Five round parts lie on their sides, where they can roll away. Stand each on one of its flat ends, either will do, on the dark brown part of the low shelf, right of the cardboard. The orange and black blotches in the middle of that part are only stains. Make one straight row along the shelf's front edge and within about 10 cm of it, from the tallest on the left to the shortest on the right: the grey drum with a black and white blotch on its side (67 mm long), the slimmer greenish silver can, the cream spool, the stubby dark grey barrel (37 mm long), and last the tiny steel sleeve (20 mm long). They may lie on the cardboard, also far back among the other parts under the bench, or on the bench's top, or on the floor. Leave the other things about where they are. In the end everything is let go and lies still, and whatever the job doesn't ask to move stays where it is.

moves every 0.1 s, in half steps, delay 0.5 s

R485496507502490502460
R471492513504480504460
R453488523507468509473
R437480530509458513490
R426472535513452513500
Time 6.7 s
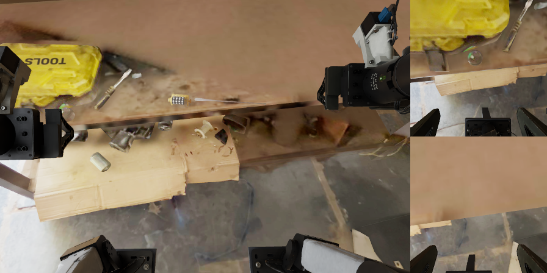C561 R570592321501588548600499500093 L437590298499586550600499503092

R422464536516448516500
R420464532516446516500
R418462532518446516500
R416464532518446516500
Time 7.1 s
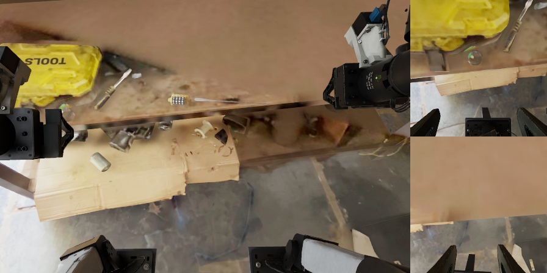C561 R566593323495588547600501508046 L437590298499586550600499503092

R417464530518446518500
R417464530518446518500
R415464529518446518500
R413464527520446518500
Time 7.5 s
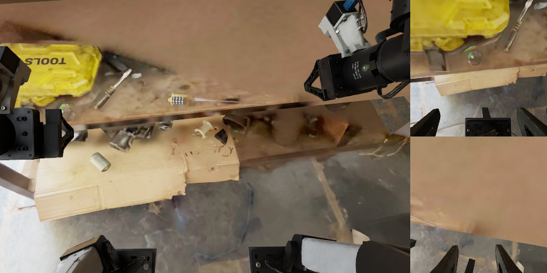C561 R556592328478585547595507532044 L437590298499586550600499503092

R413466523518446518500
R413468521518446520500
R414470519520446520500
R412472517520446520500
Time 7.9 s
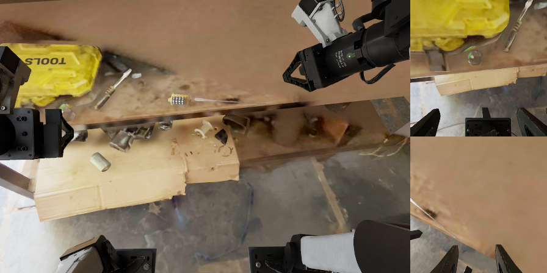C561 R545589333460581543583512555044 L437590298499586550600499503092

R412470517520446520500
R410472515520446522500
R408478515520446522500
R404482510520448524500
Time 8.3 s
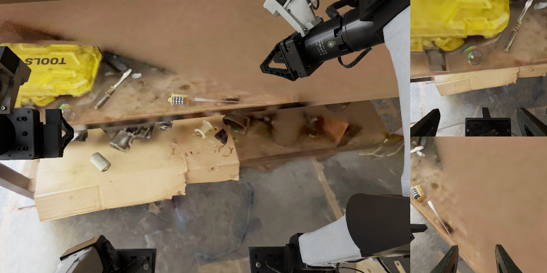C561 R533588337444575535565514575044 L437590298499586550600499503092

R403484508522448524500
R403486506522450524500
R403488506522452524500
R423488502518464520500
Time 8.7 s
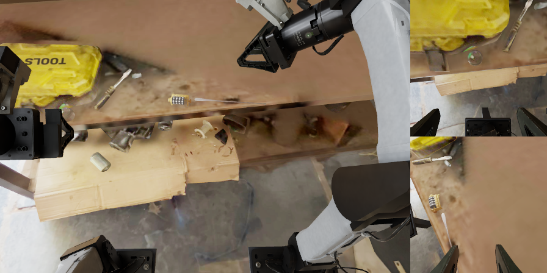C561 R519587341429567522540513591044 L437590298499586550600499503092

R424492500516470520500
R421494502516474518500
R420500498510474517500
R436504497505478515500
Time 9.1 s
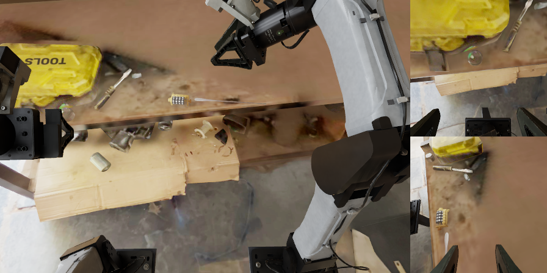C561 R506589343421560509518509598044 L437590298499586550600499503092

R448504501503486512500
R456496499507492511500
R459496492503494508500
R465502486495496506500
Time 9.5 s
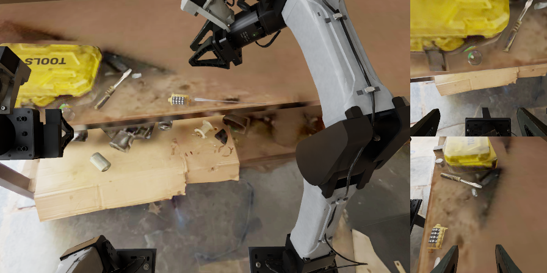C561 R495591344416555501502502600044 L437590298499586550600499503092

R473494487495498506500
R477492490497498506500
R479492490
R479492488
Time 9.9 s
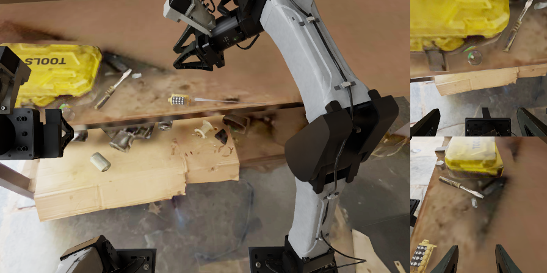C561 R487594345415552497495498600044 L437590298499586550600499503092

R479492488
R483490488
R489484489
R493482489
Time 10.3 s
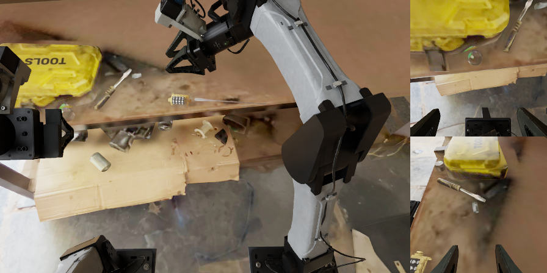C561 R483596345414551495494499600044 L437590298499586550600499503092

R495482489
R495480491
R495480489
R495478489
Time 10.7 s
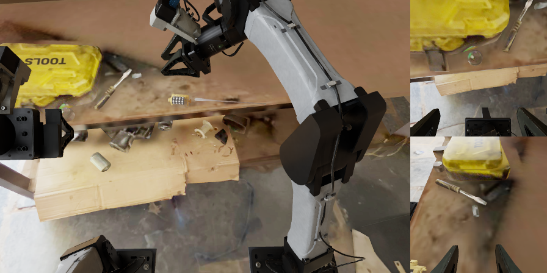C561 R480598344414551495494500600044 L437590298499586550600499503092

R495478489
R495478489
R495478489
R495478489
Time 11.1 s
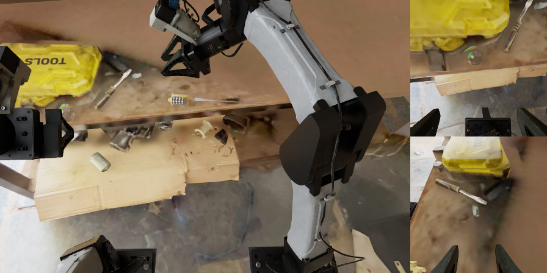C561 R480598344414551494494501600044 L437590298499586550600499503092

R495478489
R495478489
R497480492
R499480492
R501480492
R501480494
R501480492
R501480494
R501480494
R501480492
R501480494
R501480492
R501480494
R501480494
R501480492
R494488495
R488498499502498500500
R481498494
R474496495502496502500
R466498497
R462502500
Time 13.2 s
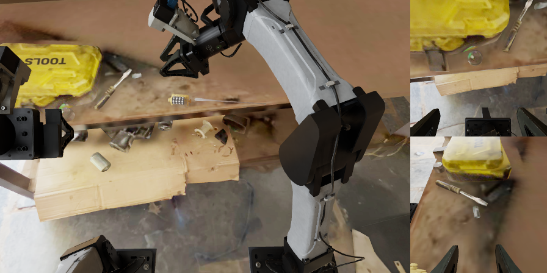C561 R480598344414551494494501600044 L437590298499586550600499503092

R460514500
R462524500
R472530501492502497500
R478532504492502497500
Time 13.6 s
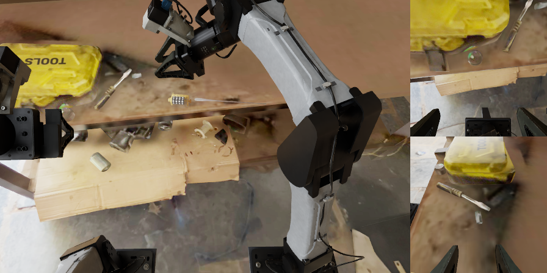C561 R476597343414550493492499600044 L437590298499586550600499503092

R481532506494502497500
R483534504492502495500
R483534504492502495500
R485530505494502497500
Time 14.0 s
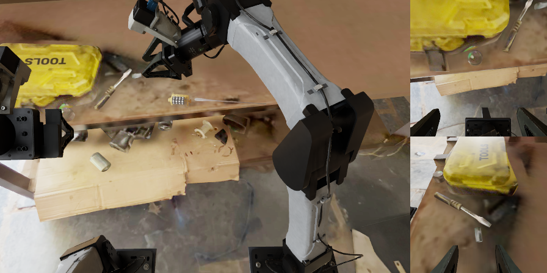C561 R470597342413549493490496599044 L437590298499586550600499503092

R487534507494502497500
R487536505492502495500
R489528505494502497500
R491524505
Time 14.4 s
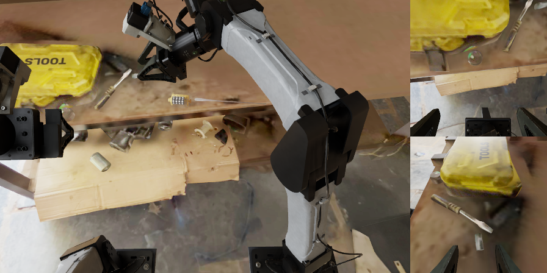C561 R468599342413549494491497600044 L437590298499586550600499503092

R496524504494500495500
R496518504
R495516506
R495516506
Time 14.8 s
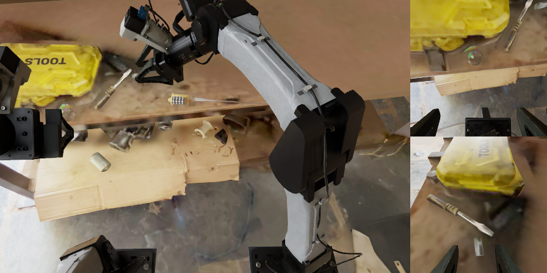C561 R466601342413549494491497600044 L437590298499586550600499503092

R495514508
R495514508
R495514508
R495514508
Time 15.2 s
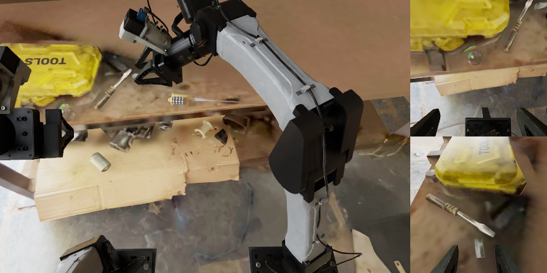C561 R466602342413549493491498600044 L437590298499586550600499503092

R495514508
R495514508
R495510508
R495504506
R498504504
R498504502
R498504502
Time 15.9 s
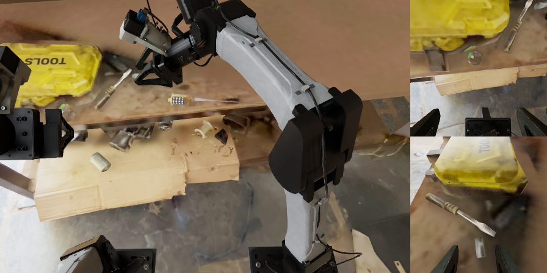C561 R466603342413550493491499600044 L437590298499586550600499503092

R498504502
R498504502
R498504502
R500504502
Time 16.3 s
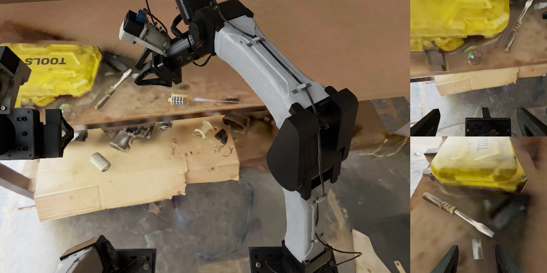C561 R465603342414550493491500600044 L437590298499586550600499503092

hold
hold
R500504500
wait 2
R500504500500502500460
R500504500500502500460
R502506500500502500481
R502506498498500500492
R502506498498500500492
R502506498498500500492
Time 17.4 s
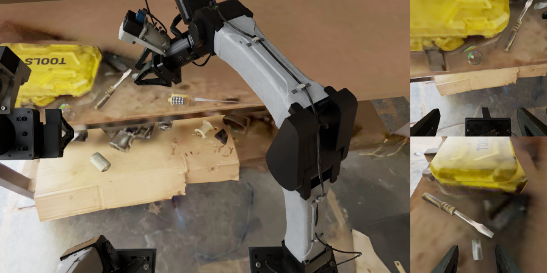C561 R465603342414550493491499600032 L437590298499586550600499503092

R524484502
R546462505
R569438509500502504492
R587422519503504508492
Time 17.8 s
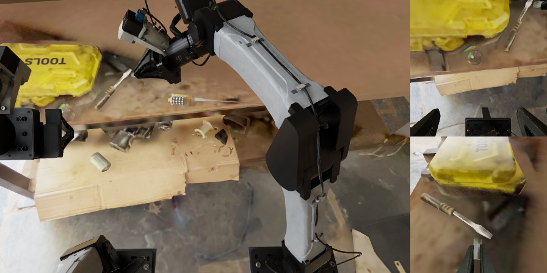C561 R465603343413550493491498600009 L437590298499586550600499503092

R602410504495514512492
R606404491486522515492
R603416480478528516492
R598412470476532518492
R586426463472534517492
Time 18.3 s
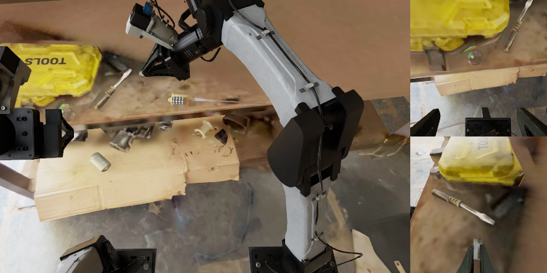C561 R472599342416553492493504600009 L437590298499586550600499503092

R580444466466536515492
R576460470464536514492
R573466473464538514492
R571468471466538517492
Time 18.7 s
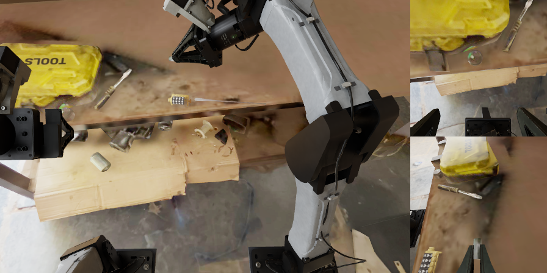C561 R489591345414551499507513599009 L437590298499586550600499503092

R570466467466538517492
R570468465466538517492
R568472467468538517492
R566478465468540517492
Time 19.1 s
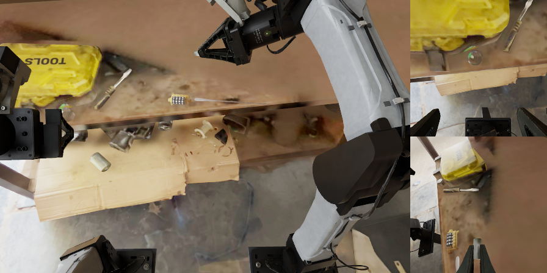C561 R504586342413548509527532591009 L437590298499586550600499503092

R566480465468540519492
R564480460470540519492
R562482462470540519492
R560486462472540519492
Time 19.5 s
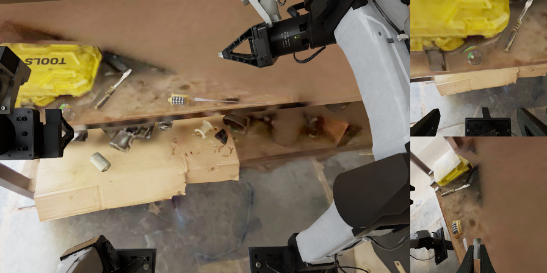C561 R514585340414547518542546578009 L437590298499586550600499503092

R558490462472540519492
R558494462472540519492
R556496462472540519492
R554500461472540521492
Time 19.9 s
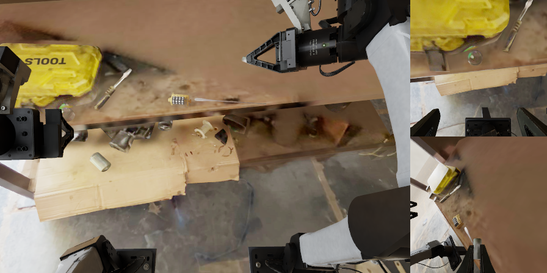C561 R525585337417547529555561557009 L437590298499586550600499503092

R552504459472540521492
R552506459472540521492
R550508459472540519492
R550510461474542519492
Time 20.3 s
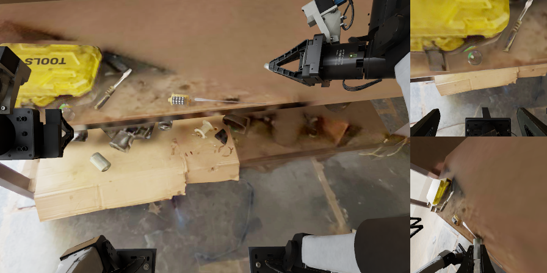C561 R536586334421547540561572534009 L437590298499586550600499503092

R550514463474542519492
R550518463472542519492
R550522465472542519492
R550526467472542517492
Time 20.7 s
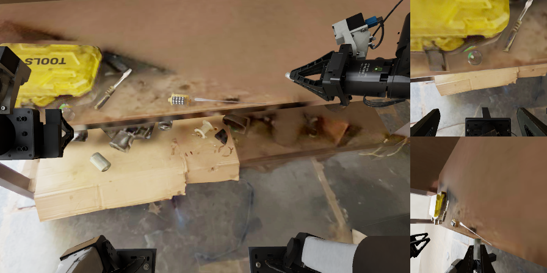C561 R546588330427548549559580508009 L437590298499586550600499503092

R550528467474542517492
R551530469474542517492
R551532469472542519492
R551536473472542519492
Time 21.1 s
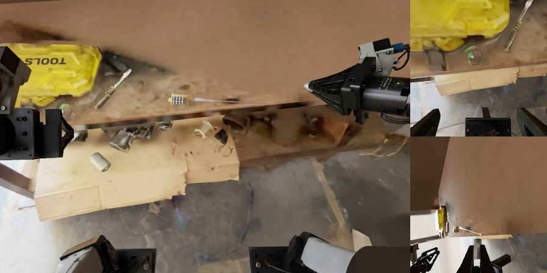C561 R555591326435550557550585483009 L437590298499586550600499503092

R551540475472542519492
R554546479472542519492
R558548486472542521492
R561556492472542521492
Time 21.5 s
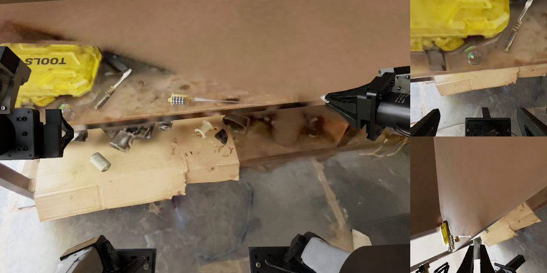C561 R565596323443554562537584461009 L437590298499586550600499503092

R563562496471542523492
R562566498469544525492
R562566500469544525492
R562570500469544527492
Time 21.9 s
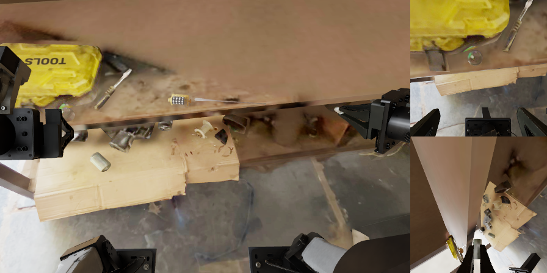C561 R574602320452558565519580443009 L437590298499586550600499503092

R562572500471544527492
R542554498478532520492
R538552498478532520492
R546556501478534520492
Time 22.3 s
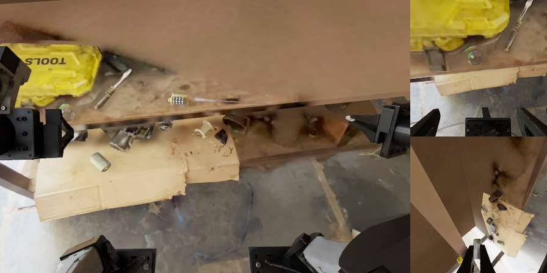C561 R585611321459563566499572430009 L437590298499586550600499503092

R540550498482530518492
R542556498480532520492
R546558503478536520492
R538550502480530518492
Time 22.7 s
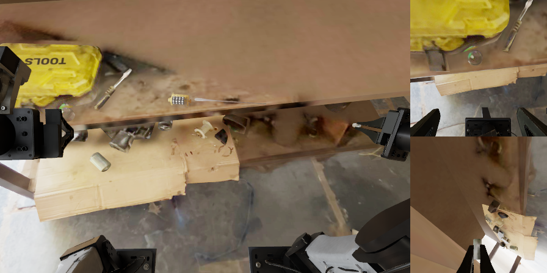C561 R594620323463568564478560423009 L437590298499586550600499503092

R542554502480534518492
R552554507480536516492
R544546505482532514492
R546550505482534516492
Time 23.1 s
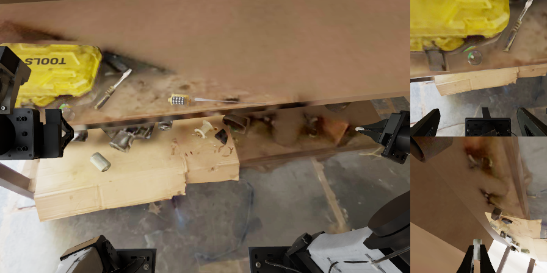C561 R601628325466571562463551422009 L437590298499586550600499503092

R555546514482536514492
R551536511485532512492
R549540513485534512492
R549536515487534511492
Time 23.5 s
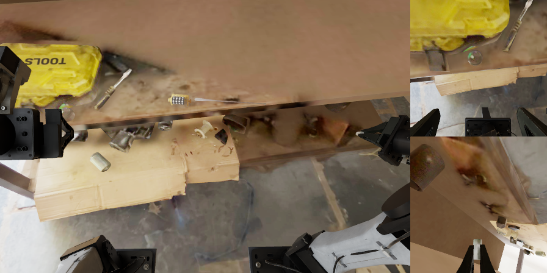C561 R607639327468574559448538423009 L437590298499586550600499503092

R549536515487534511492
R535522508489526507492
R531516509491522505492
R531510513494520503492
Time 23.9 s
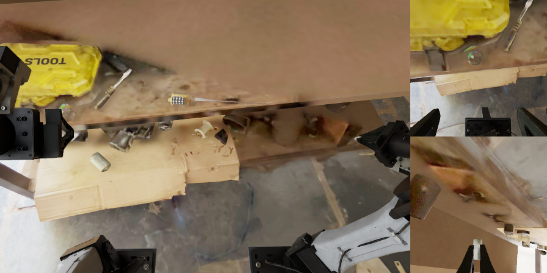C561 R613648329469577555435525428009 L437590298499586550600499503092

R531514513494518503492
R525514509494518503492
R523510508494516501492
R521506510496514500492
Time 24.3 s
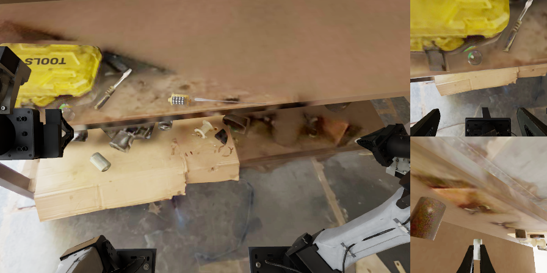C561 R618655331471579553425516436009 L437590298499586550600499503092

R521506512496512500492
R519508512496512500492
R517506510498510500492
R513500507498508498492
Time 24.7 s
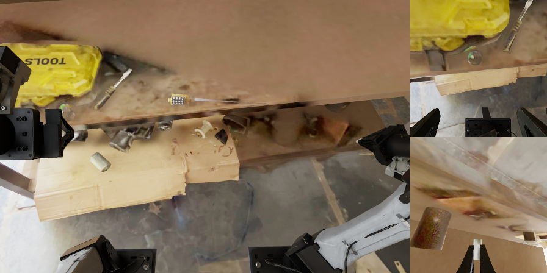C561 R621658333472581552420511441009 L437590298499586550600499503092

R512496505500506498492
R512494505
R512494505
R512494505
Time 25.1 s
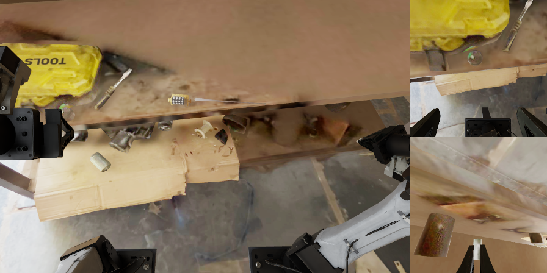C561 R623660334473582551417508444009 L437590298499586550600499503092

R512492505
R512492505
R510494505
R510494503
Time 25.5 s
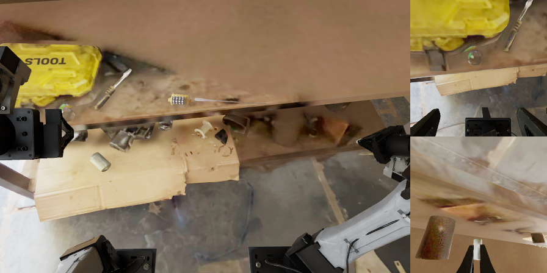C561 R623661334474582551416507446009 L437590298499586550600499503092

R510494503
R510494503
R510494503
R510494503
R510494503
R510494503
R508496503
R506496501
R504496500
R504496500
R504496500
R502496500
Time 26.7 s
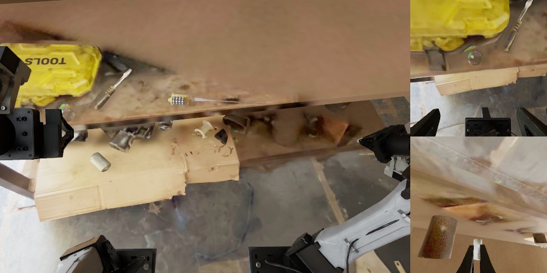C561 R624660335475582551416508446009 L437590298499586550600499503092

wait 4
R510516517494510501492
R519530530489518505492
R518542536485524509492
R510536523485520509492
R505534515489516507492
R505528513492512503492
R503530510494508503492
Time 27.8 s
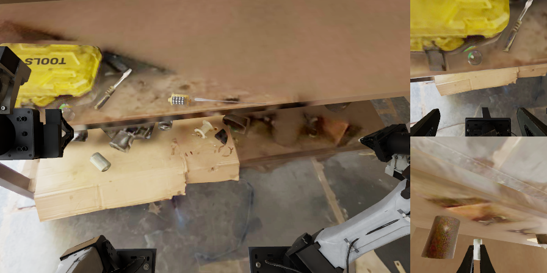C561 R625661336477582552415508449009 L437590298499586550600499503092

R499530510494506503492
R501526508494504501492
R501524508496504502492
R501522510
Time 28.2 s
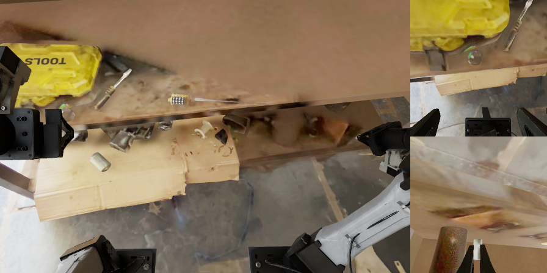C561 R627666341479585549410503456009 L437590298499586550600499503092

R499522508496504502492
R497520506496504502492
R498514504
R498510502
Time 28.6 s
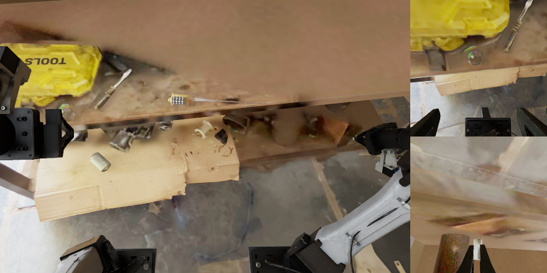C561 R628670342480586547409501459009 L437590298499586550600499503092

R498510500
R498510500
R498508502
R498504502
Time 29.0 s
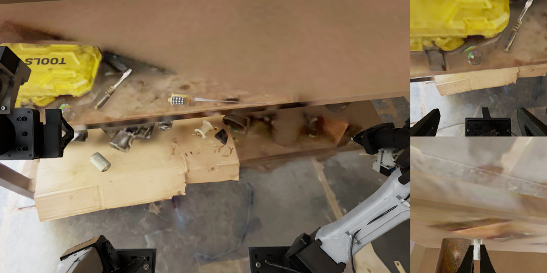C561 R628672343481586547408501461009 L437590298499586550600499503092

R498504502
R500504502
hold
R498504500
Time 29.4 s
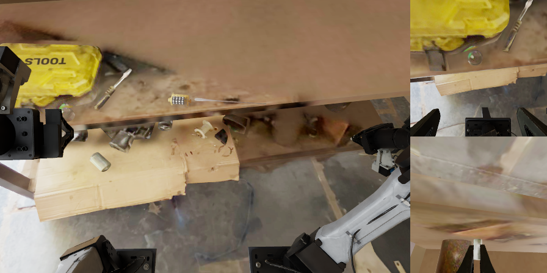C561 R628673343480586547408500461009 L437590298499586550600499503092

R498504500
R498504500
R498504500
R498504500
R498504500
R498504500
R498504500
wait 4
R492522497498498502492 L507524493502490500470
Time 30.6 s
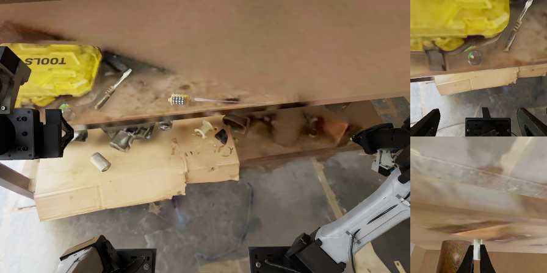C561 R628673343481586547408500461009 L437590298499586550600499503092

R484544496496498504492 L516550486502480502470
R484550494495498506492 L519572474502472502486
R483548488495500506492 L511580471502462500500
R485538486495500506492 L503576474500460500500
R486534484495500506492 L498578478500458500500
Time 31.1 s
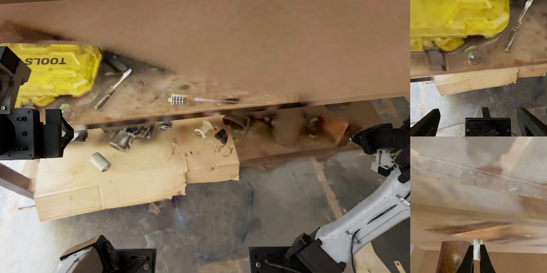C561 R628674344480586546408500461009 L437590298499586551600499503084

R482538480493500507492 L494580479502456502500
R482544480493500507492 L492580479504454502500
R480544478491500507492 L488580483506452505500
R480544476491500507492 L485582488508452505500
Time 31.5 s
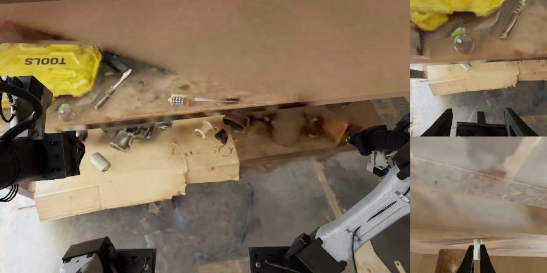C561 R628678345480586547408501460009 L443601294495584554599499511063

R479544474489500509492 L483580490508452505500
R479536474489500509492 L482578498510452505500
R479530474489500509492 L483578506512452505500
R479524474489500509492 L483578508512454505500
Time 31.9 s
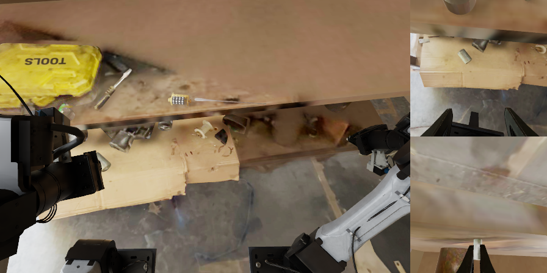C561 R628678346481585549408502460009 L445615291488584552597498525063

R480522476489500507538 L484576514511456507500
R480524476489500507538 L488578521509458509500
R482522478491500507523 L488578523507460511500
R484516480493500505500 L485576527507462511500
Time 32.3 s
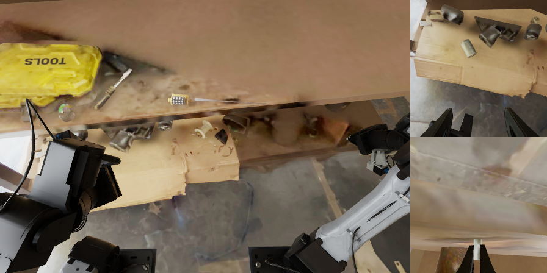C561 R629678346481585549408503460009 L446630290479584550591499541063

R484514482493500505500 L483574532507464511500
R484514482493500505500 L483572532507466513500
R492486477496500504500 L473570531503470512500
R499458474498500502500 L464566535503474512500
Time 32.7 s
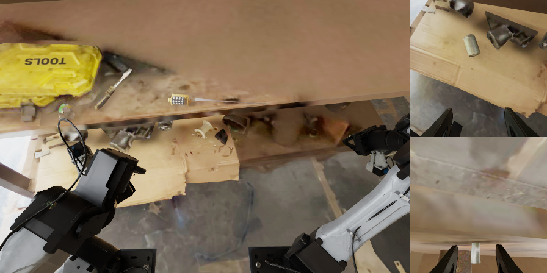C561 R628680346481586548408502460045 L447645294468582548581497558063

R511434475502500498500 L458562534503478514500
R519408472507498493500 L446554533499486514500
R530386467511496487500 L433548529495492514500
R531390473512494485500 L440534520493498513500
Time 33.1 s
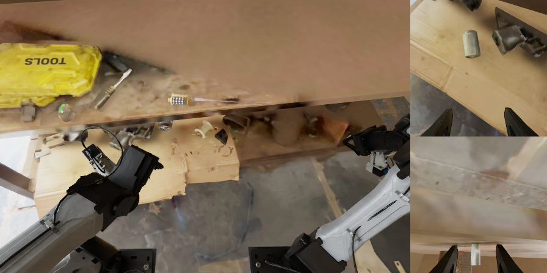C561 R628680345481586547408501460045 L448656301460580545572496569063

R518404460510484481500 L464524500487504511500
R504422442504474478500 L485516490487508509500
R498436438502474478500 L493510491491506505500
R492436437501468474500 L493508491494504503500
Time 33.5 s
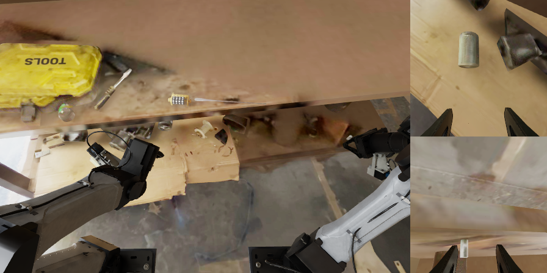C561 R626676340477587543408495460045 L443666310454577544562493578063

R485434434499462472500 L493508491496502504500
R480428438497456468500 L493508491
R484424440498456466500 L493508491
R484426444498454464500 L493508489
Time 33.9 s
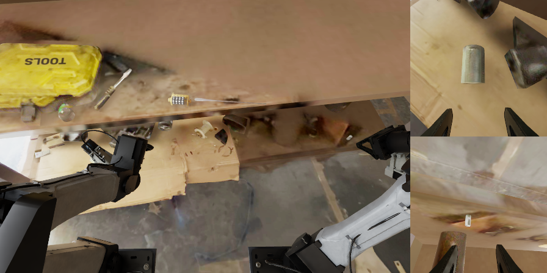C561 R628664335479587544411502454045 L438669312451576542562497578063

R482432444496454465500 L493508489
R480434444494456465500 L493508489
R479434446494456463500 L493506489
R477434447494456463500 L493506491
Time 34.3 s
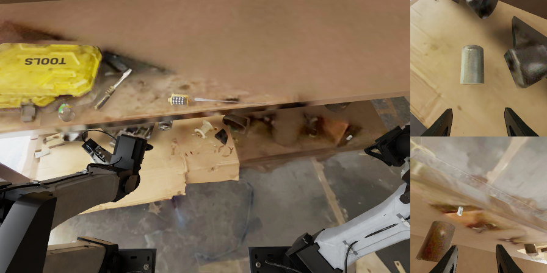C561 R626655327482590539422511439045 L438669312451577542563497578063

R477434447494456465500 L495504493
R473436451492454465500 L495504493
R471436453492454465500 L495504493
R471434453492454465500 L495504493
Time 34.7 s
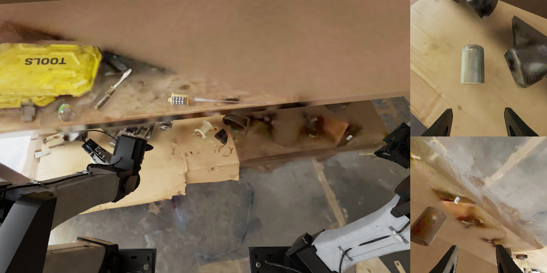C561 R624645321489593535439521424045 L438669312451577542563497578063

R471434451492454465500 L495504493
R471434451492454465500 L495504493
R471432451492454465500 L494502495
R473430451492454463500 L496502498
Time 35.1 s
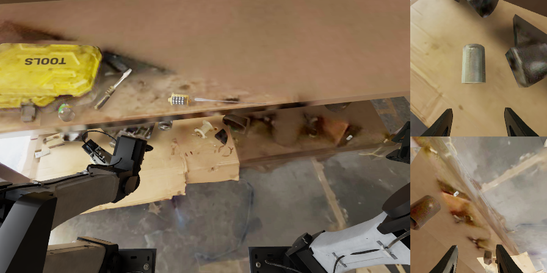C561 R621635315498595531460528413045 L438669312451577542563498578063

R475428453492454463500
R474426455492454461500
R474424457494454461500
R474422457494454459500
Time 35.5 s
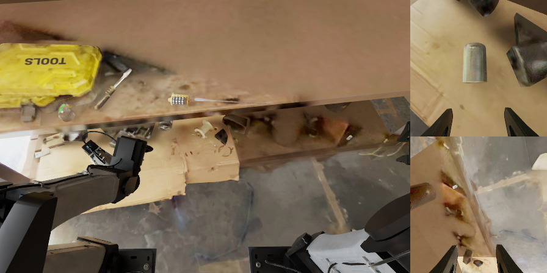C561 R617625309507596528484529405045 L438670311451577541563499577063

R474422457494454461500
R472424459494454461500
R472426459492454461500
R479446470495466471500
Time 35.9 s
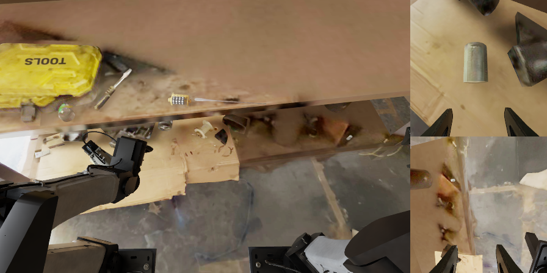C561 R612616302515595526509525404045 L437670311451577541563499577063

R481452472495470473500
R479458472494472475500
R477456469494472475500
R480460476498480480500
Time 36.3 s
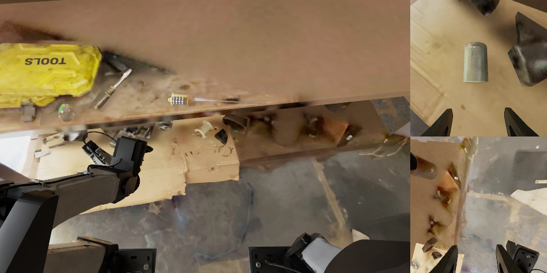C561 R608604296527592528537518409045 L437670311451577541563499577063

R482466478498482482500
R484472480497484486500
R482474480497484486500
R484472480499486486500
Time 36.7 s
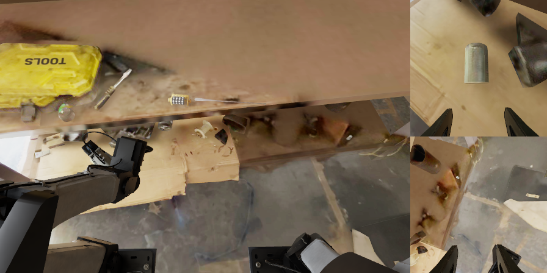C561 R606600293531590530549511414045 L437670311450577541563500578063

R482472480499486486500
R484472480499486486500
R484474480499488486500
R486478482499492490500
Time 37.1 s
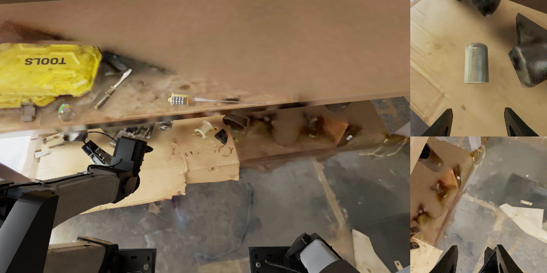C561 R604596292535588532557507418045 L437670311450576541563500578063

R488484483499494492500
R489488487501496494500
R491490487
R491490487
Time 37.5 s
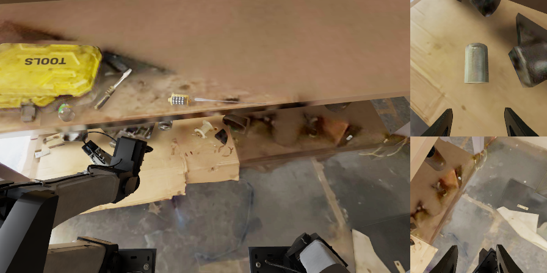C561 R603593290537587533563503422045 L437670311450576541563500578063

R489490487
R489490489
R489490489
R489490489
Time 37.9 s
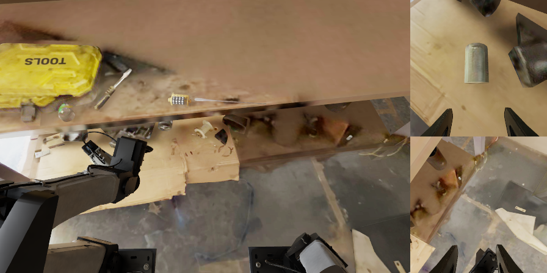C561 R603592290538586534565501424045 L437670311450576541563500578063

R489490487
R489490487
R489490487
R489490487
R489490487
R489490489
R489490489
R489490487
R489490487
R489490487
R489490487
R489490489
R489490489
R489490487
R489490487
R489490487
R489490489 L485508509
R489490489 L468518517
R489490487 L457524526
R489490487 L456528534492506499500
R489490487 L466526537494510499500
R489490487 L474518542496510498500
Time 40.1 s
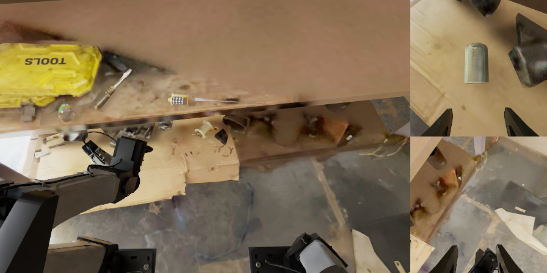C561 R603592290538586534565501424045 L437670312450576541563499578063

R489490487 L484510541498510498500
R489490489 L488506537500508496500
R489490489 L497500530502508496460
R489490487 L502496524502506496460
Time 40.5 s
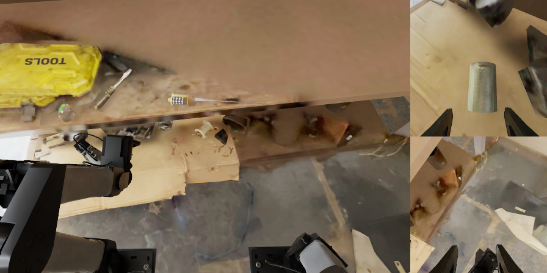C561 R603592290538586534565501424045 L428674316448575540560499580063

R489490487 L504494521502506496460
R489490487 L504494521504504496466
R489490489 L504494521504502496466
R489490489 L504494521504502496466
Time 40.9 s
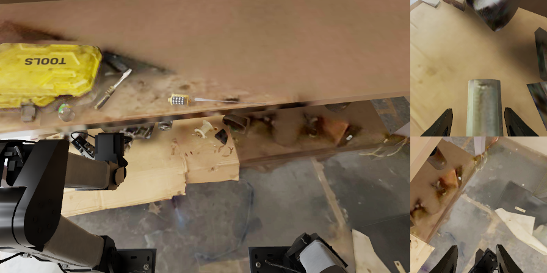C561 R603592290538586534565501424045 L425677318448576540561501579052

R489490487 L518476500
R489490487 L534460481502500498490
R489490487 L549446469504502500490
R489490487 L555440471510500503490
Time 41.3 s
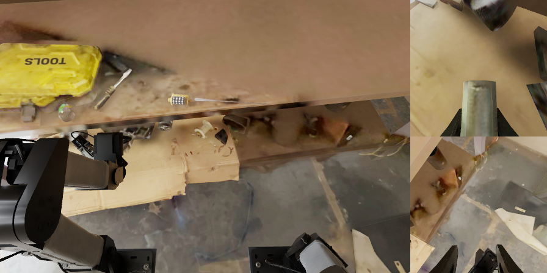C561 R603592290538586534565501424045 L425677319449576540563501578035

R489490487 L549446473510498505490
R489490489 L554454485507506513490
R489490489 L563458496504514521490
R489490487 L547464509506510517490
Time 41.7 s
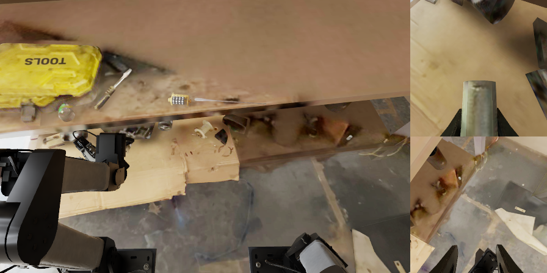C561 R603592290538586534565501424045 L428675315450578538565504576035

R491490487 L544462523508512519490
R491490487 L546468521502518524490
R489490489 L554472522497528528490
R489490489 L554472526497530528490
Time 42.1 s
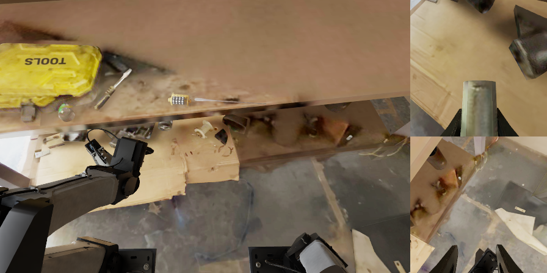C561 R603592290538586534565501424045 L440669307449577539572513569035

R489490489 L553472528495532530490
R489490487 L553472530491534531490
R489490487 L555474530491536531490
R489490487 L555474532491536531490
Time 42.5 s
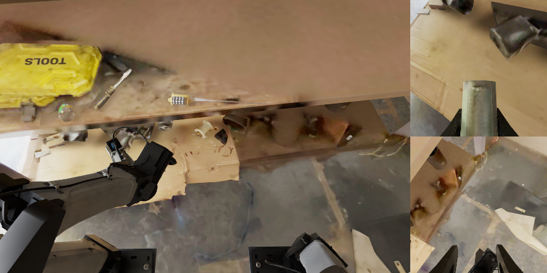C561 R603592290538586534565501424045 L448667308446572543578523558035

R489490489 L555476530489538533490
R489490489 L555478530487538533490
R489490487 L559476530486538535490
R489490487 L561476530486538535490
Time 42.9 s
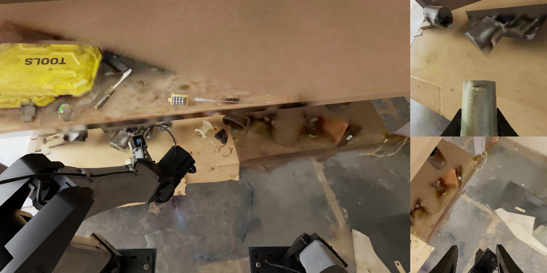C561 R603592290538586534565501424045 L457665310445568549583539540035

R489490487 L563476533488538535490
R489490489 L563476531489540533490
R489490489 L563476531488540535490
R491490487 L563476529486540537490
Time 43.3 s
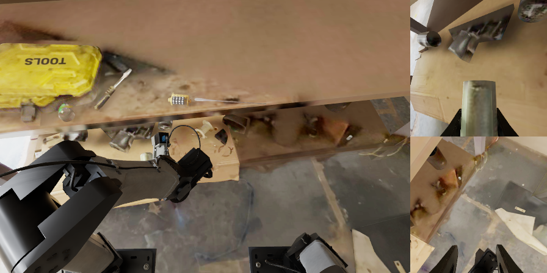C561 R603592290538586534565501424045 L464664313445564553582552522035

R491490487 L565476529486540537490
R489490487 L568476527486540537490
R489490489 L570476527486540537490
R489490489 L570476527484540537490
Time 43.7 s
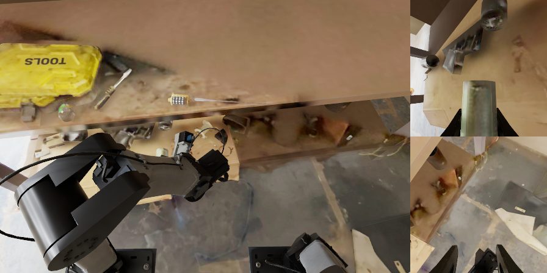C561 R603592290538586534565501424045 L474663316446560559575566501035

R489490489 L570476525484540539490
R489490489 L570478523484540539490
R489490487 L572478523486540539490
R491490487 L572478521486540539490
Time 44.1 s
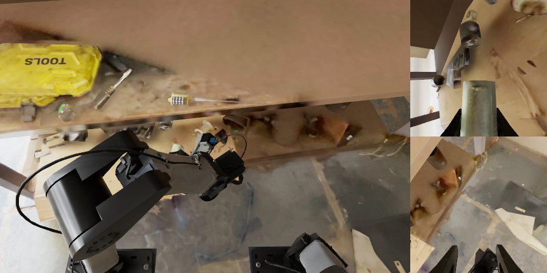C561 R603592290538586534565501424045 L484662319449557565561577480035

R489490487 L572478521484538539490
R489490489 L572478520484538541490
R489490489 L574478520484540539490
R489490487 L574480520484540539490
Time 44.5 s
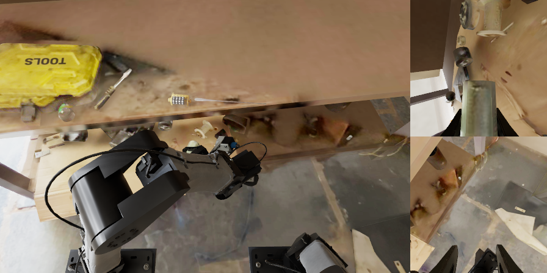C561 R603592290538586534565501424045 L494660322453554569541583462035

R489490487 L574480520484540539490
R489490487 L575480518486540539490
R489490487 L575480516486540541490
R489490489 L577480516484540541490
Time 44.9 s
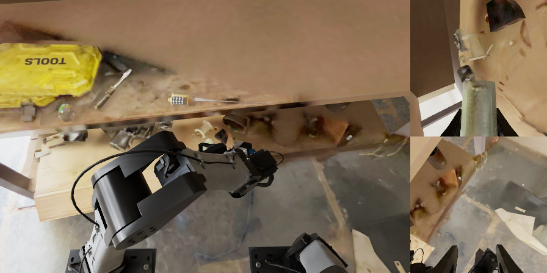C561 R603592290538586534565501424045 L504659325457553573516584449035

R489490489 L575480516484540541490
R489490487 L573482516484540539490
R489490487 L573484514484540539490
R489490487 L575486512482540540490
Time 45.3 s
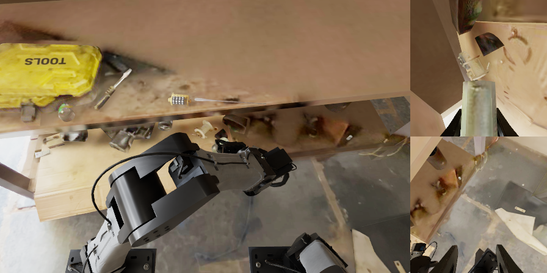C561 R603592290538586534565501424045 L515658327462553576491580440035

R489490489 L575488510482540538490
R489490489 L576490508480540538490
R489490487 L574492508480540538490
R491490487 L574494506480540536490
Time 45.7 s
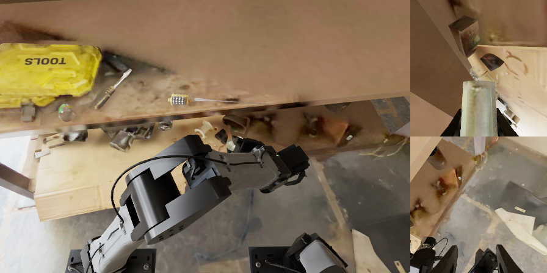C561 R603592290538586534565501424045 L526656330468552579465570439035

R489490487 L552498501483530526490
R489490489 L548498501483528524490
R489490489 L546498501486528523490
R489490487 L550498503486528521490
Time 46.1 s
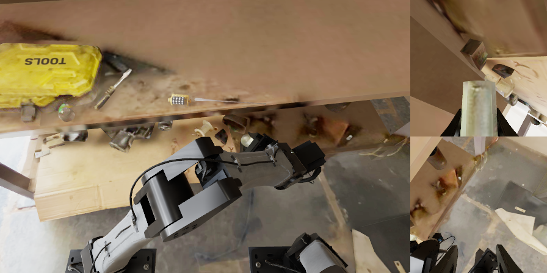C561 R603592290538586534565501424045 L538655333473553580438555443035

R489490487 L538498498488522515490
R489490489 L536498498491518513490
R489490489 L534500498491516511490
R489490487 L536500498491516509490
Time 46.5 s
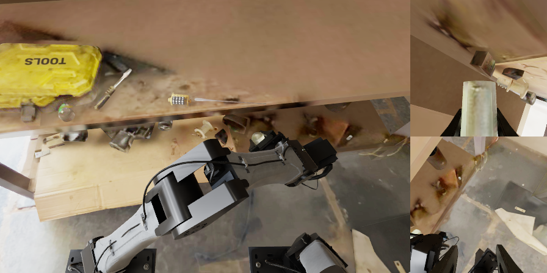C561 R603592290538586534565501424045 L544655334477556580424541449035

R491490487 L532500497491516509490
R489490487 L532500497491516509490
R489490489 L532500497491516511490
R489490489 L527500495493512507490
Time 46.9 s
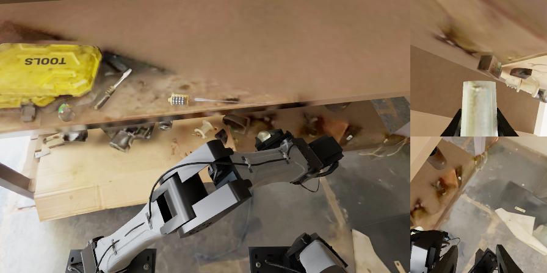C561 R603592290538586534565501424045 L548655334479557580417533454035

R489490487 L523498494496510504490
R489490487 L519498494496506500490
R489490487 L517496496496504498490
R489490487 L517496496
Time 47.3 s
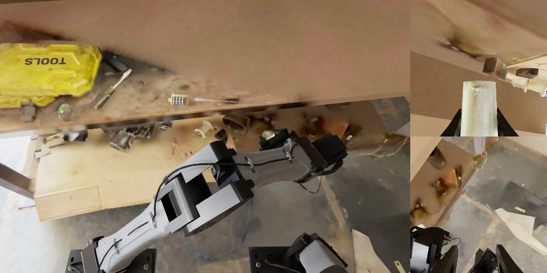C561 R603592290538586534565501424045 L551655335481558579413527459035

R489490489 L517496496
R489490489 L517496496
R489490487 L517496496
R491490487 L513498495
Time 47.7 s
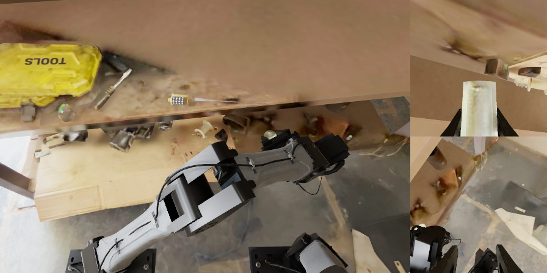C561 R603592290538586534565501424045 L552655335481559579411523461035

R489490487 L508500497
R489490489 L502502498
R489490489
R489490487
R489490487
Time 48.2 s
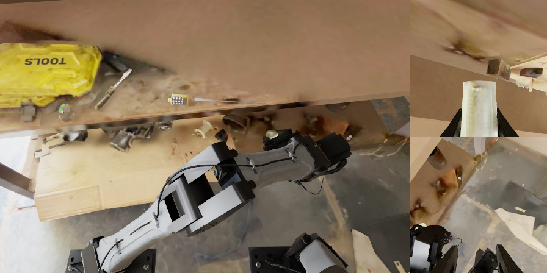C561 R603592290538586534565501424045 L553655335482559579411524462035

R489490487
R489490489
R489490489
R489490487
R491490487
R489490487
R489490489
R489490489
R489490487
R491490487
R489490487
R489490489 L518504504495512512490
R489490489 L536508506492524521490
R489490489 L548520507487534529490
R489490489 L546528505485538533490
R489490487 L530524501487530525490
R491490487 L518528498492520519490
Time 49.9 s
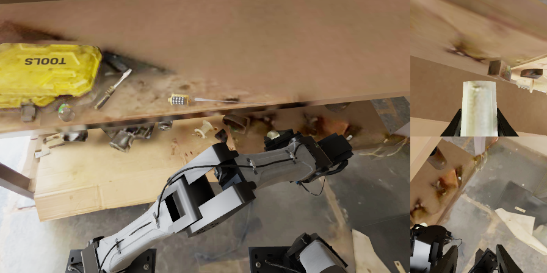C561 R603592290538586534565501424045 L554655335483560578410523462035

R489490487 L512528497495514512490
R489490489 L512530499497510508490
R489490489 L510528499498508504490
R489490487 L508526499498506504490
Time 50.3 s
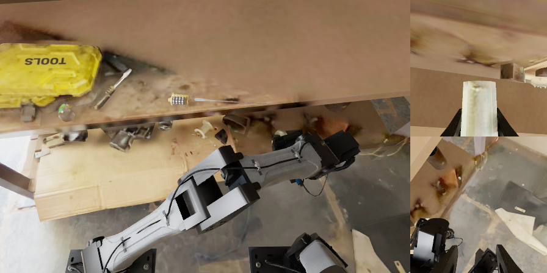C561 R603592290538586534565501424045 L561658336487562577404511475035

R491490487 L506522499
R489490487 L506524499498504502490
R489490489 L508522499500504502490
R489490489 L508518499
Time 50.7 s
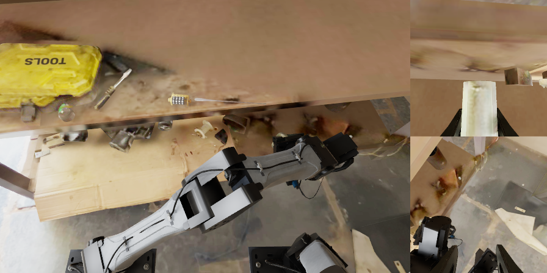C561 R603592290538586534565501424045 L562662336488564576402503482035

R489490489 L508512499
R489490487 L508504499
R491490487 L508498501
R491490487 L508496501
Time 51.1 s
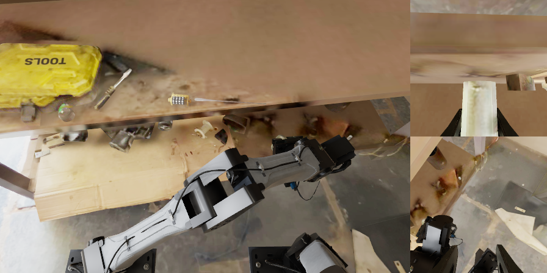C561 R603592290538586534565501424045 L563665336488565575401501484035

R489490489 L508496501
R489490489 L508496501
R489490489 L508496501
R489490489 L508498501
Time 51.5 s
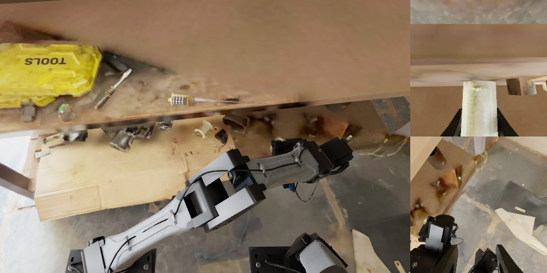C561 R603592290538586534565501424045 L563667336488565575401499484035

R489490489 L508498501
R491490487 L506498501
R491490487 L504500498
R489490487 L504500498
R489490489 L504500498
R489490489
R489490489
R489490489
R489490487
R491490487
R489490487
R489490489
R489490489
R489490489
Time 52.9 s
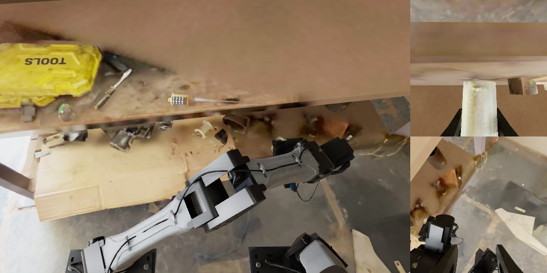C561 R603592290538586534565501424045 L564667336489564576401501485035

R489490487
R491490487
R489490487
R489490489 L489522507498500502490
R489490489 L482542516496498504490
R489490489 L477554512495498508490
R491490487 L481558508495498508490
R491490487 L481550506495498506490
R489490489 L483542506495498506490
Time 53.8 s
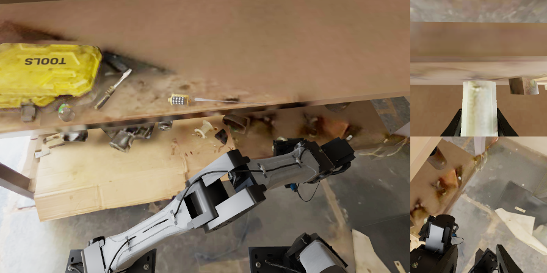C561 R603592290538586534565501424045 L564667336489564576401502485035

R489490489 L481540504495498506490
R489490489 L479540504493498505490
R489490487 L479530504493498507490
R489490487 L478520502493498507490
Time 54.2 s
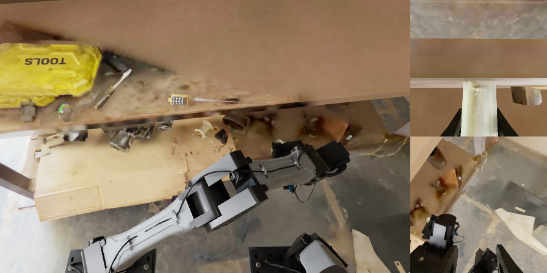C561 R603592290538586534565501424045 L565672337490564576401502485035

R489490487 L478520502493498507537
R489490489 L478520502493498507537
R489490489 L480520502493498507529
R491492491 L479520504493498505500
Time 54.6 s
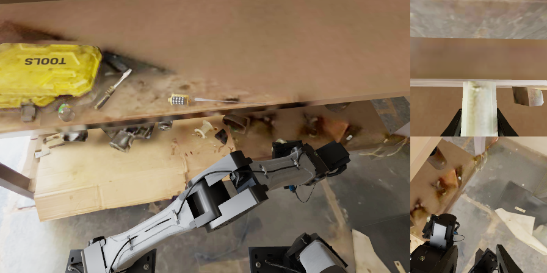C561 R603592290538586534565501424045 L565672337490563577401503485035

R495494491 L481520504493498505500
R495496491 L481520504493498505500
R495496493 L481520504493498505500
R493496493 L481520504493498505500
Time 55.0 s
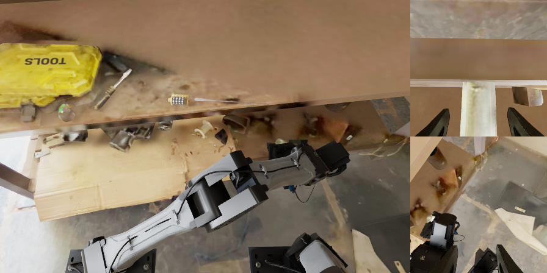C561 R602592290538586534565501424045 L565672337490563577401502485071

R493496493 L481520504493498505500
R495496493 L489490493496498502500
R495496491 L500458478500500498500
R495496491 L513426467503500492500
R493496493 L519420476505500488500
R493496493 L531390469510500481500
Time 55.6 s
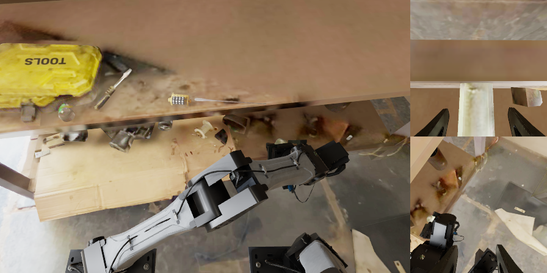C561 R602591289539586534565501424045 L564672337489564576401501485071

R493496493 L534370463512500479500
R495496493 L532360461512498479500
R495496491 L510364461515488469500
R495496493 L486372462520476458500
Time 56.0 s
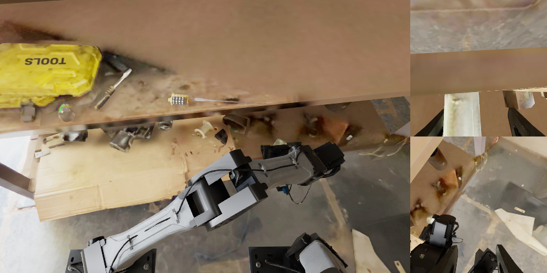C561 R602591289539586534565501424045 L560674335484566573401494484071

R494498495 L480396476518478464500
R496498496 L469414489520474460500
R496498496 L454432493521468456500
R496498496 L438440494521464454500
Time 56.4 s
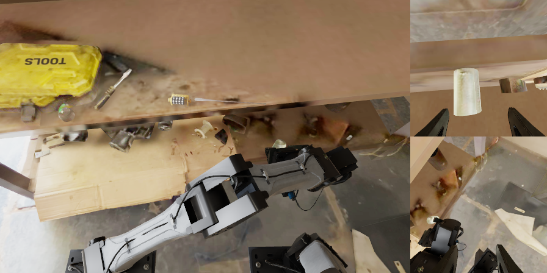C561 R602591289539585534565501424045 L562665329485567573401495485071

R496498496 L438436498523462450500
R496498496 L440438500523464450500
R496498496 L443442504523468454500
R496498496 L451446507520472460500
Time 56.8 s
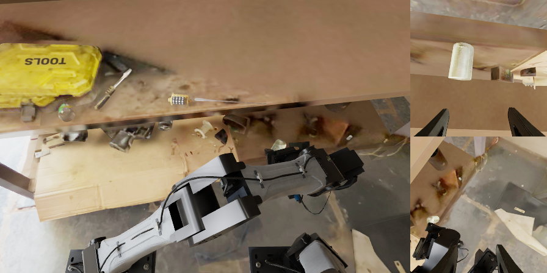C561 R602591289539585534565501424045 L556657325486565575404509475071

R496498496 L471450507517480470500
L479452508515482473500
L481454508515484475500
L479452508515484475500
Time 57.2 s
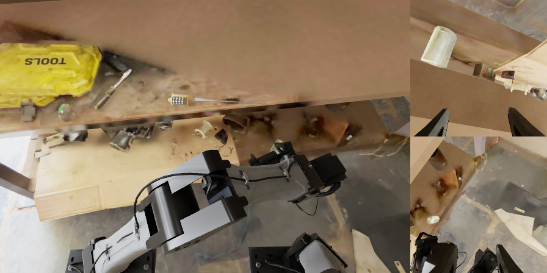C561 R602591289539585534565501424045 L546655322485562577412527461071

L481450508515486475500
L483450508515488475500
L485452507514488477500
L483454506514488479500
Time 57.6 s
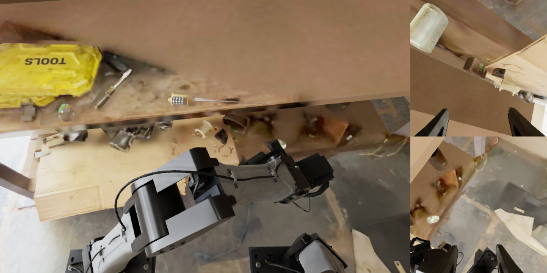C561 R601591288539585535566500425045 L539655322484561577420538454071

L487456507514490479500
L493454507514492483500
L497452508512494485500
L501452508511494487500
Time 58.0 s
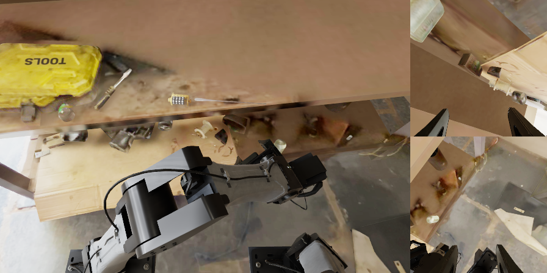C561 R601591288539585535565500424045 L536655322484561578424543451071

L501454508511494487500
L501454508511496487500
L501454508511496489500
L501454508511496489500
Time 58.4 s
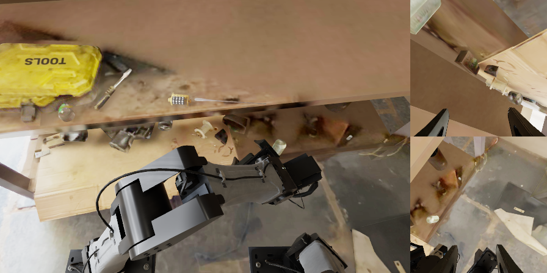C561 R601591288539585535565500424045 L534655322483560578427546449071

L501454508511496489500
L501454508511496489500
L501454508511496489500
L501454508511496489500
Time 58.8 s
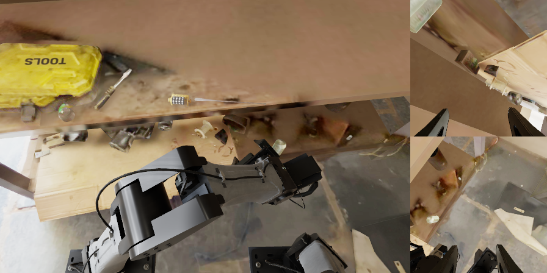C561 R601591288539585534565500424045 L534655322483560578428547449071

L501460506509496489500
L500476504507498493500
L500492502
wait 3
L472504499503490488500
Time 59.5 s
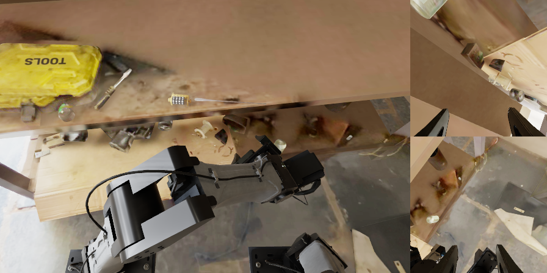C561 R601591288539585534565500424045 L534649323485557580431552450071

L444504500506480477500
R487524513502490500524 L424504500509472469500
R471546525506480501524 L421500502512470463500
R458568534508472503511 L430500501512472465500
R450574539510466505500 L436502499511474469500
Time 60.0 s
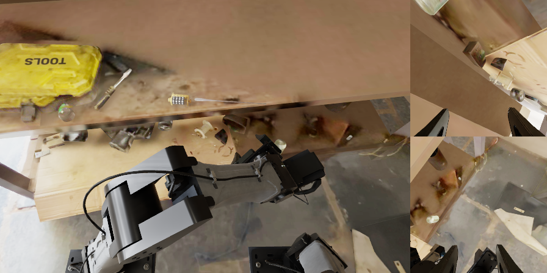C561 R601591288539585534565500424045 L534649323485557581432553450071

R450572539508466505500 L444502500511476471500
R448574541508466505500 L446502498509478473500
R448574541510466505500 L444502500509478473500
R446578539510466505500 L444502500509478473500
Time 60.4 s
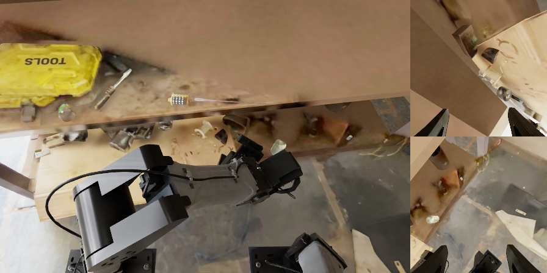C561 R600595290539584538569501427069 L522650323483555582448565445071

R444578536510464505500 L444502500509478475500
R442578536507464507500 L444504498509478475500
R442578536507464507500 L446504498511478473500
R442578536507464507500 L444504498511478473500
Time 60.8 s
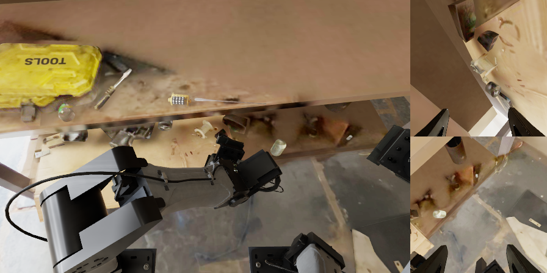C561 R593606296532582548580504440069 L511650323481553582466575444071

R440578532508464505500 L444506498509478475500
R440578532508464505500 L444506498509480475500
R439578530508462505500 L446506498509480475500
R439578530508462505500 L444508496509480475500
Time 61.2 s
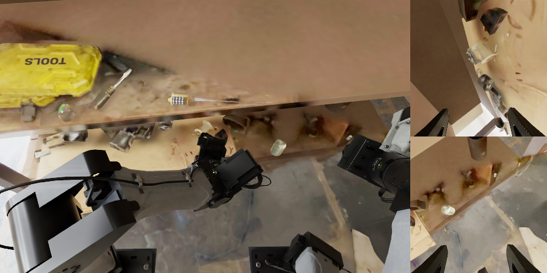C561 R584619302521578558590508457069 L500650323479551583486583445071

R437576528506462505500 L448510497507480475500
R433574525506462505500 L446510494507480475500
R431574525506462505500 L448510495507480473500
R433574521505464507500 L452512495507482473500
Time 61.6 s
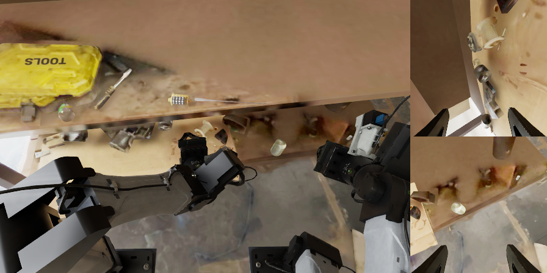C561 R578629308512575565596509472069 L492650323476550583502586449071

R432578519501464506500 L452514495505482472500
R428578519501462506500 L450516495505484472500
R430572515500464504500 L454516493505486472500
R426570515500464504500 L456516494505486472500
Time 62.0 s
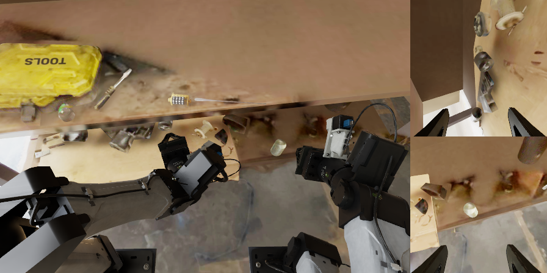C561 R568639314498569572599510493069 L480650323471547583522588458071

R422568516502462502500 L454518493505484472500
R427564511500464504500 L460518494503486472500
R425562506498464502500 L460518494503486472500
R421558510500462502500 L458518494505486470500
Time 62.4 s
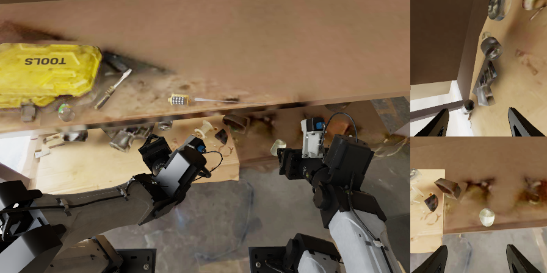C561 R559649320485565574599510512069 L470650323468546583539586468071

R425554506500464502500 L462518494505486472500
R423554506500464502500 L463520492505488472500
R418544512502464500500 L462518494505488472500
R418540516502464500500 L464518494505488472500
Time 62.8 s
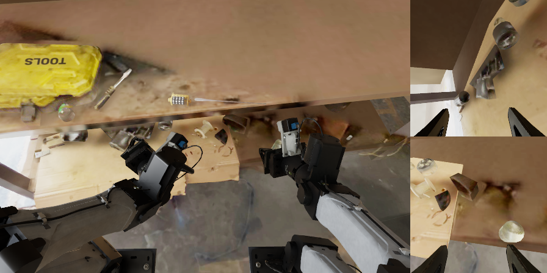C561 R550656325473563573596509527069 L461650322465546582552582477071

R419520530508466499500 L468518495505490472500
R417506540510466499500 L468520495505490472500
R413504541510466499500 L466520495505490472500
R437500528508474501500 L484518496502496478500
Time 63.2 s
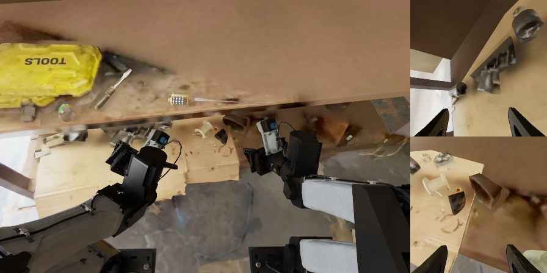C561 R538665329459561568588507546069 L451651321460545580566574491071

R437496528508476501500 L484518496504496476500
R430490531508474501500 L474518495507492475500
R424488534508474501500 L470518495507490475500
R448496517504480500500 L464518494507488469500
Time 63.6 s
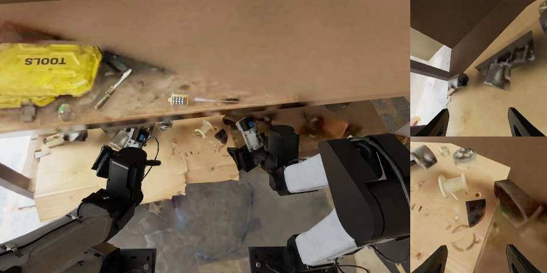C561 R527668335450559563581505559069 L443652319457545578574567502071

R472504501500488500500 L456518494510486465500
R485510492498492500500 L450518493514482459500
R485508492498494502500 L452520493514484459500
R485508492498494502500 L454520493516484457500
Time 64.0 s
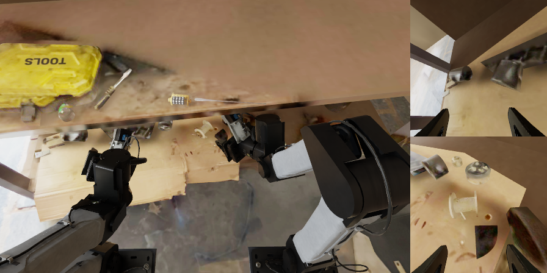C561 R516666342443556560572500569069 L435652318454545576581557515071

R485508492498494502500 L454520493516486457500
R485508492498494502500 L482522498509496467500
R485506492498494502500 L488522501509500469500
R485506492498494502500 L486518503511498469500
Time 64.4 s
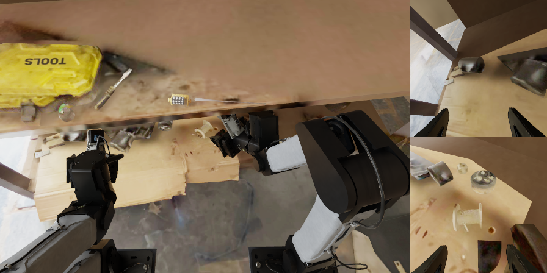C561 R515665343442556559570499571069 L424653316449546572584544532071

R488504495 L478518500511496471500
R490502497 L495512508508502477500
R490502497 L499510512508504481500
R490502497 L497506512508504483500
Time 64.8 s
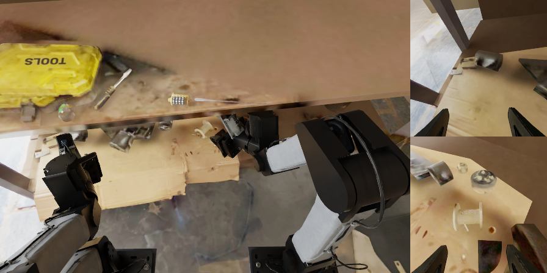C561 R515666343441556559570499571069 L414654313446548569584527548071

R490502497 L491506509508502483500
R490502497 L493502513508502485500
R492502497 L494500516507504487500
R496500500 L494496517507504487500
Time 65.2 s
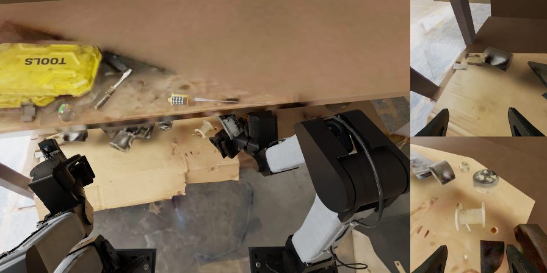C561 R514666343441556558570499572069 L409655310446550567582515555071

L490492519509502489500
L494492521509504489500
L498496520505506490500
L502492522505508494500
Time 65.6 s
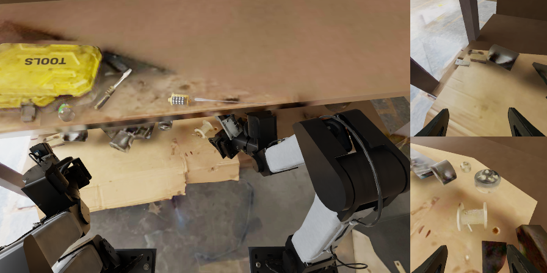C561 R513666342440556557569500572069 L406657308446552566580508559071

L504492522504508496500
L504494521502508496500
L504494521502508496500
L504494521502508496500
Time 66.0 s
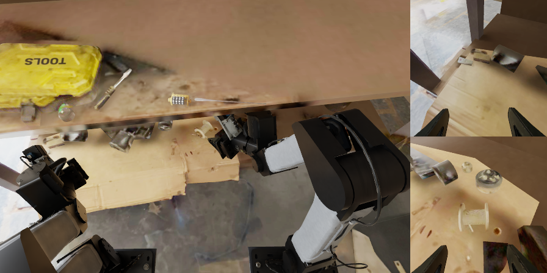C561 R513666342440556557569500573069 L404657308446553566579503562071

L504494521502508496500
L504494521502508496500
L504494521502508496500
L507498515502508498500
L507502509500506498500
L506502505
L502500504
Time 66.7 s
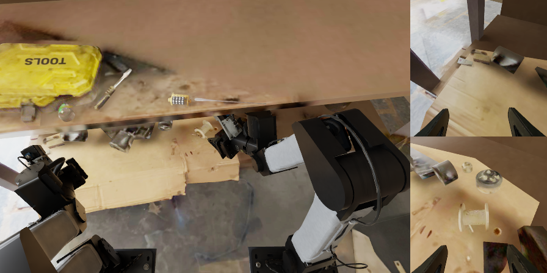C561 R513666342440556557569500573069 L404657309447552567579502562071

hold
hold
hold
hold
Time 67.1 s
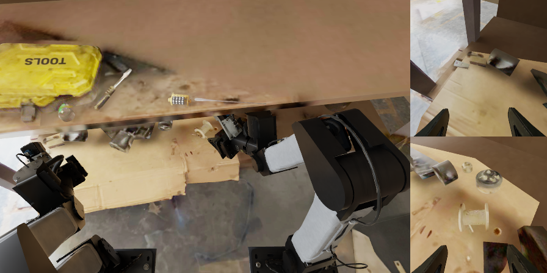C561 R513666342440556557569500573069 L404656310449553568580500560071

hold
hold
hold
R487508513500502500500
R471514525502506500500
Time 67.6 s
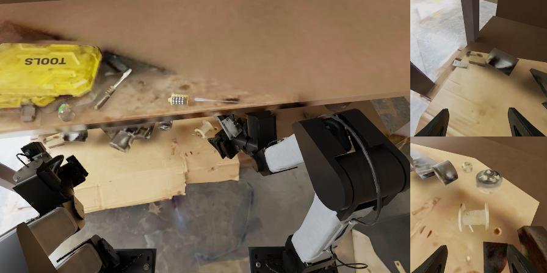C561 R513666342440556557569500573069 L404656310450553568581500559071

R461526532500506500500
R460534534498508500500
R470534533496510500500
R477532530496510500500
R487522525498510500500
R492518519498510500500
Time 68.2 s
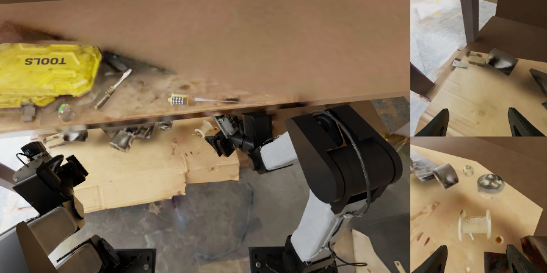C561 R509667345438554557567499574069 L404656311450553568581500559071

R499512510498508498460
R503506506498508498460
R506504505498506500460
R506504505498506500460
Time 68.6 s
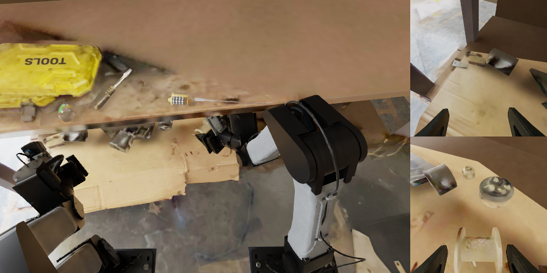C561 R503672350438554557568499574069 L404656311450553568581500559071

R506504503498506500460
R506504503498506500460
R506472505498506500490
R507440507500506500490
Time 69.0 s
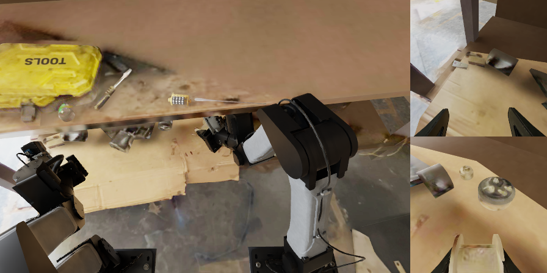C561 R501674351439555558568499573043 L404656311450553569581500559071

R504436478500504500490
R499434454508500505490
R498458445
R497482429498500500490
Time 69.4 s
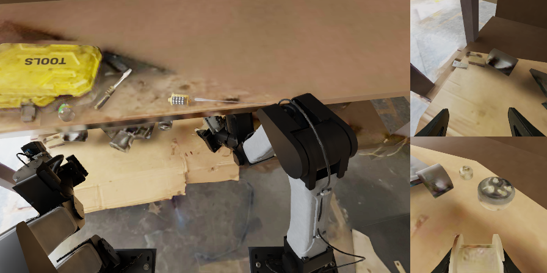C561 R501674351439555558568499573043 L404656311450553569581500559071

R499484430498500500490
R499478432
R502476444502502502490
R506482462
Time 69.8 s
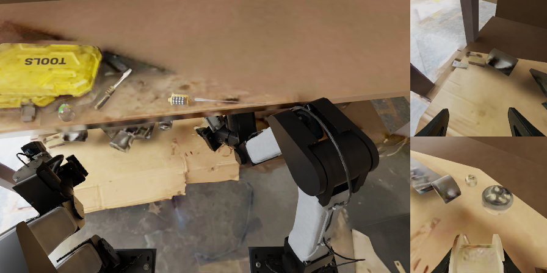C561 R501666346438554556567499574043 L404656311450553569581500559071

R509496475
R508506481500504500490
R508514479
R508520477
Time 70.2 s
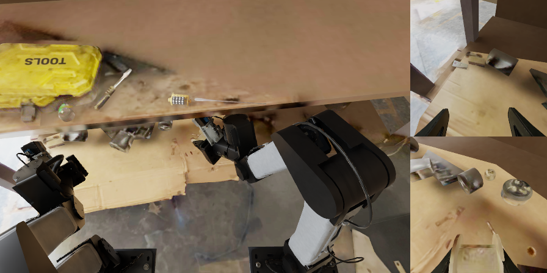C561 R499666336436555553564500577043 L404656311450553569581500559071

R508526477494502495490
R511532475492502495490
R510532477492504495490
R511530475494502495490
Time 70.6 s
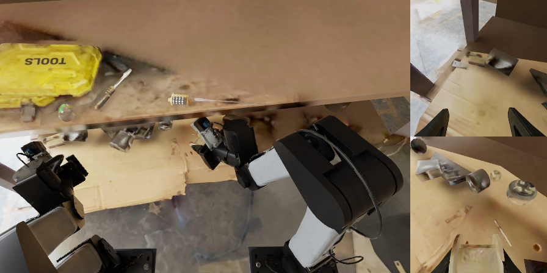C561 R498665333435554554563499577043 L404656311450553569581500559071

R512526479494504495490
R514520483494504495490
R514516485494504495490
R511514487494504497490
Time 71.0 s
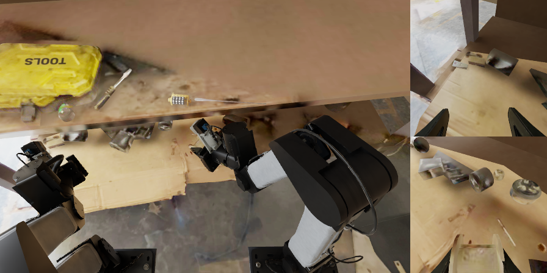C561 R497666331434554553562499578043 L404656311450553569581500559071

R511514487496504498490
R513514487494504495490
R514516485494504495490
R514514485494504495490
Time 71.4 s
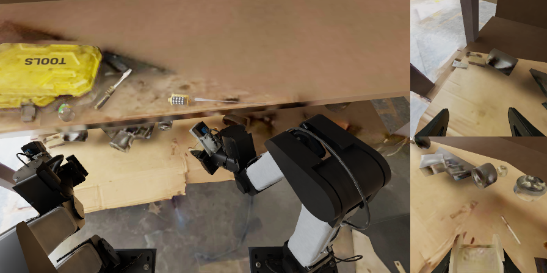C561 R497668330434554552562499578043 L404656311450553569581500559071

R511514487496504498490
R511514487496504498490
R513514487494504495490
R514516485494504495490
R514514485494504495490
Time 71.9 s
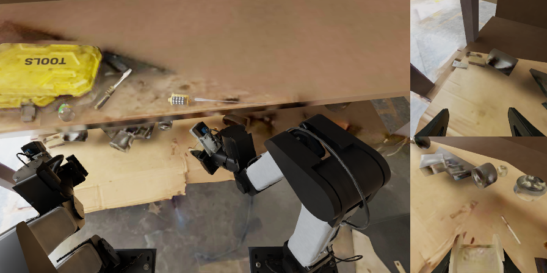C561 R497668330434554552562499578043 L404656311450553569581500559071

R511512487494504495490
R513512487494504495490
R511512487496504498490
R511510489496504498490
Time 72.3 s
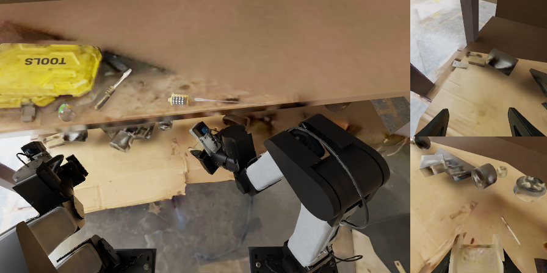C561 R497668330434554552562499578043 L404656311450553569581500559071

R511510487496504498490
R511512487496504498490
R511512487494504495490
R513514487494504495490
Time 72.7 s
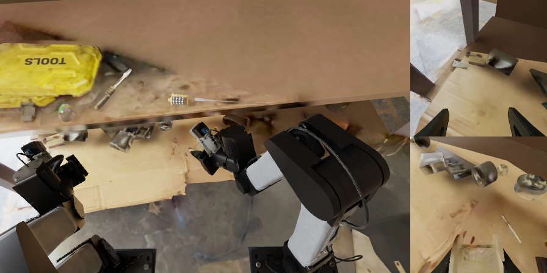C561 R497668330434554552562500578043 L404656311450553569581500559071

R511512487494504495490
R511510487496504498490
R511510487496504498490
R511510487496504498490
R514530483492508495490 L485502486500492500500
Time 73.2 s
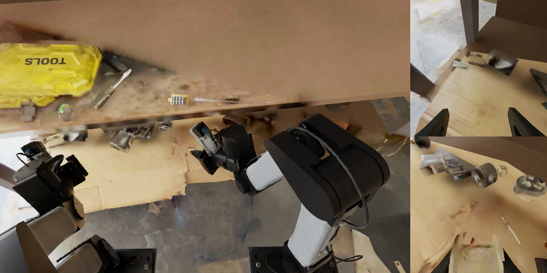C561 R497668330434554552562499578043 L404656311450553569581500559071

R516550478491510493490 L471502473500484500500
R518560478489510493490 L452502455500476500500
R520558480491508493490 L445504444500470500500
R518540486492508495490 L442504438500468498500
R518532486492506495490 L442504434498468498500
R518532484491506493490 L463506452498478498500
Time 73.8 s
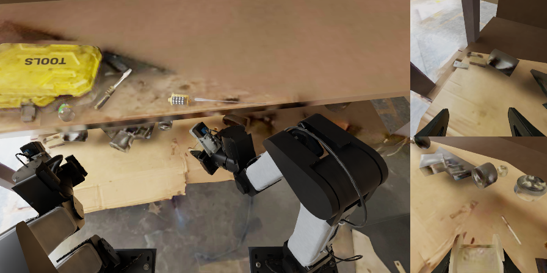C561 R497669330434554553562499578043 L403656310448552568580500560071

R518532482491506493490 L484506476498490498500
R520532482491506493490 L499506492
R520528482489506493490 L500506496
R520522482489506493490 L500506496
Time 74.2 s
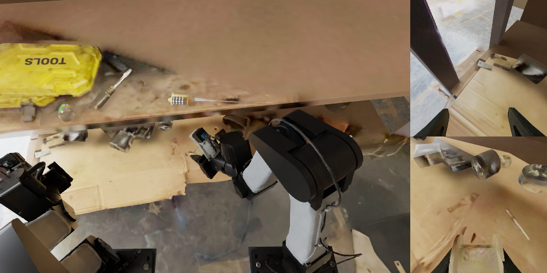C561 R497674330435554553563499578043 L392656300436552557566500575071

R520522482489506493537 L500506496
R520522482491506493537 L500504496
R518518484491506493530 L500504496
R517512488494506495500 L500504496
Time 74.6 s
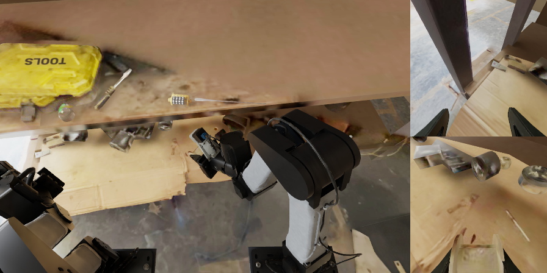C561 R497674330434553553563499578043 L390656297434552554563500577071

R515512488494506495500 L500504496
R515510489494506495500 L500504496
R515510489494506495500 L500504496
R515510489494506495500 L500504496
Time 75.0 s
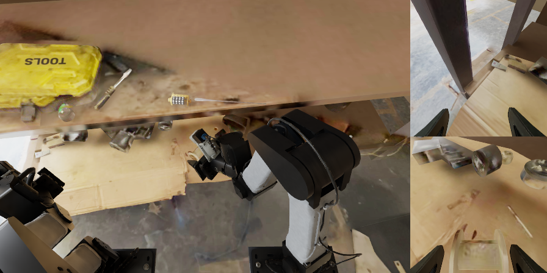C561 R497675329435556552563500578078 L390656297434552554563500577071

R515508489496506496500 L500504496
R528484483496506496500
R539458476498504498500
R545430470
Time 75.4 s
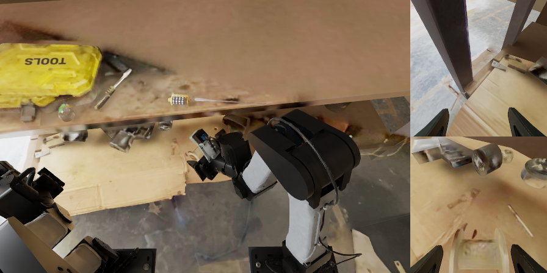C561 R497676329435556552563500578079 L390656297434552554563500578071

R547416471508502503500
R541436468
R524444464500514502500
R512450457492530499500
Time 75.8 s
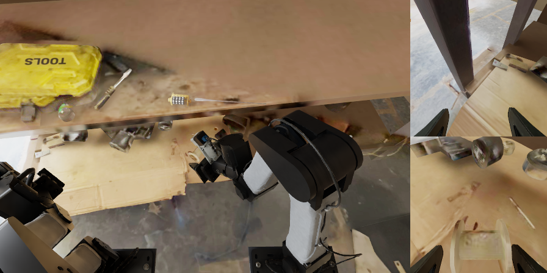C561 R500676326437560550564502577079 L390656297434553553563500578071

R499450470492546501494
R490450495494558503494
R491468505492564501500
R488466515494568503500
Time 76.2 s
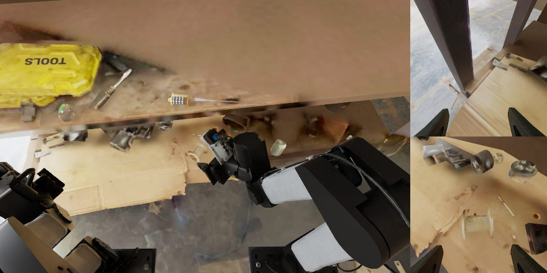C561 R506665322439559552565501576079 L390656297434553553563500578071

R486462519497570506500
R484466516497572506500
R485478512497572506500
R483484508497572506500
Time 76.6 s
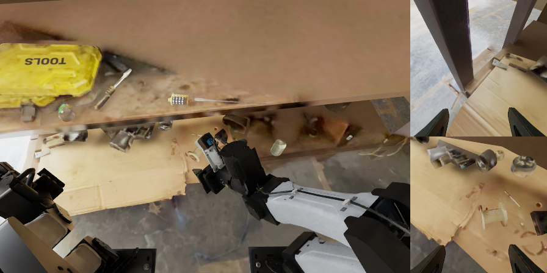C561 R503660314448565555575504567074 L390656297434553553563500578071

R481486506499572506500
R477486508501572508500
R475486507505572511500
R473490505507570513500
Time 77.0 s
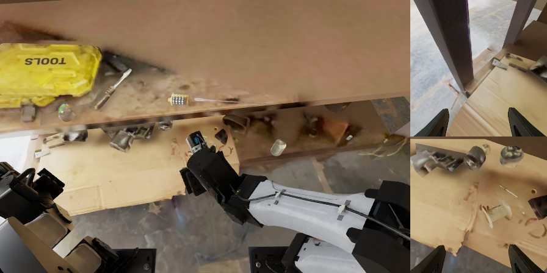C561 R497657312466571562589504545074 L390656297434553553563500578071

R474492503507568513500
R472494501509568513500
R472496501511568513500
R470498501511566513500
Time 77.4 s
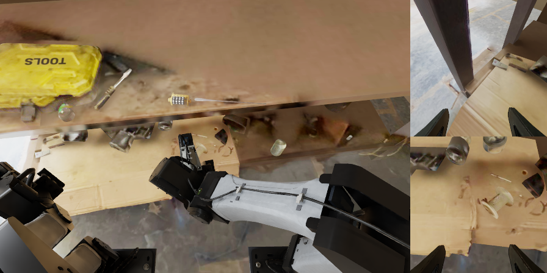C561 R493659310489576564599500517074 L390656297434553553563500578071

R476504504511564511500
R477508506511564511500
R488522519511562509500
R499534528511560509500
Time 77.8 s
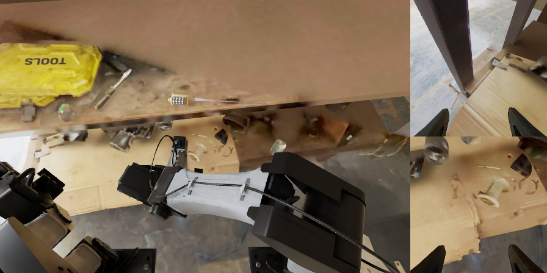C561 R488660307510578561599497487074 L390656297434553553563500578072

R513534533509544507500
R524526539507530507500
R526514537506518503500
R523512531506510501500
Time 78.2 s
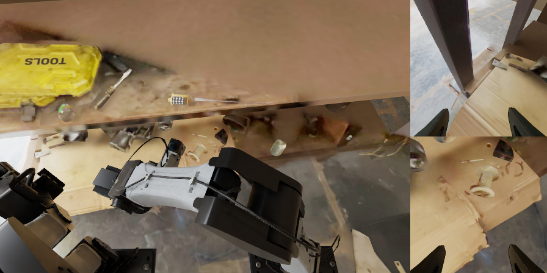C561 R485662307530578555590496458074 L390656297434553553563500578072

R522514524504506498500
R526516519503504494500
R530516517501502492500
R533518515501502490500
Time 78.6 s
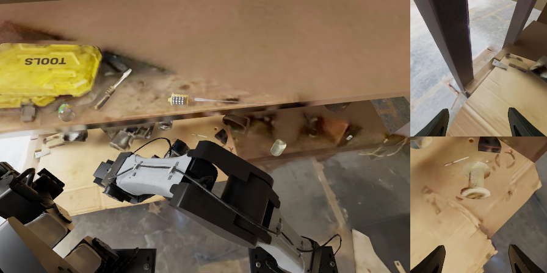C561 R486667311538578549580499440074 L390656297434553553563500578072

R533518515501500490500
R529516513501500490500
R527512511501500490500
R523510508501500490500
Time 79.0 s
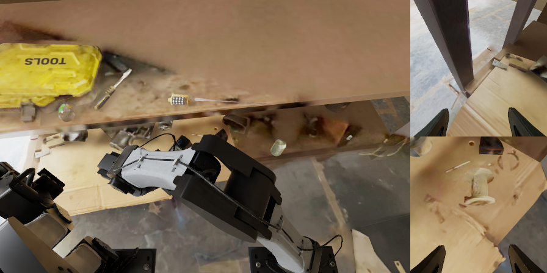C561 R487668314537579549578503437074 L390656297434553553563500578072

R523510506501500490500
R522510504501500490500
R522510504503500490500
R521510506503500492500
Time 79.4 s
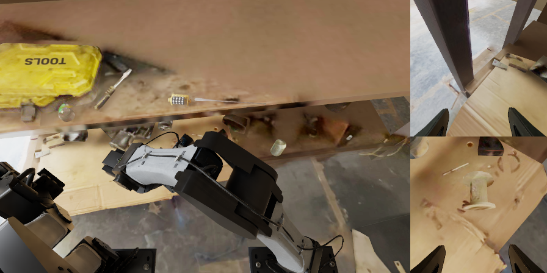C561 R488669316537579549577503436074 L390656297434553553563500578072

R522510504503500492500
R522508504501500490500
R522506504501500490500
R519506506503500492500
R517506508503500492500
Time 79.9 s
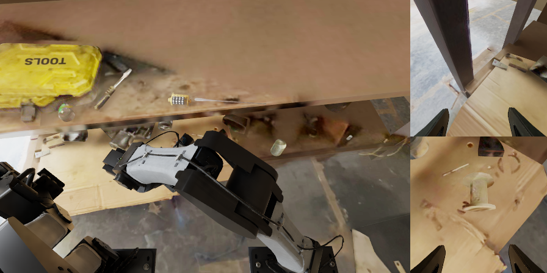C561 R488669316537579549577503437074 L390656297434553553563500578072

R519506506503500492500
R519506506503500492500
R519506506503500492500
R519506506503500490500
R521506506501500490500
R517506506503500492500
R515506508503500492500
R516506506503500492500
R516504506503500492500
R514504505503500494500
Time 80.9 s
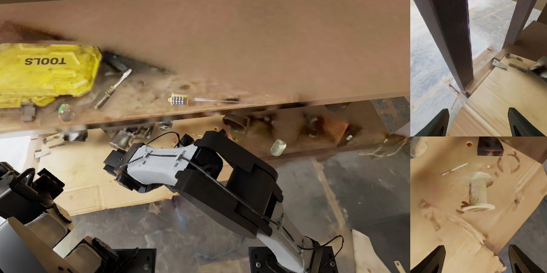C561 R489670316538579549577502437074 L390656297434553553563500578072

R514504505503500494500
R514504505503500494500
R516504506503500492500
R516504506503500492500
R512504505503500494500
R512504505503500494500
R512504505503500494500
R516510518
R521516530502500496500
R534522540503498494500
R540524538501498490500
R541520532501496488500
R528512521501496490500
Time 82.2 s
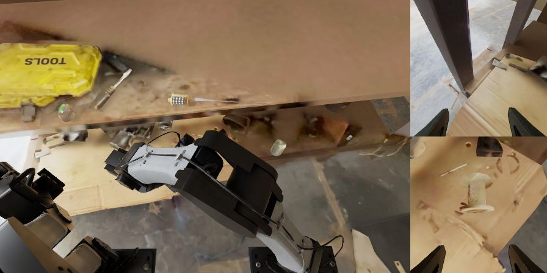C561 R489670316538579548577502436074 L390656297434553553563500578072

R524512517501496490500
R520512516503496492500
R524514517503498492500
R527514515501498490500
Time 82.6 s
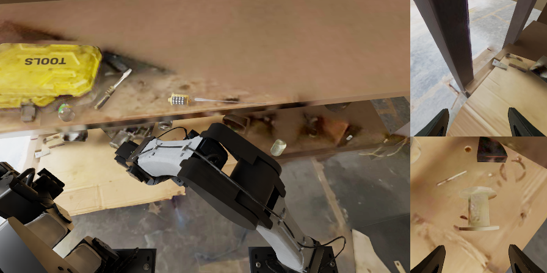C561 R493673322538579548576503436074 L390656297434553553563500578072

R523510514501500492500
R521510514501500492500
R521512514503500494500
R519512512503498494500
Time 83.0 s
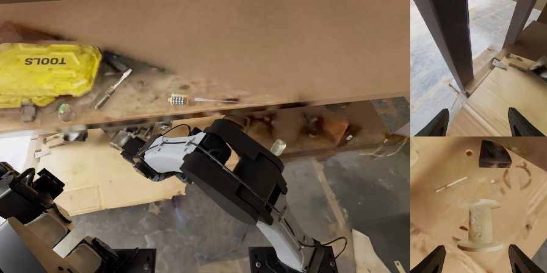C561 R495675325538579549577502437074 L390656297434553553563500578072

R517508506501498492500
R514504503501498492500
R512502503503500492500
R512502503503500494500
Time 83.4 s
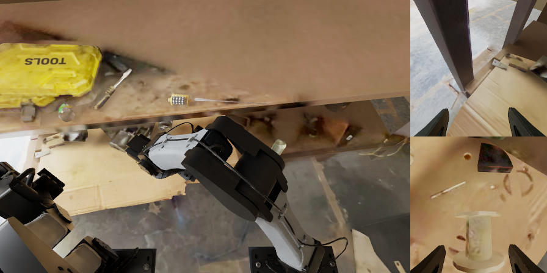C561 R496677327538579549577502436074 L390656297434553553563500578072

R512502503503500494500
R512502503503500494500
R512502503503500494500
R512502503503500494500
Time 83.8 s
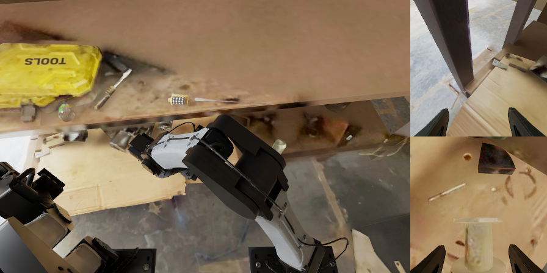C561 R497678327538579549578502437074 L390656297434553553563500578072

R512502503503500494500
R512502503503500494500
R510502503
R506502503
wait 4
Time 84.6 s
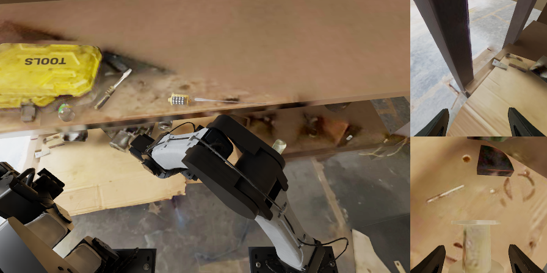C561 R498678328539578549578501437074 L390656297434553553563500578072

R500500500500500500460
R500500500500500500460
R500500500500500500460
R500500498500500500460
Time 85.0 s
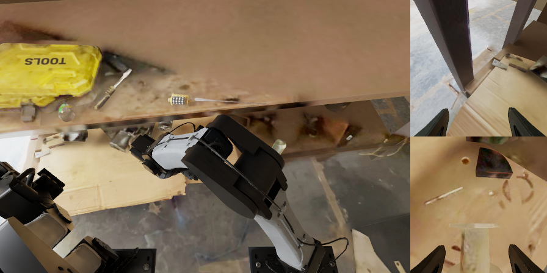C561 R499678328540577550578500437074 L390656297434553553563500578072

R500498498500500500460
R500498500500500500460
R479468486502502504490
R459436472503502508490
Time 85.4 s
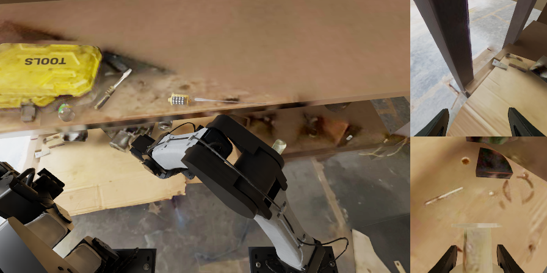C561 R499678328540577550578500437047 L390656297434553553563500578072

R441412452504504517490
R418394439509504527490
R448396436510514541490
R482408444511524553490
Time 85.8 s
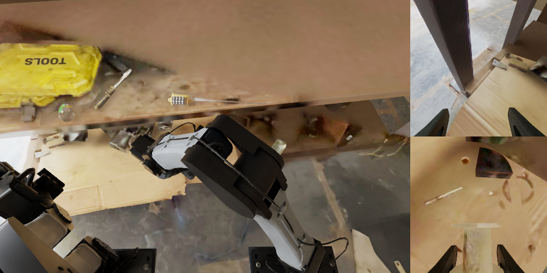C561 R499678328541577550578499437047 L390656297434553553563500578072

R505432456505524545490
R528452465504528543490
R544464466501528544490
R561462470501532548490
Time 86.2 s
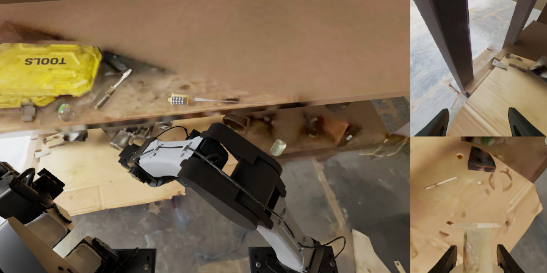C561 R494669317541577549578498438047 L390656297434553553563500578072

R565458478501534552490
R566464485501532552490
R568474485501530550490
R568478487499530550490
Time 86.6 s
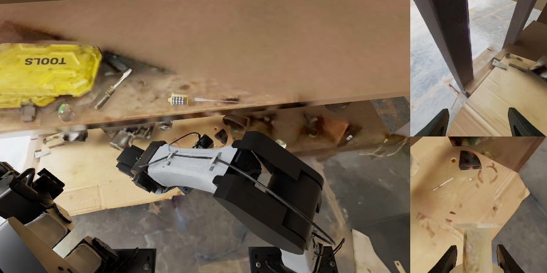C561 R500662311532582547570513429047 L390656297434553553563500578072

R567480489499528548490
R563482492499528548490
R561484494499526548490
R557486498499524548490
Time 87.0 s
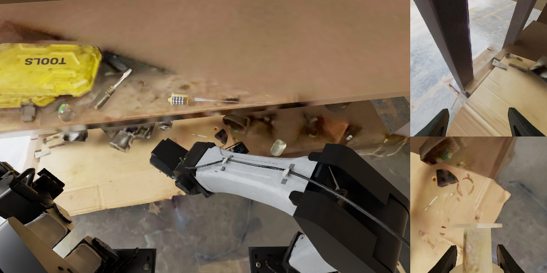C561 R512658310522587544553528420047 L390656297434553553563500578072

R554488500499522548490
R548488503501518548490
R546488505501516550490
R541488508503516551490
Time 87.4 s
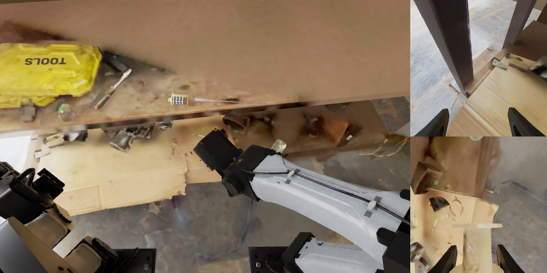C561 R527656309511590543529539412047 L390656297434553553563500578072

R537488512505514551490
R534486518505512551490
R534484522507512551490
R533486528507510551490
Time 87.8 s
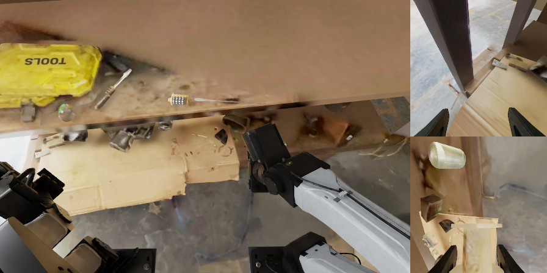C561 R544656311499590543497543410047 L390656297434553553563500578072

R533484534509510551490
R534478546513510552490
R538466560519512550490
R543462571521514550490
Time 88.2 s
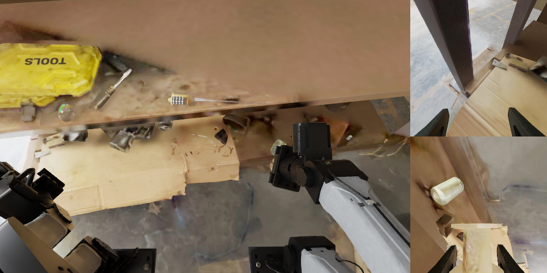C561 R555656313490589544473541413047 L390656297434553553563500578072

R545466571521516550490
R544470579521516548490
R542474583519518548490
R523468567518510536490
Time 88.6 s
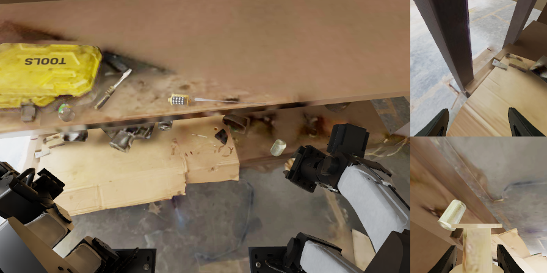C561 R566660315477587544451529418047 L390656297434553553563500578072

R517474570516512536490
R516476576514512536490
R518482578512514537490
R508476557511510529490
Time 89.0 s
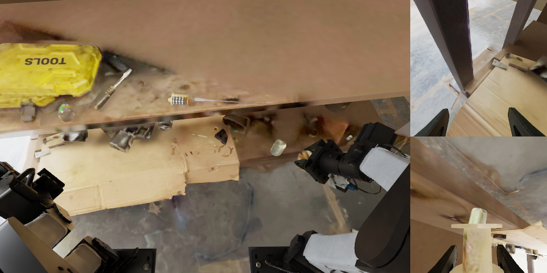C561 R578663324464579550433516428047 L390656297434553553563500578072

R501480546512508521490
R500486540512504517490
R500492538512502515490
R497490534511502515490
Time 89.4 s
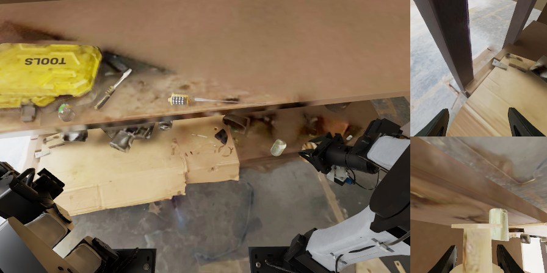C561 R581665331458574553427508432047 L390656297434553553563500578072

R497484534513500513490
R497482532513500511490
R497482532513500511490
R497482532511500511490
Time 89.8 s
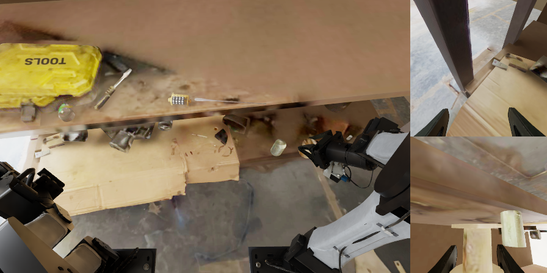C561 R583668335456571556423502436047 L390656297434553553563500578072

R495484530511498513490
R495478530511498511490
R495472530513498509490
R495466530513498507490
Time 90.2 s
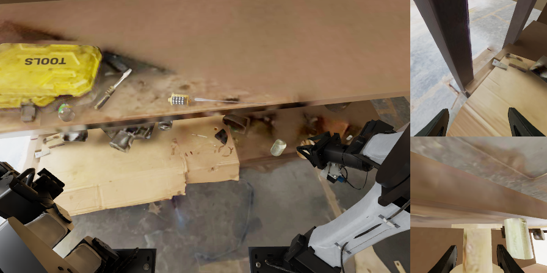C561 R583672337456570557422501438047 L390656297434553553563500578072

R495466528513498507490
R495466526513496507490
R496468524513496507490
R495468526513496507490
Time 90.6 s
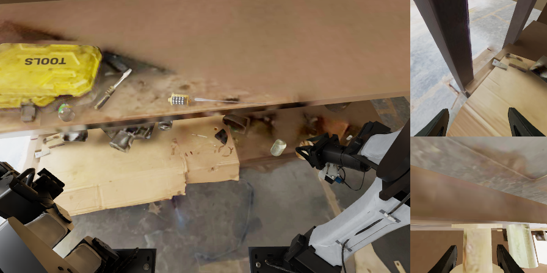C561 R584674337455569556421499439047 L390656297434553553563500578072

R493468525513496507490
R493468525513496507490
R496468524513496507490
R496468524513496507490
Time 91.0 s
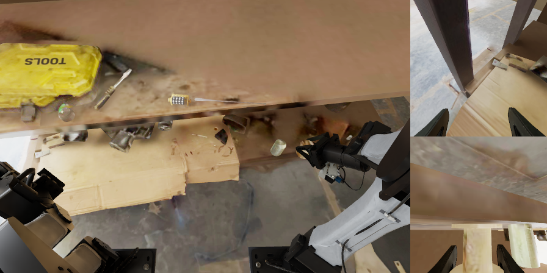C561 R584674338455569557421499439047 L390656297434553553563500578072

R493468525513496507490
R493468525513496507490
R493468525513496507490
R496468524513496507490
R496468524511496507490
R494468523511496507490
R493468525513496507490
R494468523511496507490
R494468523511496507490
R496468524511496507490
R496468524511496507490
R496468524513496507490
R494468523511496507490
R492470521511496509490
R494468523511496509490
R486464537517494514490
R476460554524490519490
R475472546522492518490
R475482532516492516490
R478490520511494515490
R478498514509494513490
R480498514507494513490
R481506510505494511490
R481506508503496508490
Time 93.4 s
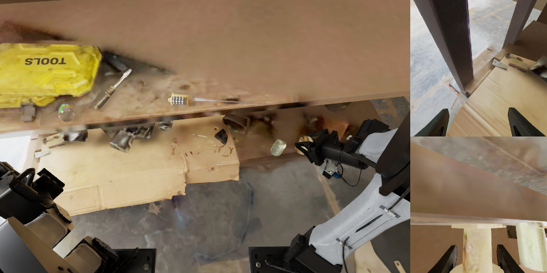C561 R583674342453564560422501438047 L390656297434553553563500578072

R481506508501496508490
R481500504499496506490
R481492504499494506490
R481492504499494506525
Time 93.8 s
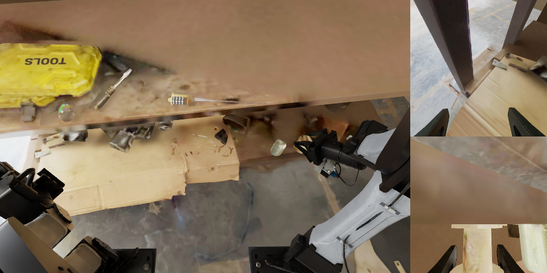C561 R583674343451562562422500438047 L390656297434553553563500578072

R483492506502494504525
R483492506502496504520
R485488509504496504500
R483488506503496506500
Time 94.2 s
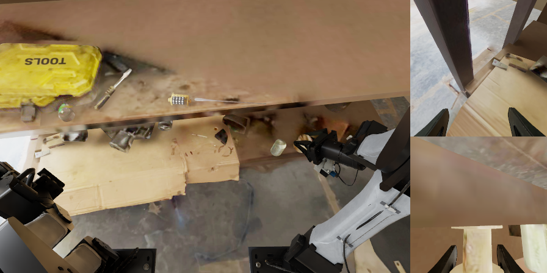C561 R583674343451560563422500438047 L390656297434553553563500578072

R483486506503496506500
R500456500508496505500
R517424492510496501500
R530392483514496497500
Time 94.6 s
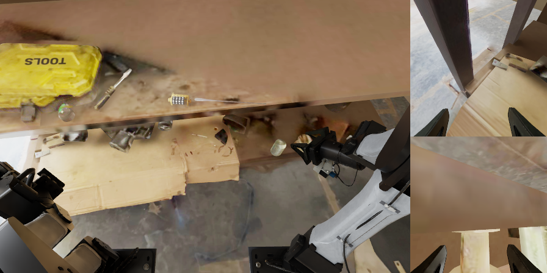C561 R583675343451562562422500438071 L390656297434553553563500578072

R549362489525496491500
R522372484528488479500
R489396475527480471500
R472424477523478474500
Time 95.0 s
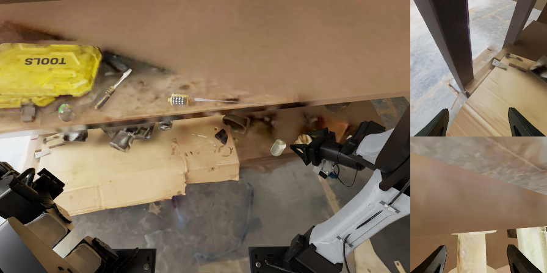C561 R582675341450563559422496438071 L390656297434553553563500578072

R454452477519476470500
R440468480520474464500
R424476478518472460500
R427478482518472458500
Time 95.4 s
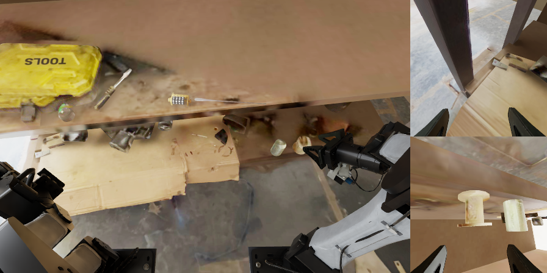C561 R587662334452564560421499438071 L390656297434553553563500578072

R427488482516474457500
R428496480514474459500
R430500481514476459500
R431502485514476459500
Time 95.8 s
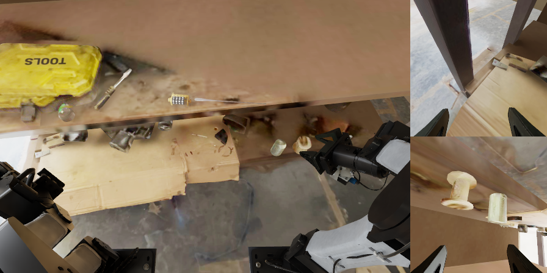C561 R579657328456568559430515430071 L390656297434553553563500578072

R433504487514478459500
R435504489512480459500
R437504491512482459500
R440504494514484459500
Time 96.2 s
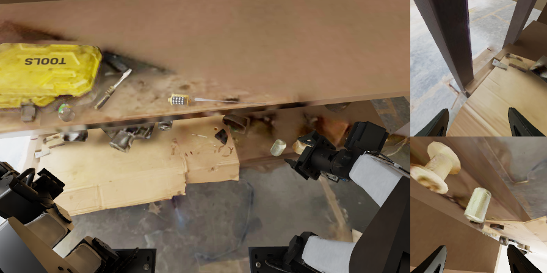C561 R567658325464574557448535422071 L390656297434553553563500578072

R440502498516484459500
R440500500516486461500
R439496506516486461500
R439498508516486461500
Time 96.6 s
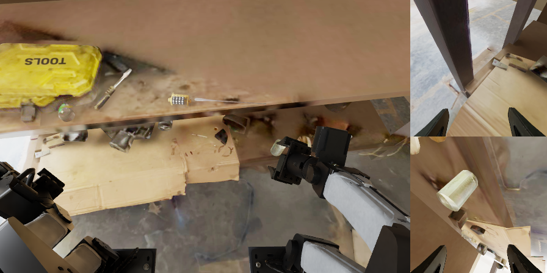C561 R554661321471578556472549418071 L390656297434553553563500578072

R439500510516484461500
R434492519518484462500
R428482531522484464500
R419474540526482466500
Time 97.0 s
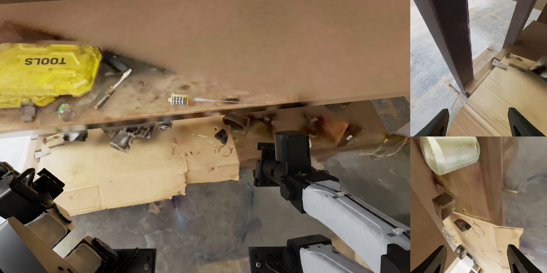C561 R541663320480579558497559419071 L390656297434553553563500578072

R417472542526480466500
R415476542524478464500
R413476545524476464500
R409476547524476466500
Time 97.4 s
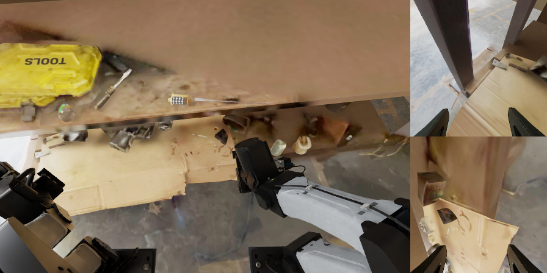C561 R529668319491580559525559423071 L390656297434553553563500578072

R434474535518482478500
R434474537518482478500
R425476541519478476500
R430480533514480479500
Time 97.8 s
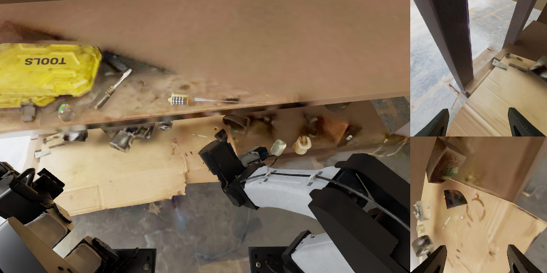C561 R518668322498577564544558432071 L390656297434553553563500578072

R428478535514478477500
R419478540517476476500
R428480535512480479500
R428480535512478477500
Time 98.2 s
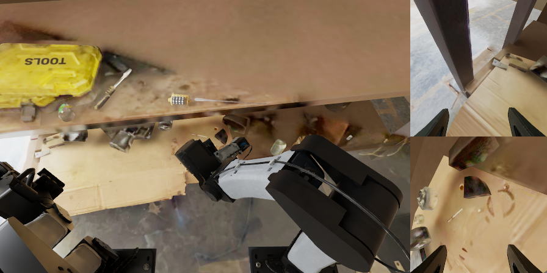C561 R508669327504572570560554441071 L390656297434553553563500578072

R421476542515476475500
R430478535512478479500
R432476533510476477500
R432472533510476479500
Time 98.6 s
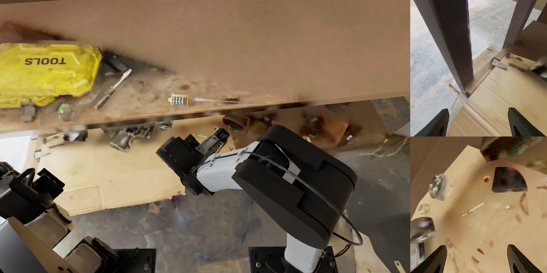C561 R498669333505567574573548451071 L390656297434553553563500578072

R430472535510476481500
R443476522508480485500
R450478519507484487500
R452476517507486489500
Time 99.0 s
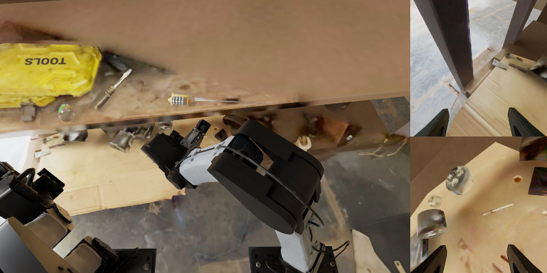C561 R490669338506563577583540461071 L390656297434553553563500578072

R452474517507486493500
R458476514505488494500
R461478512505488494500
R461478512505490494500
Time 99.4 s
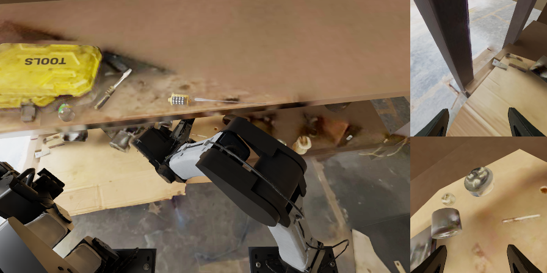C561 R483668343505560580590532470071 L390656297434553553563500578072

R461480510505490494500
R461478510504490496500
R467480507504492498500
R472482503502494500500
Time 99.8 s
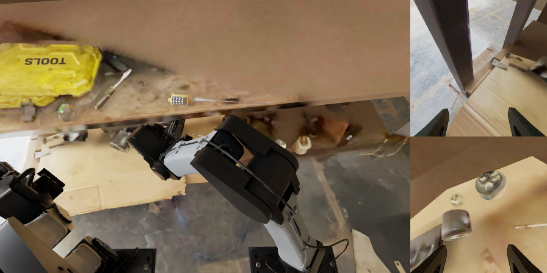C561 R479667345504558581593527476071 L390656297434553553563500578072

R474482501502494502500
R474482501502496504500
R474484499502496504500
R474484501502496504500
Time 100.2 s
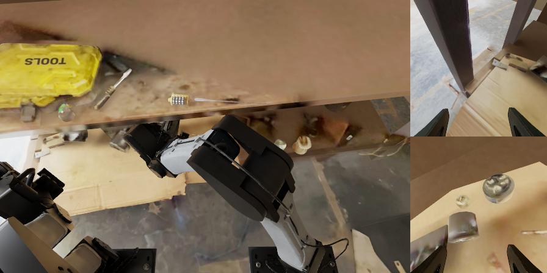C561 R477666347504557582595524479071 L390656297434553553563500578072

R474484501502496504500
R474484499502496504500
R476484500502496504500
R476484500502496504500
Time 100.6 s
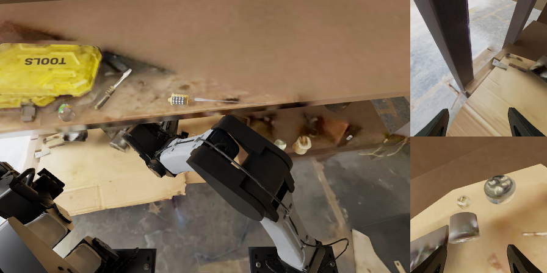C561 R477666347504557582595523480071 L390656297434553553563500578072

R476484500502496504500
R476484500502496504500
R476484500502496504500
R478486500502496504500
R486490501
R492496499
R494496499
R494496499
R494496499
R494496499
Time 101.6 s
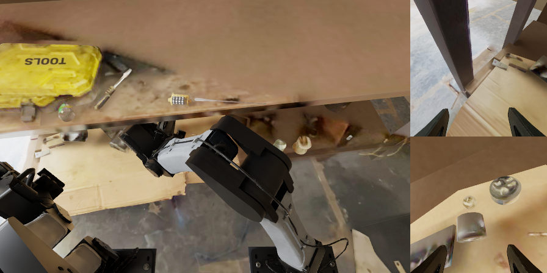C561 R474664347502556583595524481071 L390656297434553553563500578072

R494496499
R494496501
R496498502
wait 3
R500512502498494498500
R502522504496488496500
R501530508495484491500
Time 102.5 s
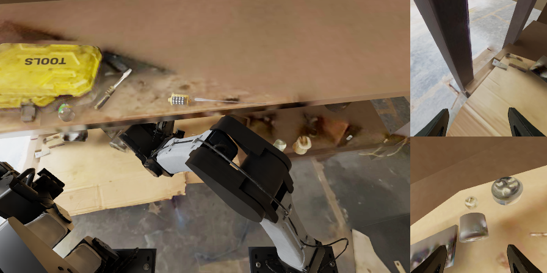C561 R474664348502556583595524481071 L390656297434553553563500578072

R507540509493482487500
R506544519493484487500
R503542526495484489500
R501544528497488492500
R499542532498492496500
R497536532
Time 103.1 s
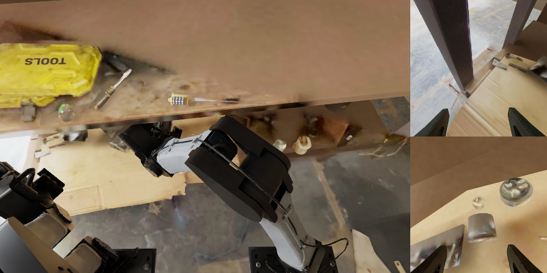C561 R471664349497555584596525488071 L390656297434553553563500578072

R499534532
R501524526
R502518520
R503510514500500502460
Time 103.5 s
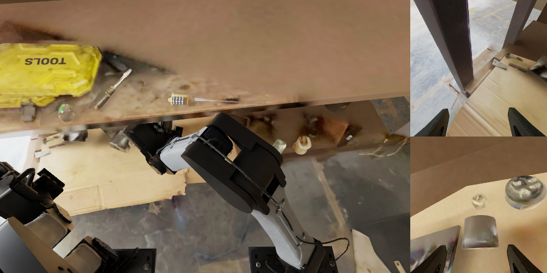C561 R470670352494556583598520494071 L390656297434553553563500578072

R503506512500500502460
R503504510500502502460
R505504511500502502460
R505504509500502502460
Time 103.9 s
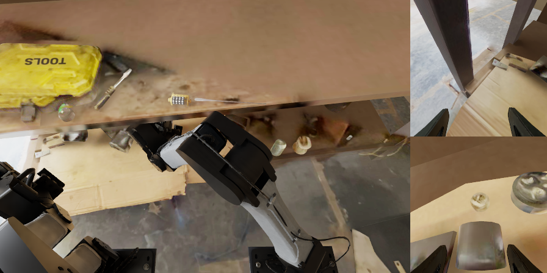C561 R470675356493557582598519495071 L390656297434553553563500578072

R507504509500502502460
R509474489
R511444469
R526422446500506504490
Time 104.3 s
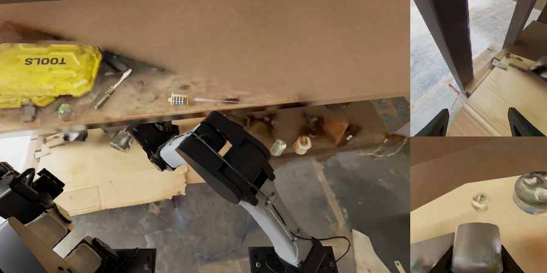C561 R469675356493556582598519495047 L390656297434553553563500578072

R531404431503510508490
R545418436504520517490
R562448446504528521490
R581480452502534522490
R570490465500530516490
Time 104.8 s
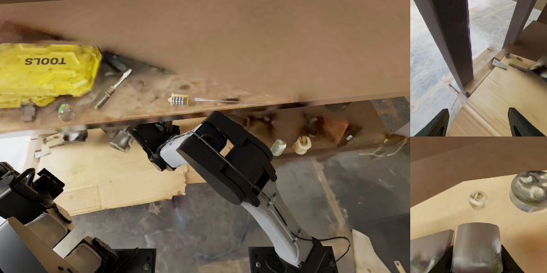C561 R471675353494559581599516495047 L390656297434553553563500578072

R570484469500530520490
R573472471500532524490
R584472468499534526490
R589474471499536528490
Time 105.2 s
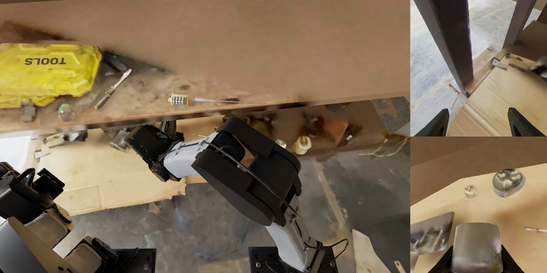C561 R476667343497560580598519490047 L390656297434553553563500578072

R595478474497536528490
R595482478495536528490
R591484477493534529490
R589488473493534529490
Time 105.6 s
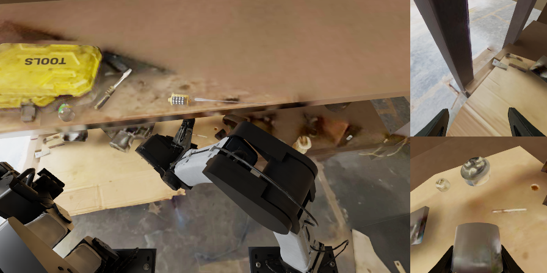C561 R487669336503564577594523477047 L390656297434553553563500578072

R583490474493532527490
R583492474491532529490
R587494473491534529490
R577496476491530527490
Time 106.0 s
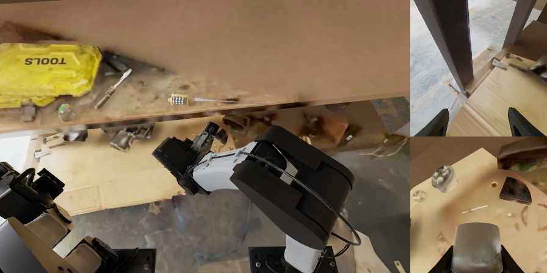C561 R501668331509567573587531461047 L390656297434553553563500578072

R577500474491530527490
R581504472491532529490
R571504473492528523490
R571506473491530525490
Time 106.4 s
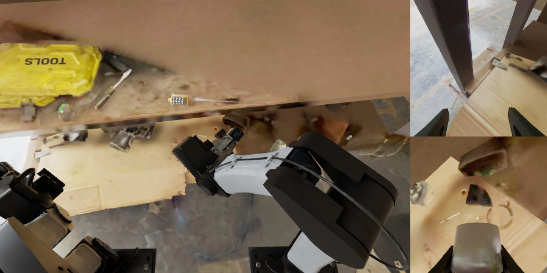C561 R514667328512572568576537447047 L390656297434553553563500578072

R576508470489532529490
R567508473492528523490
R563508472491528525490
R570512469491530529490
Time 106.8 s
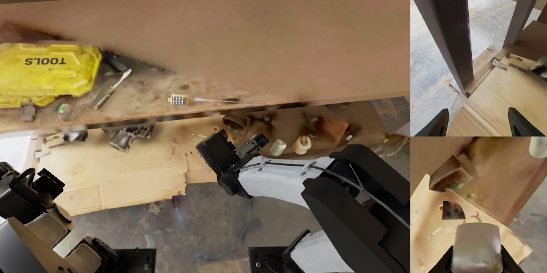C561 R526667325514577562562542434047 L390656297434553553563500578072

R559510470492526523490
R555512470491526525490
R561514470491530529490
R578514466489536533490
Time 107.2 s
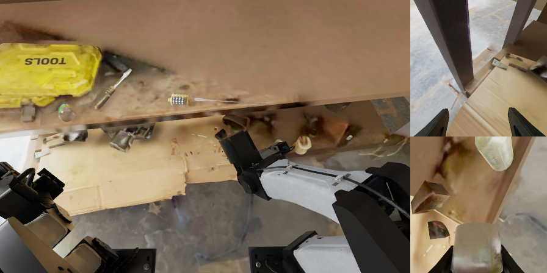C561 R537668322514582556546544423047 L390656297434553553563500578072

R576514466488536535490
R569510471490534537490
R563510474492532539490
R560504484494528540490
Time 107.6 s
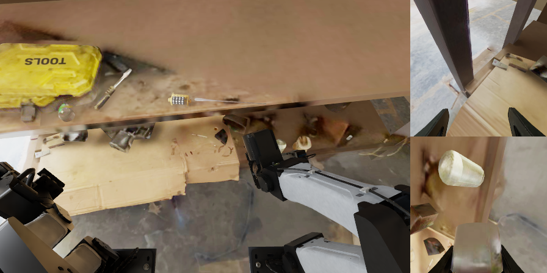C561 R548669319513586550528545415047 L390656297434553553563500578072

R559496498498528538490
R561488516502526538490
R562484524504528539490
R563484529506528539490
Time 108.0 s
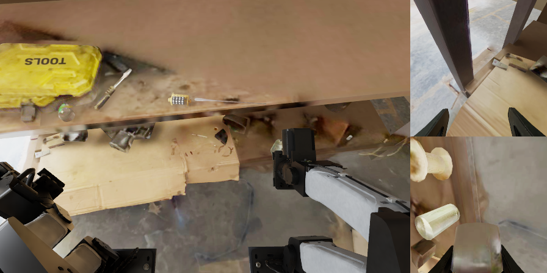C561 R564671315510591541498541409047 L390656297434553553563500578072

R563484531508528539490
R563482537508528541490
R562482541510528541490
R561482551512530539490
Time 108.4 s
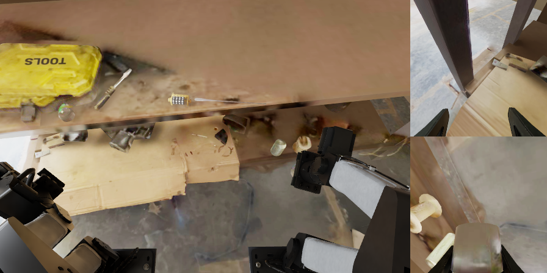C561 R577671314501594535471534410047 L390656297434553553563500578072

R557482554512534539490
R548482561512536541490
R543484567512538543490
R531486574510538541490
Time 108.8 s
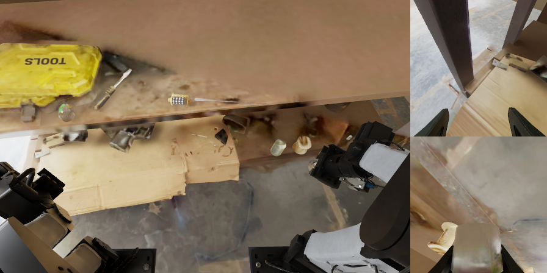C561 R591670319489593535447524419047 L390656297434553553563500578072

R519486570508534539490
R508486559506530535490
R502486542505524527490
R495498532504518521490
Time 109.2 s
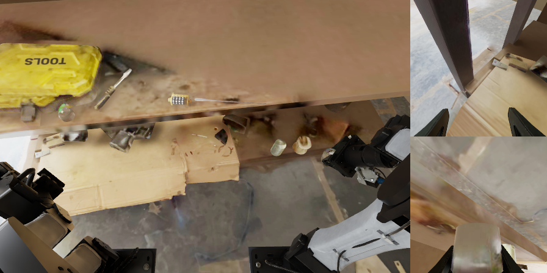C561 R601669327481590540432518428047 L390656297434553553563500578072

R489506527504514517490
R486514523502510516490
R488510521505508513490
R492506521505506511490
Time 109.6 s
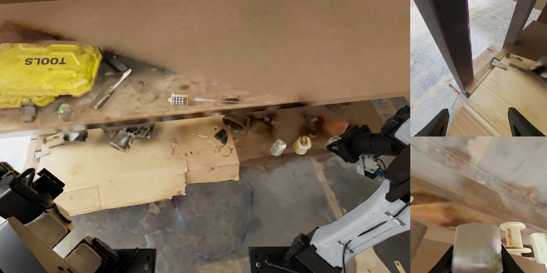C561 R606668337475585546420509440047 L390656297434553553563500578072

R492504521505506511490
R492506521505506511490
R492506521505506511490
R492500517505504509490
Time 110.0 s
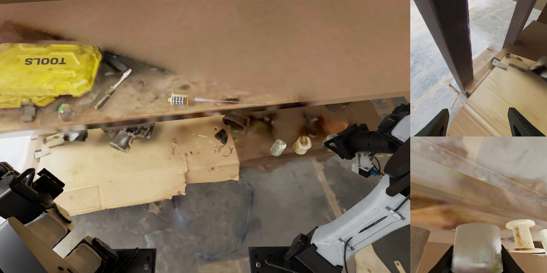C561 R606670340473584546416503445047 L390656297434553553563500578072

R495496514505504507490
R495492512505502507490
R495492512505502507490
R495492512505502507490
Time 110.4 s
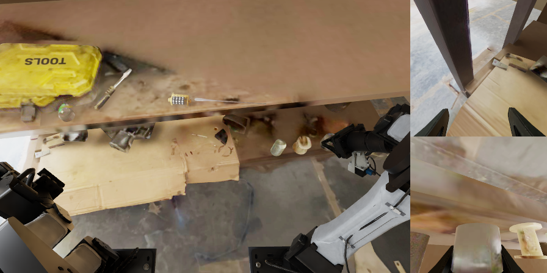C561 R605673341472584547415501447047 L390656297434553553563500578072

R493494509505502507490
R493494509505502507490
R493494507505502507490
R493494507505500507490
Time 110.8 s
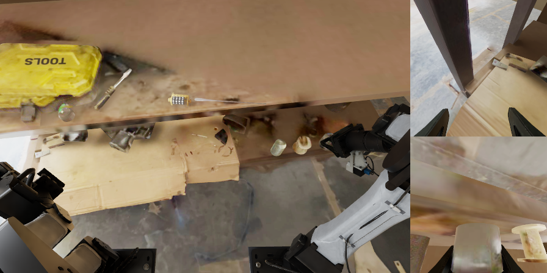C561 R605674342472584547415501448047 L390656297434553553563500578072

R493494507505500507490
R493494507505500507490
R493494507505500507490
R493494507505500507490
R495494508504502504490
R497496506
R500496504
R500498504
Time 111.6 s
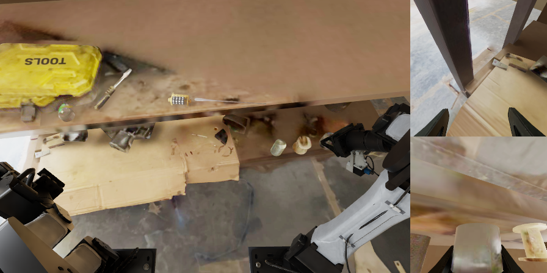C561 R605673343472584547414500448047 L390656297434553553563500578072

hold
hold
hold
hold
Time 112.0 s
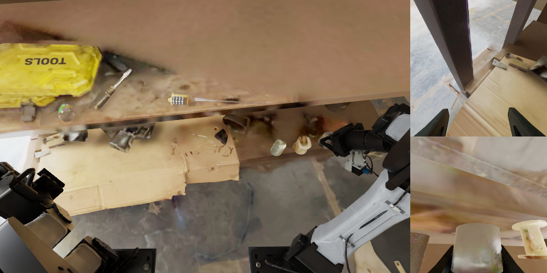C561 R605673343470582548414499449047 L390656297434553553563500578072

hold
hold
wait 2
R499514492 L503504514500510500521
R498530484500500502490 L507508527500520500521
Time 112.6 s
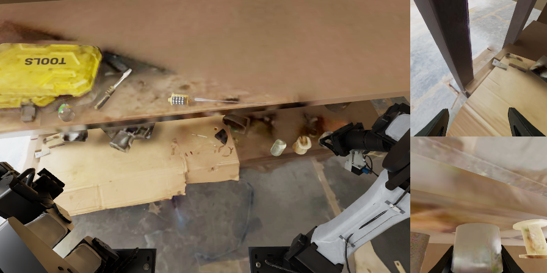C561 R605673343471582549414499449047 L390656297434553553563500578072

R494542477 L511512545500536500510
R487554471493498507490 L514510558502546500500
R487550474493498505490 L513508570502552502500
R490540477496498504490 L514502576504556504500
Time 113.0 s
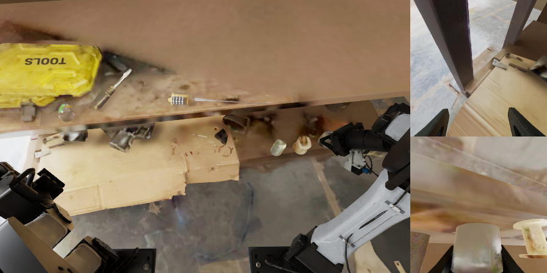C561 R605673344471582550414501449047 L390656297434553554563500578083

R491540475492500503490 L516502578506558505500
R489540471489500505490 L518502578508560505500
R489532469490500503490 L520502580508560505500
R491524469488500503490 L522500581508560505500
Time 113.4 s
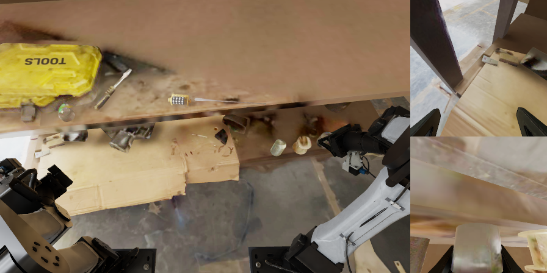C561 R605676345471581551414501449047 L392661303445555563575499566092

R491524469488500503525 L523494585509560507500
R491524471490500503525 L527494587509560507500
R493522471490500501520 L533492588508560505500
R493522471490500501500 L534490584508558505500
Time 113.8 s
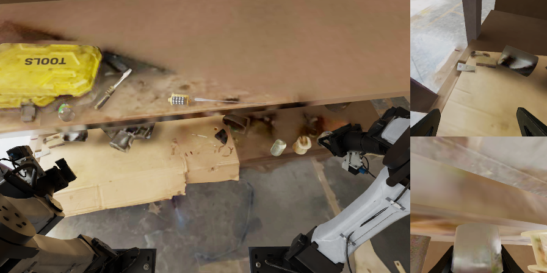C561 R605676346470580553414502449047 L393663312462555575589498546092

R501494470492500499500 L526486559508542505500
R509466469494500497500 L519488534508526505500
R517448474499500494500 L516494516506516503500
R533424469506498484500 L513498513504512500500
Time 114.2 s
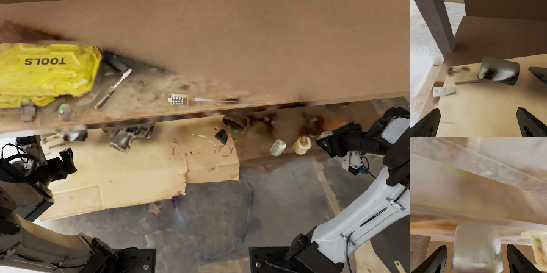C561 R605676346470580553414502449070 L395664325485553584598499518092

R540410462506494481500 L511498511502510500500
R536426465506494483500 L509498511502508500500
R533456455503486470500 L507498513502508500500
R525484436496478463500 L507496513502508498500
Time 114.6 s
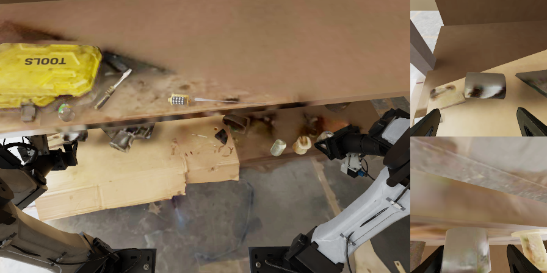C561 R604676342467581549414496449070 L396663331496551586600500505092

R521494428493472455500 L507496513502506498500
R523498428491470451500 L507496513502506498500
R520500438491468449500 L507496511502506500500
R518500442489468449500 L507496511504506500500
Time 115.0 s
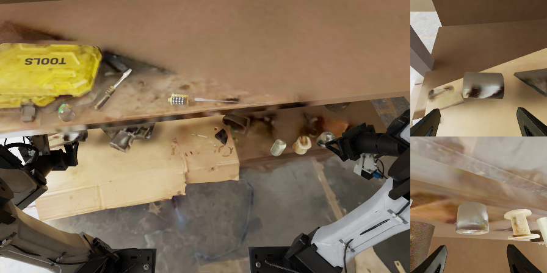C561 R607666338470581550415501448070 L397663331497551586600501503092

R518500446489470449500 L507496511504506500500
R518502446489470449500 L507498511502506498500
R517502448487470450500 L509498511502506498500
R515502449485470450500 L507498511502506498500
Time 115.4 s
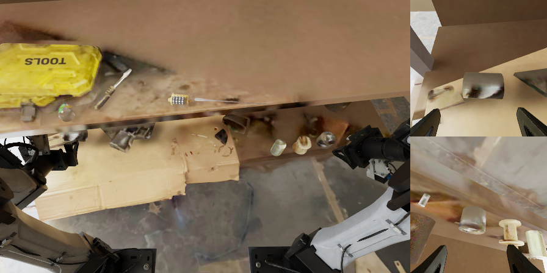C561 R610664331479586547423516438070 L397663331497551586600501503092

R515502451485470450500 L507498511502506498500
R511500451485468450500 L507498511502506498500
R509500453485468450500 L507498511502506498500
R509500453485468450500 L507498511502506498500
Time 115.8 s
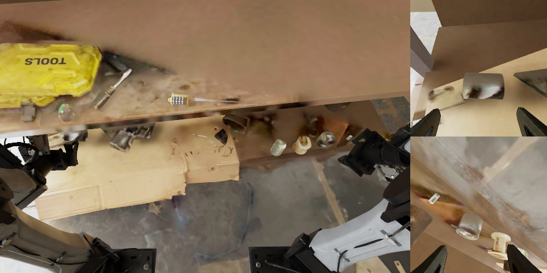C561 R612664326493589544441532426070 L397663331497551586600501503092

R511500453483470450500 L507498509502506498500
R511500451483470452500 L506498505
R511498451483470450500 L504500502
R509498451483470450500
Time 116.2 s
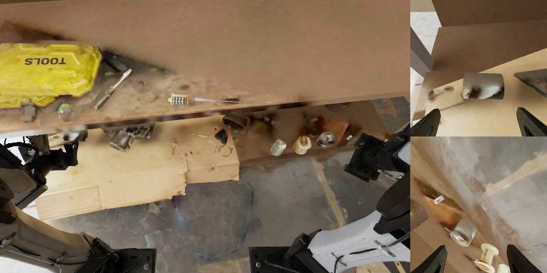C561 R614664322507590543461542418070 L397663332497551586600501503092

R509498451481472450500
R507500450479472452500
R507498452479472452500
R507498452479472450500
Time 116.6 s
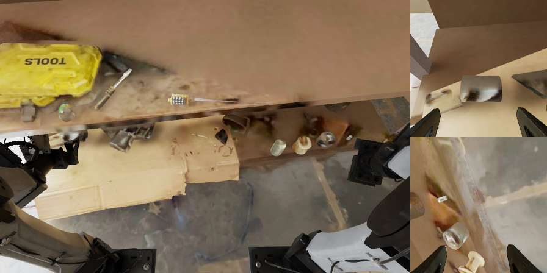C561 R615663319520588543481546413070 L398662333499550587600500501092

R507498452479472450500
R505500452479472452500
R503498452477474451500
R503498452477474451500
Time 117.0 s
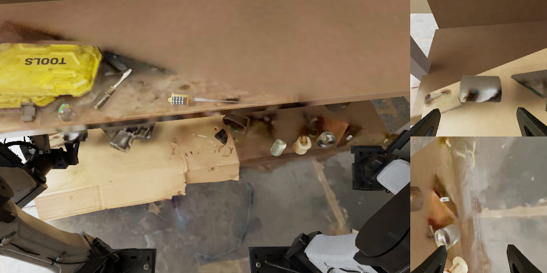C561 R616662315533583545505546411070 L398662333499550587600500501092

R503498452477476451500
R503500452477476453500
R503500452478480456500
R501500454478482458500
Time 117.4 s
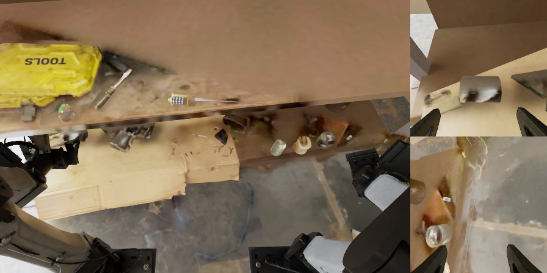C561 R617660312545575549529539413070 L398663333500550587600500500092

R498504460479486466500
R498504462479486468500
R498502462481486466500
R498502464483488470500
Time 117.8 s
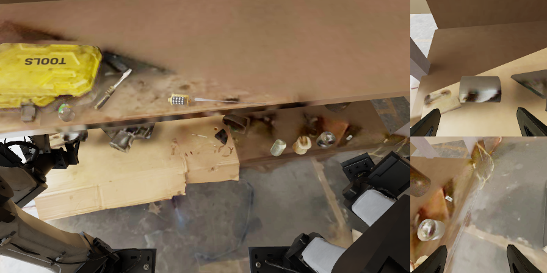C561 R617658309555564553550526417070 L398663333500550587600500500092

R495508469486492480500
R494510477489496491500
R494510481492498495500
R496510481492500497500
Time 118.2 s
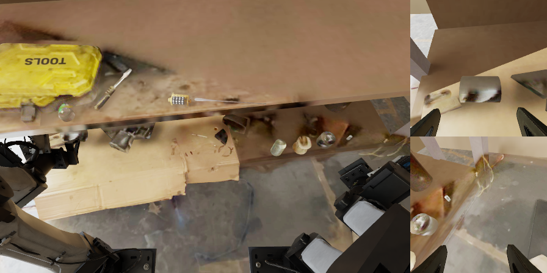C561 R618657306561556556561512422070 L398663333500550587600500500092

R496510479494502497500
R496510479494504497500
R496510479494504497500
R496510479494504497500
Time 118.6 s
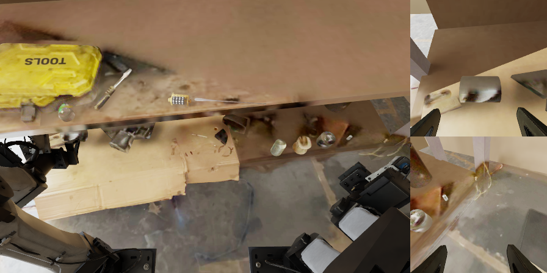C561 R618656305563552557566503425070 L398663333500550587600500500092

R496510479494504499500
R496510479494504497500
R496510479494504497500
R496510479494504499500
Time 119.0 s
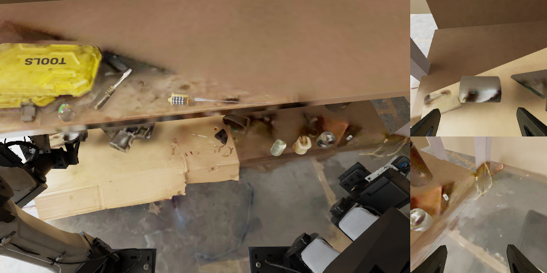C561 R618656305563552558566502425070 L398663333500550587600500500092

R496510479494504499500
R496510479494504497500
R498510480496504498500
R496512479494504499500
R496514479494504499500
R496514479494504499500
R496514479494504499500
R496514479494504499500
R496514479494504499500
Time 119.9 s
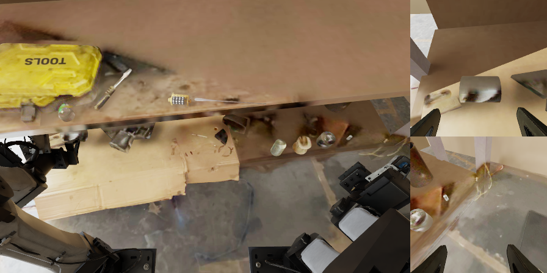C561 R618655305563552558566502425070 L398663333500550587600500500092

R498510482496504500500
R501502488
R501500494
R501500494
R500500496
R500500496
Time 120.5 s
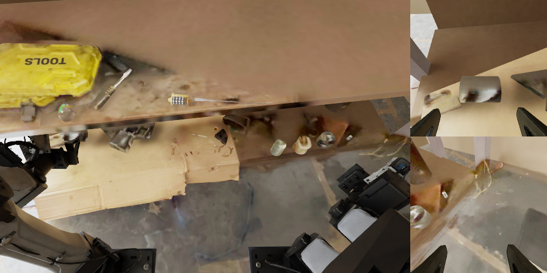C561 R617657304563553557566502425070 L398663333500550587600500500092

R500502496
R500502496
R500502496 L499512514500498502500
R500502496 L495524530
R500502496 L496538540
R500502496 L492542541500494502500
R500502496 L490540535500492500500
R500502496 L489538531498492500500
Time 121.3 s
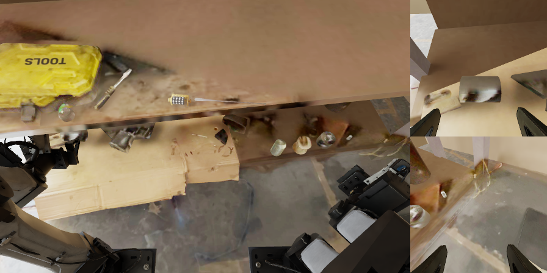C561 R617657303563553557566501425070 L398663333500550587600500500092

R500500496 L488526523498490500500
R500500496 L488516517498492500500
L487508509500492502460
R500502496 L488502503500492502460
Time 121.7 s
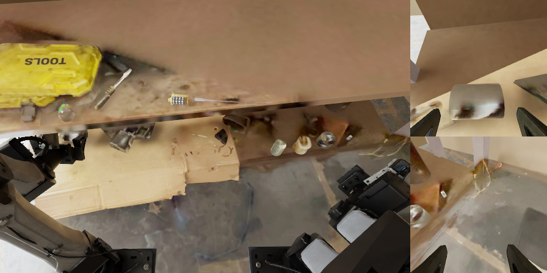C561 R617657303563553557566501425070 L399670341502549587600501497092

R500502496 L490502499500492502460
R500502496 L490502499500494500460
L492502499498494500460
L492502499498494502460
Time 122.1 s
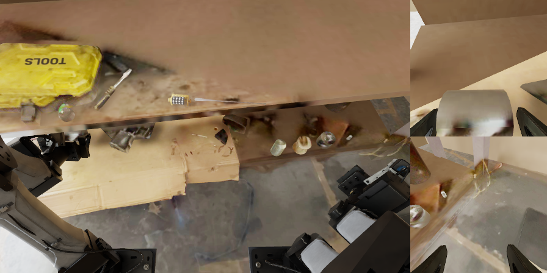C561 R617657303563553557566501425070 L399673344502549587600500498081

L491476485
L493450469498496502490
L499426450500494502490
L502408442505496507490
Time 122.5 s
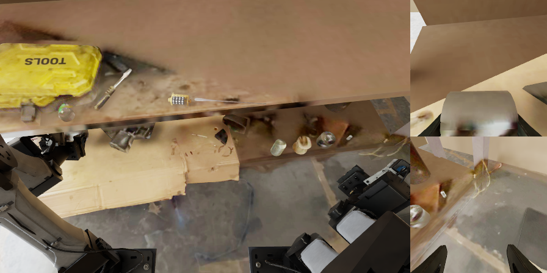C561 R617657303563553556566501425070 L399673344501549587600501498066

L518432438509492507490
L539466436510488505490
L553496431504486498490
L560500440501480494490
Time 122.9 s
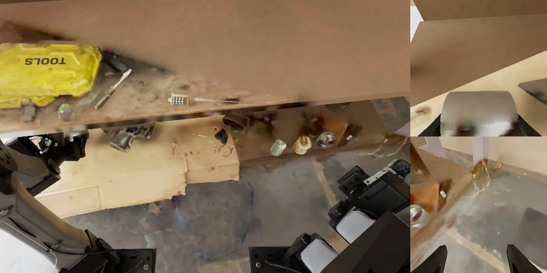C561 R617657303564553556566501425070 L400671342502552585600498499066

L559486452500476498490
L564480460500474498490
L537484470500476500490
L534484479500472500490
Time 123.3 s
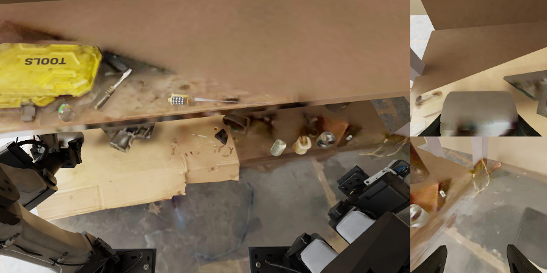C561 R617657302564553556565501424070 L404663332498549587600500502066

L542484482498468500490
L556480482500466498490
L552484481500460498490
L546490483498456498490
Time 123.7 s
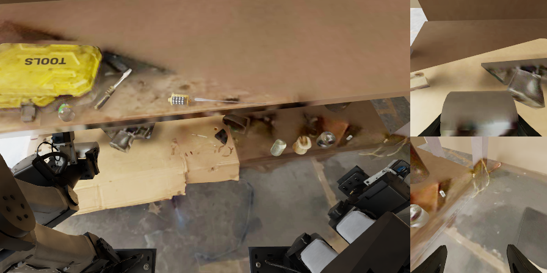C561 R617657302564553556565501424070 L418663324495550586600498507066

L530492483500456498490
L524490484504454500490
L528490485504452502490
L529486489506454503490
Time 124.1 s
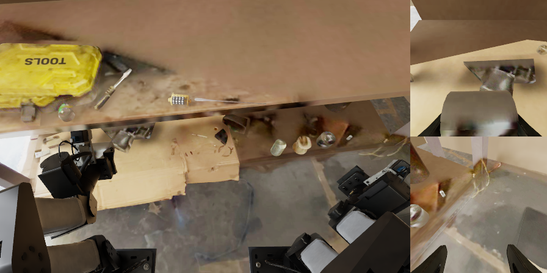C561 R617657302564553556565501424070 L431660323492552585599497511066

L528470503514452503490
L533464513518452504490
L539468512518452504490
L517468510520456502490
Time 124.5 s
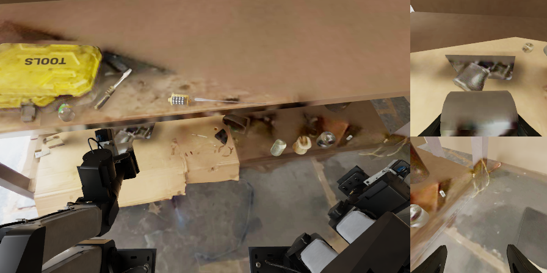C561 R617657302564553556565501424070 L446661322486556581598497518066

L521468514526458501490
L529476511524460502490
L539482512524466502490
L531478515526468499490
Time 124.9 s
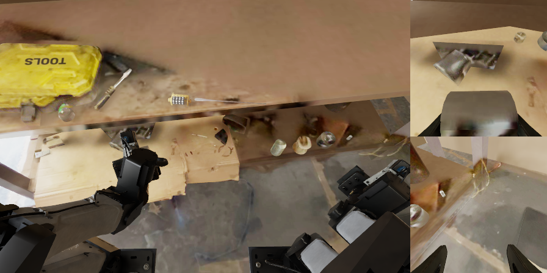C561 R617657302564553556565501424070 L460663320476561576596503528066

L513484513526472499490
L501494512524476500490
L493500507520480502490
L491498507518484504490
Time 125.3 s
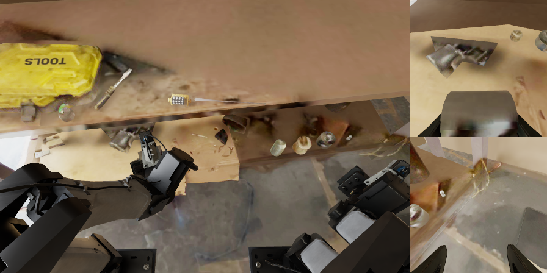C561 R617657302564553556565501424070 L467664321467559573593505537066

L495492510520486504490
L495490512520488504490
L497488512518490504490
L495488512518490504490
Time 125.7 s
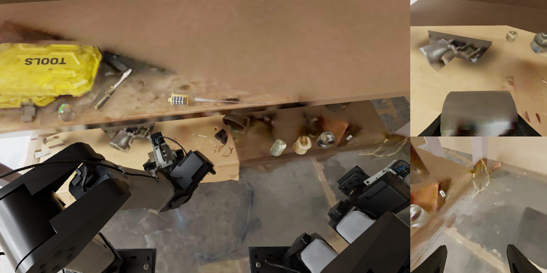C561 R617657302564553556565501424070 L473666322461557573589503545066

L495488510518490504490
L493484509516492504490
L491480509516492504490
L489476511516492504490
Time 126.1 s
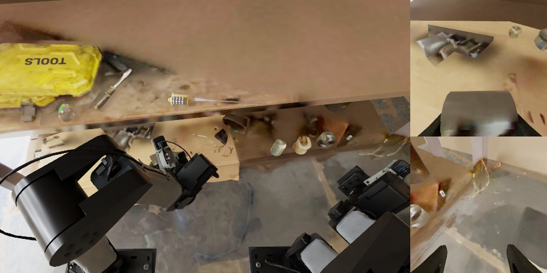C561 R617657302564553556565501424070 L474670321459556572588503548066

L489476511516492506490
L489476509516492506490
L489476509516492506490
L487478509516492506490
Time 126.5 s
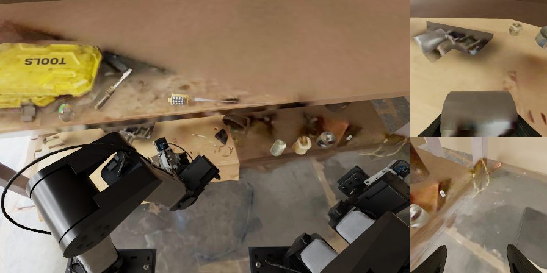C561 R617657302564553556565501424070 L474671321459556572587502549066

L487478509514494505490
L487478509514494505490
L487478507514494505490
L485478507513492507490
L485478507513492507490
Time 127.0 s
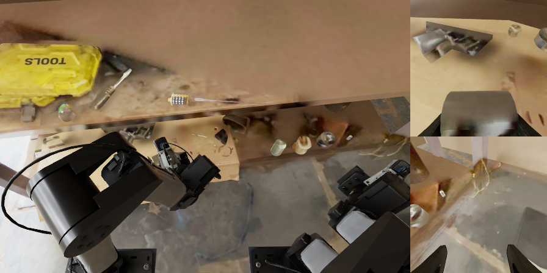C561 R617657302564553556565501424070 L475671322459556572587501549066

L487478507513494507490
L485478507513494507490
L485478507513494507490
L485480507513494507490
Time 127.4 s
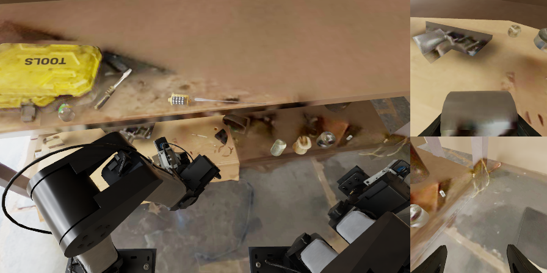C561 R617657302564553556565501424070 L475671322459555572587501549066

L485480507513494507490
L485480507513494507490
L483480504511494507490
L483480504511494507490
L483480504511494507490
L483480504511494507490
L483480504511494507490
L483480504511494507490
L485480505511494507490
L488484503510494505490
L490488501508496503490
L494492501506496503490
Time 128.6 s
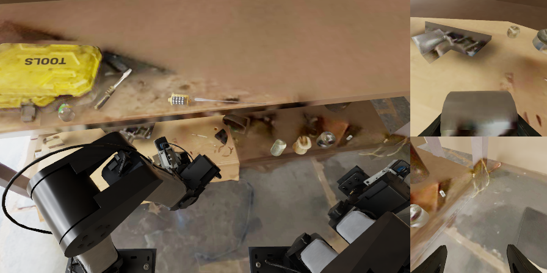C561 R617657302564553556565501424070 L475671322459555573587500549066

L494494499
L494494499
L496496500
L496496500
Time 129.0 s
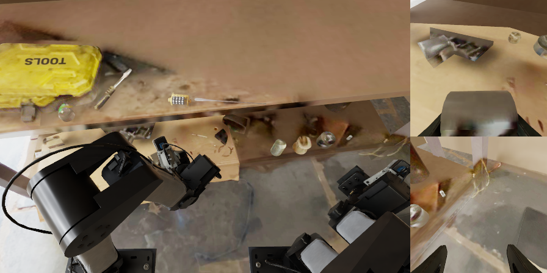C561 R617657302564553556565501424070 L474669323456551574586501551066

L482498498503496506490
L466500499507492511490
L468510497507492511490
L471520493501494512490
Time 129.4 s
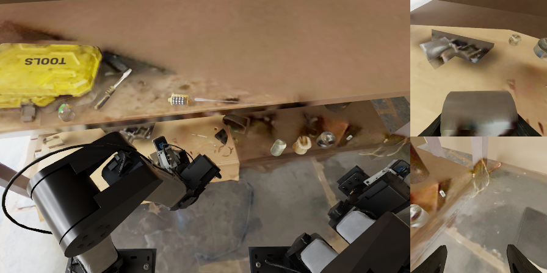C561 R617657302564553556565501424070 L474669323456551574586501551066

L477524494499496510490
L483524494499496508490
L483522492497498508490
L483518494499498506490
L484510494
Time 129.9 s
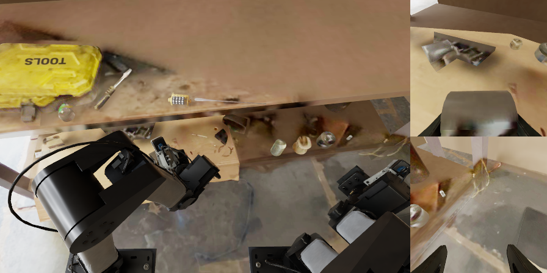C561 R617657302564553556565501424070 L473669323454547575585500552066

L483508492497498506490
L483502492497498508490
L485496492497498506490
L485496492497498506527
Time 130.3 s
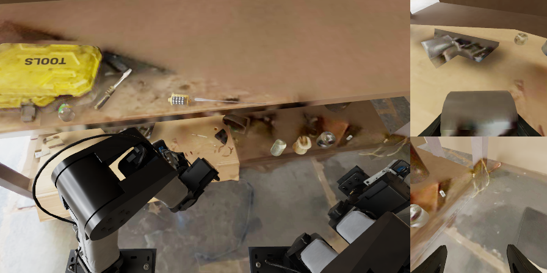C561 R617657302564553556565501424070 L472673323453547575585501553066

L484496494497498506527
L486496495498498504521
L488498495
L488498497
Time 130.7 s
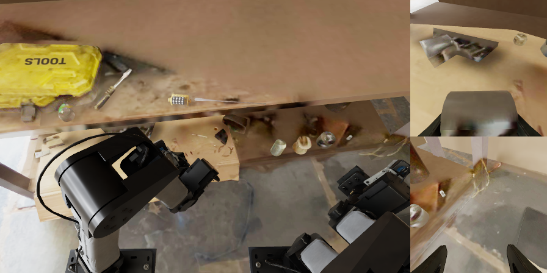C561 R617657302564553556565501424070 L472673323453546575585500553066

L490496497
L507474491502500498500
L524452484504502496500
L536432478509500491500
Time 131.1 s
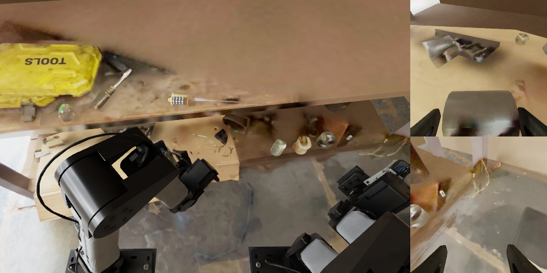C561 R617657302564553556565501424070 L471673323452546575585502553092

L547426473514500485500
L540428460508506483500
L536432447502512482500
L518454464496522483500
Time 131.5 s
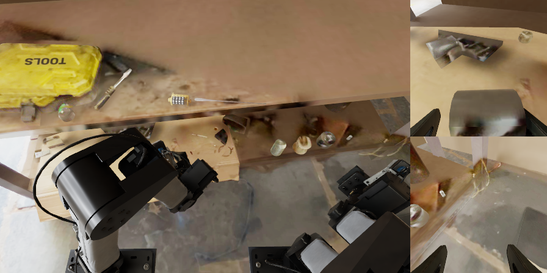C561 R617657302564553556565501424070 L470671321451547573585508552092

L504480480489530485500
L485510486478540498500
L479526488471548511500
L481536492468556517500
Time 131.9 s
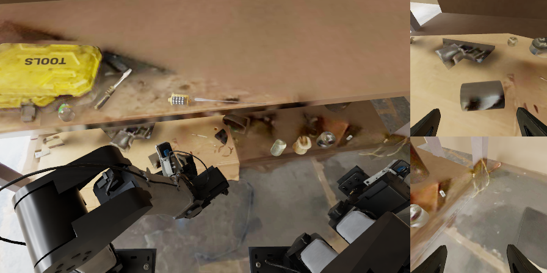C561 R617657302564553556565501424070 L476661314454546576587508548092

L484542494468562517500
L488546495470566517500
L495550491470570517500
L501552490474574515500
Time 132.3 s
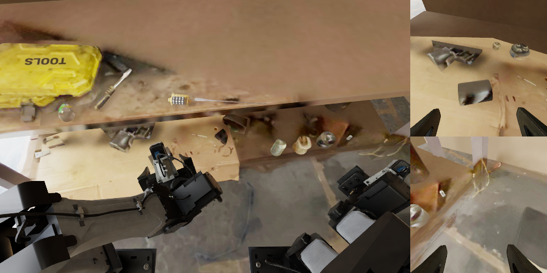C561 R617657302564553556565501424070 L477654312471549582593495536092

L507548489477576510500
L511546487479580506500
L518540484484582502500
L522534482488584501500
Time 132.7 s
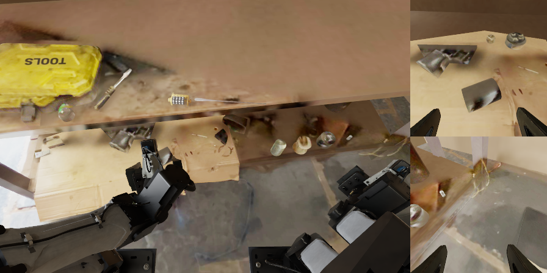C561 R617657302564553556565501424070 L471657314487556582599500516092

L524532478488584499500
L526526479492584495500
L528514483497584492500
L531498495503582488500
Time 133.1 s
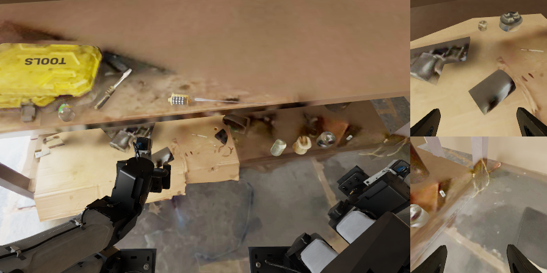C561 R617657302564553556565501424070 L465662316504563578599505491092

L530482505511580487500
L532476505515562488500
L529472507518558486500
L525474509514554485500
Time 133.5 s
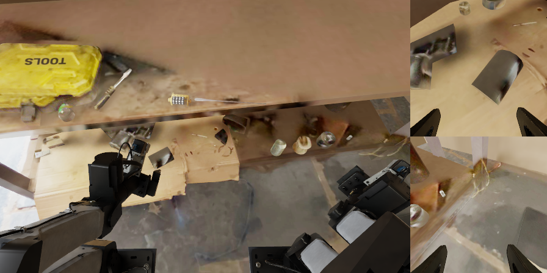C561 R617657302564553556565501424070 L461669314524570567593505463092

L519476512512548485500
L516470516516548486482
L514472516516548486482
L512472515518540486491
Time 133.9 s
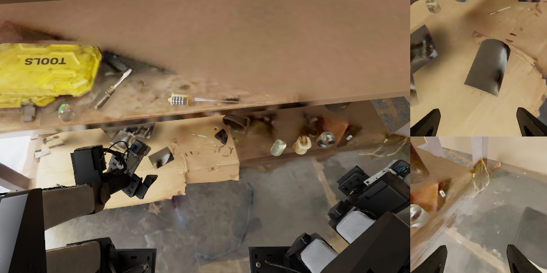C561 R617657302564553556565501424070 L461671314543572555578501438092

L515472514519530488500
L517476508515518488500
L516480504511512487500
L516482502508508485500
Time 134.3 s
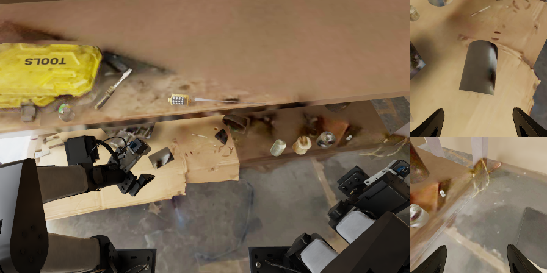C561 R617657302564553556565501424070 L461670315555572543564497423079

L514482503506506484500
L514482503504504484500
L514482503504504484500
L514484503504504484500
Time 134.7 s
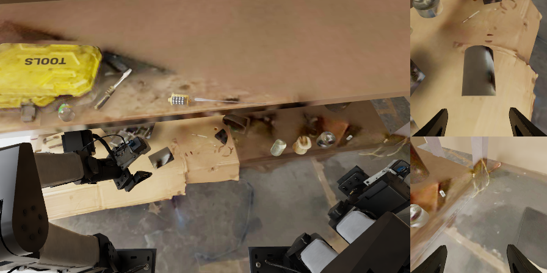C561 R617657302564553556565501424070 L460669316560570539553501415074

L514484501503502486500
L512484501503502486500
L512482503503502486500
L512482503503502486500
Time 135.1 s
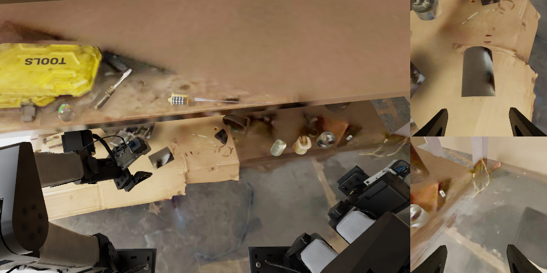C561 R617657302564553556565501424070 L461669316561569539552502415074

L512482503503502486500
L512482503503502486500
L512482503503502486500
L512484503503502486500
L510486503503502490500
L506492501503502492500
L504494500
L504496500
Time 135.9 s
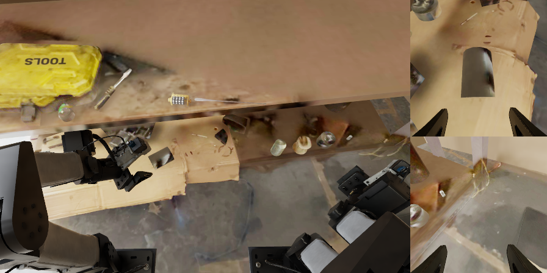C561 R617657302564553556565501424070 L461669316562568539552501415074

L504498500
L504498500
hold
hold
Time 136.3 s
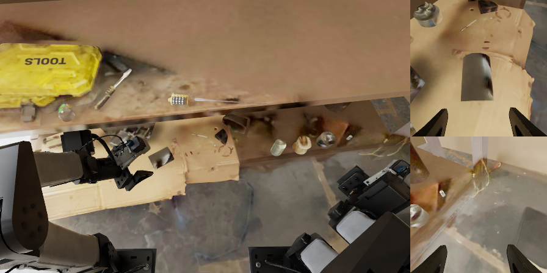C561 R617657302564553556565501424070 L462667316564565539552500415074

hold
L514516503498500498500
L525532507496498500500
L535546508492496499500
L542554500486494497500
L537554496484492498500
L531548493484492498500
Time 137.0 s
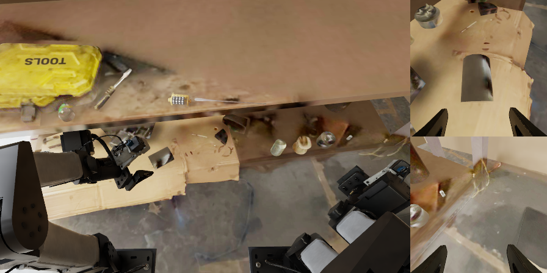C561 R617657302564553556565501424070 L462667317565565540552501414074

L521540490484492500500
L515534488486492501500
L507524487490494503460
L504520484490496503460
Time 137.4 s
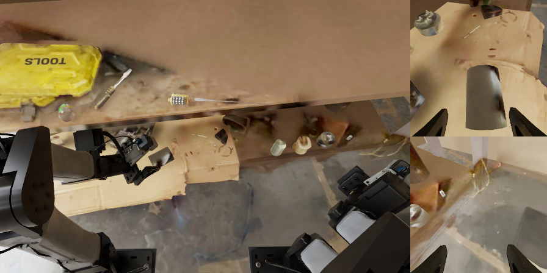C561 R617657302564553556565501424070 L467672322566562542551505414074

L502518484492496503460
L500516484492496503460
L500516484492496503460
L500518484491498505460
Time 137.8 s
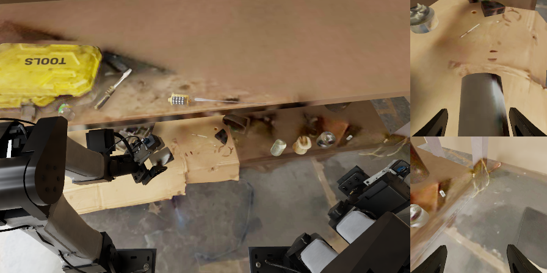C561 R617657302564553556565501424070 L471676324566562542552502415052

L486490482496498504490
L472464479500498504490
L459438472506500505490
L451420473515504508490
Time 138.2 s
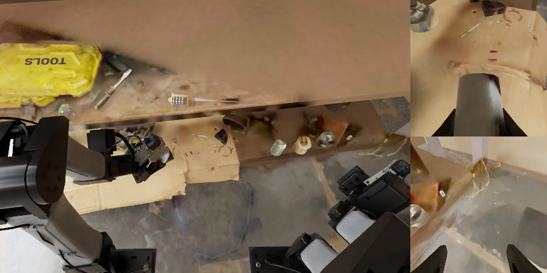C561 R617657302564553556565501424070 L471676324566563542553501415047

L476442459523514514490
L503468450528524521490
L521496432522526522490
L532516423515528526490
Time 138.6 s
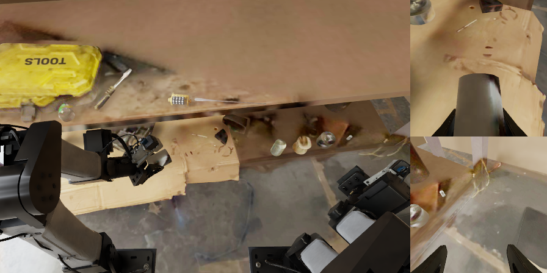C561 R617657302564553556565501424070 L468673320565565539554495416047

L541520434519530532490
L546520444518532536490
L543520456520530538490
L539516472520526538490
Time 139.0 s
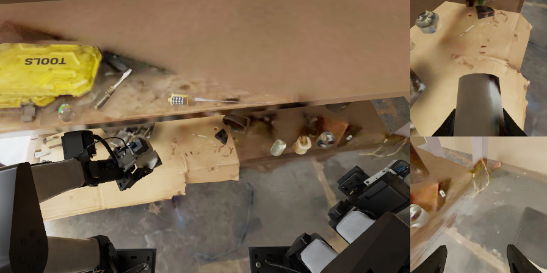C561 R617657302564553556565501424070 L464665313563566541551505414047

L536516480518522538490
L535512490516520540490
L535508496516518540490
L535500510518516542490
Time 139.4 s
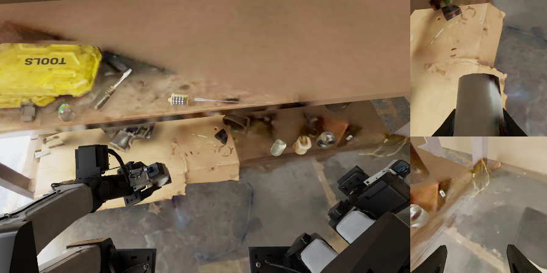C561 R617657302564553556565501424070 L474666302560571536529523407047

L537488528522514540490
L540486538522514540490
L540488536522514542490
L542488537522514542490
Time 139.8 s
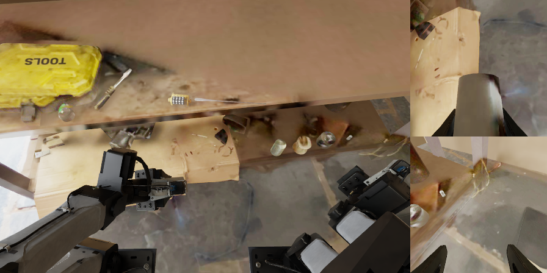C561 R617657302564553556565501424070 L483667297554579531504534406047

L544484541526516543490
L545482547526518543490
L547482547528520543490
L549480549528520543490
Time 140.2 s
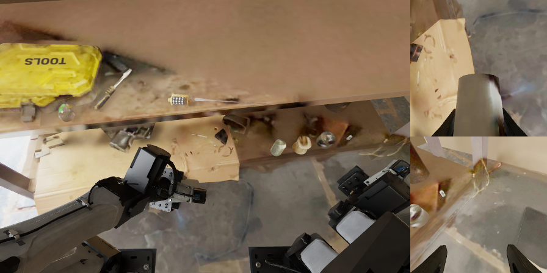C561 R617657302564553556565501424070 L491666299544584530485540410047

L551480549528522543490
L553480554530522541490
L555478556530524541490
L553478554528526543490
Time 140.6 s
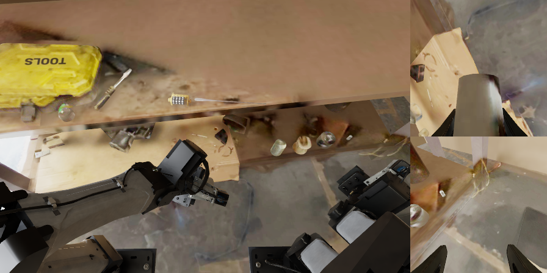C561 R617657302564553556565501424070 L501665303530590531465541416048

L555478554528526543490
L555478556530526541490
L555478556530528543490
L553478556530528543490
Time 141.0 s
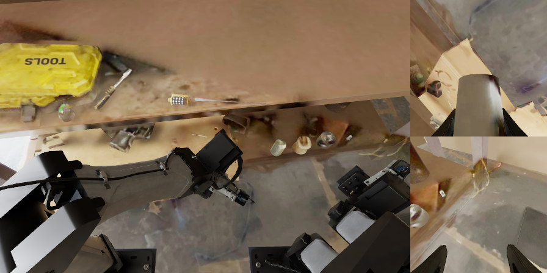C561 R617657302564553556565501424070 L512663308517592535445538426048

L554478558530528543490
L554480558528528543490
L552482560528530545490
L548486561528530543490
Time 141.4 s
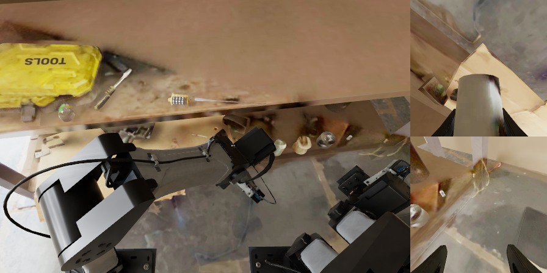C561 R617657302564553556565501424070 L522662314504591540428531438048

L540488558526528539490
L529488551523522534490
L516496538519516528490
L509504529516512522490
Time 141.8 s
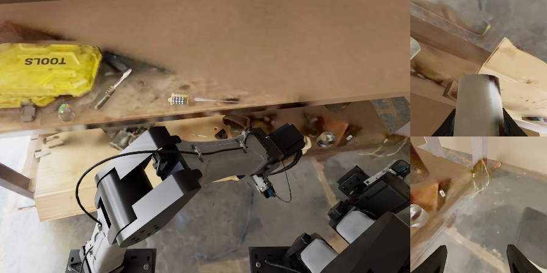C561 R617657302564553556565501424070 L533660322493588548414519453048

L504510522514508518490
L502510520513506513490
L504506521513504509490
L504502521513504509490
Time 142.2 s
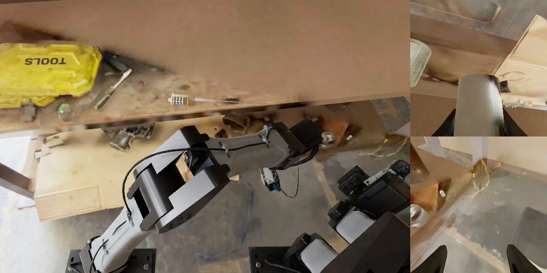C561 R617657302564553556565501424070 L540661330487583555406508466047

L504502522513502509490
L504504522513502507490
L502500520513502507490
L500496516513500507490
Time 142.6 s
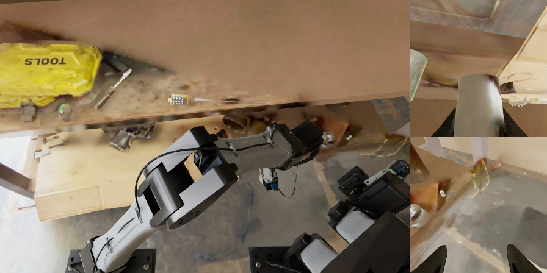C561 R617657302564553556565501424070 L541664331485581556405503470047

L499492514513500507490
L499490514514500505490
L497490514514498505490
L497490514512498505490
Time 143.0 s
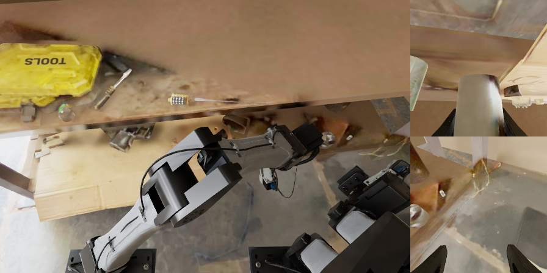C561 R617657302564553556565501424070 L543666332485581557404502472047

L495490514512498505490
L497490512512498505490
L497490512512498505490
L497490512512498505490
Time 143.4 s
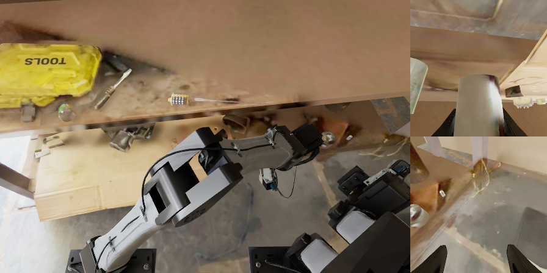C561 R617657302564553556565501424070 L543667333485580557404501473047

L497490512512498505490
L497490512512498505490
L497490512512498505490
L497492512512498505490
L497494508508500503490
L499498506
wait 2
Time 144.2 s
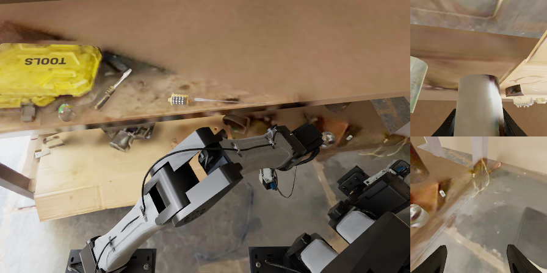C561 R617657302564553556565501424070 L543666333484579559404501473047

hold
L497524494502500504490
L493548485501500506490
L489558485499500508490
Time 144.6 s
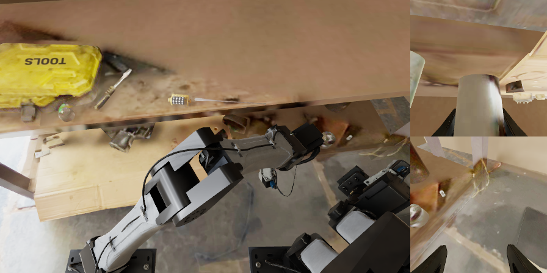C561 R617657302564553556565501424070 L542666334483578561404501472047

L486562480497500510490
L488550485497500506490
L489538489
L487538487495500506490
L486538484493500505490
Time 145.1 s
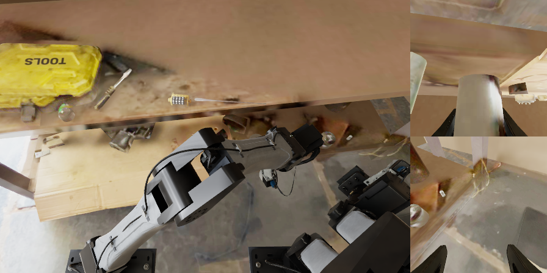C561 R617657302564553556565501424070 L543668335484576562404502473047

L486528484493500505490
L486518484493500505490
L486518484491500505531
L486518484493500505531
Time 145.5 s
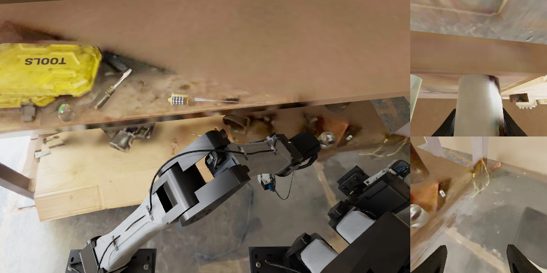C561 R617657302564553556565501424070 L544672335483575564404501473047

L486518484493500505525
L486518484493500505500
L486518484493500505500
L486518484493500505500
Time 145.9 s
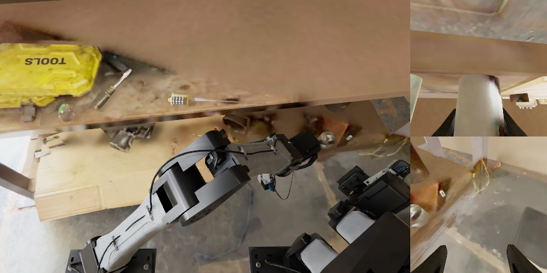C561 R617657302564553556565501424070 L544672335483575564404501473050

L486518484493500505500
L498474480496498500500
L514428477499498492500
L529398469503500486500
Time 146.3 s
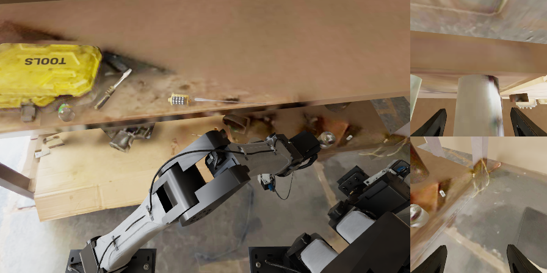C561 R617657302564553556565501424070 L543672335483575564404501473078

L541370468508500479500
L544348462508498477488
L541342458508498477488
L531368457506496481494
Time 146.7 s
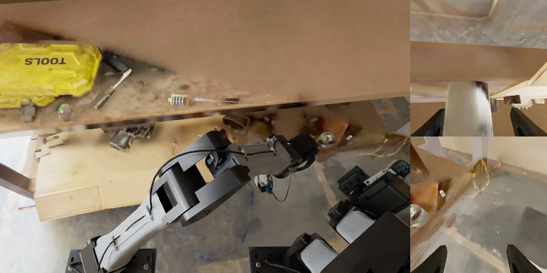C561 R617657302564553556565501424070 L540673331477576561404493473078

L523394456504496482500
L519428474504496484500
L517448492504496482500
L514456501506496483500
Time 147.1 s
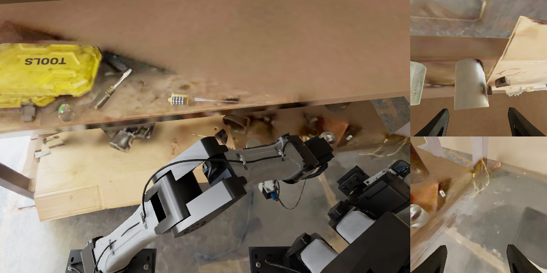C561 R617657302564553556565501424070 L542658323478577561404493474066

L512456503504498484500
L510456503503498486500
L510456503503498486500
L512456503503498486500
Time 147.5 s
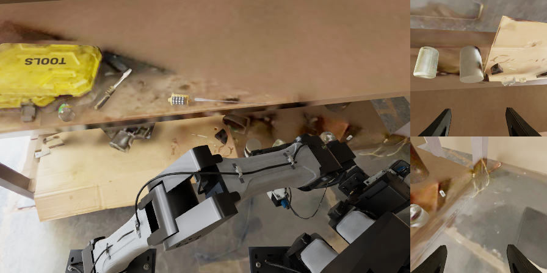C561 R617657302564553556565501424070 L544650318478577560404494474066

L512456503503498486500
L512456503503500486500
L514458503503500486500
L512458503503500486500
L510458503503498486500
L510458503503498486500
L510458503503500488500
L512458503503500488500
L512458503503500486500
L512458503503500486500
L510458503503498486500
L510458503503498486500
L510458503503500488500
L510458503503500488500
L512458503503500488500
L512458503503500486500
L512458503503500486500
L510458503503500488500
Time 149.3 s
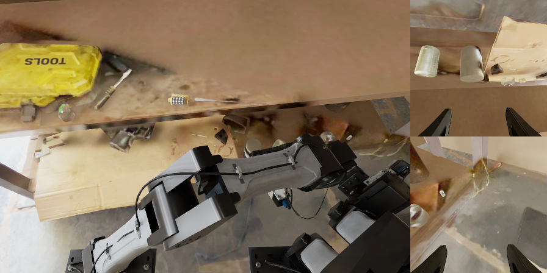C561 R617657302564553556565501424070 L544649318478577560404494473066

L510458503503498488500
L510458503503500486500
L514458503503500486500
L512458503503500488500
L512458503503500486500
L512458503503498486500
L512458503503500486500
L512458503503500486500
L512458503503500488500
L512458503503498486500
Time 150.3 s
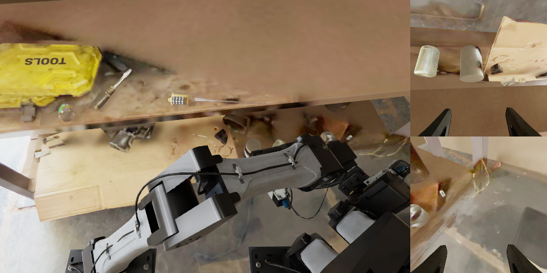C561 R617657302564553556565501424070 L544649318478577560404494473066

done
